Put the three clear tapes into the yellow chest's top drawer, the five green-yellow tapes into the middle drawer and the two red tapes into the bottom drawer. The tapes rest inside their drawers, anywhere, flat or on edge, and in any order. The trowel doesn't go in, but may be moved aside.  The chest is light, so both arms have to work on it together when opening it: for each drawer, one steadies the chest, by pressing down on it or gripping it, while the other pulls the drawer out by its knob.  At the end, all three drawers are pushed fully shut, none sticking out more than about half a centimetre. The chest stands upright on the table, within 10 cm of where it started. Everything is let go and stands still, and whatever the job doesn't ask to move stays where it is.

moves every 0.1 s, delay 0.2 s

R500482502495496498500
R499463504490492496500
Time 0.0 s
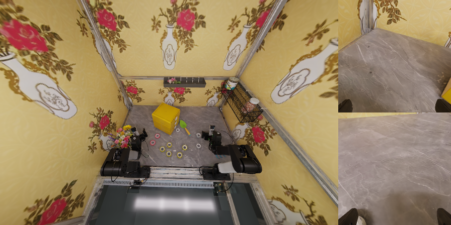C549 R589706369505548588600503493090 L429695367481522596596482523090

R481460507480486493495
R463475503470482491495
R442513493456480490490
R433535484449480488490
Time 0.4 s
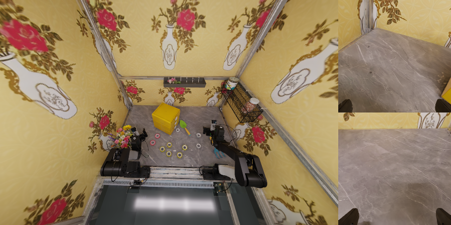C549 R588690375501549587600499499087 L429695367481522596596482523090

R434536482449482486490
R439526483453483485490
R444519484458484486490
R447517482460484487490
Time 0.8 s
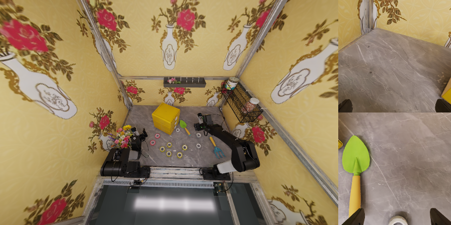C549 R563693380488581558597496525072 L429695367481522596596482523090

R465525482469488490490
R481532484478492493492
R500529479484497494500
R505519482489499495500
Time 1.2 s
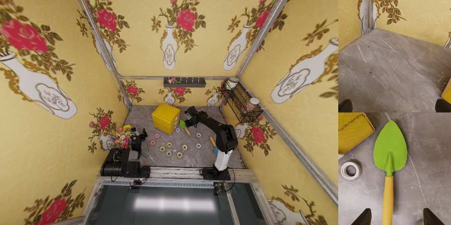C549 R544698383489595529591498541057 L429695367481522596596482523090

R504508488494500497500
R504504491496500498500
R504504492496500498500
R504504492496500498500
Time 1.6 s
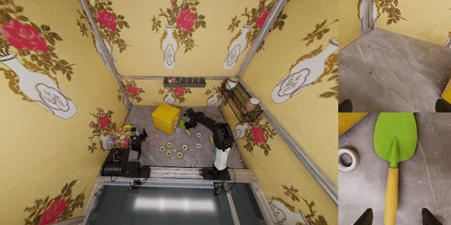C549 R544704379492598521591498542055 L429695367481522596596482523090

R504504492496500498500
R504504492496500498500
R504504492496500498500
R503504493496500498500
R502503494497500498500
R502503497
R500502498
R500502499
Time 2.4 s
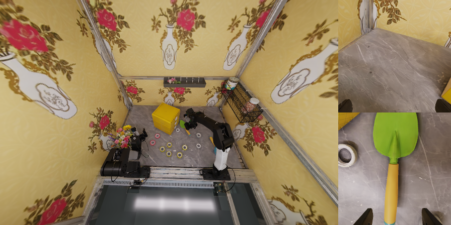C549 R545704378493598518591499543055 L429695367481522596596482523090

hold
hold
hold
hold
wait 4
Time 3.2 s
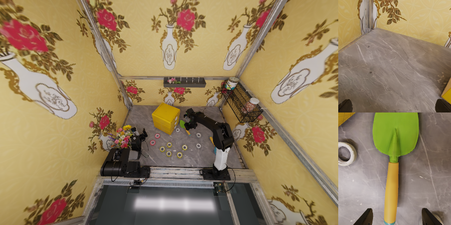C549 R545705377493598517591499543055 L429695367481522596596482523090

hold
R497509504
R495519507
R493528509
R492532510
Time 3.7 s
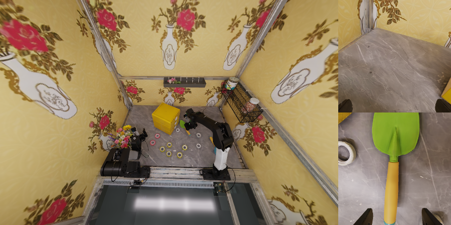C549 R545706377494598516590499543055 L429695367481522596596482523090

R493528509
R495524508
R496520508503500502500
R496519507
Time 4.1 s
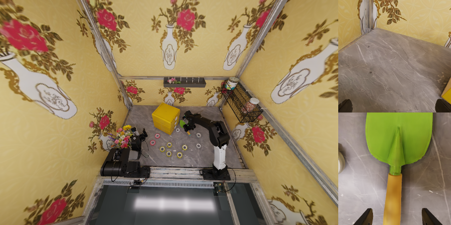C549 R544716379494599515590499543055 L429695367481522596596482523090

R497514506502500501495
R497508504501500501495
R498503503501500501490
R498500502502500501490
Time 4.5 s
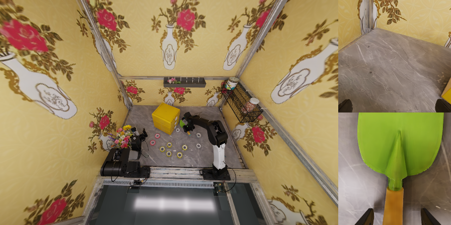C549 R543721380494599516590499543052 L429695367481522596596482523090

R498500502502500501490
R499500502501500501490
R499501501501500501490
R499501500501500501490
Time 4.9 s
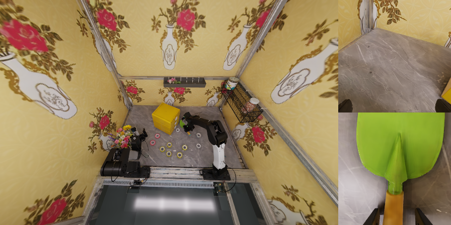C549 R543721381494598516590499543037 L429695367481522596596482523090

R499501500501500501490
R499501500500500500490
R499500500500500500490
R500500500500500500490
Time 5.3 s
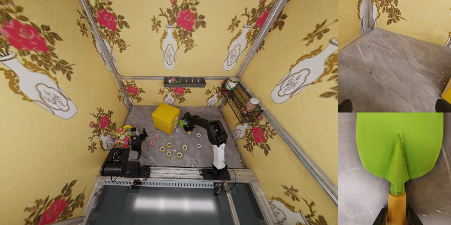C549 R543722381494598517590499543022 L429695367481522596596482523090

R499500501501500501495
R499500501501500501495
R499500501501500501495
R499500500500500500505
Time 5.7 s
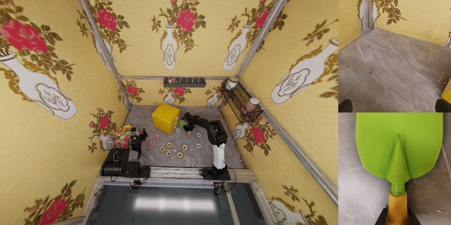C549 R543722381494598517590499543020 L429695367481522596596482523090

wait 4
R499480504502500501500
R499459507503500502500
R506455519502500502500
R513456530
R521469545
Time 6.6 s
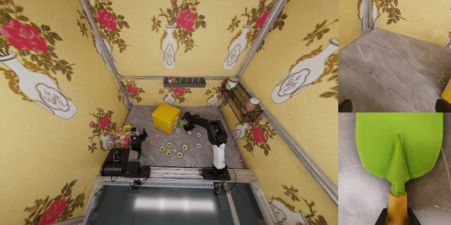C549 R543719381494599515590499543020 L429695367481522596596482523090

R530487553
R528507548496499500500
R522514537495497500500
R512518520496496501500
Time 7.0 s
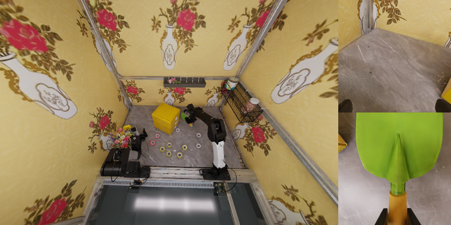C549 R549709399493597521591497541020 L429695367481522596596482523090

R505519511498496502500
R499520502499496502500
R499522502500498503500
R499516502500498503530
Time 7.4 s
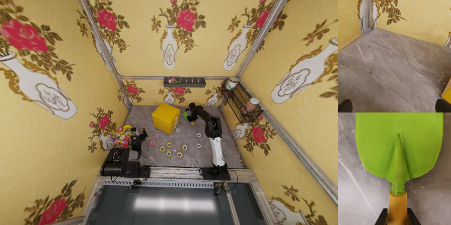C549 R555716406495599516591498541020 L429695367481522596596482523090

R499510502501499503530
R498504503501499503517
R499502501
hold
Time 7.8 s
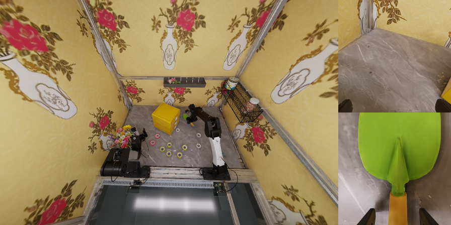C549 R555721406494599516591498542049 L429695367481522596596482523090

hold
hold
hold
R500485500500499502500
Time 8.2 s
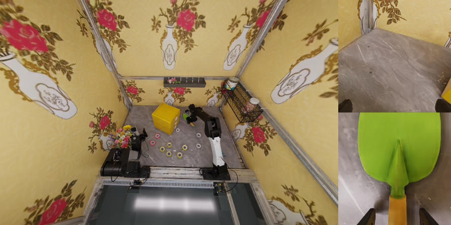C549 R554721407494598517591498542049 L429695367481522596596482523090

R499469502502499502500
R499454503503499501500
R499443504504500501500
R500445502503500501500
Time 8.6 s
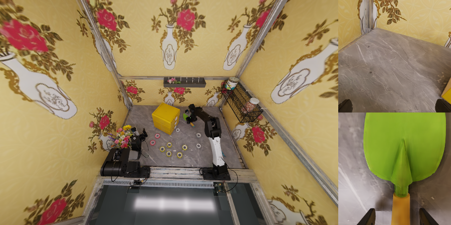C549 R553720406492598516590500543049 L429695367481522596596482523090

R501452498
R500473494500500499500
R497489492499500498500
R498491494
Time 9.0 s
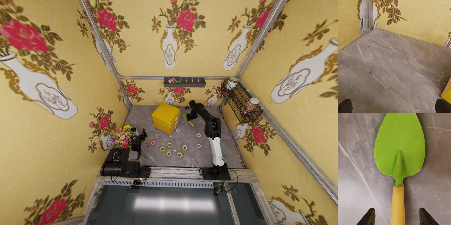C549 R553710408492598518590500543049 L429695367481522596596482523090

R499491497
R499491498
R499489499
R500489499
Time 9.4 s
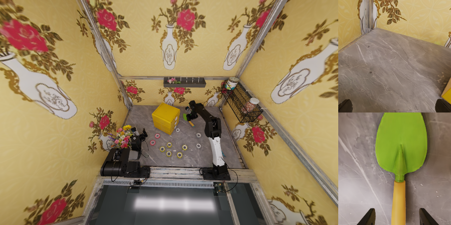C549 R553710407492598516590500543049 L429695367481522596596482523090

R500489499
R500489499
R500489499
R500489499
R500489499
R500489499
R500489500
R501490501
R501491501
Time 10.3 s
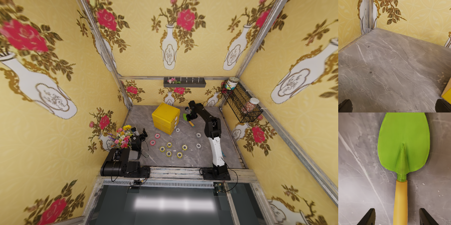C549 R553710406493599516590500543049 L429695367481522596596482523090

R501491502
R501491502
R501491502
R501491502
R501491502
R501492502
R501494502
R500496501
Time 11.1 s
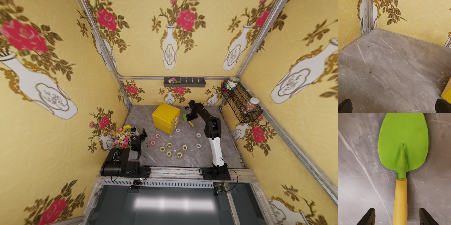C549 R553708406493598516590499543049 L429695367481522596596482523090

R500497501
R500497501
R500497501
R494493489502499502512
R487488477504499503512
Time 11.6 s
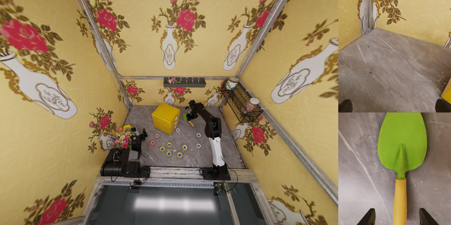C549 R553708406493598517590499543049 L429695367481522596596482523090

R478490464510492509507
R469491464517486515500
R469497473523482521500
R470499487528479525500
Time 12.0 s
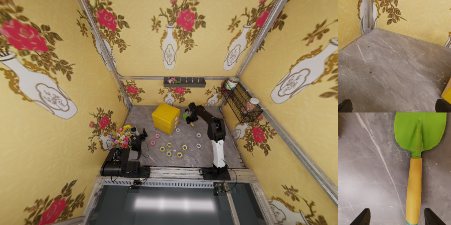C549 R551707397493599515589500545061 L429695367481522596596482523090

R472499497531478527500
R474497500532477528500
R471492500533476529500
R471488499534475529500
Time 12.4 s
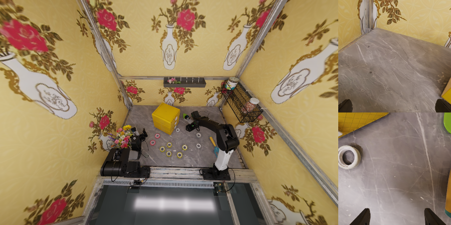C549 R545710379469590530579507561061 L429695367481522596596482523090

R468491497532475527500
R467494496530476526500
R462493505525481521500
R458495513520485517500
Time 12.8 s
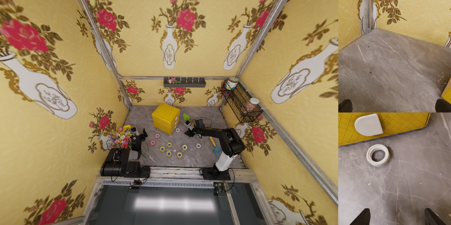C549 R539713373443572540564507576061 L429695367481522596596482523090

R470498512513490510500
R481500505508494506500
R491497505506497505500
R495499504504498504500
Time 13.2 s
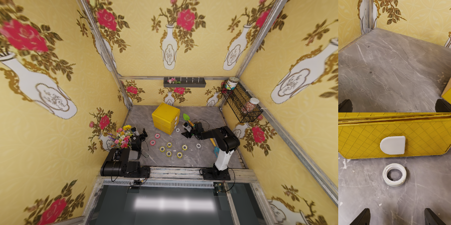C549 R531714374431558543554502584061 L429695367481522596596482523090

R496502501502498503500
R496504499500497502500
R497506498500497502500
R497506498500497502500
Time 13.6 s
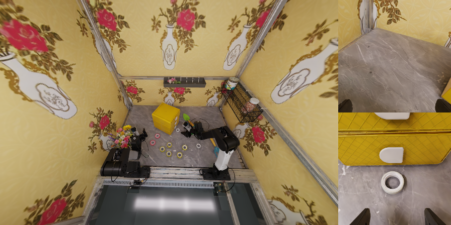C549 R530712375430555545554499584061 L429695367481522596596482523090

R497506498500497502500
R497506498500497502500
R497506498500497502500
R498506499
R499504499
hold
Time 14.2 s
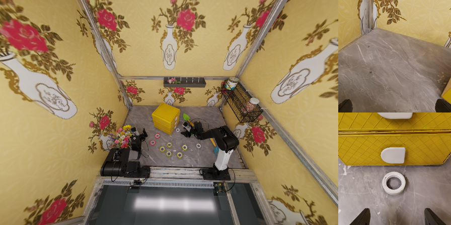C549 R530713375428554544553500585061 L429695367481522596596482523090

hold
hold
hold
hold
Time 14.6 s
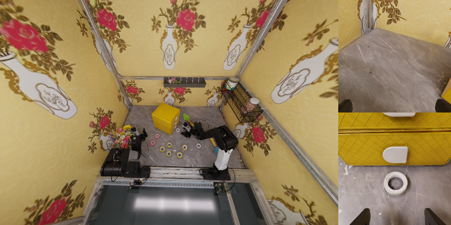C549 R529713375427553543552501586061 L429695367481522596596482523090

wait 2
R498500502
R496499504
R495498507501501500500
R494496510
R493493511503501501500
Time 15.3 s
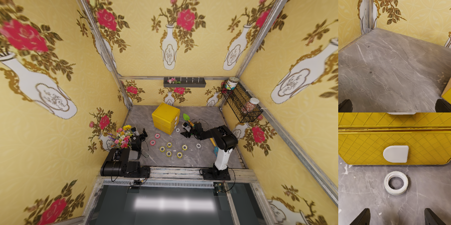C549 R529714375427554543551501586061 L429695367481522596596482523090

R491494512503501501500
R491496511
R491497511
R491497511
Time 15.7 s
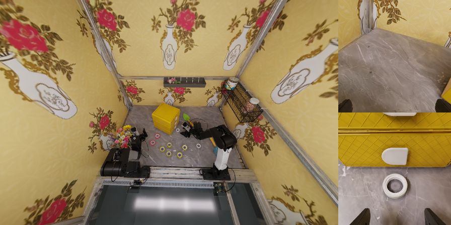C549 R528714376427553543551500586061 L429695367481522596596482523090

R491497512
R491498512
R491498512501503500500
R491498512501503500500
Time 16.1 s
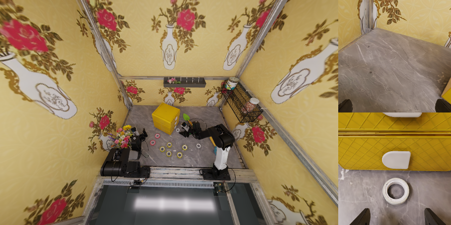C549 R526715377426553542550500587061 L429695367481522596596482523090

R492498512501503500500
R492498512501503500500
R492499512501503500500
R492498512502503500500
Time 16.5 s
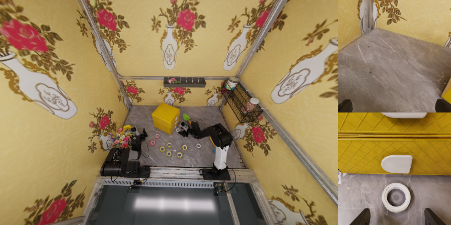C549 R524717378426553542549500587061 L429695367481522596596482523090

R491498512502503500500
R491497512502504500500
R492497512501504500500
R492498512501504500500
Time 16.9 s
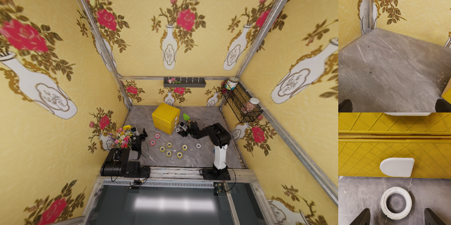C549 R522718379426553542549500587061 L429695367481522596596482523090

R492499513501503500500
R492499512501503500500
R494501510501503500500
R496502509501503500500
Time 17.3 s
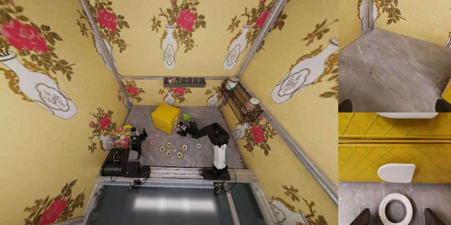C549 R520719381426553542550500587061 L429695367481522596596482523090

R497501509501503500500
R498503508501503500500
R499506506500503500500
R499507505500503499500
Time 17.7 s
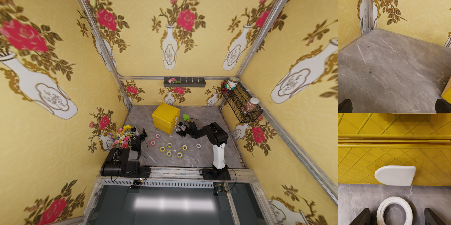C549 R519720381426552542549500587061 L429695367481522596596482523090

R500500500500500500500
R500500500
hold
hold
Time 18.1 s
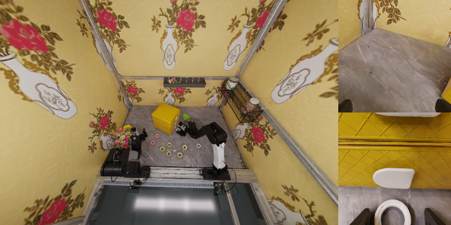C549 R518720382425550543549498587061 L429695367481522596596482523090

hold
R500502500
R500502500500500500495
R500501500500500500495
R500501500500500500490
R500501500500500500490
R500501500500500500490
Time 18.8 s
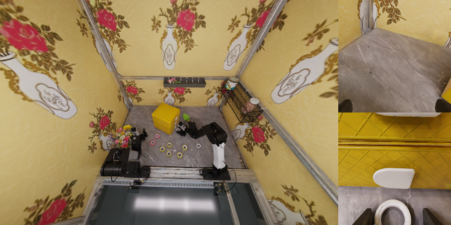C549 R518720382425550543549498587055 L429695367481522596596482523090

R500501500500500500490
R500501500500500500490
R500502500499500500490
R500501500500500500490
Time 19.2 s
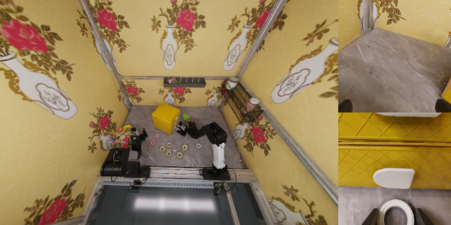C549 R518720382425550543549498587040 L429695367481522596596482523090

R500501500500500500495
R500501500500500500495
R500501500500501500495
R500501500500501500505
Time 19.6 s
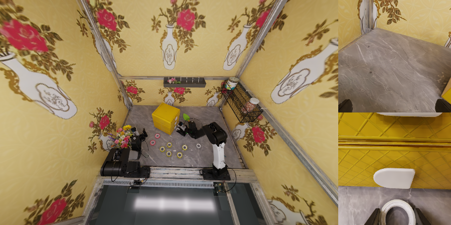C549 R518720382425550543549498587038 L429695367481522596596482523090

hold
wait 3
R515491497499503499500
R529481494499505499500
R549472495499507499500
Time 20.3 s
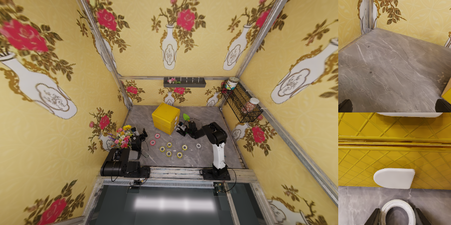C549 R518720382425550543549498587038 L429695367481522596596482523090

R561462503500508500500
R565453517503508501500
R564452522504507501500
R564464520502506500500
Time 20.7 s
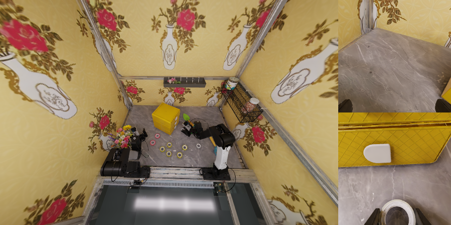C549 R534714381430552549557500582038 L429695367481522596596482523090

R565471520501505500500
R564487518499504500500
R562498516498504500500
R547504512498502500500
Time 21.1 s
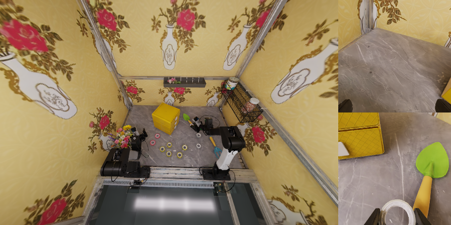C549 R558707389437552558568499574038 L429695367481522596596482523090

R534509508498500500500
R513507501
R497501498500497501500
R493496498501497501500
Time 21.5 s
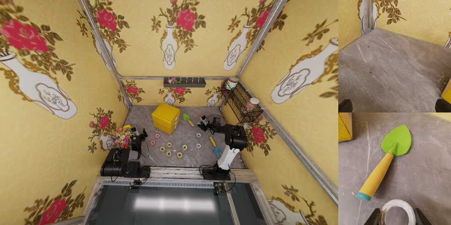C549 R575710393443554561573500568038 L429695367481522596596482523090

R493494499501497502500
R495494499501497502500
R496494499
R496494499
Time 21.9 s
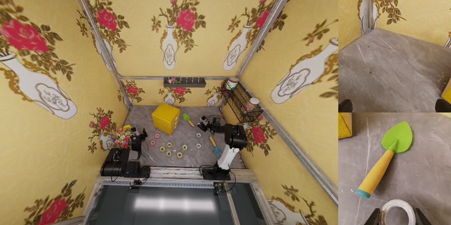C549 R575711392442555560573501569038 L429695367481522596596482523090

R497495499
R497495499
R497495500
R498495500
R498496500
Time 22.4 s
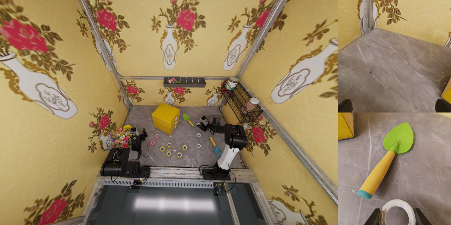C549 R575711392441554560572501569038 L429695367481522596596482523090

R498496500
R498496500
R498496500
R498496500
R499496500
R499496501
R500497501
R500497501
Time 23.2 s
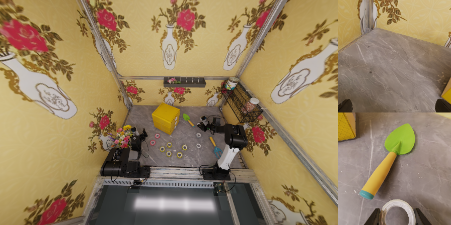C549 R574710392440554560571502570038 L429695367481522596596482523090

R500497501
R500497501
R500497501
R500497501
R500497501
R500497502
R500497502
R501506502 L509489504500504501495
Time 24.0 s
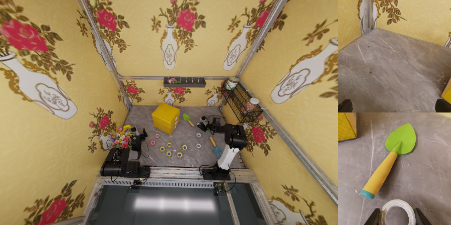C549 R574710392440554559571502570038 L429695367481522596596482523090

R501516502 L518477509500508502495
R501523502 L532462513497515504490
R501528501 L542457515492520506490
R501520500501501499514 L551462513484525509490
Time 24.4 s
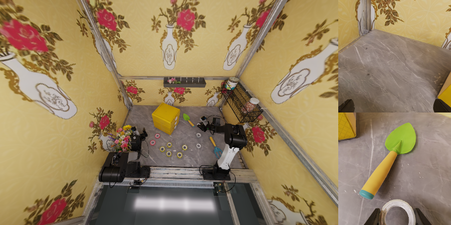C549 R574712392440553559571502571038 L431691368484520597596481520084

R501511499501501499512 L555472510477528511490
R501504499501501499507 L558481509472530513490
R500504499 L559484508471531514490
R499483500502498500500 L561483506472532514490
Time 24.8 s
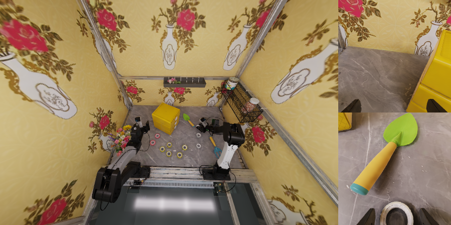C549 R574717392440553559571502571050 L446669375505523597599488497069

R497462502505496500500 L560481504473532514490
R482446494504494502508 L559479506475532514490
R468434488504493504508 L558479509477533513490
R452441479502492504505 L553495516478531512490
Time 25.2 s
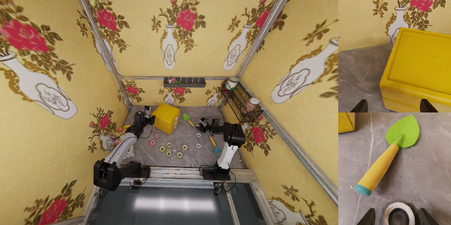C549 R573713392438553558570502572051 L465656381529544585595497469054

R445454473499493504500 L547510520479529512490
R444463471496495504500 L533531511483522509490
R446467471495497504500 L522542501487516506490
R448460477498498503500 L508533491492510504490
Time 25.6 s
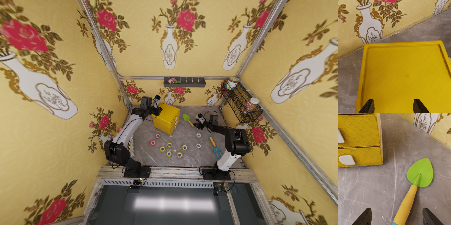C549 R557693388430546555560497580057 L480649392544560567583500445040

R449454481500499503500 L501516494496505502490
R451455485500500503500 L500507497498504501490
R452454490501501503500 L500506498498503500490
R461470503500504501500 L502506497498503500490
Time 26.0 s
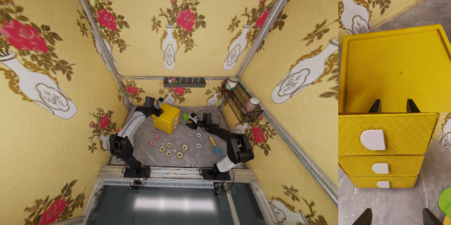C549 R536680378422543546551499586057 L483657391546567558578500438025

R468486514499506500500 L501506498498502500490
R486501516497507499500 L501506498498502500492
R498514513496508498500 L501506498498502500494
R505513509497507498500 L501506498498502500495
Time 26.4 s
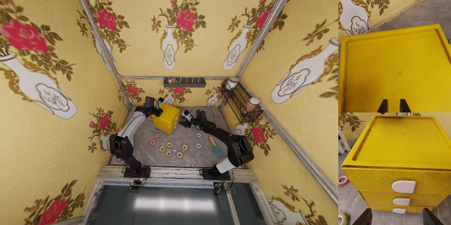C549 R521670377419540543547499588057 L483657391547567558578500437010

R505507507499506499500 L500506498498502500495
R505506506499505499500 L500506498
R505506506499505499500 L500506498
R505506506499505499500 L499506498
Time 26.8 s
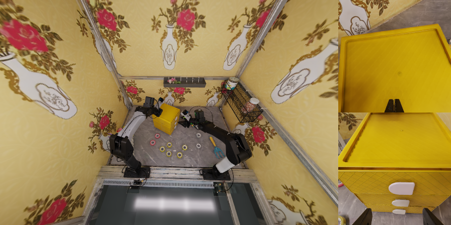C549 R520671378420542544548501587057 L483657391547567558577500437000

R504506506499505499500 L499506498498501500505
R505506506499505499500 L499506499
R505506506499505499500 L499506499
R505506506499505499500 L499506499
R505506506499505499500 L499506499
R505506506499505499500 L499505499
R504506505500504499500 L499505499
R503505504500503499500 L499505499
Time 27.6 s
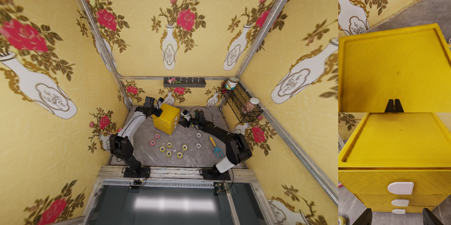C549 R521672378421542545550501587057 L483657391548567557577499436000

R502502503 L499505499
R501501503 L499505499
R501501502 L499505499
R500500502 L499505499
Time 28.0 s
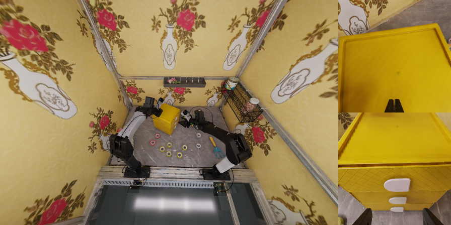C549 R521673379423543546552501586057 L483657391548567557577499436000

L499505499
L499505499
L499505499
L499504499
L499503500
L500503500
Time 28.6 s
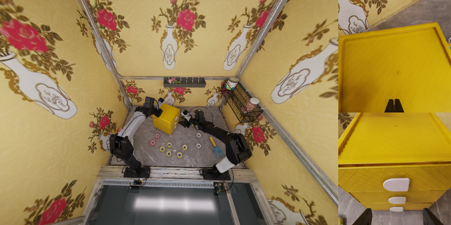C549 R521673379423544547552501585057 L483658391548567557577499436000

L500503500
L500502500
hold
R490497508501499501500 L501504498499500500490
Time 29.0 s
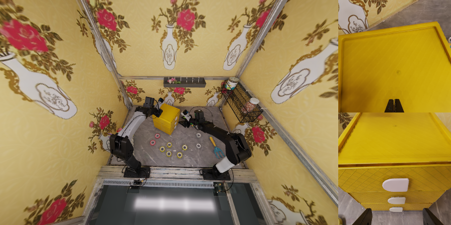C549 R521673379423543547552501585057 L483658391548567556577499436000

R479493515502498501500 L503506496500501500500
R473492518502498501500 L505508495
R472489516503498501500 L507505495502502499500
R476489512503499501500 L509499497505502499500
R478491512 L510496497506502498500
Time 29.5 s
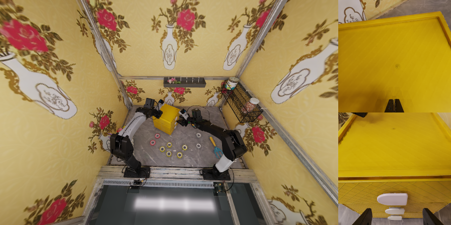C549 R516674384422544545551501586057 L483663389547570554577497436000

R485492509 L511496496506502499500
R490492505 L510500495504503499500
R492492502502500501491 L509507494502502500500
R492491501502500501491 L507513494
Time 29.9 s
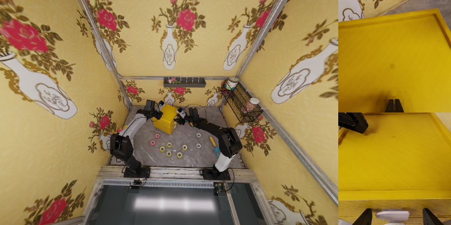C549 R512674387422543546551501586057 L484665390549567555576498435000

R493491502502500501482 L506521493
R493491502502500502482 L505530492497501501500
R494491502503500502482 L504530491495501502500
R495490503503500502482 L503529490492501503500
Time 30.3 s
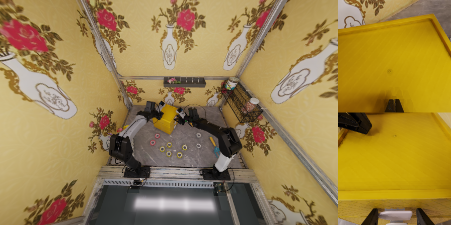C549 R511674386422544545551501586040 L485665390551562559575501434000

R495490503503500502491 L502529488490500504500
R495491503503500501491 L502530488490500504500
R508490497503500501491 L502530488490500504500
R522490491504500501490 L501530488490500504500
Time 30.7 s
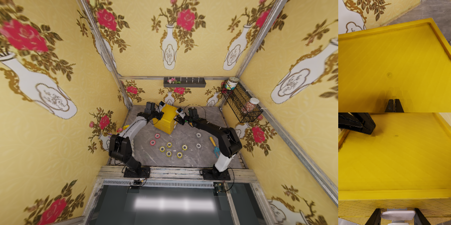C549 R511674386422544545551501586037 L486665391552560561575502434000

R535492483503500501490 L501530487489500504500
R543494474502499500490 L501529487489500504500
R545494473 L501530487489500504500
R544494473 L501530487489500504500
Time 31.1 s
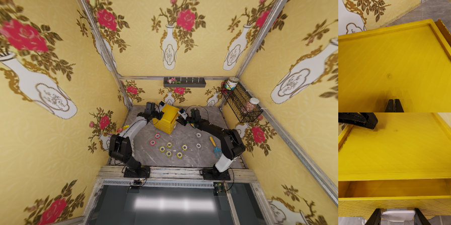C549 R517674383422543546551501586037 L486665391552559562575502434000

R544494473 L501530487489500504500
R544493473 L501530487489500504500
R543493473 L501530487489500504500
R542493473 L500529487489500504500
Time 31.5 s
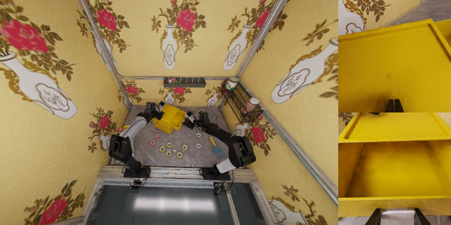C549 R531674375422543546551501586037 L486665391553559562575502434000

R533493478 L500529487488500504500
R524493482 L500529487488500504500
R513492488501499500522 L500529487488500504500
R506492492501499500522 L500529487488500504500
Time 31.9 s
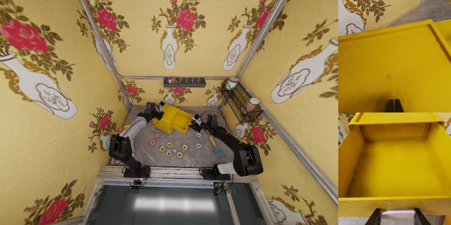C549 R543674368422543546551501586037 L486665392553559562575503434000

R502493493501498501515 L500515487489500504500
R500495493 L500499487490500504500
R509495488 L500485488489500504500
R518495483 L499473489490500504500
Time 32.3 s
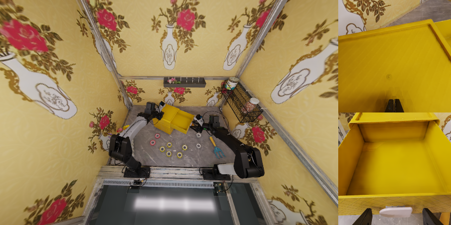C549 R545673367423543547552501585057 L486665391552560561575502434000

R522495479501497501500 L499468494495499502500
R519495476501496501500 L499463498
R507500480499495501500 L497473502503498500500
R498504485498494501500 L494481506504498499500
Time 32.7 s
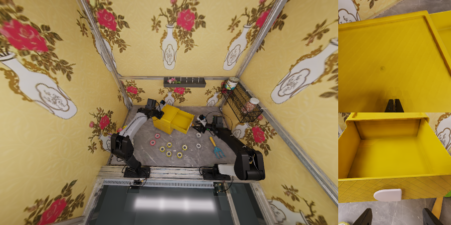C549 R552672366424543549554499584057 L486662388549570552575497433000

R493504488497494501500 L495484508505498499500
R494503489498495502500 L497481509506498498500
R495502490498496502500 L498479509507498498500
R495501490498496502500 L498477510508498498500
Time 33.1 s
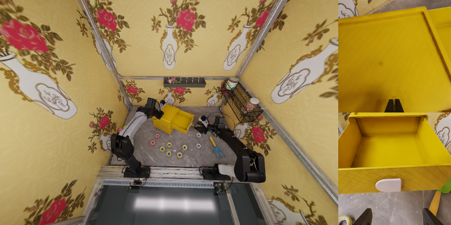C549 R554673364424543549554499584057 L485662386548572549575496434000

R495500490498496502500 L498477510508499498500
R495500490498496502500 L498477510508499498500
R495500490498496502500 L498477510508498498500
R495500490498496502500 L498476510508498498500
R495500491498496502500 L498476510509498498500
R495500492499496502500 L498475510509498498500
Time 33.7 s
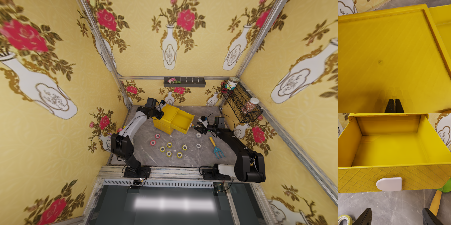C549 R554673364424543549554500584057 L485663386548573549575495434000

R496499494500497501500 L498475511509498498500
R497500495 L499475510509499498500
R497500495 L499475510509499497500
R498500495 L499475510509499497500
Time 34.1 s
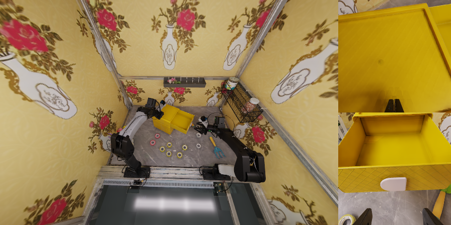C549 R554673363423543547552501585057 L485663386548573549575495434000

R498499496 L499475510509499497500
R498499496 L499475510509499497500
R498499496 L499475510509499498500
R498499496 L499476510509499498500
R498499496 L499477509508499498500
R498499496 L499480508507499498500
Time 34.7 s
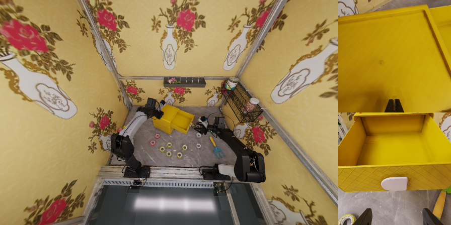C549 R553673363423543547552501585057 L485662387548572550575496434000

R498499496 L499481507507499498500
R498499497 L499481507506499498500
R498498497 L499481507506499498500
R499498498 L499482506506499498500
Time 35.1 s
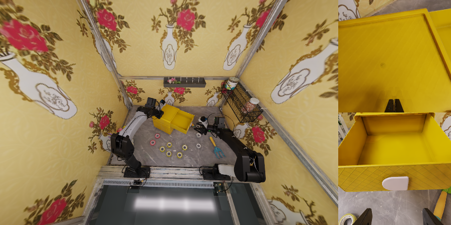C549 R553674363422543546551501586057 L485662387548572550575496434000

R499498499 L499483506506499498500
R500498499 L499483506506499498500
L499484506506499498500
R508504492499500496500 L499484505506499498500
R515510484498501492500 L499484505505499499500
R526527471494501484500 L499484505505499499500
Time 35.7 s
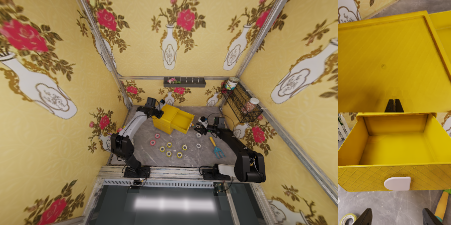C549 R553674362422543545551502586057 L485661388548571551575496434000

R534542462490502478500 L498484505505499499500
R541558454485501471500 L498485505505499499500
R544566448482501468500 L498485505505499499500
R543566448482500467500 L498485505505499499500
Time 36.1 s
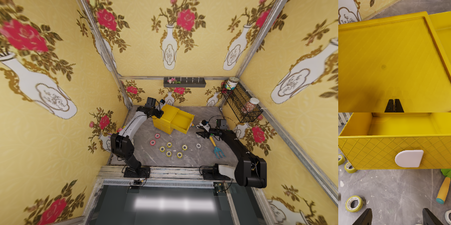C549 R558680354428554543550499586057 L485661388548571551575497434000

R541564449483499468500 L499485505505499499500
R525556467487499476500 L498485505505499499500
R511550484491499483500 L499486504505499499500
R506533496495500489500 L498487504504499499500
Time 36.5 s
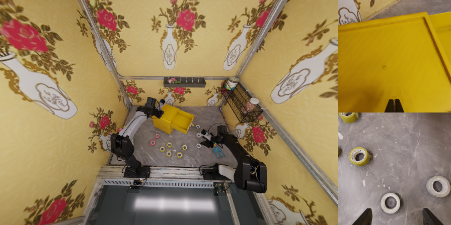C549 R567697340443576532550501587057 L485661388548571551575497434000

R505518504499501492500 L499487504504499499500
R508505507501503494500 L499487504504499499500
R506503505500503496500 L499487504504499499500
R506503502499503497500 L499488503504499499500
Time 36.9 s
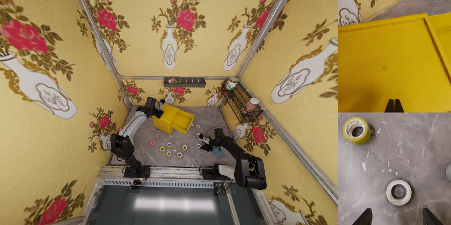C549 R569708335452584525547501588057 L485660388548571552575497434000

R505503501498503497500 L499488503504499499500
R505503500498502497500 L499488503504499499500
R505503500498502497500 L499488503504499499500
R505503500498502497500 L499488503504499499500
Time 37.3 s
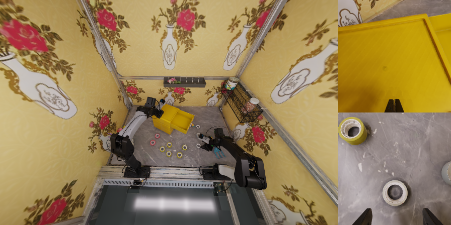C549 R569708336453584526548500588057 L485660388548570552575497434000

R505503500498502497500 L499488503504499499500
R505503500498502497500 L499489503504499499500
R504503500498502497500 L499491502503500499500
R504503500498502498500 L499493500
R504502500498502498500 L499494499
R503502500498502498500 L500495499
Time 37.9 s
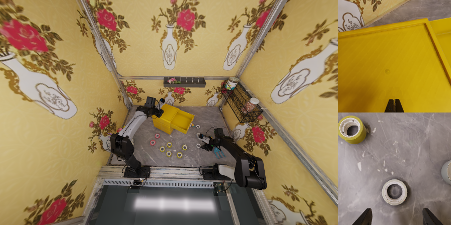C549 R569709336453585526548500588057 L485659389548569554575498434000

R503502500498502498500 L501495498
R503502500 L501495498
R503502500 L501495498
R503502500 L501495498
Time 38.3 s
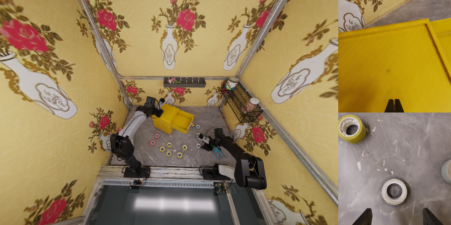C549 R569709336454585526548499588057 L485658389548569554576498435000

R502501500 L501495498
L501495498
L501496498
L501498499
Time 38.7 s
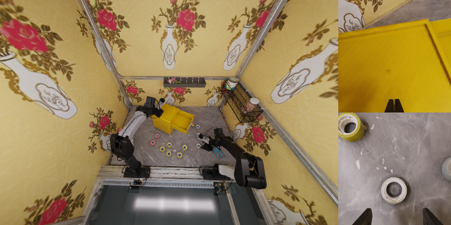C549 R570709336455586525549500587057 L485658389548569554576498435000

hold
hold
hold
R500499502
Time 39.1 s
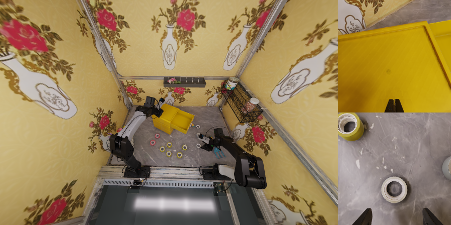C549 R570710336455586525550501587057 L485657389549568555576499435000

R500499502
hold
R499502501
R497504502
R497505502
R497507502
R497509501
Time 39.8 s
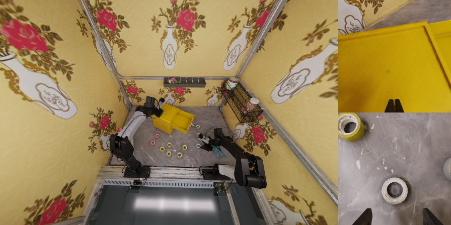C549 R569710336455586524549501587057 L485657389549568555575498434000

R497510500
R497512499
R497513499
R497512498
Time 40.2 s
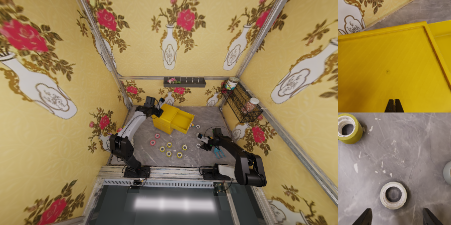C549 R568711337455586525549500587057 L485657389549568555575498434000

R496511499
R496511500
R497511500
R497512499
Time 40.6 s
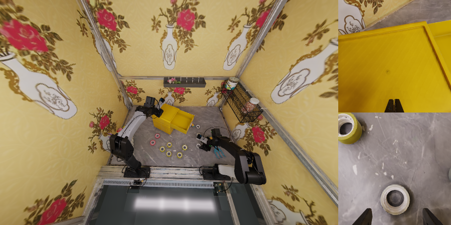C549 R567713337455586524549501587057 L485657389549568555575498434000

R497511500
R497511500
R497511500
R497512500
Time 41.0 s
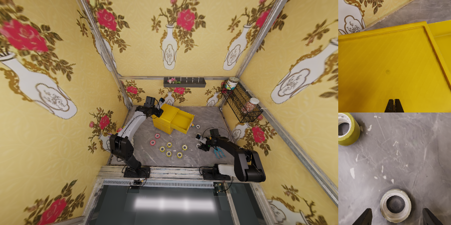C549 R566715338455586524549501587057 L485657389549568555575498434000

R498511499
R499511499
R500512498
R500510498
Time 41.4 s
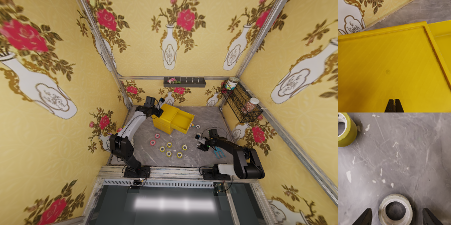C549 R565718338455586524549501587057 L485657389549568555575498434000

R500511497
R500511498
R500510497
R501511497
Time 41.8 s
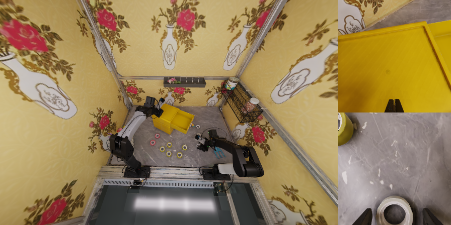C549 R565720339455586525550501587057 L485657389549568555575498434000

R501511497
R501511496
R501513494
R501516492
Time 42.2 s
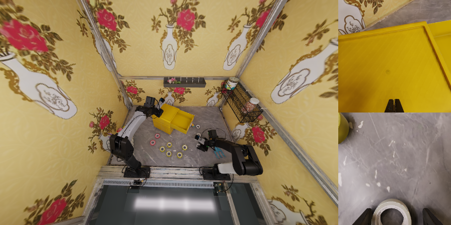C549 R565721340455585526549499587057 L485657389549568555575498434000

R500500500500500500500
R500500500500500500500
R501499499
R501499500
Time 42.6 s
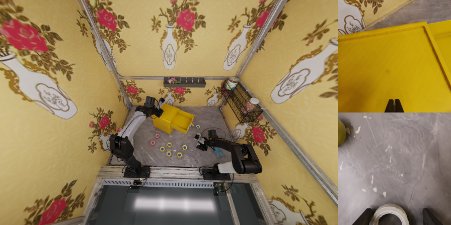C549 R564721341454584528549499587057 L485657389549568555575498434000

hold
hold
R501500500
R501500500501500500495
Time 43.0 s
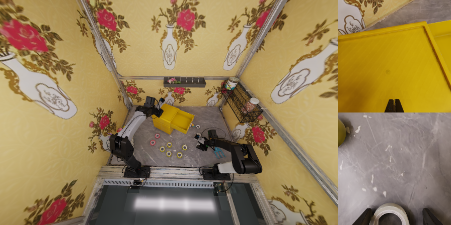C549 R564721341454584527549499587057 L485657389549568555575498434000

R501500500501500500495
R501500500501500500490
R501500500501500500490
R501500500501500500490
R501500500500500500490
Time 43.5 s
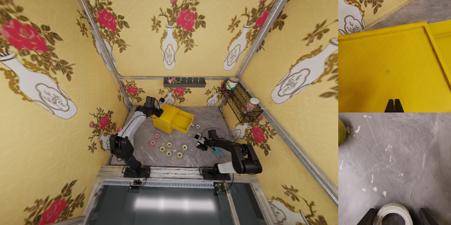C549 R564721341454584527549499587047 L485657389549568555575498434000

R501500499500500500490
R500500499500500500490
R500500499500500500495
R500500499500500500495
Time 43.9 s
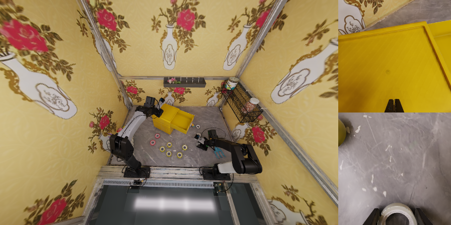C549 R564721341454584527549499587040 L485657389549568555575498434000

R501500500500500500495
R501500500500500500505
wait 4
R507482500502500500500
R513464501504500500500
R510444507504499499500
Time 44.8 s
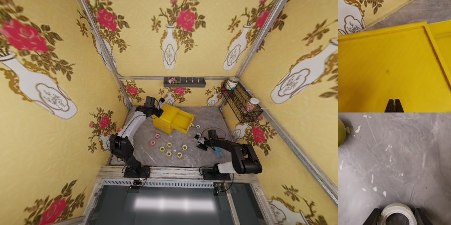C549 R564721341454585527549499587040 L485657389549568555575498434000

R501434510501498499500
R490437511495498499500
R484444510490498499500
R482446512489500499500
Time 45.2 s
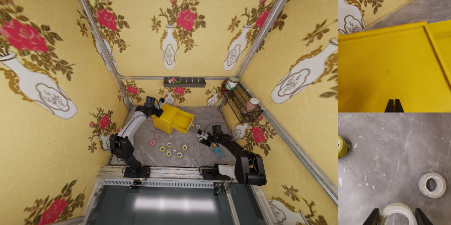C549 R567702347456583534550491586040 L485657389549568554575498434000

R484447514489502498500
R485445516490502498500
R485443517491502498500
R483445519491503498500
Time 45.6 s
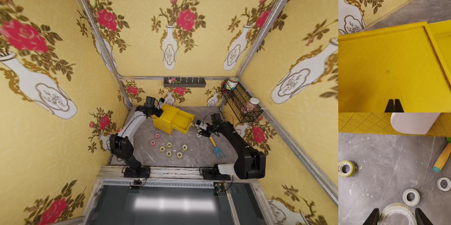C549 R562681356455584531548493588040 L485657389549568554575498434000

R480448519491503498500
R469461521491503497500
R460474524491503497500
R451496525491503497500
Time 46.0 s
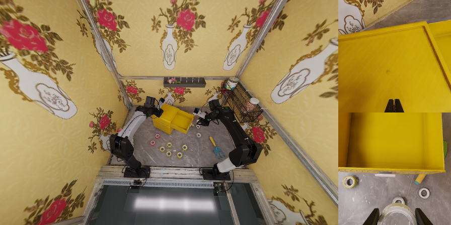C549 R555659367456585530547493588040 L485657389549568554575498434000

R449510526491504497500
R459517521493505497500
R469515517495505498500
R485511510497505498500
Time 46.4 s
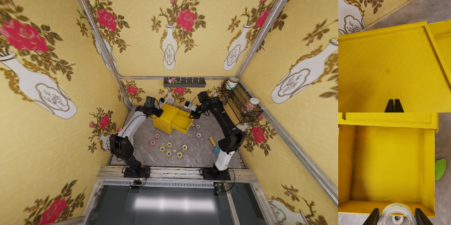C549 R539655376458587525546497589040 L485657389549568554575498434000

R494508508498504499500
R498506505499503499500
R498505505
R498505505
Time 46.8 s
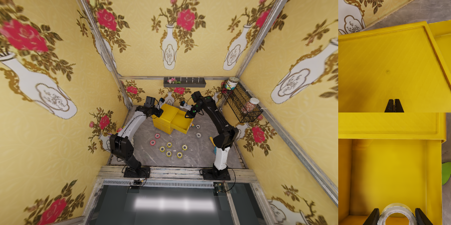C549 R533658379460589523548499588040 L485657389549568554575498434000

R497505505
R497505504
R497505504
R497505505
R497505504
R497505504
R497505504
R497505504
R497505504
R497504504
R497503504
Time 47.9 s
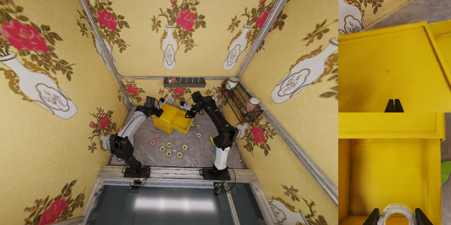C549 R534659379460589523549499587040 L485657389549568554575498434000

R498500503
R498498503
R498497502
R498497502
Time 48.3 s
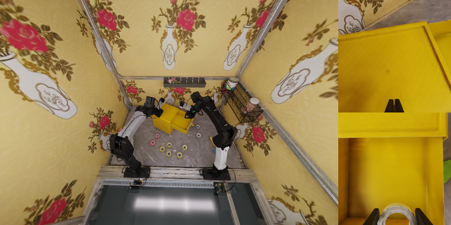C549 R533660380461589522550500587040 L485657389549568554575498434000

R498497502
R498497502
R498497502
R499497502
R499498502
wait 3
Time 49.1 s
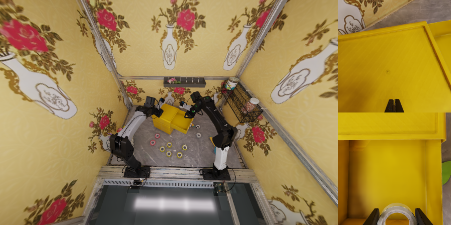C549 R533660380461589523550499587040 L485657389549568554575498434000

R496508503
R491517505
R486531507
R483541509
R482542511
R481540515
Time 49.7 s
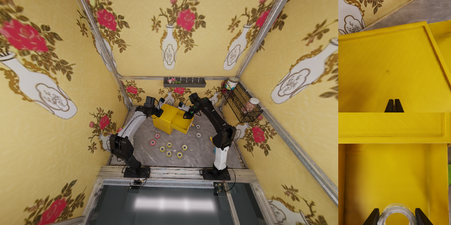C549 R530665381461589523549500587040 L485657389549568554575498434000

R484534514
R487528512
R493517508501501501514
R497509504501501501512
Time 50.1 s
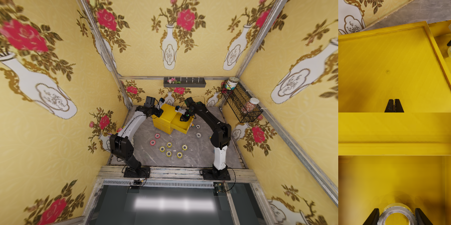C549 R525677384461589522549500587040 L485657389549568554575498434000

R500505501500501500507
R501506499
R502506497
R502506497
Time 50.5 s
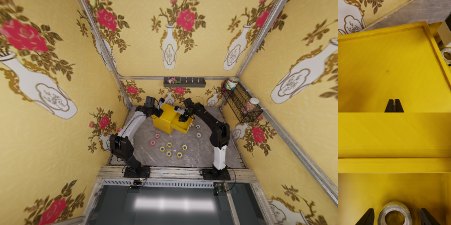C549 R523679386460588524549498587052 L485657389549568554575498434000

R502506497
R502506497
R510487495500500500500
R518466493502500501500
R528444486502499502500
R533422481504499503500
R546425472503498504510
R555442461500497503510
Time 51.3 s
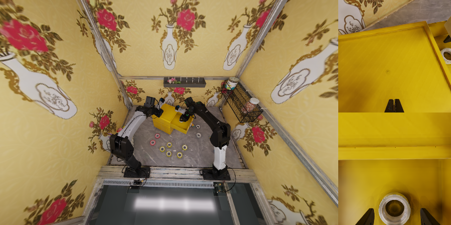C549 R526674386461589524550499586052 L485657389549568554575498434000

R565475456498497502506
R568498459498496502500
R560526465499495502500
R549540474502494503500
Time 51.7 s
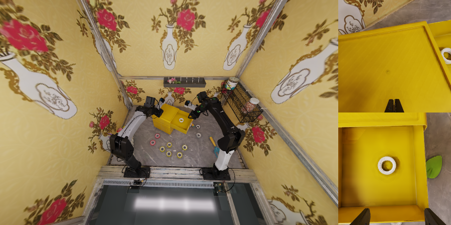C549 R545658378460587528553497585061 L485657389549568554575498434000

R538551482505493504500
R533554490507493505500
R531552496510493505500
R533551498511494505500
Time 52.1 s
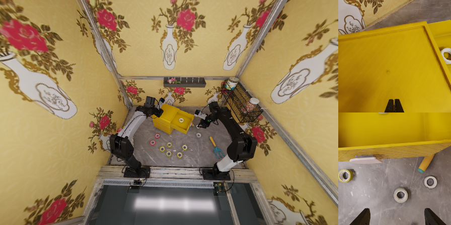C549 R564676366461589521554503584061 L485657389549568554575498434000

R530552499511494505500
R527554499510494505500
R509545505508494504500
R493539509506494504500
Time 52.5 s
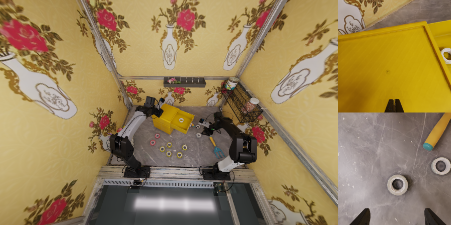C549 R576697362459588523553503585061 L485657389549568554575498434000

R488520511506495503500
R490506508506496502500
R495498504504498503500
R496497500502499503500
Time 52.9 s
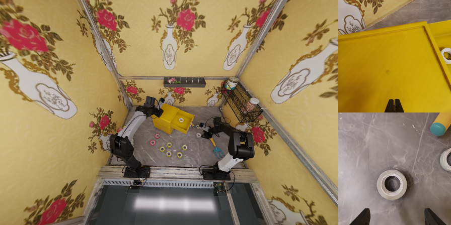C549 R577710363458587524551501586061 L485657389549568554575498434000

R496498496500499503500
R496498495499499503500
R496499494499498503500
R496499494499498503500
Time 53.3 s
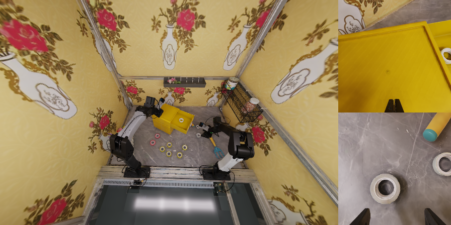C549 R578710365458587527551497586061 L485657389549568554575498434000

R496499494499499503500
R496499494499499503500
R496499494499499503500
R496499494499498503500
R496498494499498503500
R496498494499499503500
R496498494499499503500
R496498494499499503500
R496497495499499503500
R496497495499499503500
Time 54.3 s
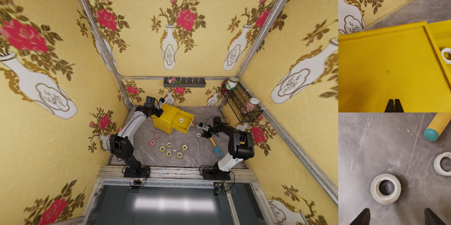C549 R577710365458587527551498586061 L485657389549568554575498434000

R497497496
R497498496
R498498496
R498498496
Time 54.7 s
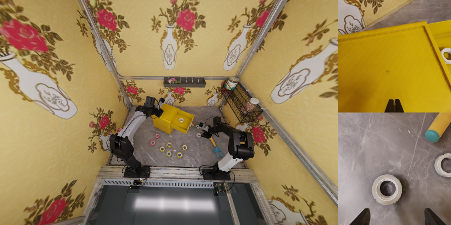C549 R577710365457586527550498586061 L485657389549568554575498434000

R498498496
R498498496
R498498496
R499498496
R499498497
R500498498
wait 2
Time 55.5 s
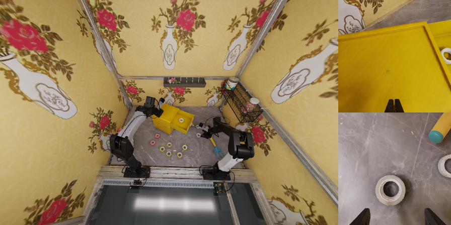C549 R576710364455586526550500587061 L485657389549568554575498434000

hold
R498501500
R497503500
R497504501
R496505503
R495506503
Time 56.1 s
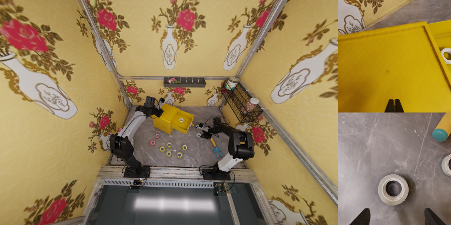C549 R576711363455586525550501587061 L485657389549568554575498434000

R495506503
R495507504
R495508505
R495509504
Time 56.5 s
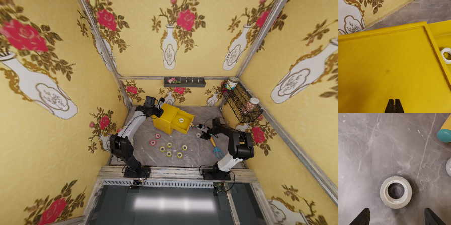C549 R575712363455586525549500587061 L485657389549568554575498434000

R495510504
R496512504
R496512504
R496513504
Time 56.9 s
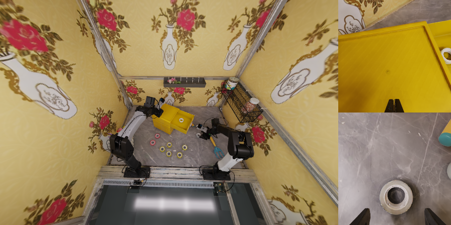C549 R573713363455585526549499587061 L485657389549568554575498434000

R495513504
R496513504
R496513504
R497514505
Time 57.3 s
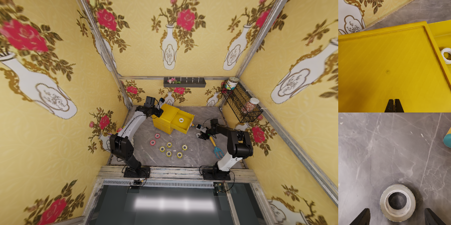C549 R572715363454585526548499587061 L485657389549568554575498434000

R497513505
R498514504
R499515503
R500513502
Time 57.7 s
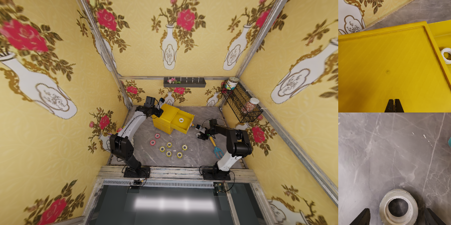C549 R571717364454585526548500587061 L485657389549568554575498434000

R501514502
R501514503
R501513503
R501514502
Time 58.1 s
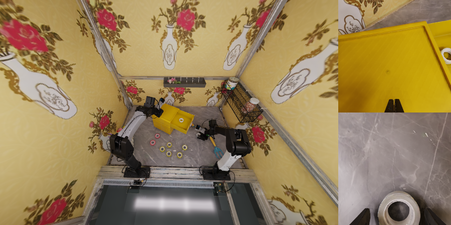C549 R570719364454585526549500587061 L485657389549568554575498434000

R501514502
R501513502
R501515502
R501517500
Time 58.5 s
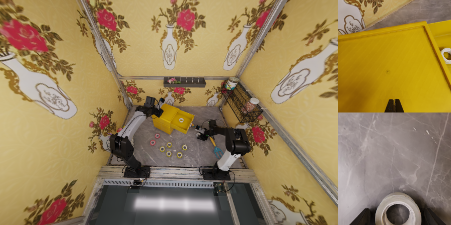C549 R570721365454585527549499587061 L485657389549568554575498434000

R500500500500500500500
R500500500
hold
hold
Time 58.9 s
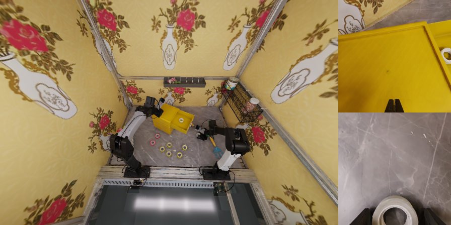C549 R570721365453584528549498587061 L485657389549568554575498434000

hold
R501501501
R501501501500500500495
R501501501500500500495
R501501501500500500490
R501501501500500500490
R501501501500500499490
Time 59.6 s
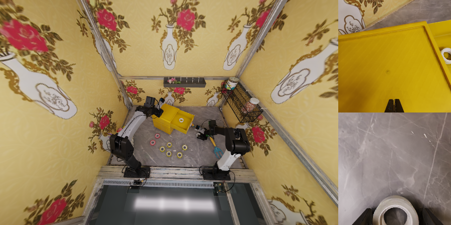C549 R570721365453584528549499587056 L485657389549568554575498434000

R500501501500500499490
R501501501500500499490
R501501502500501499490
R501501501500501500495
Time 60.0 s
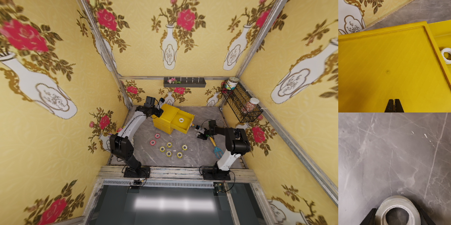C549 R570721365453584527548499588045 L485657389549568554575498434000

R501501502500500499495
R501501502501500499495
R501501501500501499505
R501501501
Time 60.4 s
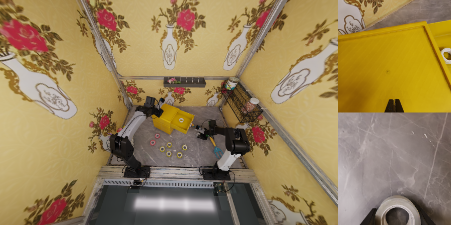C549 R570721365453584527548499588045 L485657389549568554575498434000

R501501501
R501501501
R501501501
R510481501502501499500
R518461501504501499500
R512435499503500498500
R503417499503500498500
R490413495
R484419487496499498500
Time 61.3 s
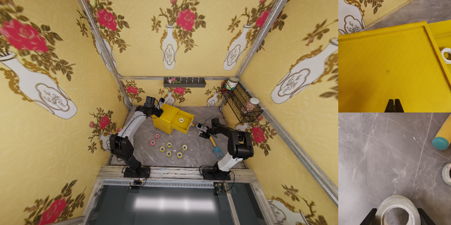C549 R573709366454583531550496586045 L485657389549568554575498434000

R483425483492500498500
R484426483491502498500
R477432486490503498500
R469438489489503497500
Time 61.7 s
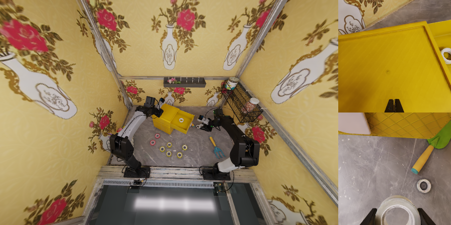C549 R568680367454583533547491588045 L485657389549568554575498434000

R452459495489503497500
R441479502488504497500
R433497508489506496500
R430502517493507497500
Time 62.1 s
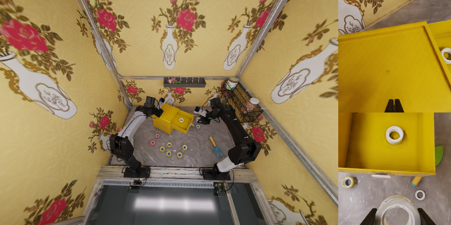C549 R554658367454584529544493589045 L485657389549568554575498434000

R435503520496508497500
R440503520497509497500
R457502517498509497500
R471501514499508498500
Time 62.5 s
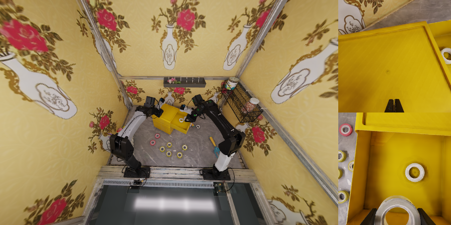C549 R529658371456587522543499590045 L485657389549568554575498434000

R489504510499507498500
R497505509500505498500
R500505508501504498500
R499504508501502499500
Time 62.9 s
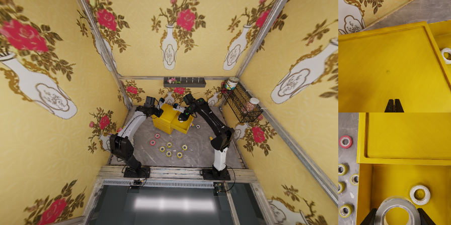C549 R519659373458588522547501588045 L485657389549568554575498434000

R498504507
R498504507
R498504507
R498504507
R498504507
R498504507
R498503507
R498500506
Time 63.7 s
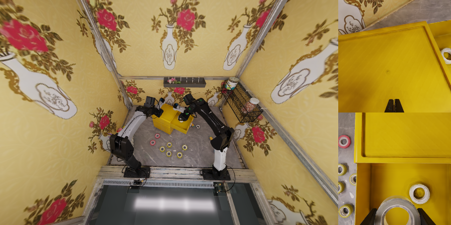C549 R520660374460589522548501588045 L485657389549568554575498434000

R499498505
R499497505
R499497505
R499497504
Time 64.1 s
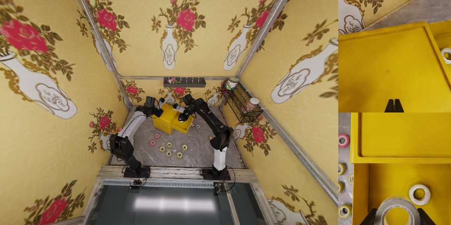C549 R520661374460589521549501587045 L485657389549568554575498434000

R499497504
R499497504
R499497504
R499497504
R499497504
R499497503
R499497503
R499497503
R499497503
R499497503
R499497503
R499505502503501501500
R500512501504501501500
R501525500503501501500
R499525502505500503500
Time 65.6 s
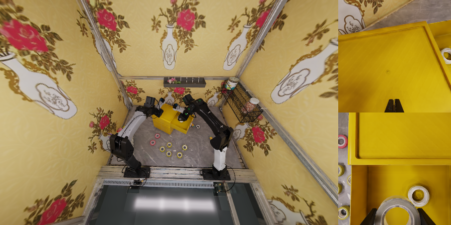C549 R520663375461590521549501587045 L485657389549568554575498434000

R496518505507500504500
R495512507508500505500
R495499508509500505514
R495490507508500505509
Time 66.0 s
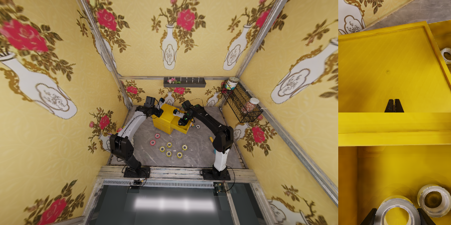C549 R521677373463591518549503587045 L485657389549568554575498434000

R496483505507500504505
R498483503506500503500
R499485501504500503500
R499486500504500502500
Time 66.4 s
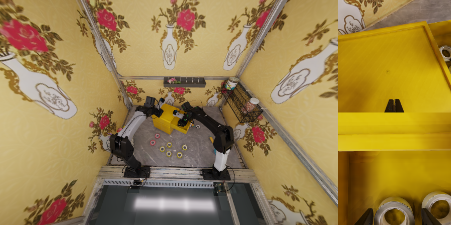C549 R520680375461590521549501587054 L485657389549568554575498434000

R500486500504500502500
R500486500504500502500
R500486500504500502500
R499474500503500502500
R499461500
R505442501502500502500
R513437500
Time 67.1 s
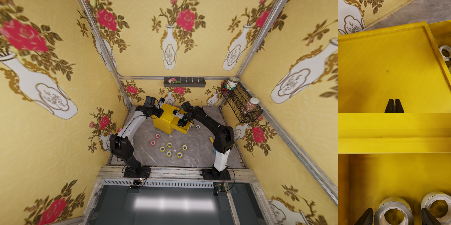C549 R520677375461589523549500587054 L485657389549568554575498434000

R534457493497500500508
R551483485493499498508
R570506482491499496500
R576503482495497499500
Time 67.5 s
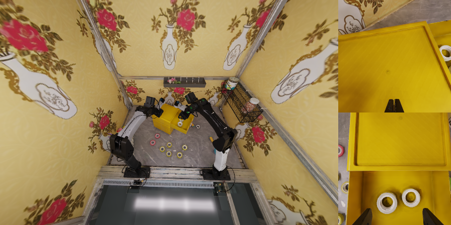C549 R523655378457585530551495586059 L485657389549568554575498434000

R574504488500495502500
R570508496503493503500
R558527504503492504500
R548544511502491504500
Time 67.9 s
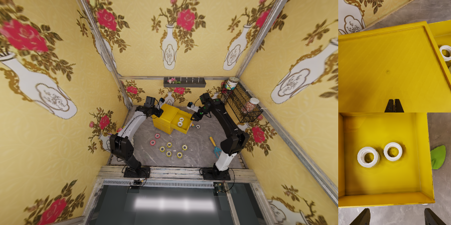C549 R550658375461588527555499583061 L485657389549568554575498434000

R537560517502492504500
R531565523503492504500
R528569527504493504500
R528571529504494504500
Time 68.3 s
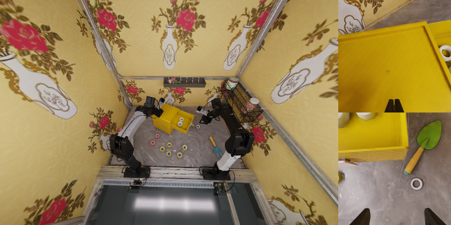C549 R569673376460588525554501584061 L485657389549568554575498434000

R527568528505495504500
R525565528506495504500
R507554523505495504500
R491545518503495504500
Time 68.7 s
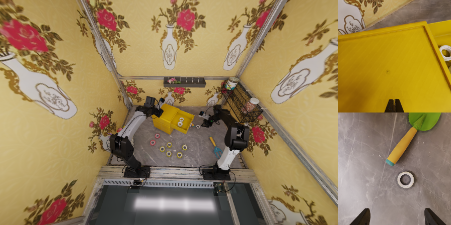C549 R580696384458588525553501585061 L485657389549568554575498434000

R487526511502496503500
R488513505502496503500
R493507500500498503500
R496506497499499503500
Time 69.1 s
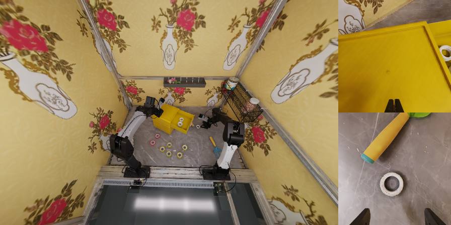C549 R581709389458587527551498586061 L485657389549568554575498434000

R496507495498499503500
R496507494497498503500
R496506493497498503500
R496506493497499503500
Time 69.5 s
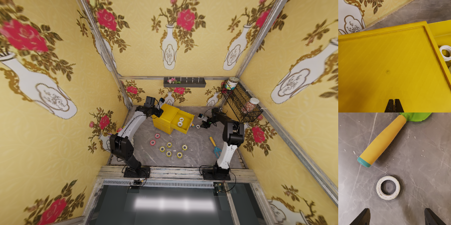C549 R581709390458586529551496586061 L485657389549568554575498434000

R495506493497499503500
R496506493497499503500
R496506493497498503500
R496505493497498503500
R496505493497499503500
R496505494497499503500
R496505494497499503500
R496505494497498503500
R496505494497498503500
R496505494497499503500
R496505494497499503500
R496505494497499503500
R496505494497498503500
R496505494497498503500
R496505494497499503500
R496505494497499503500
R496505494497499503500
R496505494497499503500
R496505494497499503500
R497506494497499503500
R498506495497499502500
R499504496
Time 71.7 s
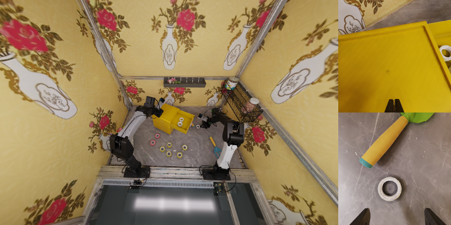C549 R580709390457586528550497586061 L485657389549568554575498434000

R498505498
R497506500
R497507500
R495509502
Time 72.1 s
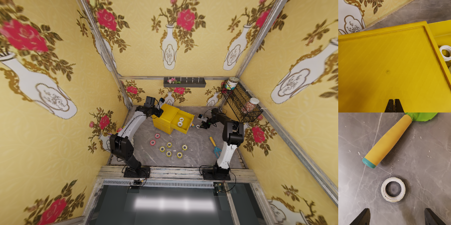C549 R580710389456586526550499587061 L485657389549568554575498434000

R494509503
R494508503
R494508503
R494508504
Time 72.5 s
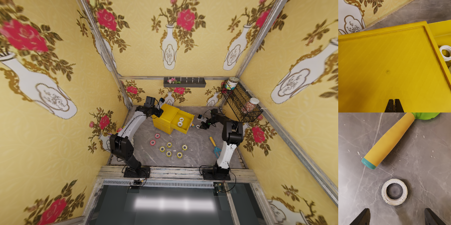C549 R579712389455586525549500587061 L485657389549568554575498434000

R495507504
R495508504
R495508504
R495508504
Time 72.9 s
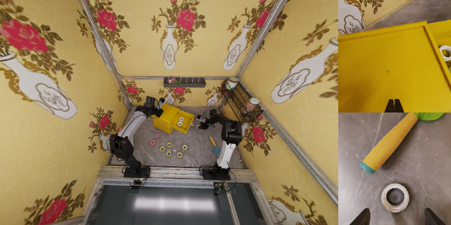C549 R578714390455586525549500587061 L485657389549568554575498434000

R495509504
R495509504
R495508504
R495508504
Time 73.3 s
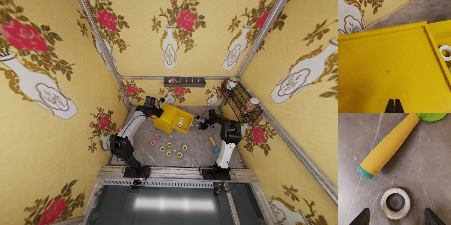C549 R576716390455586525549500587061 L485657389549568554575498434000

R495509504
R496509504
R498510503
R499510503
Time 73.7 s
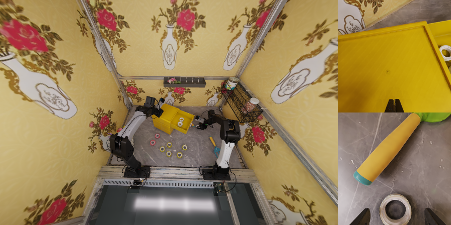C549 R575718391455585525549500587061 L485657389549568554575498434000

R500508502
R500509502
R500510502
R500509502
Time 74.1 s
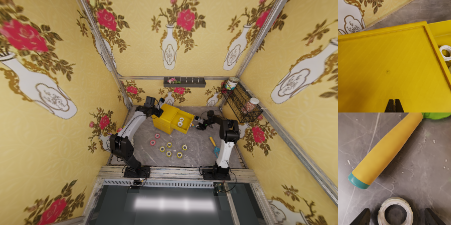C549 R574720391454585525549500587061 L485657389549568554575498434000

R500500500500500500500
R500500500
hold
hold
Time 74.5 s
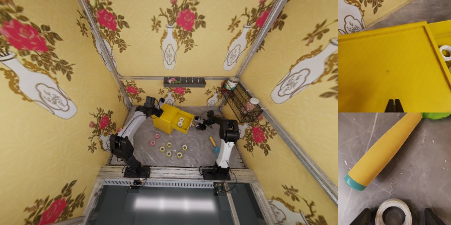C549 R574721392454585526549499587061 L485657389549568554575498434000

hold
R500501500
R500501500500500500495
R500501500500500500495
R500501500500500500490
R500501500500500500490
R500501500500500500490
R500501500500500500490
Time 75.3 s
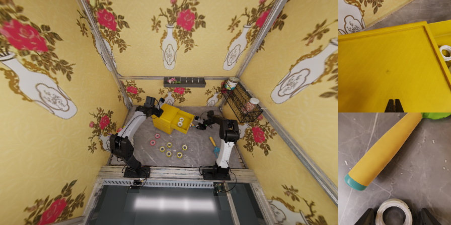C549 R574721392454585526549499587051 L485657389549568554575498434000

R500501500500500500490
R500501500500500500490
R500501500500500500490
R500501500500500500495
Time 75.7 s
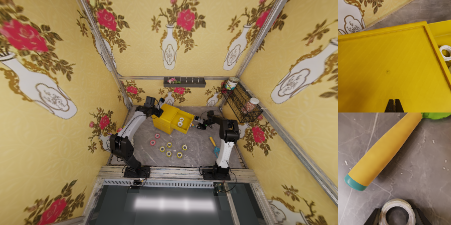C549 R574721392454585526549499587038 L485657389549568554575498434000

R500501500500500500495
R500501500500500500495
R500501500500500500505
hold
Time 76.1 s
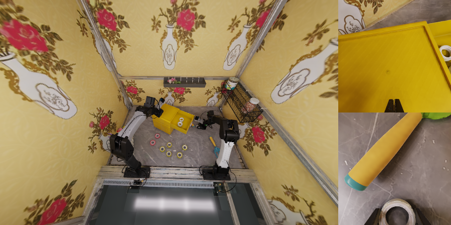C549 R574721392454585526549499587038 L485657389549568554575498434000

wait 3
R509479498502500501500
R518458497504500502500
R511431493504500504500
R504406493506501504500
R486389495509499505500
R474387491508498506500
R470396485504498506500
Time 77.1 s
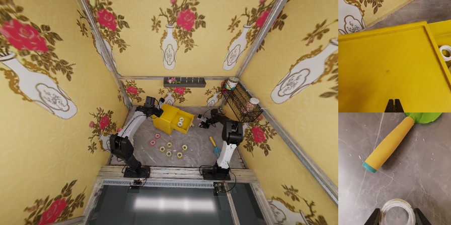C549 R578707390453584527550500586038 L485657389549568554575498434000

R471403481501499507500
R474407479499501506500
R476408478499502506500
R467413473500501507500
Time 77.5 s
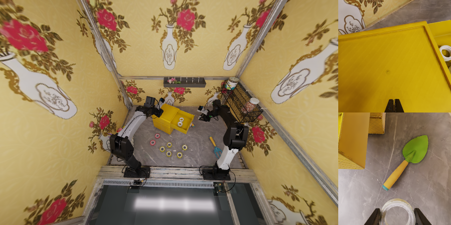C549 R570678390448579532548496588038 L485657389549568554575498434000

R459420468501501507500
R446452464500502507500
R438476465501503506500
R436495469502504506500
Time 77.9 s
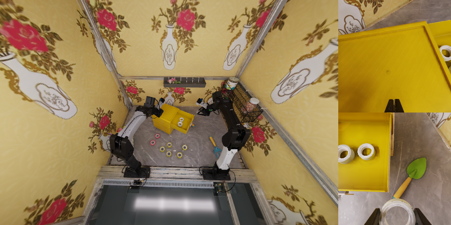C549 R559656387444576532547498588038 L485657389549568554575498434000

R439502481506506505500
R455498495509507504500
R469491503511508504500
R486484512511508503500
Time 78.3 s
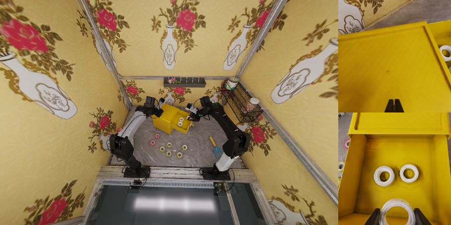C549 R538659374440576524544506590038 L485657389549568554575498434000

R496484513509507502500
R502482512508506502500
R504483509507505501500
R504484507507504501500
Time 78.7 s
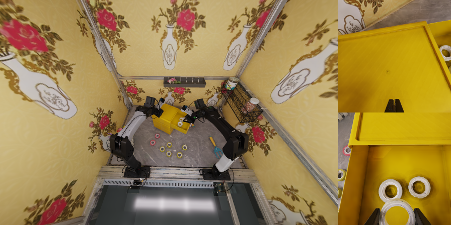C549 R529663374439575527546506588038 L485657389549568554575498434000

R504484506507503500500
R504484506507503500500
R504485506507503500500
R504485506507503500500
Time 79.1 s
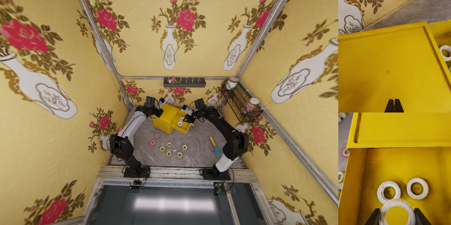C549 R529663374439574528548505588038 L485657389549568554575498434000

R504484505507503500500
R504485505506503500500
R504485505506503500500
R504485505506503501500
R504484505506503501500
R504484505506503501500
R504485505506503500500
R504484504506503500500
R504484505506503500500
R504484505506503500500
R504484505506503500500
R504484505506503500500
R504484505506503501500
R504484505506503500500
R503484504506502501500
R503484504506502501500
R503484504506502501500
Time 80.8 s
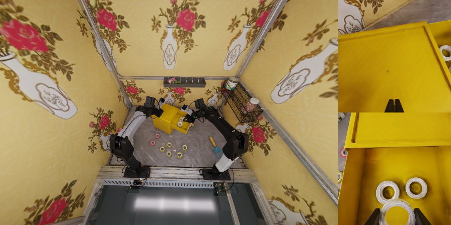C549 R529663375440574529548505587038 L485657389549568554575498434000

R503484504506502501500
R496491507506502501500
R490497510506502501500
R482506514506502501500
R476515516505501500500
R473523519504502500500
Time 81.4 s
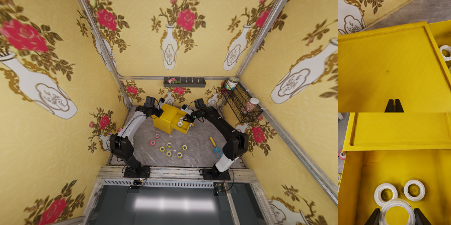C549 R528663376440574531549503587038 L485657389549568554575498434000

R473523522504502500500
R473518523505503501500
R473513525506503502500
R477505523507503502500
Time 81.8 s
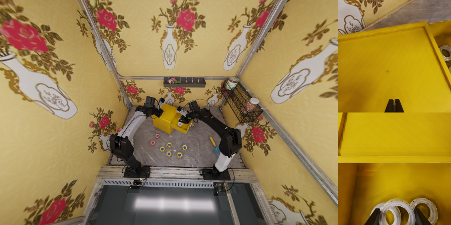C549 R520672379440575529548504588038 L485657389549568554575498434000

R480498521508503503500
R488496515506503501514
R493494511505502501512
R497489510505502501507
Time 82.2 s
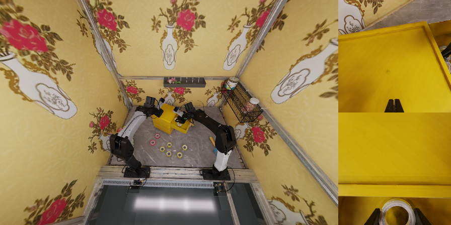C549 R513678384439573531548502588040 L485657389549568554575498434000

R497486510506502501500
R498486509505502501500
R497487509505502501500
R497487509505502502500
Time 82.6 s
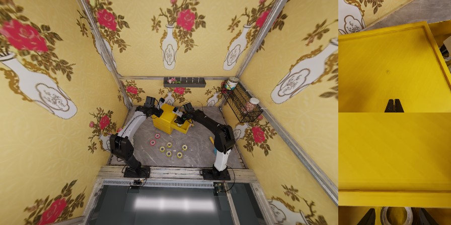C549 R512679384440574531549502587050 L485657389549568554575498434000

R498488508505502501500
R510478503506501503500
R522469497506501505500
R536453486507501508500
R546436478509500510500
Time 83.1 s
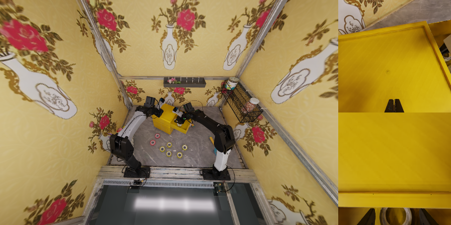C549 R512678384440573532549502587050 L485657389549568554575498434000

R551430471511499513508
R553435465512497514508
R557460460510496513505
R560477459510495513500
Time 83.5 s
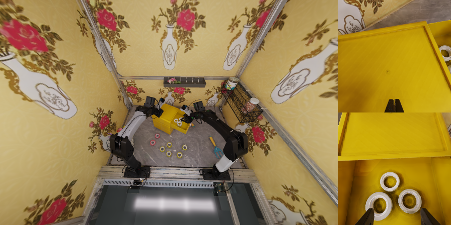C549 R528664378435566539553501585055 L485657389549568554575498434000

R554503462510495513500
R547519465512494513500
R529528474513493512500
R517527484515492511500
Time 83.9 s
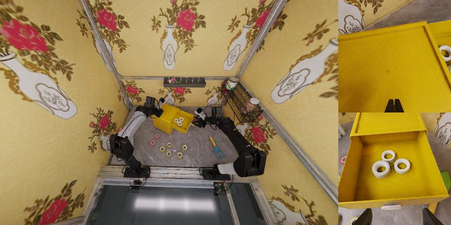C549 R550662366430555544555504583057 L485657389549568554575498434000

R495514499514493508500
R479503509512494505500
R479492512510495503500
R488490509507497502500
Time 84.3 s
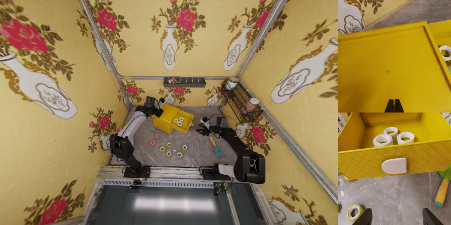C549 R557675360424547544553507584057 L485657389549568554575498434000

R498491506505500502500
R499491504504500501500
R499492503504500501500
R500493502503500501500
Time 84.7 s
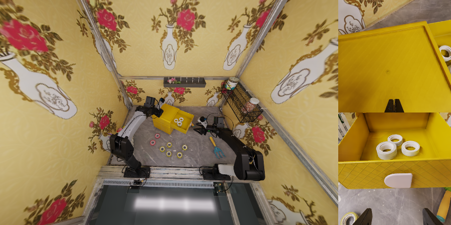C549 R552675362422544544550503587057 L485657389549568554575498434000

R500493502
R500494501
R500494501
R500494501
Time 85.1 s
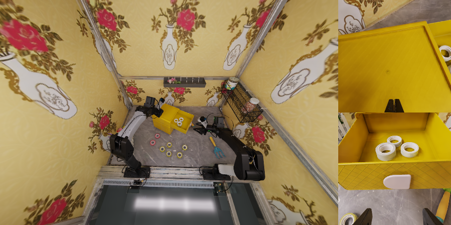C549 R552675363422544544550502587057 L485657389549568554575498434000

R500494501
R500494501
R500494501
R500494501
R500495501
R500495500
R500496499
R499496499
R499496499
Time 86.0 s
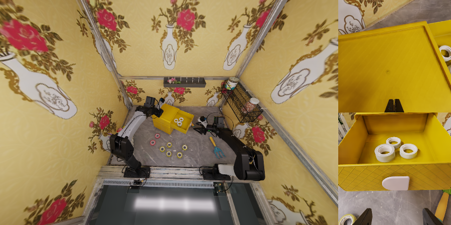C549 R552674363422543545550502586057 L485657389549568554575498434000

R499496499
R500496499
R500496499
R500496499
R499496499
R499496499
R489493505 L500503500500500500505
R480490512503500501500 L500506499
R471490518504500500500 L500510499501500500500
R470490525504502500500 L500512499
R466491531503504499500 L500510500
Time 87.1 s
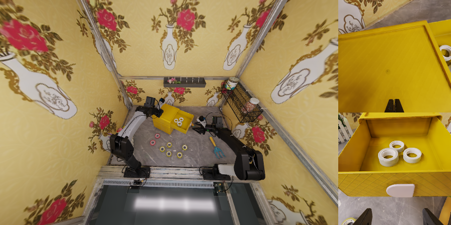C549 R548673363420542543548502588057 L485658389549568554575498434000

R462491535503505499500 L500505501504500499500
R458491537504505499500 L500503502505500499500
R457492537504505499500 L500503501505500499500
R457492537504506500500 L500507500504499499500
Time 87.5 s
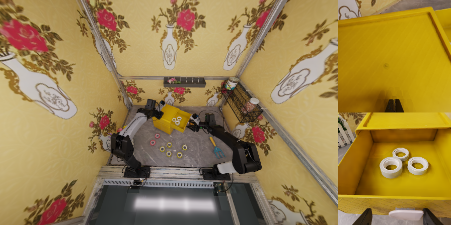C549 R536673369419542541546503589057 L485664389549570553575497434000

R456492537504506500500 L499513499
R462492534504506500500 L499522499
R468492530504506500500 L499531498
R476492526504506500500 L498534497495499502500
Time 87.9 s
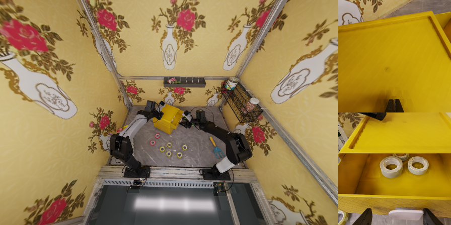C549 R521673378419543540546503589057 L485665390550565557575500434000

R480492523504505500500 L496537495491499503500
R481492521504505500500 L496537493489499504500
R481493520504504500500 L495537492488499504500
R487493516504504500500 L496537492488499504500
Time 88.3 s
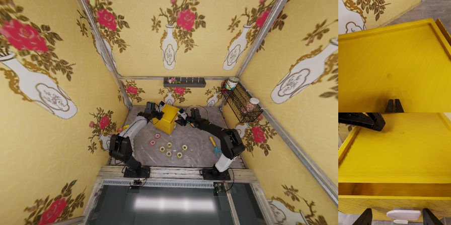C549 R513673383420543542547503588057 L486665391552560561575502434000

R492493513504504500500 L496537492488499504500
R495493510504503500500 L496537491488499504500
R495493510504503500500 L495537491488499504500
R509493503505502501500 L495537491488499504500
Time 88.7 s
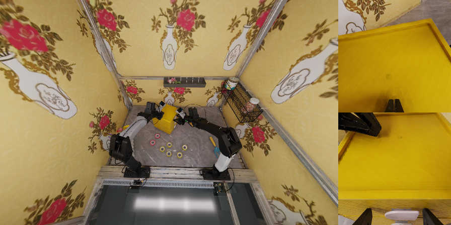C549 R510674386420543543548503587057 L486665392552560561575502434000

R524493496506502503500 L496537491488499504500
R534505490507502505500 L496537490488499505500
R539510486508502507500 L496537491488499505500
R528523491509501508500 L495537491488499505500
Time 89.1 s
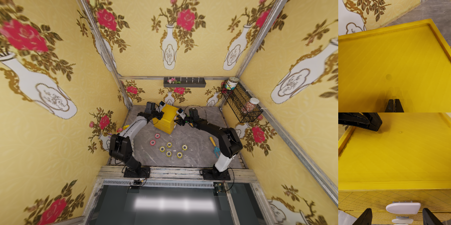C549 R514676384420543543549504587057 L486665392552559561575502434000

R517534494509499508500 L495537491488499504500
R508527499509499507500 L495537491488499504500
R504521502509499506500 L495537491488499504500
R499504505509500505500 L495537490487499505500
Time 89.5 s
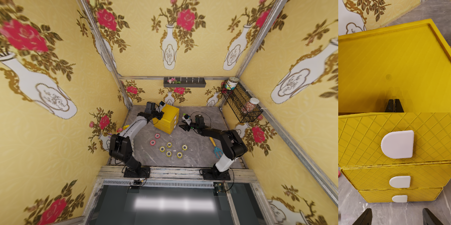C549 R524688378419539545551506586057 L486665392552559561575502434000

R495494505509500504500 L495537490487499505500
R495492504506500502500 L495537490487499505500
R498496503504500501500 L495537491487499505500
R499500502 L495537490487499505500
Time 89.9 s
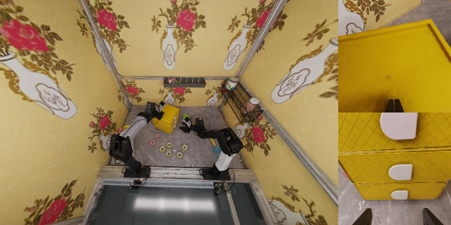C549 R524692378418533546550503587057 L486665392552559561575503434000

R500500502 L495536490487499504500
R500501502 L495537491487499504500
R500501502 L495536491488499505500
R500501502 L496536490488499505500
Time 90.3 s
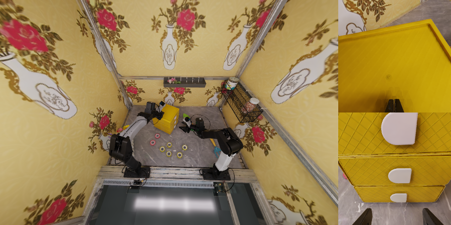C549 R524691378417532546550502587057 L486665392552559561575503434000

R500501502 L495537490487499505500
R500501502 L495537490487499504500
R500501502 L495537490487499504500
R500502502 L495537490487499505500
R500502502 L495536490487499505500
R500503501 L495537490487499505500
R500502501 L495537490487499505500
R500502501 L495537490487499505500
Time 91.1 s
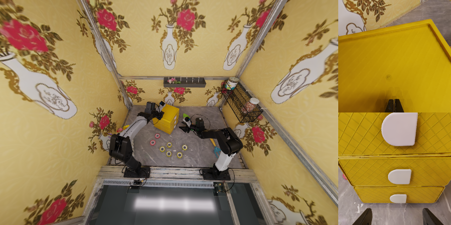C549 R524691379417531547549501587057 L486665392552559561575503434000

R500502501 L495537490487499505500
R500502501 L495536490487499505500
R501502501 L495537490487499504500
R500502501 L495537490487499504500
L495537490487499505500
L495537490487499505500
L495536490488499505500
L495537490487499505500
R490498510 L495537490487499505490
R479495519 L495536490487499504500
R472494524 L495537490487499504500
R472494523 L495537490487499505500
R478498518 L495537490487499505500
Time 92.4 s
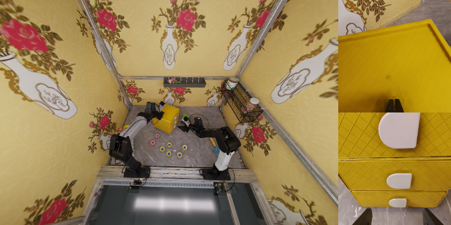C549 R520692381417531546549501587057 L486665392552559561575503434000

R482500515 L495537490487499505500
R483499514 L495536491487499505500
R483498513 L495537490487499505500
R488498511 L495536490487499505500
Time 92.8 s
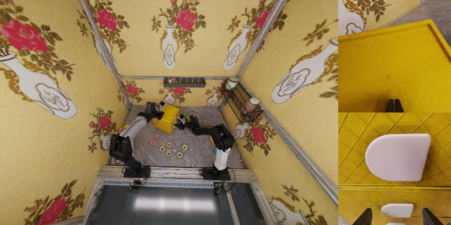C549 R512691386417531546548500588057 L486665392552559561575503434000

R491497507 L495536490487499504500
R492496504500500500491 L495537489487499504500
R493496503500500500491 L495537488487499504500
R493495503500500500482 L496537488487499504500
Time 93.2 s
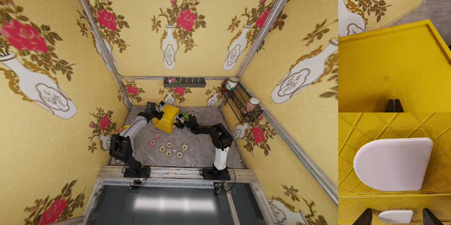C549 R511692389417532547549501587055 L486665392552559562575503434000

R493495504501500501482 L495537488486499504500
R494494504501500501482 L495537488486499505500
R494494505501500501482 L495537487486499505500
R494493505501500501491 L495537487486499505500
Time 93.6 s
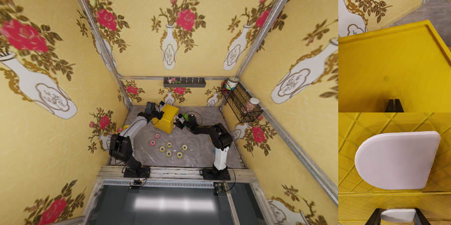C549 R510692388417533546549501587037 L486665393552558562575503434000

R494493505501500501491 L495537488486499505500
R494493505502500501491 L495537488486499505500
R494494505 L495537488486499505500
R494493505 L495537488486499505500
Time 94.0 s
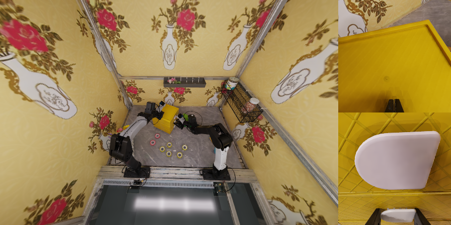C549 R510692388417533546549501587036 L486665393552558562575503434000

R494493505 L495537488486499505500
R494493505 L495537488486499505500
R494493505 L495537488486499505500
R506491500 L495537488486499505500
R518489496504500501490 L495537488486499505500
R530489489504500501490 L495537487486499505500
R538489481504499501490 L495537488486499505500
R541489479504499501490 L495537488486499505500
R540489479504499501490 L495537487486499505500
R539490479503499501490 L495536488486499505500
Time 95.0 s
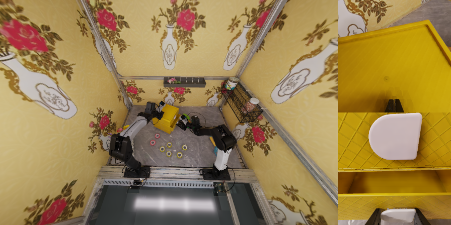C549 R518692384417532546549501587036 L486665393552558562575503434000

R539492478502499500490 L495537488486499505500
R539492478 L495536488486499505500
R539492478 L495536488486499505500
R538492478 L495537488486499505500
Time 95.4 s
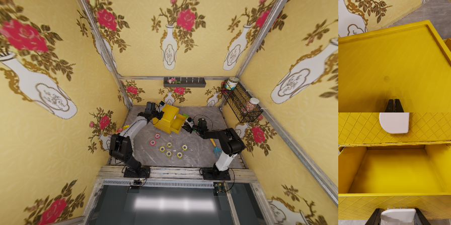C549 R531692377417532547549501587036 L486665393552558562575503434000

R537491479 L495536488486499505500
R528491483 L495536488486499505500
R520491487 L495536488486499505500
R510491493502499501522 L495536488486499505500
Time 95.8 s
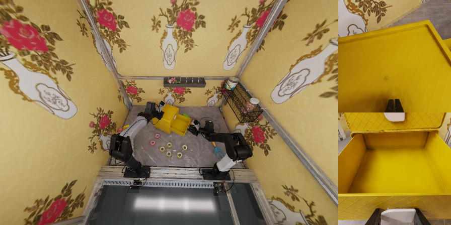C549 R543692370417532547550501587036 L486665393552558562575503434000

R505491495502499501522 L495536488486499504500
R502491496502499501515 L495536488486499504500
R501492495 L495536488486499505500
R501493495 L495537487486499505500
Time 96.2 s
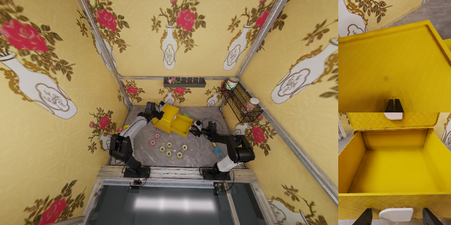C549 R547692369418531547550501587057 L486665393552558562575503434000

R501493496 L495537488486499505500
R501493496 L491521492486498504500
R501493496 L488506495486497504500
R510492491 L489486495487497504500
R519492486 L490468493490498503500
R524493483 L485455479495498503540
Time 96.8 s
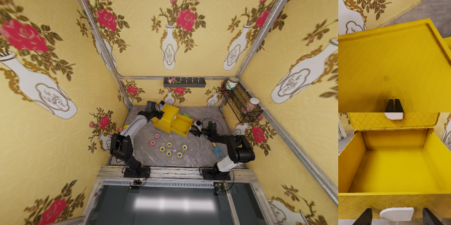C549 R547692369418531547550501587057 L486665392551563559575501434000

R522494482500497501500 L480449465499499502540
R510499484499496501500 L473477442496499504540
R500503487497495501500 L469495428495500505528
R495502490498496501500 L477516425496501506520
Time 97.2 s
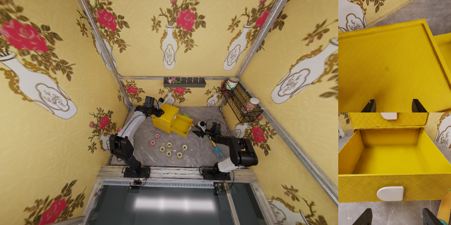C549 R555691366419531550552499585057 L482656387548569554576498435042

R496500492498497501500 L487530431496501506507
R496499493498497501500 L496539440497501506500
R497500493498497501500 L502542445499501505500
R497499493498497501500 L503541450501500504500
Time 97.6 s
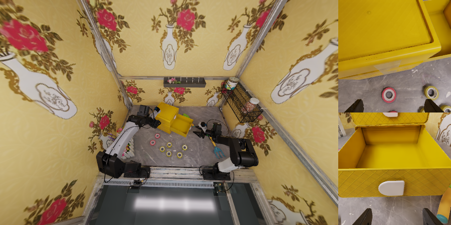C549 R555691366419531549552500586057 L474664363544576548576497435066

R497498494499497501500 L502539454502499503500
R497498494499497502500 L503540458503498502500
R497498494499497502500 L504544459503497501500
R497498494499497502500 L505547463502497501500
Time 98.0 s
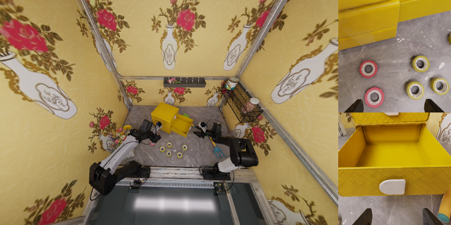C549 R555692365419532549551500586057 L474683342539583539573498432066

R497498495 L506546469502496500500
R497498495 L509541490503495499500
R497498495 L512536506504494498500
R497498495 L512516517506494496500
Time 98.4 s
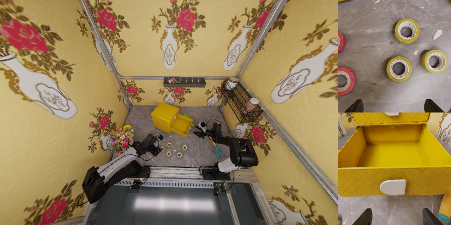C549 R555692365418532548551500586057 L474704324535588533571498429066

R497498495 L511499520508495494500
R497498495 L511486518509497493500
R497498495 L509486514508498494500
R498498495 L506489510506499496500
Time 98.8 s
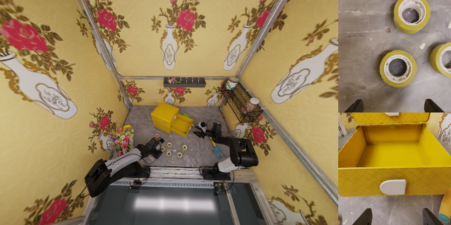C549 R555692365418531548551500586057 L475713324532589533573499432066

R498499496 L505490509505499496500
R499499497 L504490508505498497500
R499499498 L504491507505499497500
L504491507504499497500
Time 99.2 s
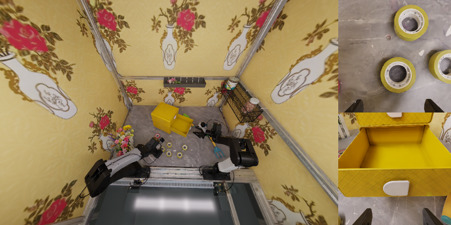C549 R555691364417531547550501587057 L476712325533588534573499432066

L503491507504499497500
L504491507504499497500
L504491507504499497500
L504491507504499497500
L504491507504499497500
L504491507504499497500
L504491507504499497500
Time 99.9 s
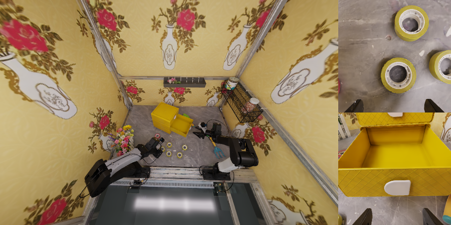C549 R554691364417531546549502587057 L476712325533588535573499432066

L504491506504499497500
L503492506504499498500
L502494504503499498500
L502496503
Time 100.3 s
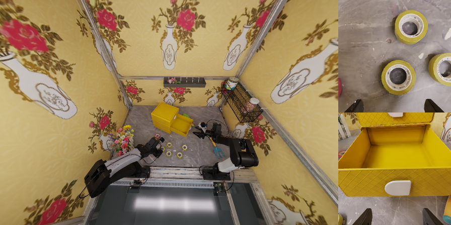C549 R554691364417531546549502587057 L477711326535587536573499432066

L502497502
L501498502
L501498502
L500498502
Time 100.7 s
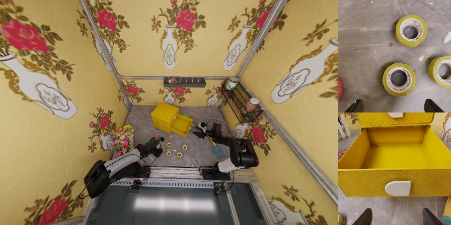C549 R554691364417531546549502587057 L477711327535586538574499433066

L501498501
L501498501
L501498501
L505507501
L510515502
L511522503
L510523505
L509516508
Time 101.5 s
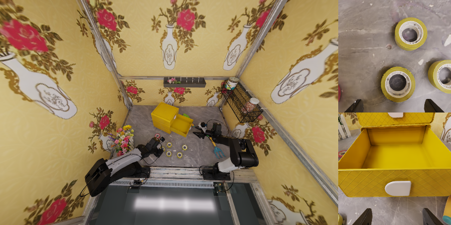C549 R554691364417531546549502587057 L478713327535586538574499433066

L510511509
L509509508
L507509506
L504507503501500500495
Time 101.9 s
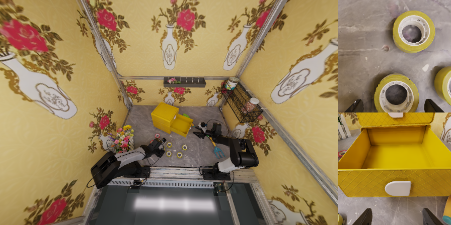C549 R554691364417531546549502587057 L481719329535586538574499433066

L502505501501500500495
L501503499500500501490
L500504498500500501490
L499504497499501501490
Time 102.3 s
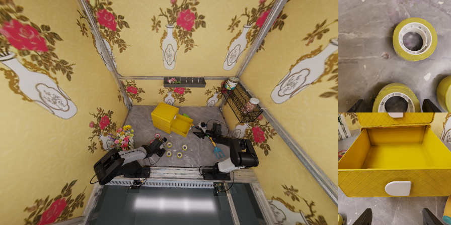C549 R554691364417531546549502587057 L482720330536585539575499433062

L499504498499501501490
L499505497499501501490
L499505497499501501490
L499505497499501501495
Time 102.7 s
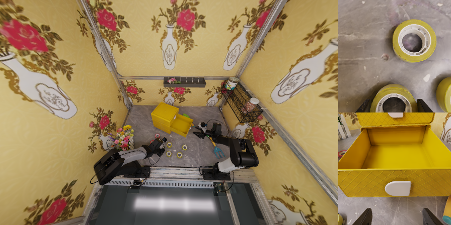C549 R554691364417531546549502587057 L482720331536585540575500433048

L499505497499501502495
L499505497499501502495
L498505497499501502505
L498505497
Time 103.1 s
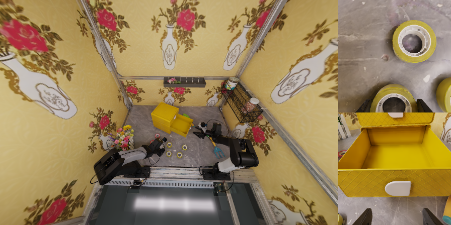C549 R554691364417531546549502587057 L482720331536584540575500433047

L498505496
L498505496
L498505496
L496486494500499501500
L495468491501498499500
L504455497501497499500
L515450506500495500500
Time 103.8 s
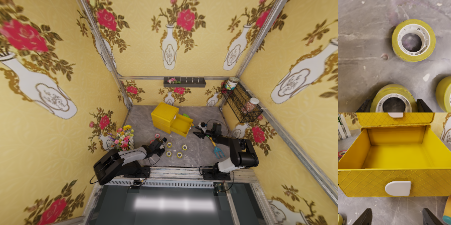C549 R554691364417531546549502587057 L482719330536584540575500433047

L530454517498494502500
L537457523497493503500
L542457528498492503500
L544454530500491502500
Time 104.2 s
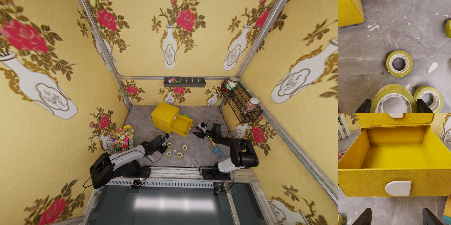C549 R554691364417531546549502587057 L490702333537582543576499435047

L544453531500491501500
L543453530500491501500
L541457534500491501500
L541461536500492502500
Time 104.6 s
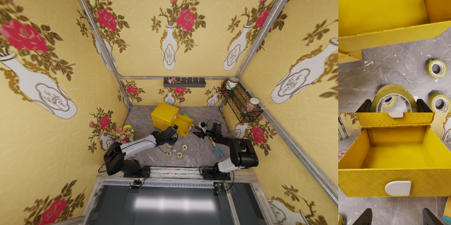C549 R554691364417531546549502587057 L508687343535582546580499440047

R498497491500498493510 L534472548500491503500
R497493481500495486510 L528482558499491503500
R490502466496492476505 L520497566499492503500
R486514457492491469500 L513507571499492503500
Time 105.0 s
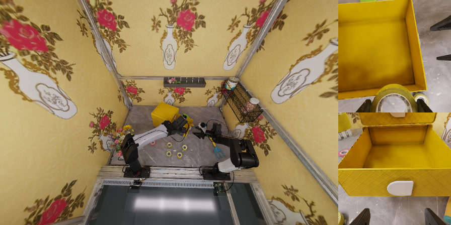C549 R554690362417532545548500588064 L526674357534580550583498445047

R483532447485490464500 L510513567499494503500
R486542442481491460500 L512513561499496503500
R490544446481494460500 L510510544
R493541451483496460500 L506507531499500502500
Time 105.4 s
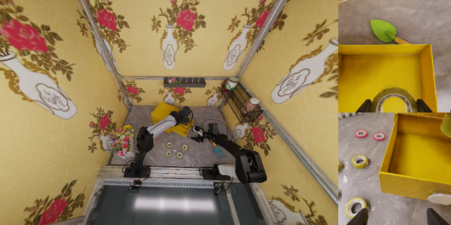C549 R544691349422554532533492594066 L534676381529580553589499454047

R497544467487500469500 L499508513497501502500
R499546483491503477500 L498508505497501502500
R505536498494506485500 L496507501498501502500
R508524503496507490500 L497506502
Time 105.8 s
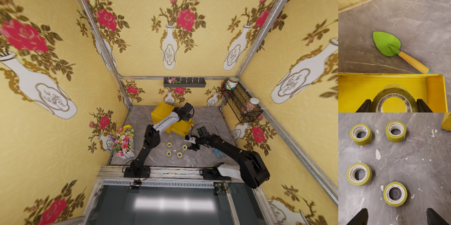C549 R536702332440579513518498598066 L538678390528579554589499455047

R506509505499506494500 L497505502
R504504505500504496500 L498505502
R504504503499503496500 L497505502
R504504502499503497500 L497505502
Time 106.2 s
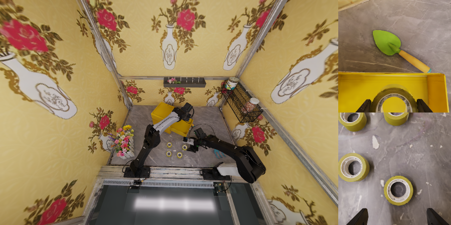C549 R537709332448584511521500598066 L538678390528580553589499455047

R504504502499503497500 L497505502
R504504502499503497500 L497505502
R504504502499502497500 L498505502
R504504501499502497500 L498505502
R504504501499502497500 L498505502
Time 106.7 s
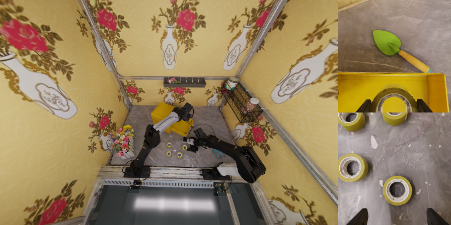C549 R537709332448585512522500598066 L538678390528580553589499455047

R504504501499502497500 L498505502
R504504501499502497500 L498505502
R504504501499502497500 L498505502
R504504501499502497500 L498505502
R503503500499502498500 L498505501
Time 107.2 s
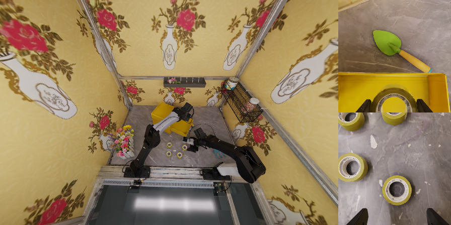C549 R537709332448585512522499597066 L537679390528580553589500454047

R502503500 L499504501
R501502499 L499502500
R501502499
R501502499
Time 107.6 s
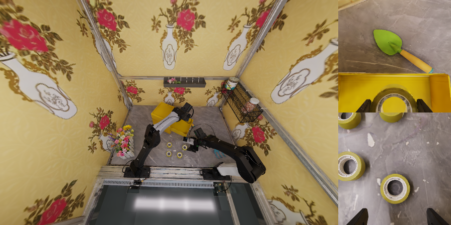C549 R538709332450585513524499597066 L537680391527580553589500455047

R501502499
R501502499
R501502499
R501502499
R501502499
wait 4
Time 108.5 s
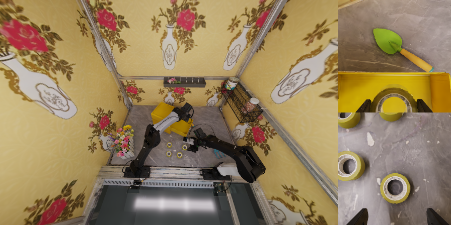C549 R538710332450586513524499597066 L537680391527581552589500454047

R494509501 L500503501
R488517503 L500507500501500498500
R484521505 L500519500
R484519508 L500527500
R485513511503501502500 L503518502504500496500
R486510510504501503500 L506508506507500493500
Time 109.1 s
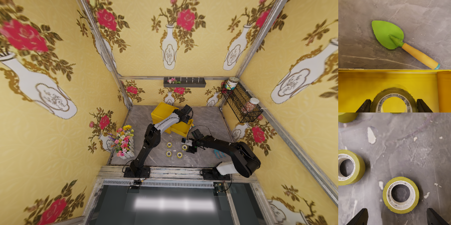C549 R536716331452587509523503597066 L536689390524584549589501454047

R488507509504501503500 L508501508508500492500
R489505508504500502500 L507496507507500493500
R492502507503500502495 L505493505506500495514
R494500506503500502495 L502494502504500497512
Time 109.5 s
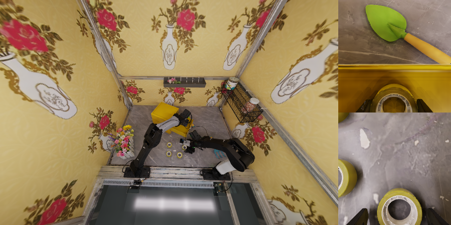C549 R533720333452587510524502597066 L536699390525583550589501454047

R496499504502500501490 L501492500503500498507
R497499503502500501490 L502488501503500497500
R497499503501500501490 L502488501503500497500
R497499503501500501490 L501488501503500498500
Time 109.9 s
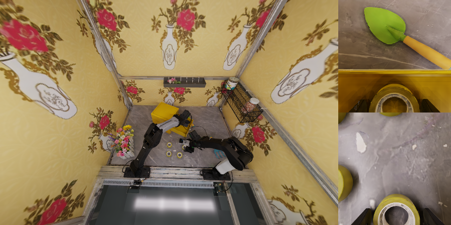C549 R532721334451587511524501597056 L536701390526582551589500454059

R498499503501500501490 L501488501503500498500
R498499502501500501490 L501488500502500498500
R498499502501500501490 L501488500502499498500
R498499502501500501495 L501488501502499498500
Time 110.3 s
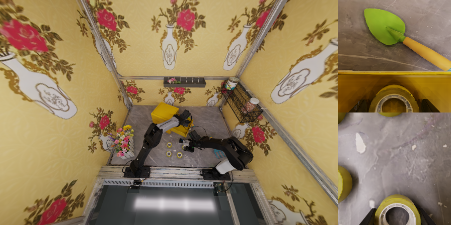C549 R532721334451587511524501597045 L537701391526582551589500454059

R498499502501500501495 L501488500502499498500
R498499502501500501495 L501488500502499498500
R498499502501500501505 L501488500502499498500
R498499502 L501470501503500497500
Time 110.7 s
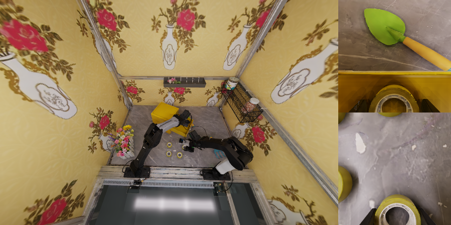C549 R532721334451587511524501597045 L537701391526582551589500454059

R499499501 L501451501505502496500
L500426500506503495500
L498406498507505494500
R505482502502499502500 L487394493508506494495
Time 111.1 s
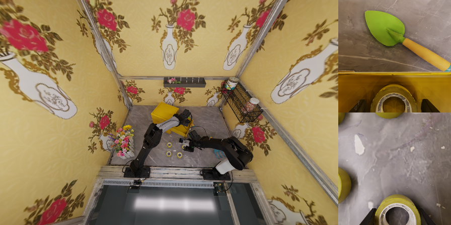C549 R531721334451586512524500597045 L537699391526582551589500454059

R511465504503499503500 L477392486507507495495
R510448502503499503500 L460409481505507498490
R504436500502498503500 L450426479503508499490
R491429495500497502500 L435451483503509499490
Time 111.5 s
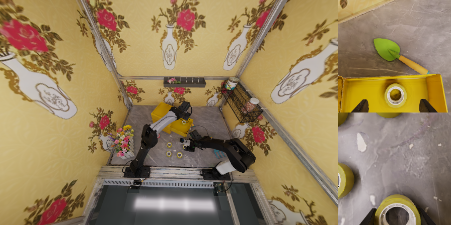C549 R533717334451586514525499597045 L535670391535575556586498449053

R486427489497497500500 L427468489504509498490
R482428487495497498500 L423483494505510498490
R483430489494498497500 L427484500508511496490
R486440504496492497500 L436484501510512495490
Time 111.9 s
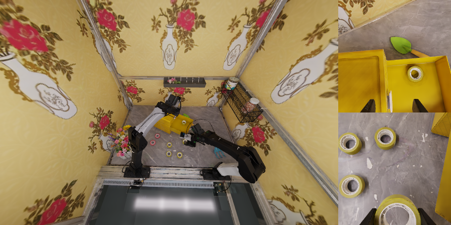C549 R529694337447583517523495597045 L511656389537575555584498446038

R487452517498486497500 L443483500511513494490
R487475532500476498500 L466491498511512495490
R488488539503467501500 L485501497509511495490
R488498543505461503500 L503505497507510497490
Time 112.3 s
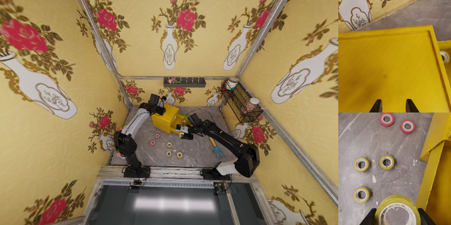C549 R522675341446583514517494598045 L487656392539573555583498444025

R486502542507456505500 L510503500505508497491
R485501537508456507500 L509493501505506497493
R487500532508458508500 L508491501505504497495
R493498518505466507500 L506493500504503498495
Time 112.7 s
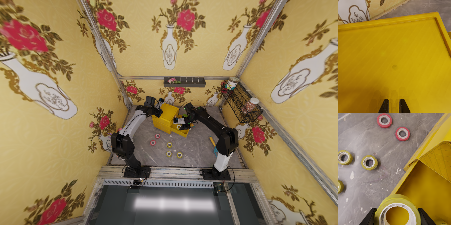C549 R517675362445583500483489598045 L482661391544571554579498438008

R497496507502474505500 L505494500503503498500
R499498491498483502500 L505494499503502498500
R498500484496489501500 L505494499503502498500
R500500483495494501500 L505495499503502498500
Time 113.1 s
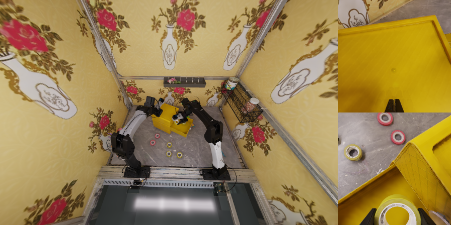C549 R514677374443582491457479588045 L483660392545570555578498437000

R500499487495496501500 L505495499503502498500
R500499488495497501500 L504495499502502498500
R500498489496497501500 L504495499502502498500
R499498490496497502500 L504495498502502498500
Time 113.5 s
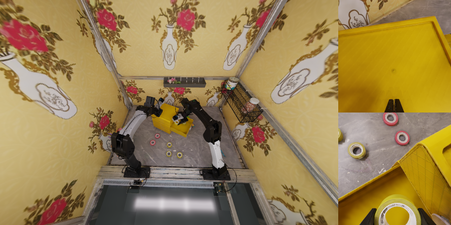C549 R515678373444582488452479585045 L483660392546570555578498437000

R499498490496498502500 L504496498502502498500
R499498490496498502500 L504495498502502498500
R499497490496498502500 L504495498502502498500
R498495491496498502500 L504496499502502498500
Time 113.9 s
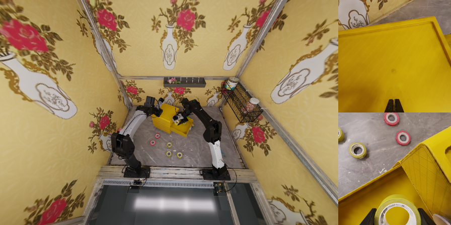C549 R515678373444582487451480585045 L483660392546570555578498437000

R498495491497498502500 L504496499502502498500
R498495491497498502500 L504496499502502498500
R498495492497498502500 L504496499502502498500
R498495492497498502500 L504496499502502498500
R499495492497498502500 L503496499
R499495492497498502500 L502496498
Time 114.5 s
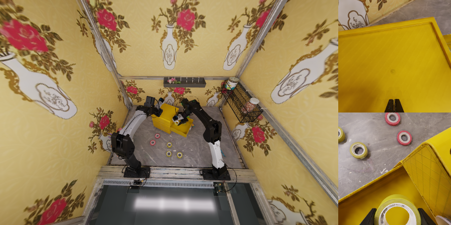C549 R515679373444582487451480585045 L483660392547569555577498437000

R499495492497498502500 L501496498
R499495492497498502500 L501496498
R499495492497498502500 L500496498
R499495492497498502500 L500496499
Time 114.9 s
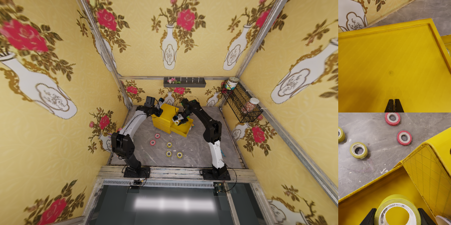C549 R515679373444582487451481585045 L484660392548569555577497436000

R499495494498499502500 L500496498
R499496497 L500496499
R499496498 L500496498
R499496498 L500496498
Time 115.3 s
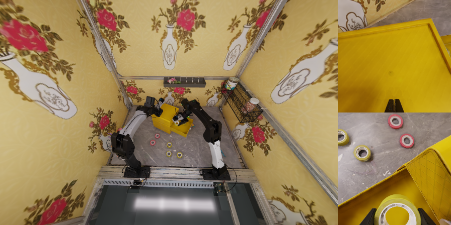C549 R515678371444581484450482585045 L484660392548569555577497436000

R499497499 L500496498
R499497499 L500496498
R500502498 L500496498
R500507498502500502500 L500496499
R500519498 L500495499
R499522501504500502500 L500495499
R496520505506500503500 L500495499
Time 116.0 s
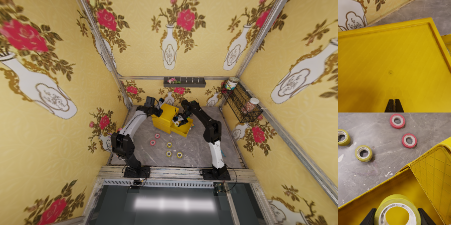C549 R515682370444581482450485585045 L484660392548569554577497436000

R495520507507500504500 L500495499
R496516507507500504500 L500495499
R496511506507500504500 L500495499
R496500507507500504514 L500496499
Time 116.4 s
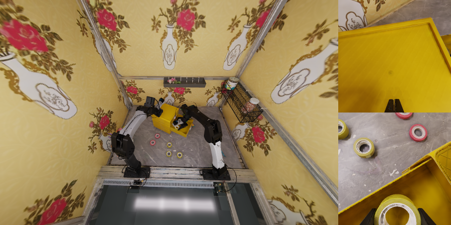C549 R516694369445581480450487585045 L484660392548569554577497436000

R496493506506500503512 L500497499
R497488505505500503507
R498488502504500503500
R498488502504500502500
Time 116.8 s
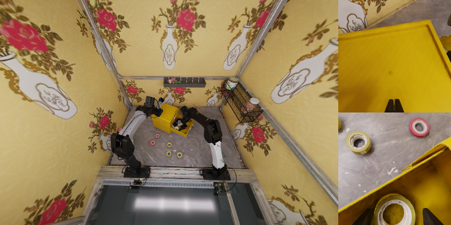C549 R515698370444581482450484585057 L484659392548568555577498436000

R498488501504500502500
R499488501503500502500
R499488501503500502500
R499473501504500502500
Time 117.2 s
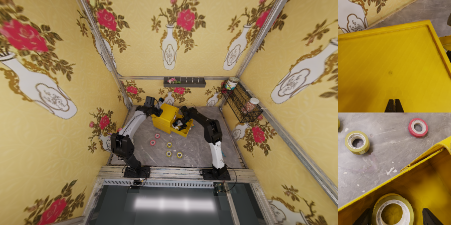C549 R515698370444581483450484585057 L484659391548568555577498436000

R499458501504500502500
R499448501503500502500
R500446498501500501500
R503450491499500499510
R506456485496501497510
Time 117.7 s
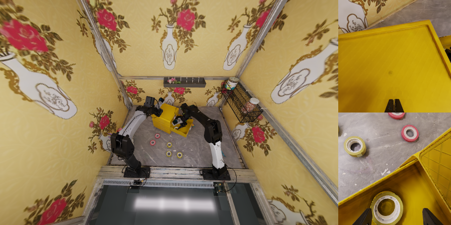C549 R514689372442580486450479584057 L484659391548568555577498436000

R509474469495505494506
R512490456495508492500
R516505439496514488500
R515504438502518487500
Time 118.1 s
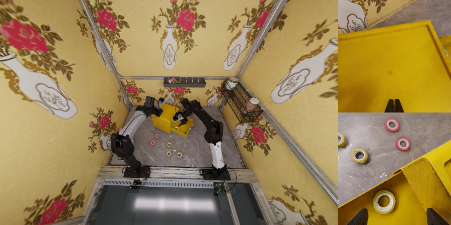C549 R514677368443581485451481585066 L484659391548568555577498436000

R514505441506521486500
R513509446507523486500
R514514449505525485500
R516518449504527484500
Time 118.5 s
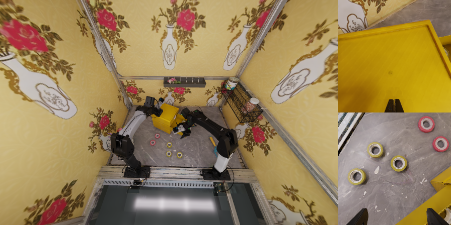C549 R518680341453587485458493590066 L484659391548568555577498436000

R514524460504527485500
R513530470505527485500
R508547490504527485500
R504562504504526485500
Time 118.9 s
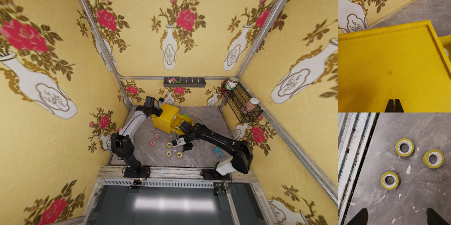C549 R521686319467594490472500596066 L484659391548568555577498436000

R499558513505520490500
R495549516506515494500
R492525516507509500500
R492509515508506502500
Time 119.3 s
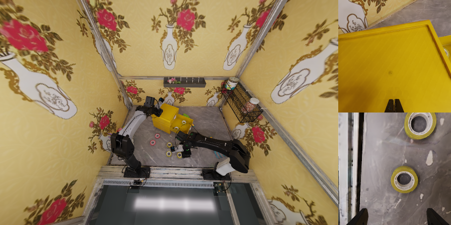C549 R524704314482598492491506599066 L484659391548568555577498436000

R495502512507504502500
R498502509505503500500
R500503508505503500500
R501503507504503499500
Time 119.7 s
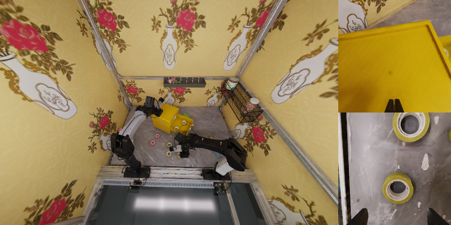C549 R521708316481598496495503600067 L484659391548568555577498436000

R502503507504502499500
R502503506504502499500
R502503506504502499500
R502503506504502499500
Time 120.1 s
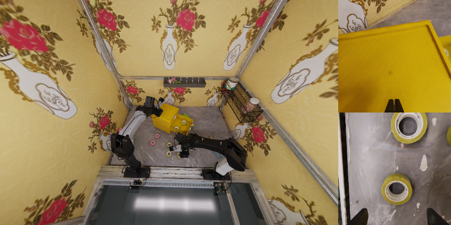C549 R521708317480598496495503600067 L484659391548568555577498436000

R503503506504502499500
R503503506504502499500
R502502505503502499500
R501501505503502499500
R501501505503502499500
R501501505503502499500
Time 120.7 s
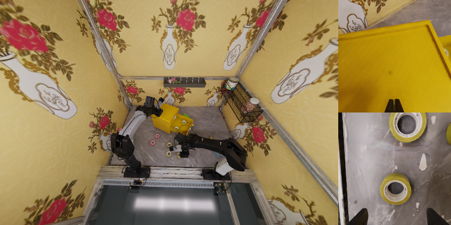C549 R521709317480598497496502600067 L484659391548568555577498436000

R501501504503501499500
R501501504
R501500504
R501500505
R501500505
R501500504
R501500504
R501500504
R501500504
R498510502
R494520500
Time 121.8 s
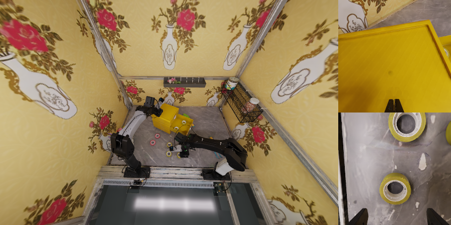C549 R521709317481598498496501600067 L484659391548568555577498436000

R493526499
R493528500
R493522503
R493517504502502502500
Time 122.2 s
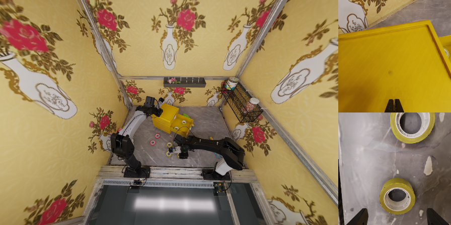C549 R521714316483598498496501600067 L484659391548568555577498436000

R494514504502502502500
R495512503
R496509502501501501495
R498506502501501501495
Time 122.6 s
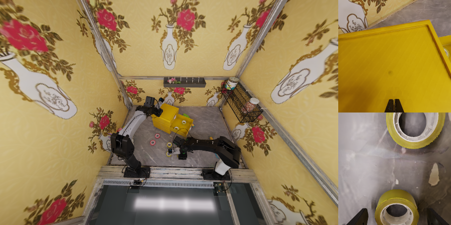C549 R519719316482598499497500600067 L484659391548568555577498436000

R499504502501501500490
R500503501500500500490
R501503501500500500490
R501503501500500500490
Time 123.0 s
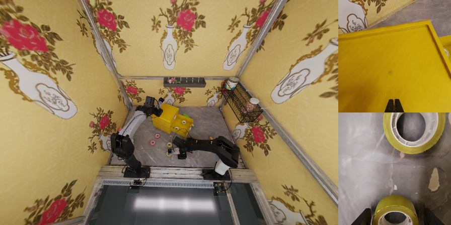C549 R518721317481598500497499600057 L484659391548568555577498436000

R501503501500500500490
R501503501500500500490
R501503501500500499495
R502503500500500499495
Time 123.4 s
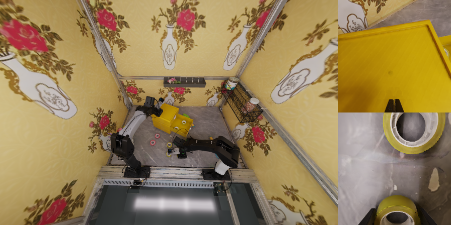C549 R518721317481598500497499600047 L484659391548568555577498436000

R502503500500500499495
R502503500500501499505
R502503500
R502503500
R502503500
R502503500
R504483505501504500500
R506463509501507502500
R510441519502511502500
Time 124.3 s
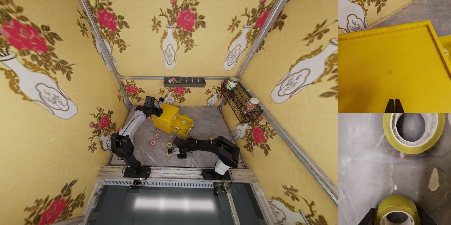C549 R518721317481598500497499600047 L484659391548568555577498436000

R511422529502513503500
R513418537502513503500 L502498483499499501540
R521425536500512500500 L503496466498498502540
R526434533497511497500 L502496444497496503540
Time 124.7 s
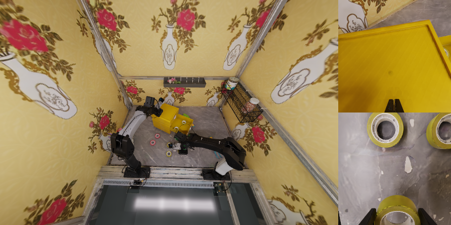C549 R520706324479598504508497600047 L484659391548568555577498436008

R526436531496511496500 L501493431497494503528
R525444538496511496500 L499504426496492504520
R525453543495511496500 L497516427494490504506
R526471551495512497500 L499533434493488505500
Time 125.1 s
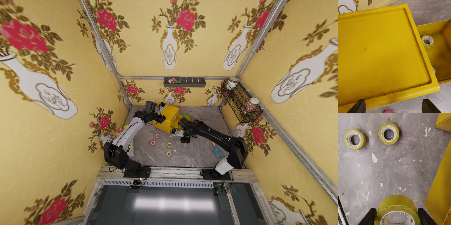C549 R524684339478597509524496597047 L485658373547570554576499435063

R524484556496511498500 L501541442493487504500
R521497556496510499500 L502548448493486504500
R516503555497508500500 L502550453495485504500
R511502542498506501500 L503548456496485503500
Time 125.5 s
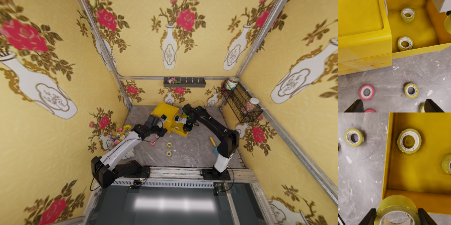C549 R532676360482598510540498592047 L488668348543576550578498437066

R507498530499503501500 L504547458498484502500
R501496512 L505548460498483502500
R496495502 L506550459498483503500
R496495496 L505548464499483502500
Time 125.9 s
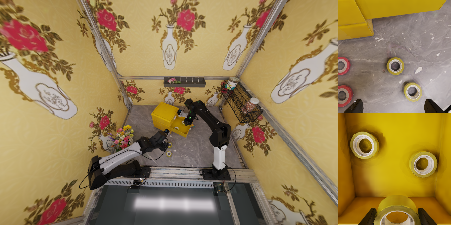C549 R537680375485598509549499587047 L490684331536582545580498440066

R496495496 L506547468499483502500
R496495496 L504540489501484500500
R497495496 L505533507502486499500
R497495497 L503518516503488498500
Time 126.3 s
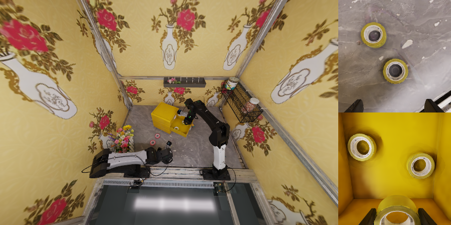C549 R537680376485598509549499587047 L492704312527587542583501445066

R497494497 L503506514504492498500
R497494497 L501499510504494498500
R496494497 L498499509504495500500
R497494497 L495500508503495501500
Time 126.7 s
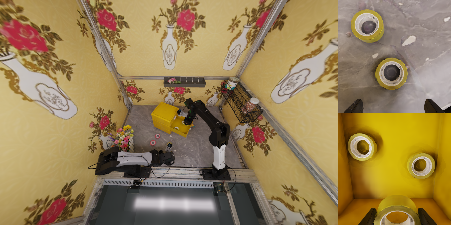C549 R537680376485598509549499587047 L494711312525587543587499451066

R497494497 L493501507503496502500
R497494497 L493501507503496503500
R497494497 L493501507503496503500
R497494497 L493501507503496503500
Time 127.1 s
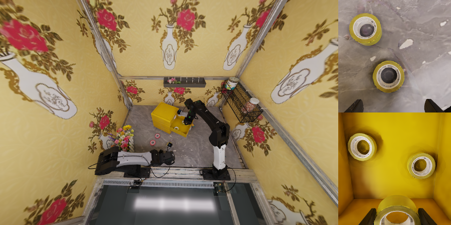C549 R536680376485598509549499587047 L495710313527586543587497451066

R497494497 L493501507503496503500
R497494497 L493501507503496503500
R498494498 L493501507503496503500
R499494498 L493501506502496503500
R500495499 L494501504502497502500
R500494500 L496501502
R500495500 L496501501
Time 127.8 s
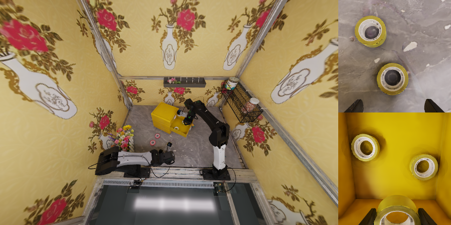C549 R536680375484598508548500588047 L495710314525585546589499453066

R500495500 L497502500
R500495500 L497502500
R500495500 L497502500
R500495500 L497502499
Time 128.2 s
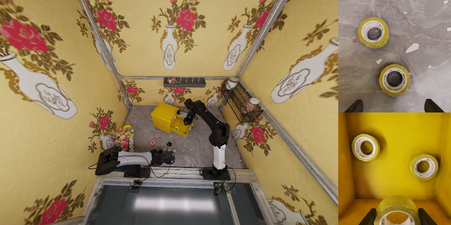C549 R536680375484598508548501588047 L494710315525585547589499455066

R500495500 L497502499
R500495500 L497502499
R500495500 L497502499
R500495500 L497502499
R500495500 L498502499
R500495500 L498501499
R500495500 L498501499
R500503500502500500500 L501509503
R500511500503500501500 L503518507
R500528500 L506522510
R499540503 L509520511
R497541508 L513513510500503497500
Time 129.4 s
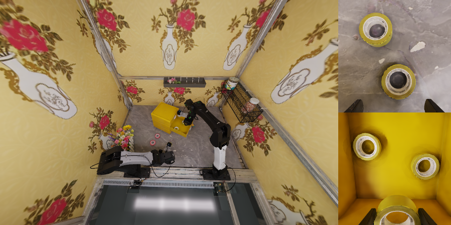C549 R536681374483598509547500588047 L493714316521586547590502456066

R496536511504501501500 L514510509500503496500
R495521511504500501514 L513508506500503497500
R496512509504500501512 L511508504499503497500
R497505507503501501507 L510505502499503497495
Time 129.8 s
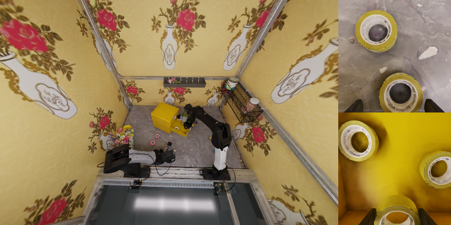C549 R537692373484598508547501588049 L494719319520585548590503457066

R499506504 L508502501499503498495
R501506502 L507501499499503498490
R501506501 L506501499499503499490
R501506501 L505501499499503499490
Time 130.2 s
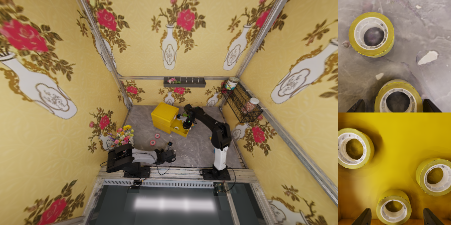C549 R536693375482598511547498588059 L495721320521585548590502457060

R501506500 L504501498498503499490
R501506500 L504501498498502499490
R502506500 L504501498498502499490
R502506500 L504501498498502499490
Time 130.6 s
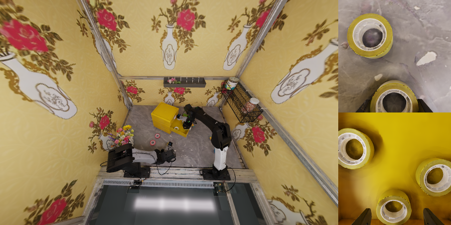C549 R536693375482598511547498588059 L496721320522585548590502456047

R502506500 L504501498498502499495
R502506500 L504501498498502499495
R503495501502501505500 L504501498498502499495
R505484503504501510500 L504501498498502499505
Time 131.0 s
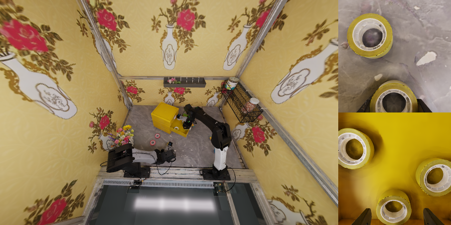C549 R536693375482598511547498588059 L496721320522585548590502456046

R504465503509500519500 L503501498
R503451504513500525500 L503501498
R507454500515500529500 L502500499
R510463497515499530500 L502500499
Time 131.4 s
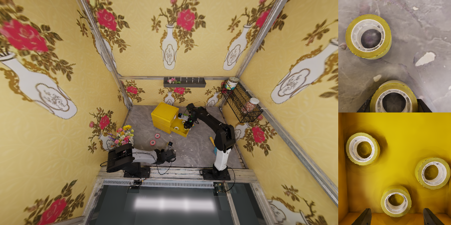C549 R536686374472595516548499588059 L496721320523585548590501456046

R514482495513498526500 L502483492500501498500
R515493498512497523500 L502465486501501497500
R518504496513497524500 L503450495501500498500
R524511494515497526500 L506441510502499500500
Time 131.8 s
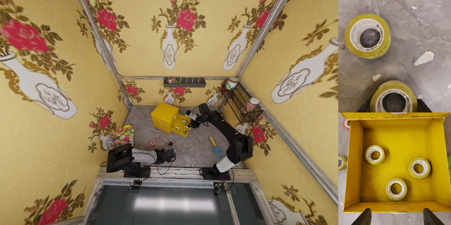C549 R543674370449581530550499587059 L496720319523585547589501455046

R528522492518497530500 L509442530502498505500
R528527493523496533500 L509447541500499511500
R520528497522496532500 L511447547500501513500
R514523501521495530500 L513447547500502514500
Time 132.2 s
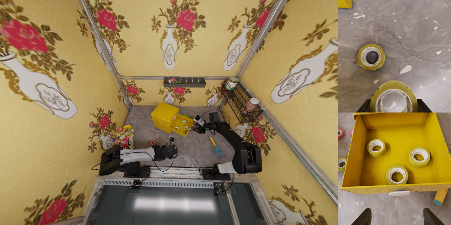C549 R554682363433563538552504585059 L501702324526584548590498456046

R495507511519494521500 L514450549500503514500
R480500515515494514500 L516454552501503513500
R480493513511496508500 L518467558500503514500
R488494509507498505500 L520478561500503514500
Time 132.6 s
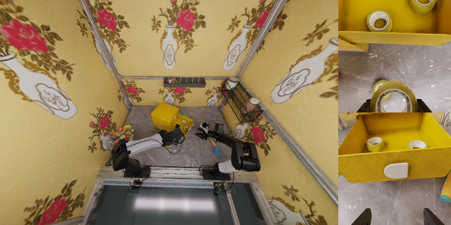C549 R558693362420539546551506586059 L511684343518584550590505458046

R498499505502501503500 L521489562500503513500
R500505502 L521496560501502513500
R500507500498501502500 L515498546501502511500
R500508499497500502500 L509497534501502509500
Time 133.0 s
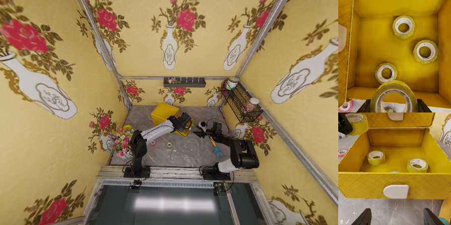C549 R555689364417531547549498587059 L521677365511585551589514457046

R500509499497500502500 L500499514500501508500
R500509499497500502500 L496501504500501506500
R501509499497500501500 L494501499500500504500
R501510499497501501500 L495500499501500503500
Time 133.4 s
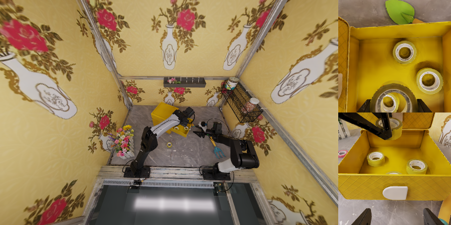C549 R555689365417531547549498587059 L527678376508586551587519455046

R501510499496501501500 L496500500501499503500
R501510499496501501500 L496500500501499503500
R501510499496501501500 L496498500
R501510499496501501500 L496498501
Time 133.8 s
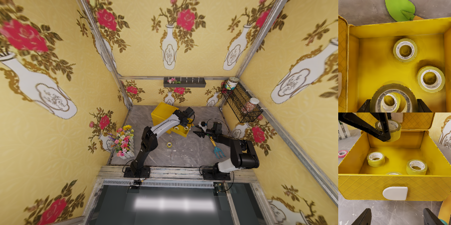C549 R555689365417530547549498587059 L526679376507586550587520455046

R501510499496501501500 L497498501
R501510499497500501500 L497498501
R501507499 L497498501
R501503500 L497498501
L497498501
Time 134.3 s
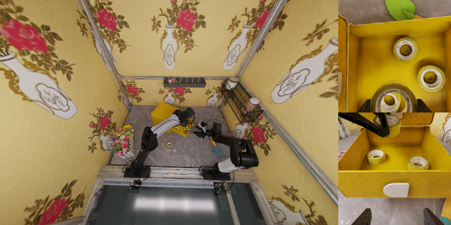C549 R555691364417531546549501587059 L526679375506586550587520455046

L497498501
L497498501
L497498501
L498498501
L499498501
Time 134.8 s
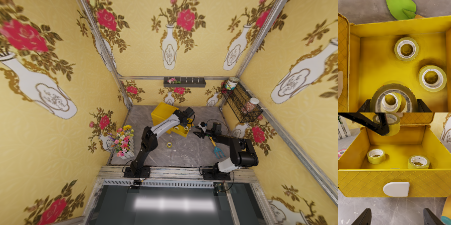C549 R554691364417531546549501587059 L526679375506586550587521455046

L499498501
L499498501
L500498501
L500498501
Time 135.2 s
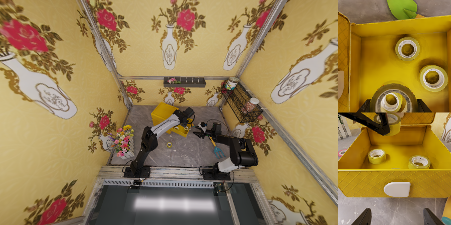C549 R554691364416531546548501588059 L526679375505586550587521455046

L500498501
L500498501
L500498501
L500498501
L500498501
L500509505
L501520508
L501534513
L501540517
L503536519
L505531518503500498500
L506517513503501497514
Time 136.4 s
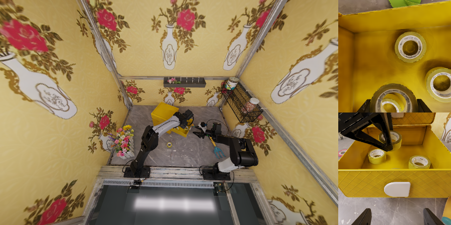C549 R554691364416531545548501588059 L525689377503587549586523455046

L506507508503501497512
L506501506502500497507
L504501504
L503502502
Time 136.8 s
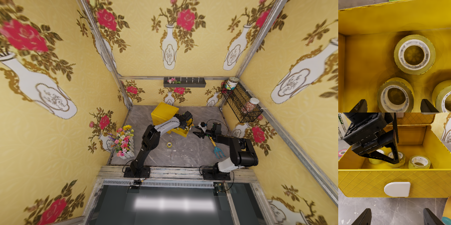C549 R554691364416531545548501588059 L525695380504586550587523455058

L503502502
L502502502
L502502502
L504480497501500497500
L504459491502500494500
L503440479501500492509
L501426469501501491509
L491436451501501490506
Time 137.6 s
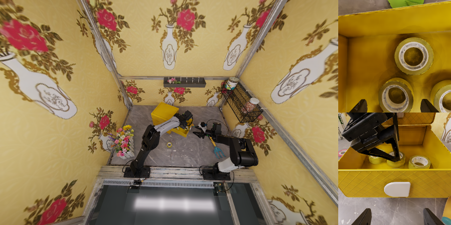C549 R554691364416531545548501588059 L525692380504586550587522455059

L482452438500501489500
L470484429498500490500
L469505433499499489500
L471525442500499488500
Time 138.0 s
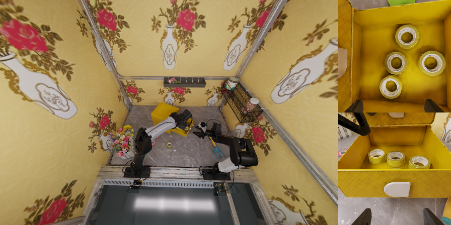C549 R554691364416531545548501588059 L522678369509586550587518454066

L476533450501499486500
L479535457502499484500
L482535461503499483500
L486532465503499482500
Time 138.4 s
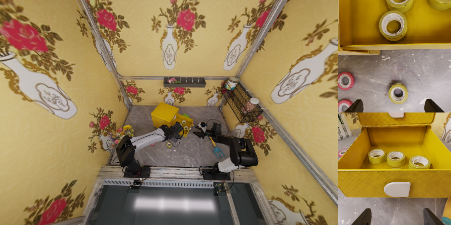C549 R554691364416531545548501588059 L505687347510588546587514453066

L490531469503499483500
L500528488503499486500
L508528504503499490500
L514514511503499491500
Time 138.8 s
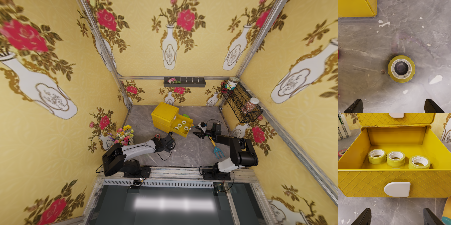C549 R554691364416531545548501588059 L492705333516588544588507454066

L513505509503499492500
L510496506503500493500
L508495503502500495500
L504497501501500496500
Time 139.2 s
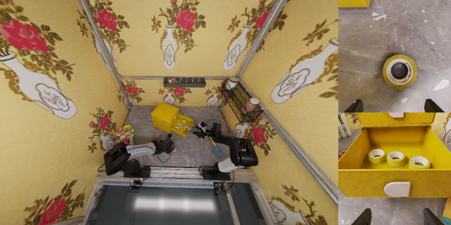C549 R554691364416531545548501588059 L493712333520587545589504454066

L503498501500500497500
L503498501500500497500
L503498500
L503498500
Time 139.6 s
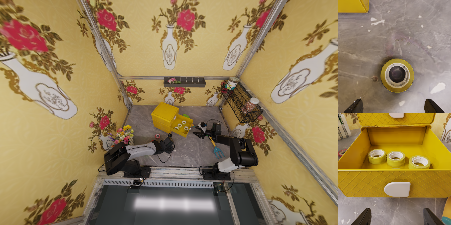C549 R554691364416531545548501588059 L494711334522586546589502454066

L503498500
L503498500
L503498500
L502498500
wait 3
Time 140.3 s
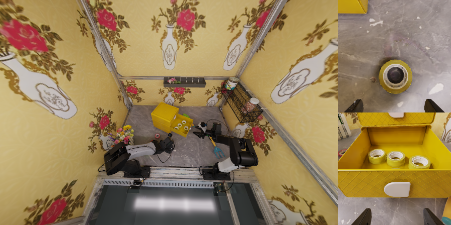C549 R554691364416531545548501588059 L495711334523586546589501454066

hold
hold
hold
L500498501
hold
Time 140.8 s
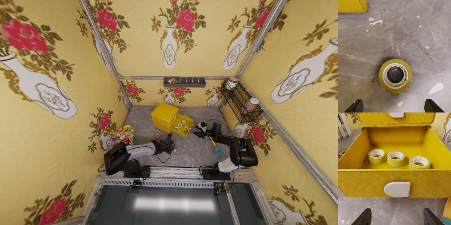C549 R554691364416531545548501588059 L495711334523586546589501454066

hold
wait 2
L503508505
L506515510
L507521513
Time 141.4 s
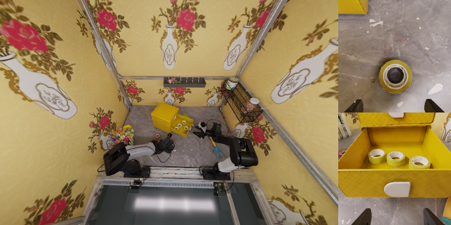C549 R554691364416531545548501588059 L495711334524585546589500454066

L507525512
L507521510
L507517509
L507514508
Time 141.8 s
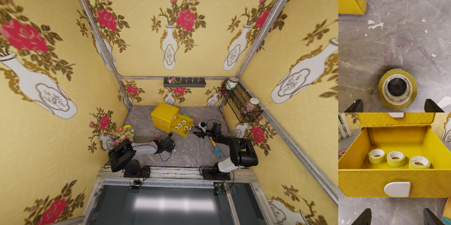C549 R554691364416531545548501588059 L496716338523586546590500456066

L505513506
L503510504500501501495
L502508502500501501495
L501506500500501501490
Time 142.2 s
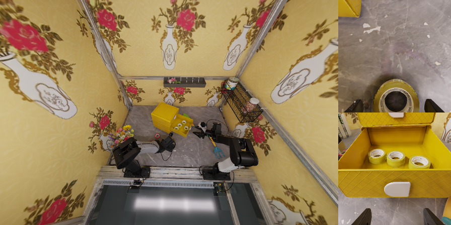C549 R554691364416531545548501588059 L498719340524585547590499455066

L500507499499501502490
L499507499499501502490
L499507499499501502490
L499507499499501503490
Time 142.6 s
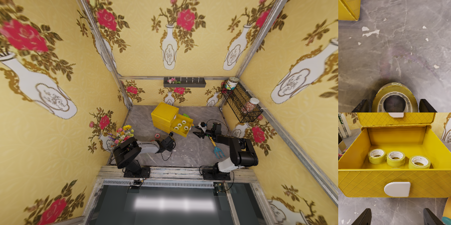C549 R554691364416531545548501588059 L499719341525584547589498455053

L498508499499501503490
L498508498499501503495
L498507498499501503495
L498508499499501503495
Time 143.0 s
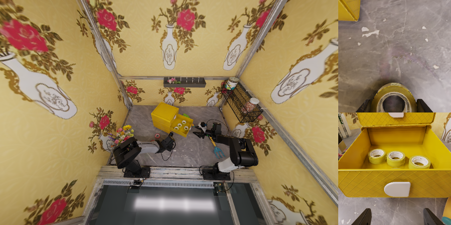C549 R554691364416531545548501588059 L499719341525584547589498455047

L498508498499501503505
L498508498499501503500
L498507499499501503500
L498507499499501503500
L498508498499501503500
L499488493500501501500
L499469487502500500500
L505447491
L513432497
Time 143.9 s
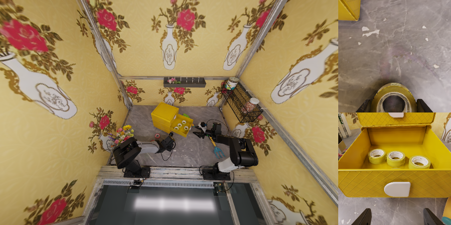C549 R554691364416531545548501588059 L498718340525584547589498455047

L520432510
L520439513500499506500
L518445516499499508500
L518450520498499509500
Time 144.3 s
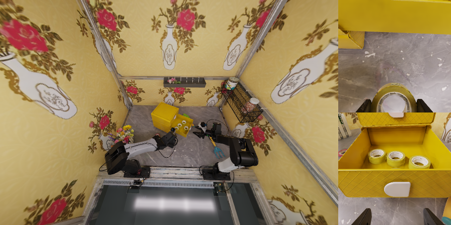C549 R554691364416531545548501588059 L506695342531580551589494454047

L522460531498500509500
L525468541498500507500
L525488553498500507500
L527503559498501507500
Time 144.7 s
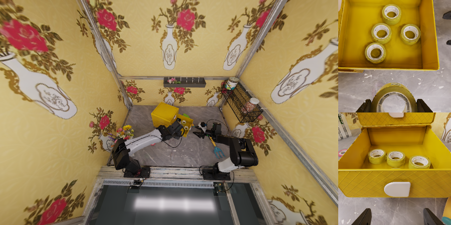C549 R554691364416531545548501588059 L516675351531579553589495455047

L529515562498503506500
L532518564498503504500
L530516559499503503500
L529513554500503502500
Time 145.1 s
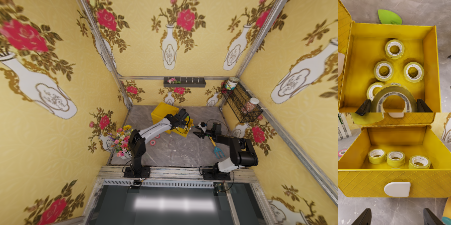C549 R554691364416531545548501588059 L526673372527580554590498457047

L521511537499504503500
L515511524499504503500
L507515509497503504500
L503518502497502504500
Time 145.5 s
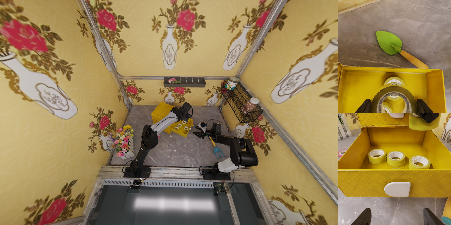C549 R554691364416531545548501588059 L536675390529578555590497457047

L502517499497502503500
L502515500498502503500
L502515500498501503500
L502514500498501503500
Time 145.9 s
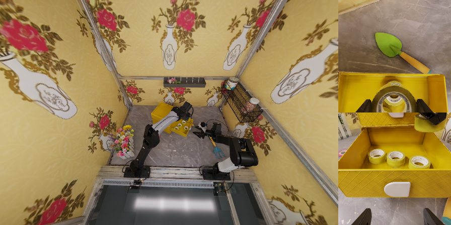C549 R554691364416531545548501588059 L536676391529579554590498456047

L502514500498501503500
L502514500498501503500
L502514500498501503500
L502514500498501503500
L502512500498501502500
L502508500
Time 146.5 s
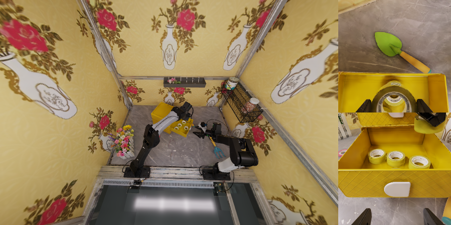C549 R554691364416531545548501588059 L536677391528580554589498455047

hold
L502497500
L502497500
L502497500
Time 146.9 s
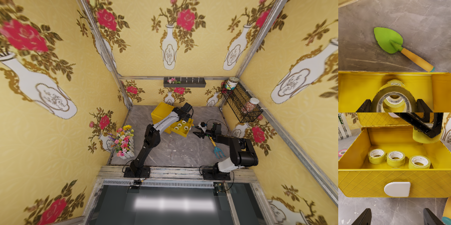C549 R554691364416531545548501588059 L536680391527581552589500455047

L502497500
L502497500
L502497500
L502497500
L502497500
L501497500
L501497501
L501497501
L501497500
L501497500
L501497500
L501497500
L501503500502500499500
L500508500
L500521500
L499523501503500498500
L501515502505500496500
L503505504506500495500
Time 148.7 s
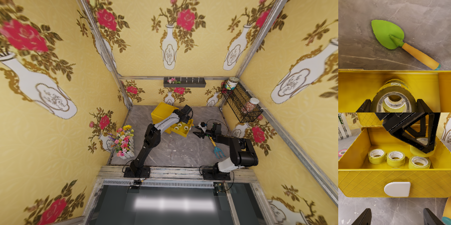C549 R554691364416531545548501588059 L536690390525583550589501455047

L503495503505500495514
L501498502503500497512
L500496500502500498507
L500493500
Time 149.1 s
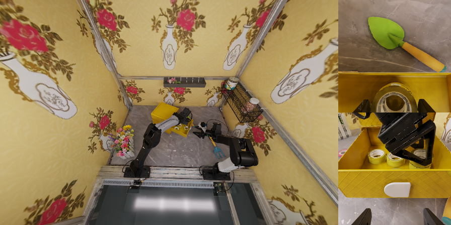C549 R554691364416531545548501588059 L537694391527581552589499454055

L500493499
L499493499
L499493498
L499494498
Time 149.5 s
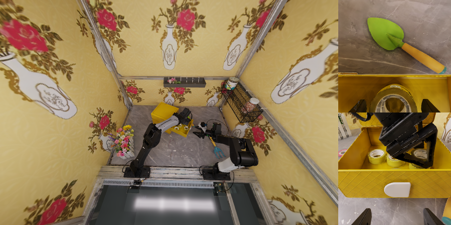C549 R554691364416531545548501588059 L537695391528581552589499454059

L499477498502501499500
L498460498503502498500
L496435496505503497495
L493416495506505496495
L481406489506506496490
L471403485506506496490
L452418482504506498490
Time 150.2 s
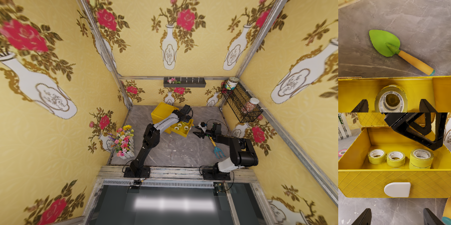C549 R554691364416531545548501588059 L538681392532578554587499451053

L441434482503507499490
L429458487503507499490
L424477492504508499490
L423489496505509498490
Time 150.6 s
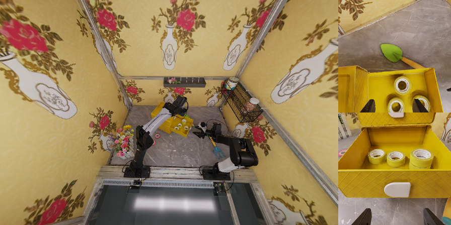C549 R554691364416531545548501588059 L525656390538573557584498447038

L428489500508510496490
L437487501509511495490
L443485500510512494490
L465494498509511495490
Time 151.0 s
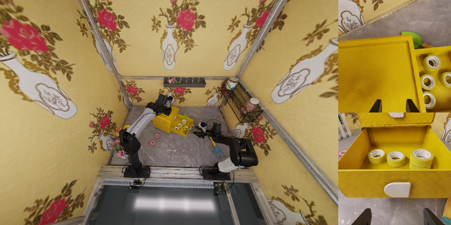C549 R554691364416531545548501588059 L496656390539574556583498445023

L483505496508510496491
L500509496505508497493
L507506498503507498494
L506496500504504498495
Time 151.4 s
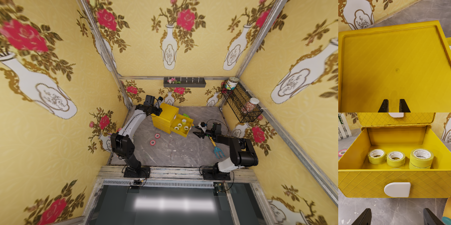C549 R554691364416531545548501588059 L482658392543571556580498440009

L505494500504503498500
L504496499503502498500
L503497499502502498500
L503498498
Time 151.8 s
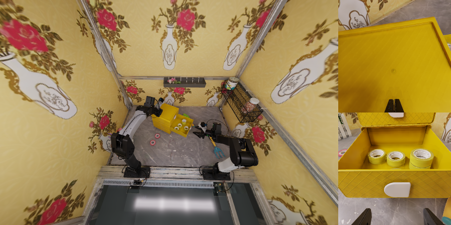C549 R554691364416531545548501588059 L483659392546569555578499437000

L503498498
L503498498
L502498498
L502498498
L502498498
L502498498
L502498498
L502499498
L501499498
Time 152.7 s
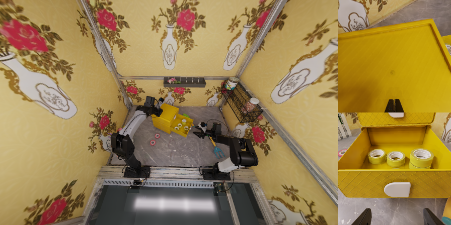C549 R554691364416531545548501588058 L483659392547569555577499437000

L500498498
L500497498
L500497498
L500497498
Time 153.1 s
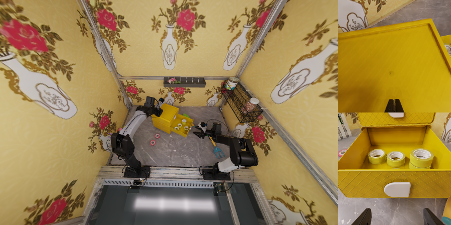C549 R554691364416531545548501588058 L484660392548569555577498436000

L500497498
L500497498
L500497498
L500497498
L500496498
L500496498
L500496498
L500496498
R491497507 L499499498
R482495513502500500500 L499501498
R474493519 L499504498
R471490524504502500500 L500504498502500499500
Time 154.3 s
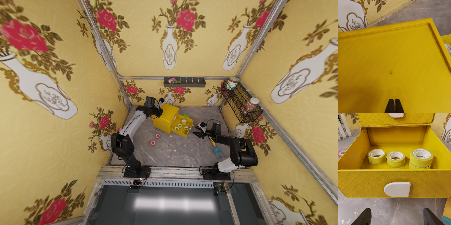C549 R553691364416531545548502588058 L484660392548569555577498436000

R468488529504503500500 L500504499
R464488531504504501500 L500504500503500499500
R460489533504504501500 L500503501504500499500
R458489533504504501500 L500504501503500499500
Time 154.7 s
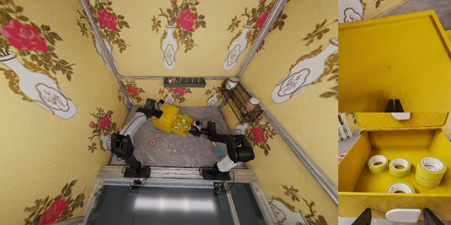C549 R543692369415532543546502589058 L483664391548569555577498436000

R458489534504504501500 L500508501
R458489533503505502500 L500515501
R458489533503505502500 L500523500
R458490532503505502500 L499530499
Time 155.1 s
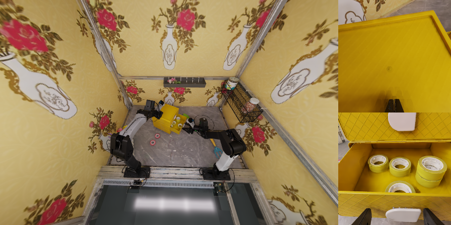C549 R529692376415532542545501589058 L484665391549566557576499436000

R464491528503505501500 L498534498494499502500
R470492525502504501500 L497537497491499503500
R477493520502504501500 L496537495489498504500
R480494518501504501500 L496537494488498505500
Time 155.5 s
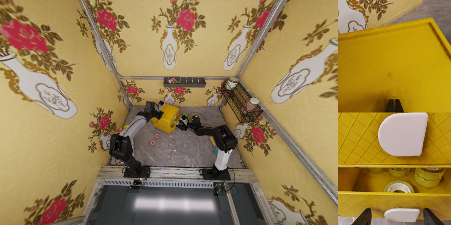C549 R517692384416532543546501589058 L485665393551560561576501435000

R481495515501503501500 L496537494488498505500
R481495515 L494537494488498505500
R487495512 L494537494488498505500
R492495509 L494537494488498505500
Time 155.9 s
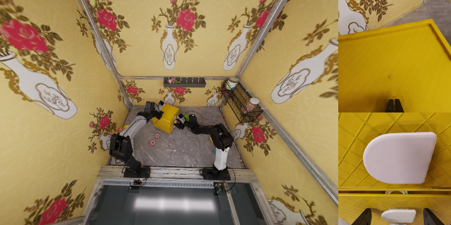C549 R511692388416532545547501588058 L485665393552559562576502435000

R492494506 L495537494487498505500
R492494505 L495537494487498505500
R507492499503501501500 L495537494487498505500
R521490494504501501500 L495537494487498505500
R532503488504501501500 L494537494487498505500
R536508485505500502500 L494536493488498505500
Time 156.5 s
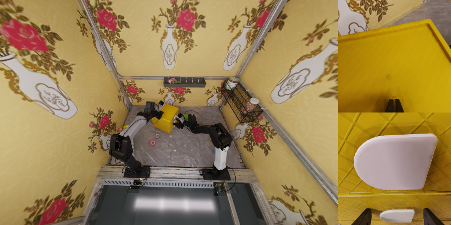C549 R511693388417533545548502588058 L485665393552559562576502435000

R528519489507499503500 L495536493487498505500
R517530491507497503500 L495537493487498505500
R507527496507497503500 L495536493487498505500
R504524497506497502500 L494536493487498505500
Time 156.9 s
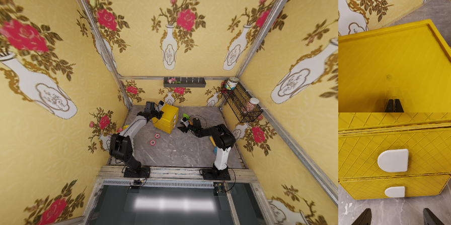C549 R522702383419536546551504586058 L485665393552559562576502435000

R498505498507497503500 L494536493487498504500
R494493501507498503500 L495536493487498504500
R494490501506498503500 L495537493487498505500
R496493501504499502500 L495536493487498505500
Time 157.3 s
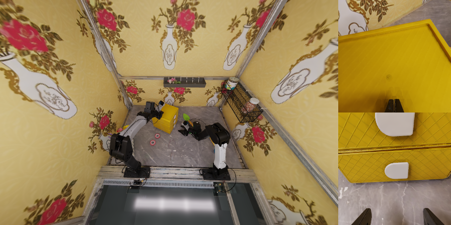C549 R524712381418535545550504587058 L485665393552559562576502435000

R498495501503499501500 L495537493487498505500
R498496500 L495536493487498505500
R498497500 L495536493487498504500
R498497500 L494536493487498504500
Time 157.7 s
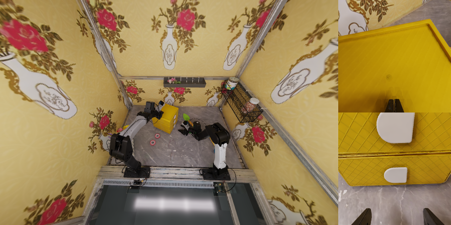C549 R523710382418533546550502587058 L485665393552559562576502435000

R498497500 L495536493487498504500
R498497500 L495536493487498505500
R498496500 L495536493487498505500
R498497500 L495537493487498505500
R498497500 L495536493487498505500
R498498500 L495536493487498505500
R498498500 L494536493487498504500
R498498500 L494536493487498504500
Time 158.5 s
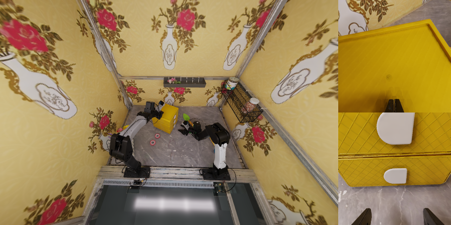C549 R523710382418533546550502587058 L485665393552559562576502435000

R498498500 L495536493487498505500
R498498500 L495536493487498505500
R498498500 L495536493487498505500
R499499499 L494536493487498505500
R499499499 L495536493487498504500
L495536493487498504500
L495536493487498505500
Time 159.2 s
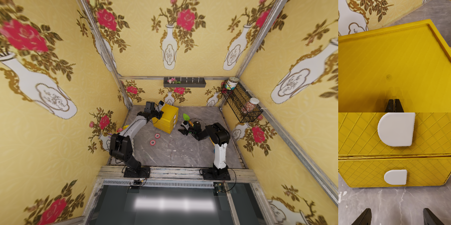C549 R523710382417532546549501587058 L485665393552559562576502435000

L495536493487498505500
R488498508 L495536493487498505500
R477496516501498501500 L494536493487498504500
R470496520 L494536493487498504500
R473500519 L495536493487498505500
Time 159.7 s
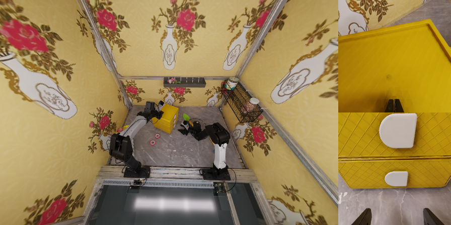C549 R521709382417531546548500588058 L485665393552559562576502435000

R480504515497502499500 L495536493487498505500
R484505515496504499500 L495536493487498505500
R486505515496504499500 L494536493487498505500
R486505515496504499500 L495536493487498505500
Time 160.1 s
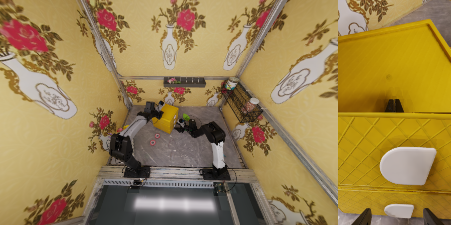C549 R512707387414528543544498590058 L485665393552559562576502435000

R490505511496504499500 L495536493487498504500
R492503508497504499500 L495537492487498505500
R493502504497503499491 L495537491487499504500
R494502503498502499491 L495537491487499504500
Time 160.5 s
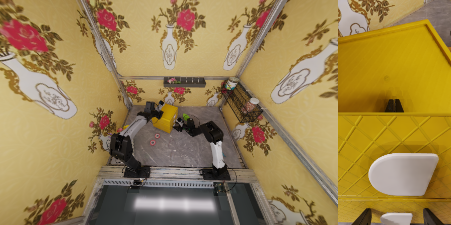C549 R509708390415529544545499589058 L485665394551559563576503435000

R494501503498502499482 L495536491487499504500
R494500504499502500482 L496537490486499504500
R495499504499502500482 L496537490486499504500
R495498504499501500482 L496537490486499504500
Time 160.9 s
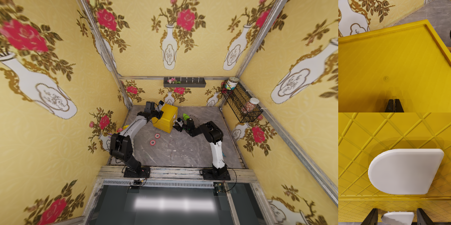C549 R509709390416531544546500589040 L485665394551558563576503436000

R495498504499501500491 L496537490486499504500
R495499504499501500491 L496537490486499504500
R495498504499501500491 L496537490486499504500
R495498504 L496536490487499504500
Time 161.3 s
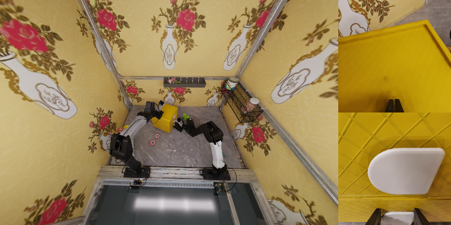C549 R509709390416531544546500589036 L485665394551558563576503436000

R495499504 L496537490486499504500
R495498504 L496537490486499504500
R495499504 L496537490486499504500
R495498504 L496537490486499504500
R509495499500501501490 L495537490486499504500
R523492494502501501490 L496537490486499504500
R537493487 L496537490486499504500
R545493479 L496537490486499504500
R547493478 L496537490486499504500
R546493478 L496537490486499504500
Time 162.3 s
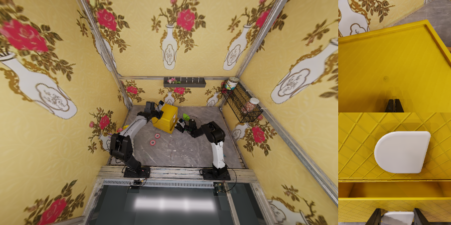C549 R515709387416530544546500589036 L485665394551558563576503435000

R546494478 L496537490486499504500
R546494477 L496537490486499505500
R546495476500500500490 L496537490486499505500
R545496476 L495536490487499504500
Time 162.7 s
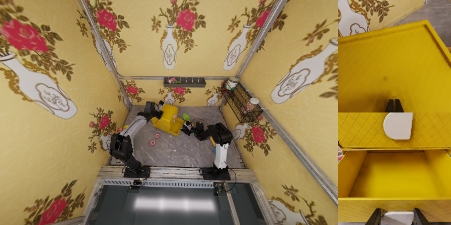C549 R528709380416530545547500588036 L485665394551558563576503435000

R535496481 L494535491487499504500
R526496486 L495535490487499505500
R514495492500499500522 L496536489487499505500
R507495495499499500522 L496536490487499505500
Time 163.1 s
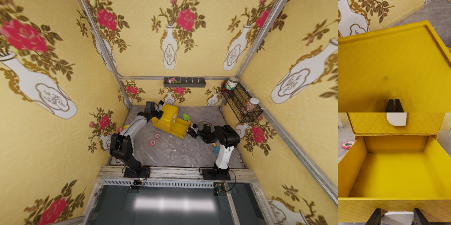C549 R543709372416530545547500588036 L485665394551558563576503435000

R503495496499499500515 L494535490487499505500
R502495497 L494536490487498505500
R502495498 L494536490487499505500
R503495499 L495536490487499505500
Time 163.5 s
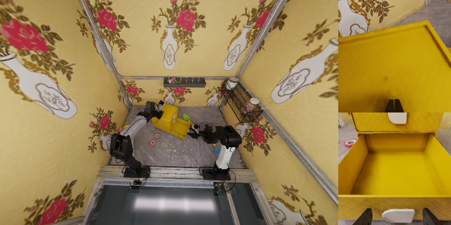C549 R545709371416530544546500589057 L485665394551558563576503435000

R503495499 L491521492487498504500
R502495499 L488506493487497504500
R512494495 L489485493488497504500
R522494490 L489467492489497504500
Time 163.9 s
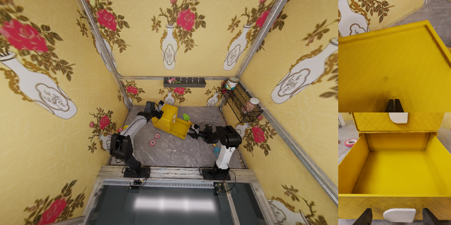C549 R545709371415530544546500589057 L485665394551559562576502435000

R527494487 L483454479492496505540
R526496485 L477446466495494505540
R512500487 L467475443490492508540
R502504489497498501500 L460497427485491510534
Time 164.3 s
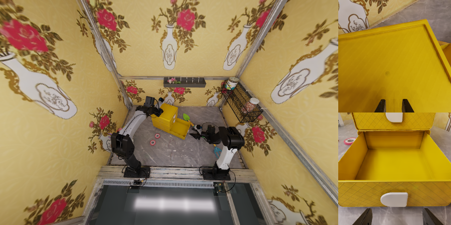C549 R551708369416530546548499588057 L483658392547569555577498437028

R498503492497499501500 L459518425483490511525
R498502494497499501500 L461535430482489512508
R498502495 L467548443484490512500
R499501496 L472552453487490511500
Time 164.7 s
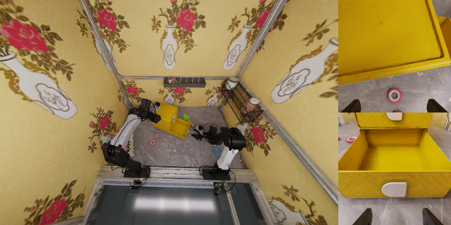C549 R554708368416530546548499588057 L472660371536581546581497442072

R499501496 L476555459489491511500
R499501496 L478557463491491510500
R499501496 L481558469493492510500
R499501496 L482558474495492509500
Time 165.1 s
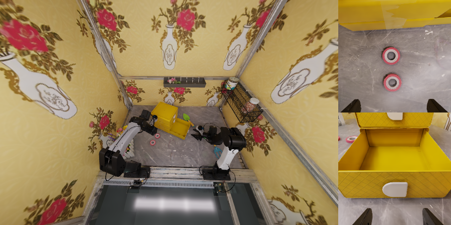C549 R554708368416530546548499588057 L462682352520594527586496449072

R499501496 L489550491499493506500
R499501496 L496544505503495504500
R499501496 L501522517507497501500
R499501496 L502507519508498499500
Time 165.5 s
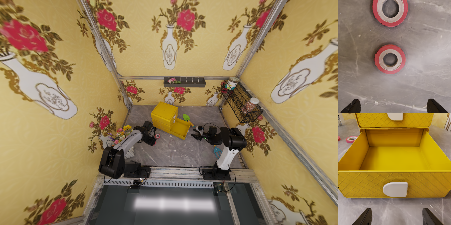C549 R553708368416530546548499588057 L456705339508599512589498455072

R499501497 L502493519508498498500
L502491515507498498500
L501492511506499499500
L501492510505499499500
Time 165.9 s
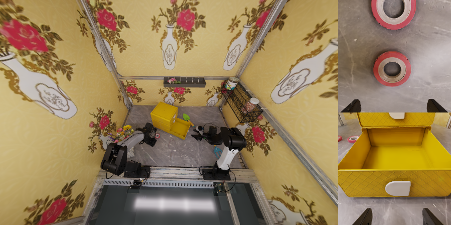C549 R553709367416530545547501588057 L456711341508599513589499455072

L500492510505499499500
L500492509504498500500
L500492509504498500500
L500492509504498500500
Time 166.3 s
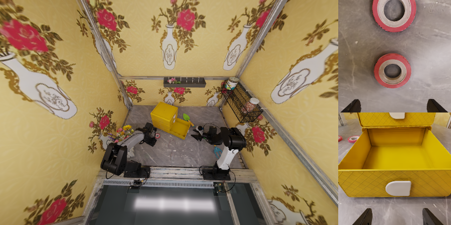C549 R553709367416530545547501588057 L456711341508599514589499455072

L500492508504499499500
L500492508504499499500
L500492508504499499500
L500492508504499500500
L500492509504499500500
L500493508504499499500
L501493508504499499500
L501493508504499499500
L500493508504499499500
L500493507504499500500
L500493507504499500500
L500493507503499500500
L501493506503499499500
L501493506503499499500
L501493506503499499500
L501493506503499499500
L500493507503499500500
L501496507503499500500
L501499507503499500500
L502501507503499499500
L502504506
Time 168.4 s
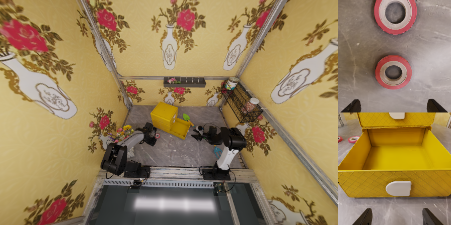C549 R553709367416530545547501588057 L456710342508598515590499455072

L502507505
L501509502
L501511500
L501512500
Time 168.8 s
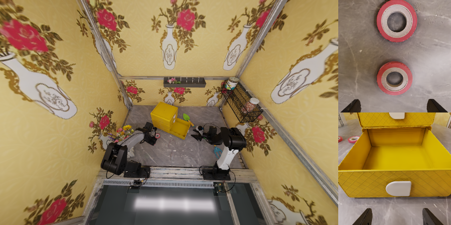C549 R553709367416530545547501588057 L457711344509598518590500456072

L501511500
L501512500
L501511500
L501511500
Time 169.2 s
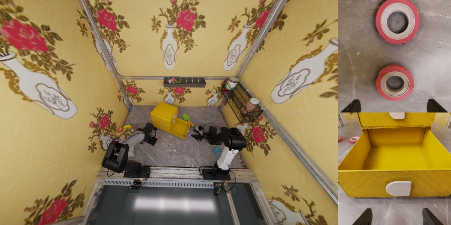C549 R553709367416530545547501588057 L457713345509598518590500456072

L501511500
L501512500
L501511500
L501511499
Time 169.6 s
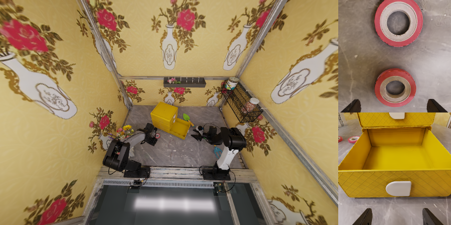C549 R553709367416530545547501588057 L457715345509598518590500456072

L501511499
L501511499
L501512499
L501512499
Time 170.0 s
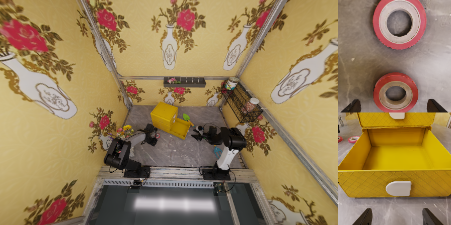C549 R553709367416530545547501588057 L457718346509598518590500456072

L501509499
L501510498
L501510498
L501510497
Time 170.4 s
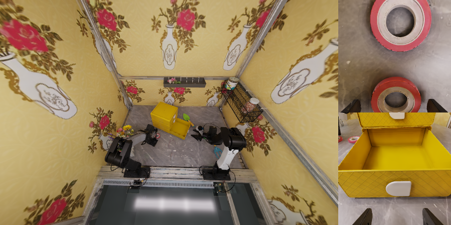C549 R553709367416530545547501588057 L457720346509598518590500456072

L501511497
L501511498
L501511497
L500500500500500500500
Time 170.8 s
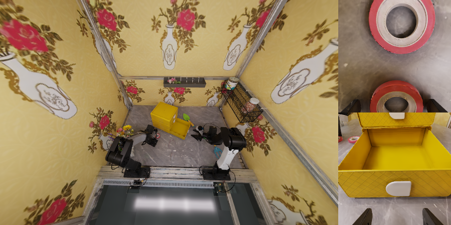C549 R553709367416530545547501588057 L458722346509598519590500457072

L500500500
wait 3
L501501499
L501501499500500500495
L500501499500500500495
L500501499500500500490
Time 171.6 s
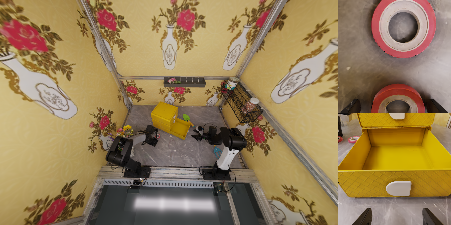C549 R553709367416530545547501588057 L458722347509598520590500457071

L500501499500500500490
L501501499500500500490
L500501499500500500490
L500501499500500500490
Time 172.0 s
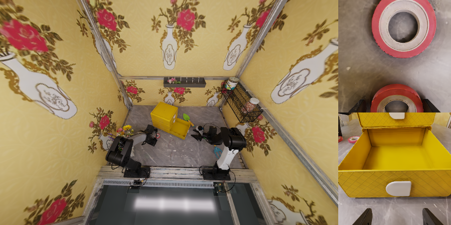C549 R553709367416530545547501588057 L458722347509598520590500457058

L500501499500500500490
L500501499500500500495
L500501499500500500495
L500501499500500500495
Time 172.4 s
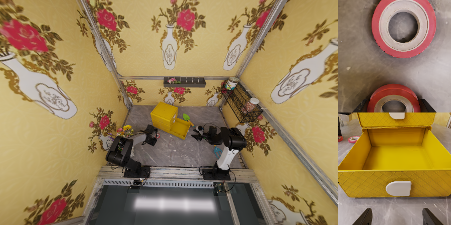C549 R553709367416530545547501588057 L458722347509598520590500457053

L500501499500500500505
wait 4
L503482498
L507463497502500499500
L521453493
L535450493504500500500
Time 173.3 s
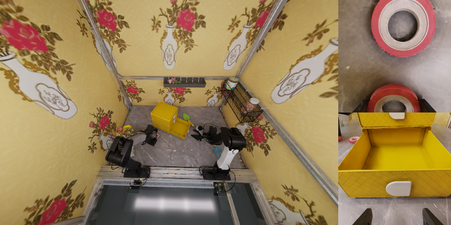C549 R553709367416530545547501588057 L458721346509598519590500457053

L552463486500499501500
L559476480496496503500
L563480480496494503500
L563481482497492502500
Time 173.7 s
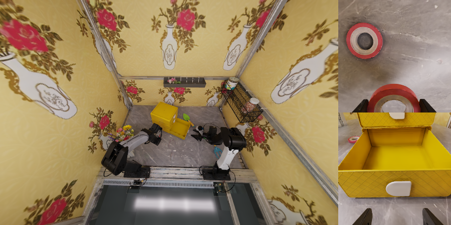C549 R553709367416530545547501588057 L472708343512597522587500451053

L563478485499491502500
L564477486500491502500
L563477497500491502500
L560480507500492502500
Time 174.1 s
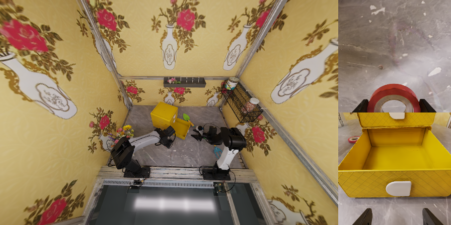C549 R553709367416530545547501588057 L496703335511597519587500450053

L544485531499492503500
L531489550499494503500
L516494565499496504500
L508497572498498504500
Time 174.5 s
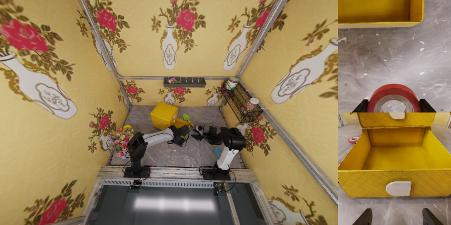C549 R553709367416530545547501588057 L518697338512597519589498454053

L504498567498501504500
L504499559497503503500
L501500539497504503500
L499500525496504503500
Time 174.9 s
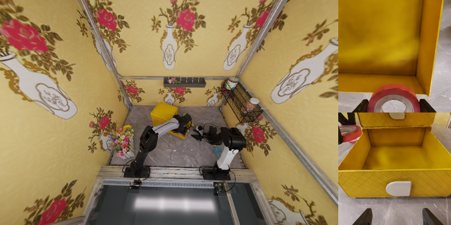C549 R553709367416530545547501588057 L525697363510597521591499460053

L495504508496503504500
L495506501496503504500
L494506498497502503500
L495505499498502502500
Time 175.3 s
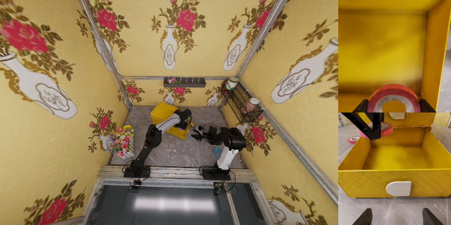C549 R553709367416530545547501588057 L527697372510597520591499458053

L496504500
L496504500
L497503501
L497502501
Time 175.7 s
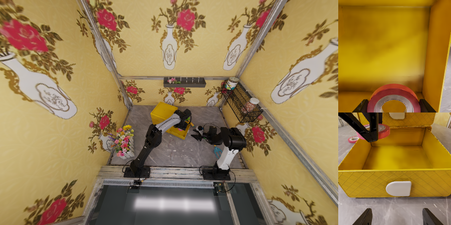C549 R553709367416530545547501588057 L527698371509598519590500457053

L497502501
L497502501
L497502501
L497502501
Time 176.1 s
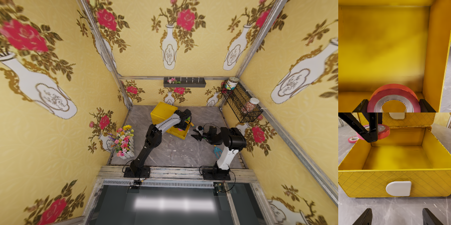C549 R553709367416530545547501588057 L527698371509598519590500457053

L497502501
L497502501
L498502500
hold
hold
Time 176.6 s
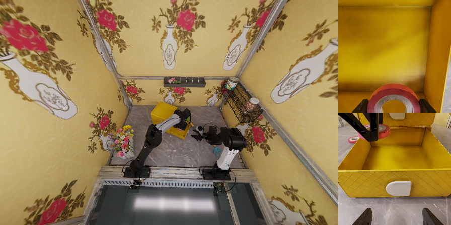C549 R553709367416530545547501588057 L526698371509598518590500457053

L500502499
hold
hold
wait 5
L501498501
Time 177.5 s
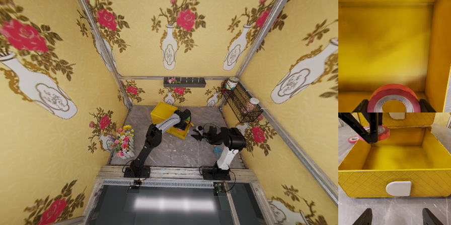C549 R553709367416530545547501588057 L526698371508598518590501456053

L501498501
L501507502
L502516503
L502528504
L503537505
L504539507
L506539509
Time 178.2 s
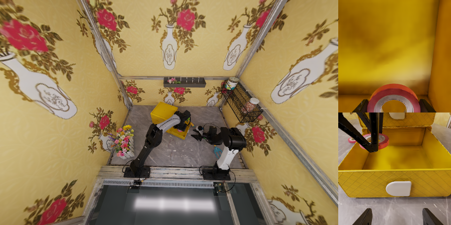C549 R553709367416530545547501588057 L525704371507598516590501456053

L506532509502500498500
L506525509503500498500
L505514508503500497514
L503506506502500498511
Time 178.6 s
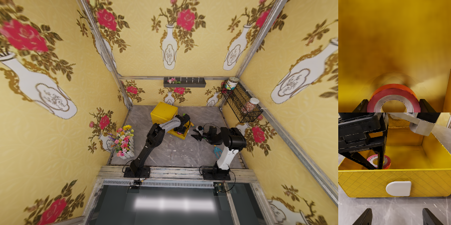C549 R553709367416530545547501588057 L526716371506599515590502456053

L502502505502500498507
L501501504
L500501504
L500501503
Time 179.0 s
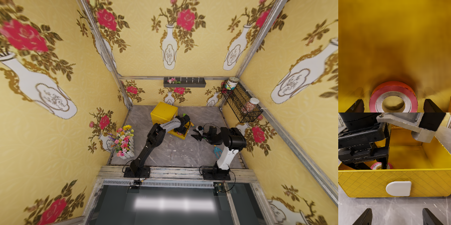C549 R553709367416530545547501588057 L527718372507598517590501456065

L499502502
L499502502
L500479501503499498500
L500457501505499497500
L500434494507499497500
L501411489510499495500
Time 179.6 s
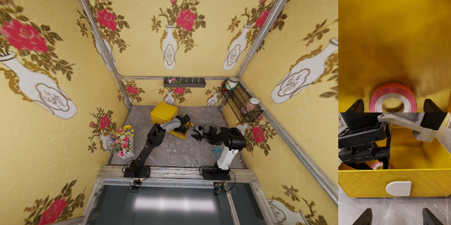C549 R553709367416530545547501588057 L527718372507598517590501456065

L498416473512499493508
L495434455512499493508
L489463433510499495505
L489483426510498495500
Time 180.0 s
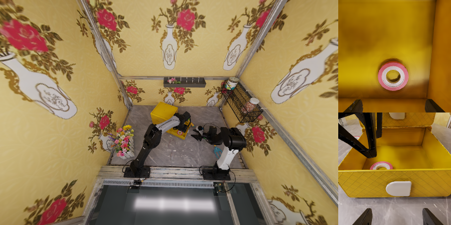C549 R553709367416530545547501588057 L525701368510597522590500456070

L482491435512497493500
L475489448514496490500
L458488481516495488500
L446490507516494488500
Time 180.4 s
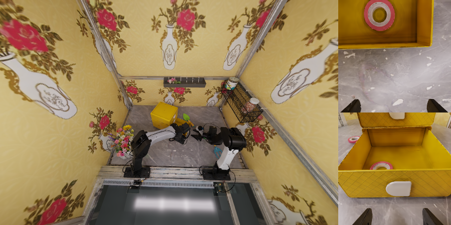C549 R553709367416530545547501588057 L518699343509597524588503452072

L437495528515495489500
L434499537515498491500
L435500539515501492500
L437501536514505492500
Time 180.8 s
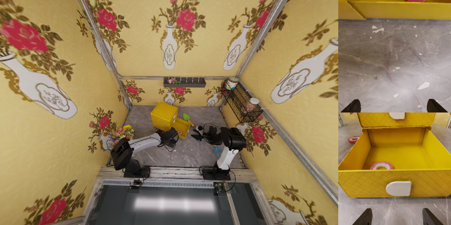C549 R553709367416530545547501588057 L495701339514593534591501459072

L444500535514507492500
L449501534514509493500
L474509530512510495500
L494517527510510496500
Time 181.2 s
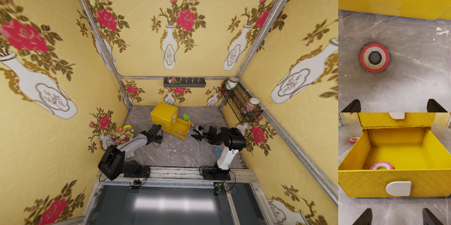C549 R553709367416530545547501588057 L469706350515590540594500465072

L509512520508510497500
L509504514507507497500
L507493511508504497500
L505491509507502497500
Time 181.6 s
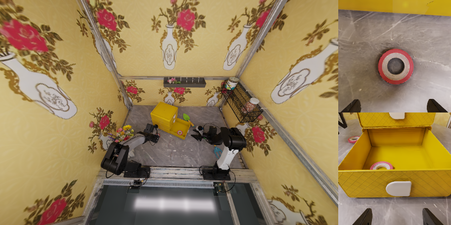C549 R553709367416530545547501588057 L464713356519589541591499459072

L503493507506501498500
L503493505505501498500
L502494505505501498500
L502494505505501498500
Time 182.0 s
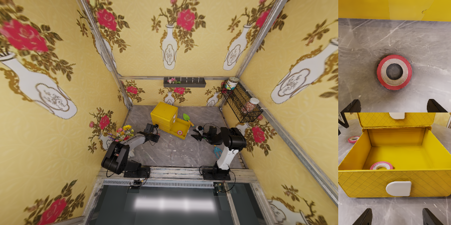C549 R553709367416530545547501588057 L465712357521588543590500457072

L502494505505501498500
L502494504505500498500
L502494504504500498500
L502494504504500498500
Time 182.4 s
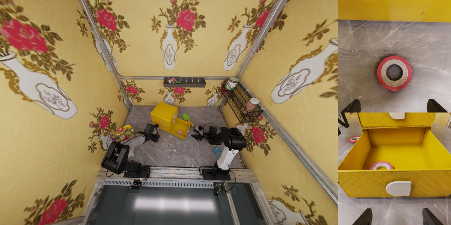C549 R553709367416530545547501588057 L465712357521588543590500457072

L502494504504500498500
L502494504504500498500
L502494504504500498500
L502494504504500498500
L502495503504500498500
L501495502503500498500
L501496502503500499500
L501495502
L500496502
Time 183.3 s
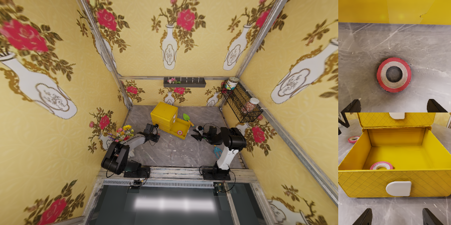C549 R553709367416530545547501588057 L465712358522587545590500457072

L500496501
L500496501
L500496501
L500496501
L501499502
L502502503
L502503503
L502506503
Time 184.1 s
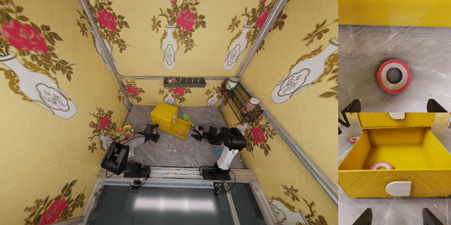C549 R553709367416530545547501588057 L465712358522586546590500457072

L502509503
L502511502
L503512502
L503511503
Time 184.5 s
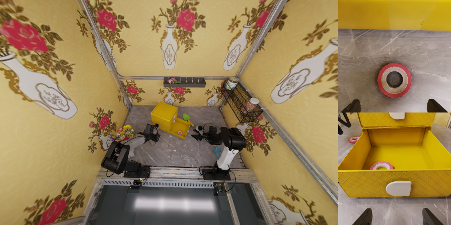C549 R553709367416530545547501588057 L466712359523585547590500457072

L502510503
L503511503
L503511502
L503511502
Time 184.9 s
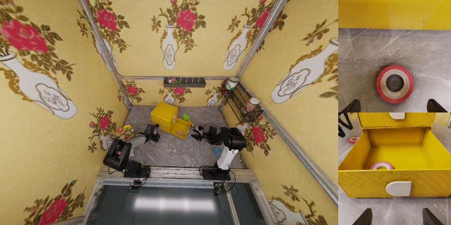C549 R553709367416530545547501588057 L466714360523585547590500457072

L503511502
L504512502
L504511502
L503512501
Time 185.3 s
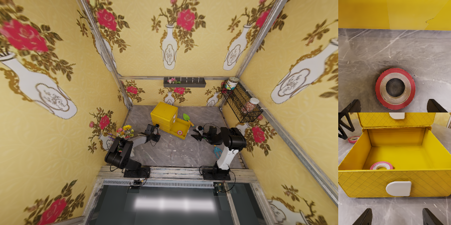C549 R553709367416530545547501588057 L467717361523585547590500457072

L503512501
L503511501
L502511500
L502512500
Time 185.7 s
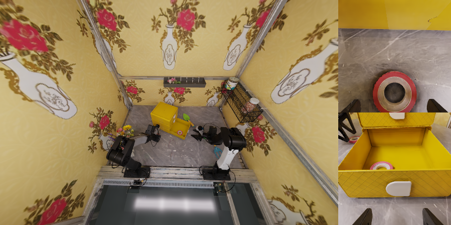C549 R553709367416530545547501588057 L467719362523585547590500457072

L502510499
L502512499
L502511499
L502511499
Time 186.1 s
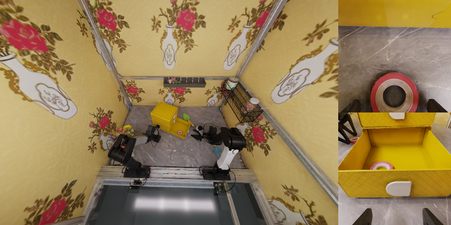C549 R553709367416530545547501588057 L467721362523585547590500457072

L501512498
L500500500500500500500
L500500500
hold
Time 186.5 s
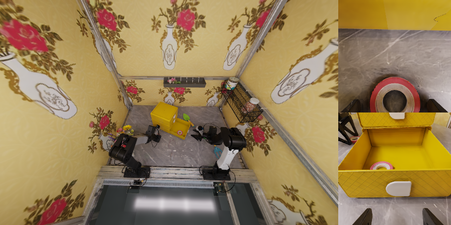C549 R553709367416530545547501588057 L468722363523584548590500457072

hold
L501501498
L501502499
L501501499499500500495
L500501499499500500495
L500501499499500500490
L501501499499500500490
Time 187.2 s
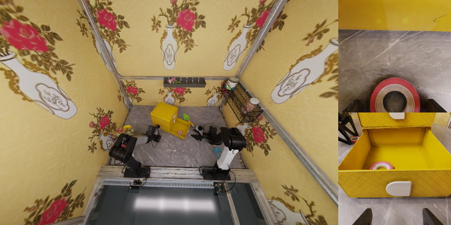C549 R553709367416530545547501588057 L468722363524584549590500457069

L501501499499500500490
L501501499499500500490
L501501499499500500490
L501501498499500500490
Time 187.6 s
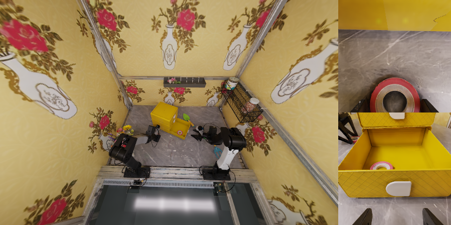C549 R553709367416530545547501588057 L468722363524584549590500457055

L501501499500500500490
L500502499499500500495
L500501499499500500495
L500501499499500500495
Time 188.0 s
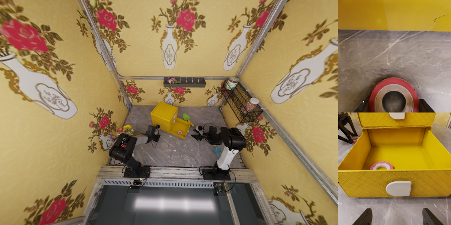C549 R553709367416530545547501588057 L468722363524584549590500457050

L500501499499500500505
hold
L500502499
L501501499
L501501499
L498488491
L494474483
L508460475501500500500
L522455471
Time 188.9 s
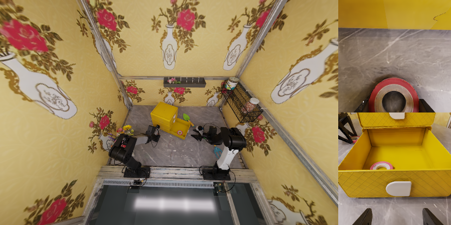C549 R553709367416530545547501588057 L467720362523584548590500457051

L541463459
L549468454496497501500
L553471457496494502500
L552474462495491503500
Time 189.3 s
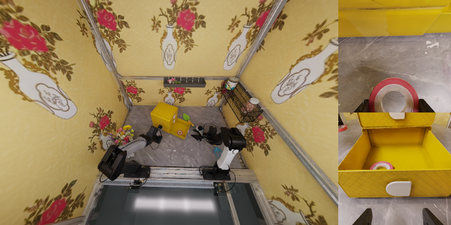C549 R553709367416530545547501588057 L478706352528582549587499451051

L549478488496489504500
L547484510497488505500
L539494541497489505500
L536498559498491504500
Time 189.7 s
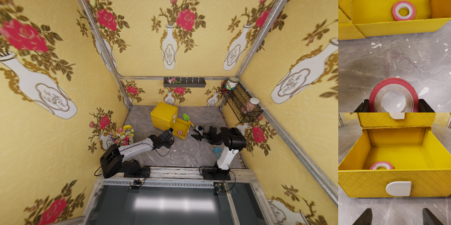C549 R553709367416530545547501588057 L500697340529585544586497449051

L536500568499495503500
L536500572499496502500
L538500570
L540501568498501503500
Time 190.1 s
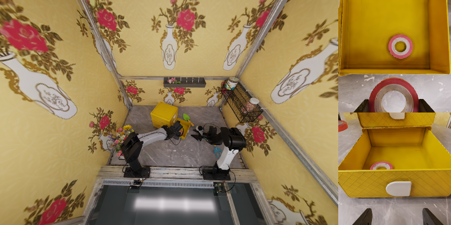C549 R553709367416530545547501588057 L515696358523587545590499457051

L534504558497502504500
L527507549496502504500
L513509529496501505500
L505510517496501505500
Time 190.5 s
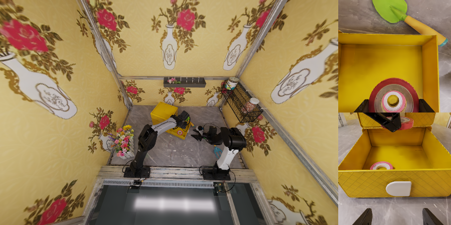C549 R553709367416530545547501588057 L531695381524586546591497458051

L497514505496501505500
L495515502497501505500
L494515501497500504500
L495513502498500503500
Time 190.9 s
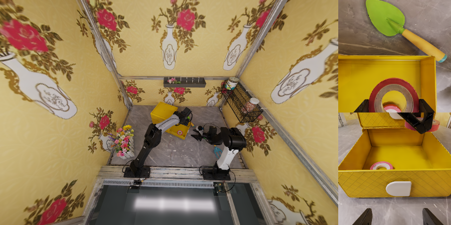C549 R553709367416530545547501588057 L535695387523587544590498457051

L496512503498500503500
L496511504
L496511504
L497509504
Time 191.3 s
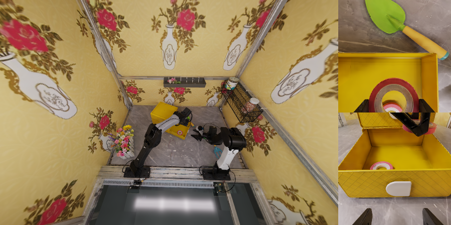C549 R553709367416530545547501588057 L535696386522588542590498457051

L498508504
L498508504
L498508505
L498507505
L498507505
L498507505
L498507504
L498507505
L498507504
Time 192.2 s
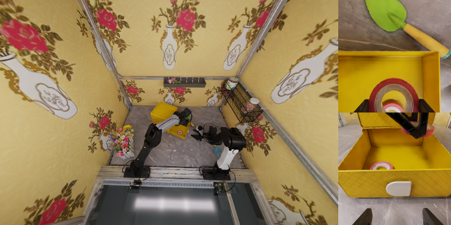C549 R553709367416530545547501588057 L534697386522588542590499456051

L498505504
L498504503
L498504503
L498504503
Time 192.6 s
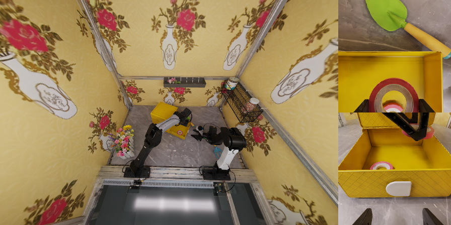C549 R553709367416530545547501588057 L534698386521589541590499456051

L498504503
L498504503
L499504503
L499503503
L500501502
hold
L500498501
L500498501
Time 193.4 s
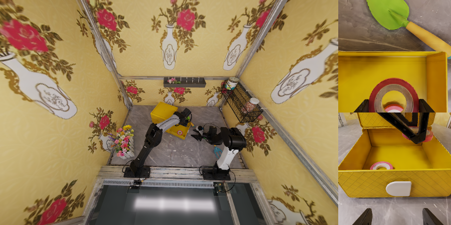C549 R553709367416530545547501588057 L534699387520589541590499456051

L501508503
L502517505
L504529508
L503540509
L503546509
L503546509
L504536509
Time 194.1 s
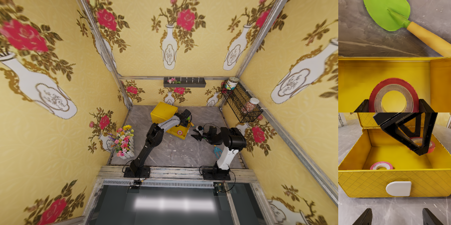C549 R553709367416530545547501588057 L535706389520589541590500457051

L504527508
L503515506502500499514
L502508503502500499512
L501506501501500499508
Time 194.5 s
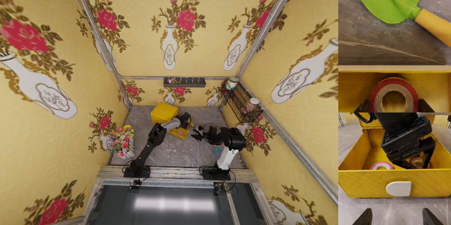C549 R553709367416530545547501588057 L535717391519589541590500457053

L499506499
L499506498
L498506498
L498505498
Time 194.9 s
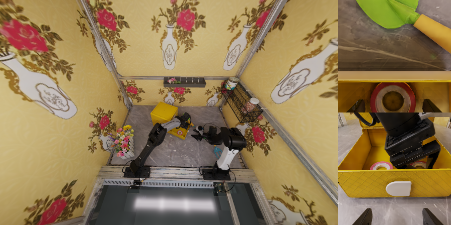C549 R553709367416530545547501588057 L536718392521588542590500457062

L498505498
L499484496501500500500
L499462493502500499500
L497439485
L498415479503500498500
L491408464504499497507
L483417448504499498507
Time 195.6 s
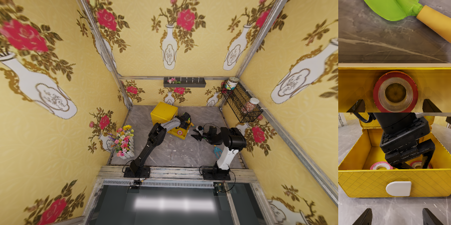C549 R553709367416530545547501588057 L534715390518590540590501457062

L476438431
L474457426501499500500
L469470428
L463473430
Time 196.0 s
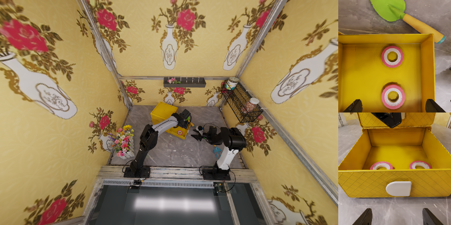C549 R553709367416530545547501588057 L529691376521588543590500455069

L453476440502497498500
L445480449503497496500
L436492462503497497500
L434502472503498497500
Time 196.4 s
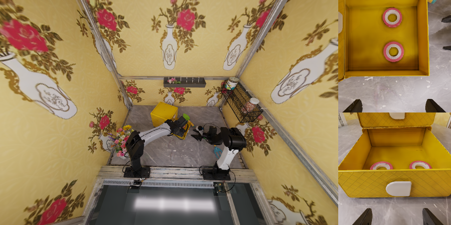C549 R553709367416530545547501588057 L516685354520589541589501454069

L447504485503498497500
L461504491502499497500
L485502495502502498500
L496505497501502499500
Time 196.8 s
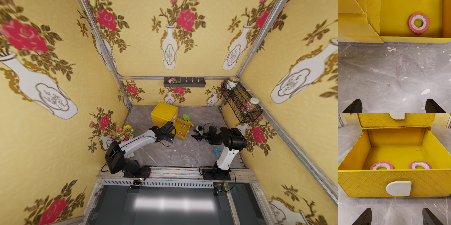C549 R553709367416530545547501588057 L494686345518589542591501458069

L501503497
L501503497
L500503496
L500503496
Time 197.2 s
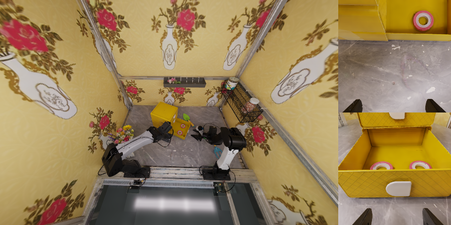C549 R553709367416530545547501588057 L492687345519588543591501458069

L499503496
L499503496
L500503496
L500503496
L500503496
L499503496
L499503496
L500501496
L501499497
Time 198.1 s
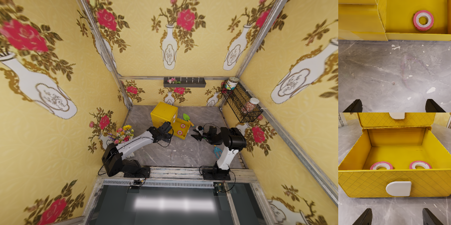C549 R553709367416530545547501588057 L492687345519588543591501458069

L501499497
L500499498
L500499498
L500499498
L500498498
L500498498
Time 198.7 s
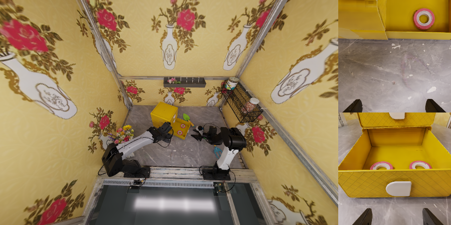C549 R553709367416530545547501588057 L492688345519589542591501458069

L500498498
L500497498
L500497498
L500497499
L500497499
L500497499
R492497509501500500500 L500497499
R483494517503500500500 L500497499
R475495523 L499497499
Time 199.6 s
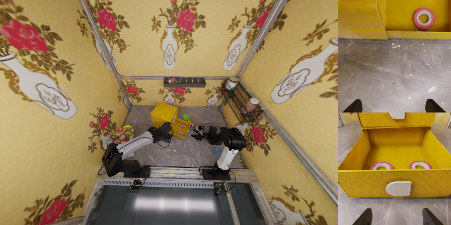C549 R553709367416530544547501588057 L492688345519589542591501458069

R474499525 L500498499
R471503524499503500500
R467503525498504500500
R462502527499504500500
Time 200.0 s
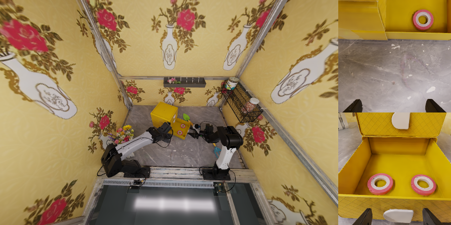C549 R545707371414529542544498590057 L492687345520588543591500458069

R460502528499504500500
R460502528498505500500
R460503528498505500500
R460504527497505500500
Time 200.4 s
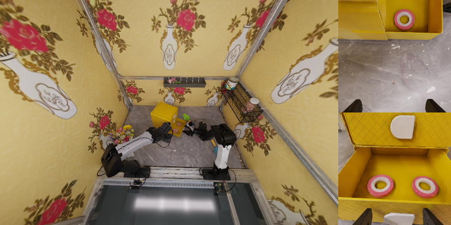C549 R532707378414529541543498590057 L492687345520588543591500458069

R460507527497505499500
R466508524497505499500
R473508521497505499500
R480508517497505499500
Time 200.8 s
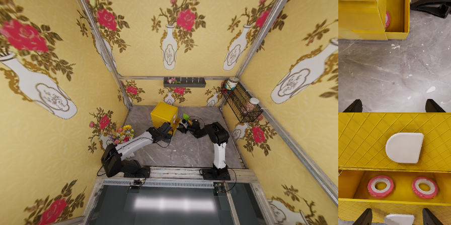C549 R517706385414529541543498590057 L492687345520588543591500458069

R484509515497505499500
R485508514497504499500
R485508514497504499500
R490508511497503499500
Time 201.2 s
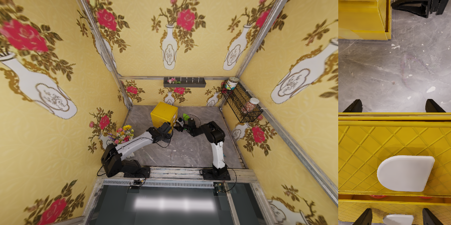C549 R510706389414529542544499590057 L492687345520588543591500458069

R493508508498503499500
R495508504
R496507504
R513503497500501500500
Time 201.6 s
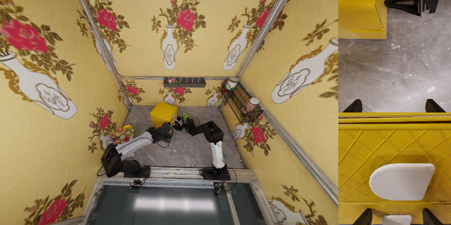C549 R508707392415530543545500589057 L492687345520588543591500458069

R530499491501501500500
R548487480501501500523
R558467477502501500523
R552445480505500502511
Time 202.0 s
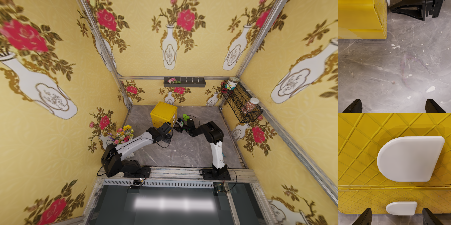C549 R512710388416533542546502589062 L492687345520588543591500457069

R543439480505498502500
R530456481502497501500
R522477481498496499500
R509500485495497499500
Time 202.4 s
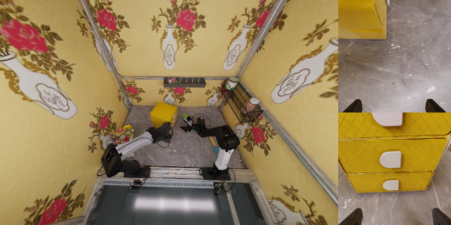C549 R530693383417529548549498587079 L492687345520588543591500457069

R500513489494497499500
R498513492495498499500
R499509496497499499500
R499508497
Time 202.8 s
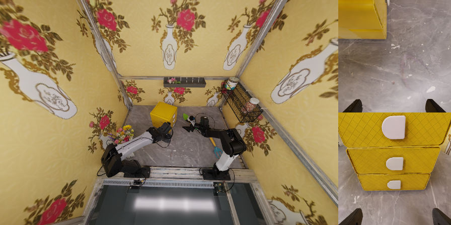C549 R533688380416529546548499588079 L492687345520588543590500457069

R499508497
R499507497
R499507498
R499507497
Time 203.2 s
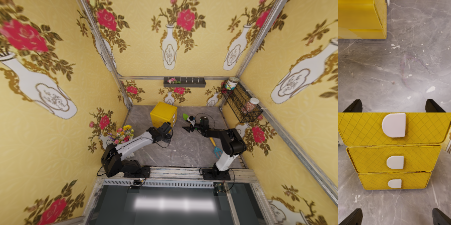C549 R533689379416530545547500588079 L492687345520588543590500457069

R499507498
R499507497
R499507498
R499506498
R499507498
R499506498
R499506498
R499506498
R499506498
R499506498
R499506498
R499506498
R499506498
R499505498
R500503498
R500502499
hold
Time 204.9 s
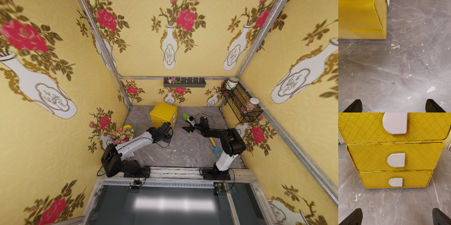C549 R533690379416531545547501588079 L492687345520588543590500457069

hold
hold
hold
hold
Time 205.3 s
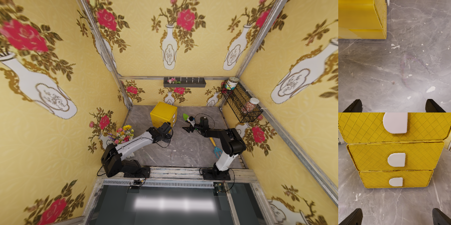C549 R533690379416531544547501588079 L492687345520588543590500457069

hold
hold
hold
hold
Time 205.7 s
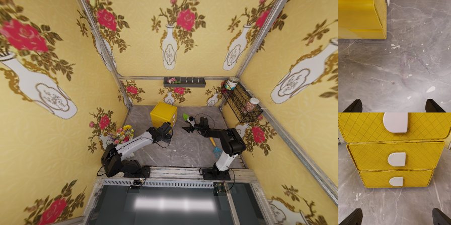C549 R533691379416531544547501588079 L492687345520588543590500457069

hold
hold
hold
hold
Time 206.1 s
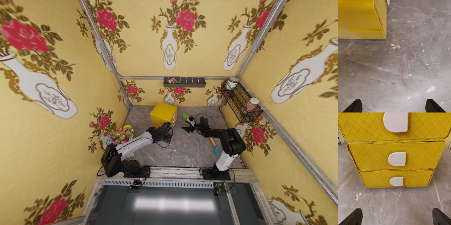C549 R533691379416531544547501588079 L492687345520588543590500457069

done
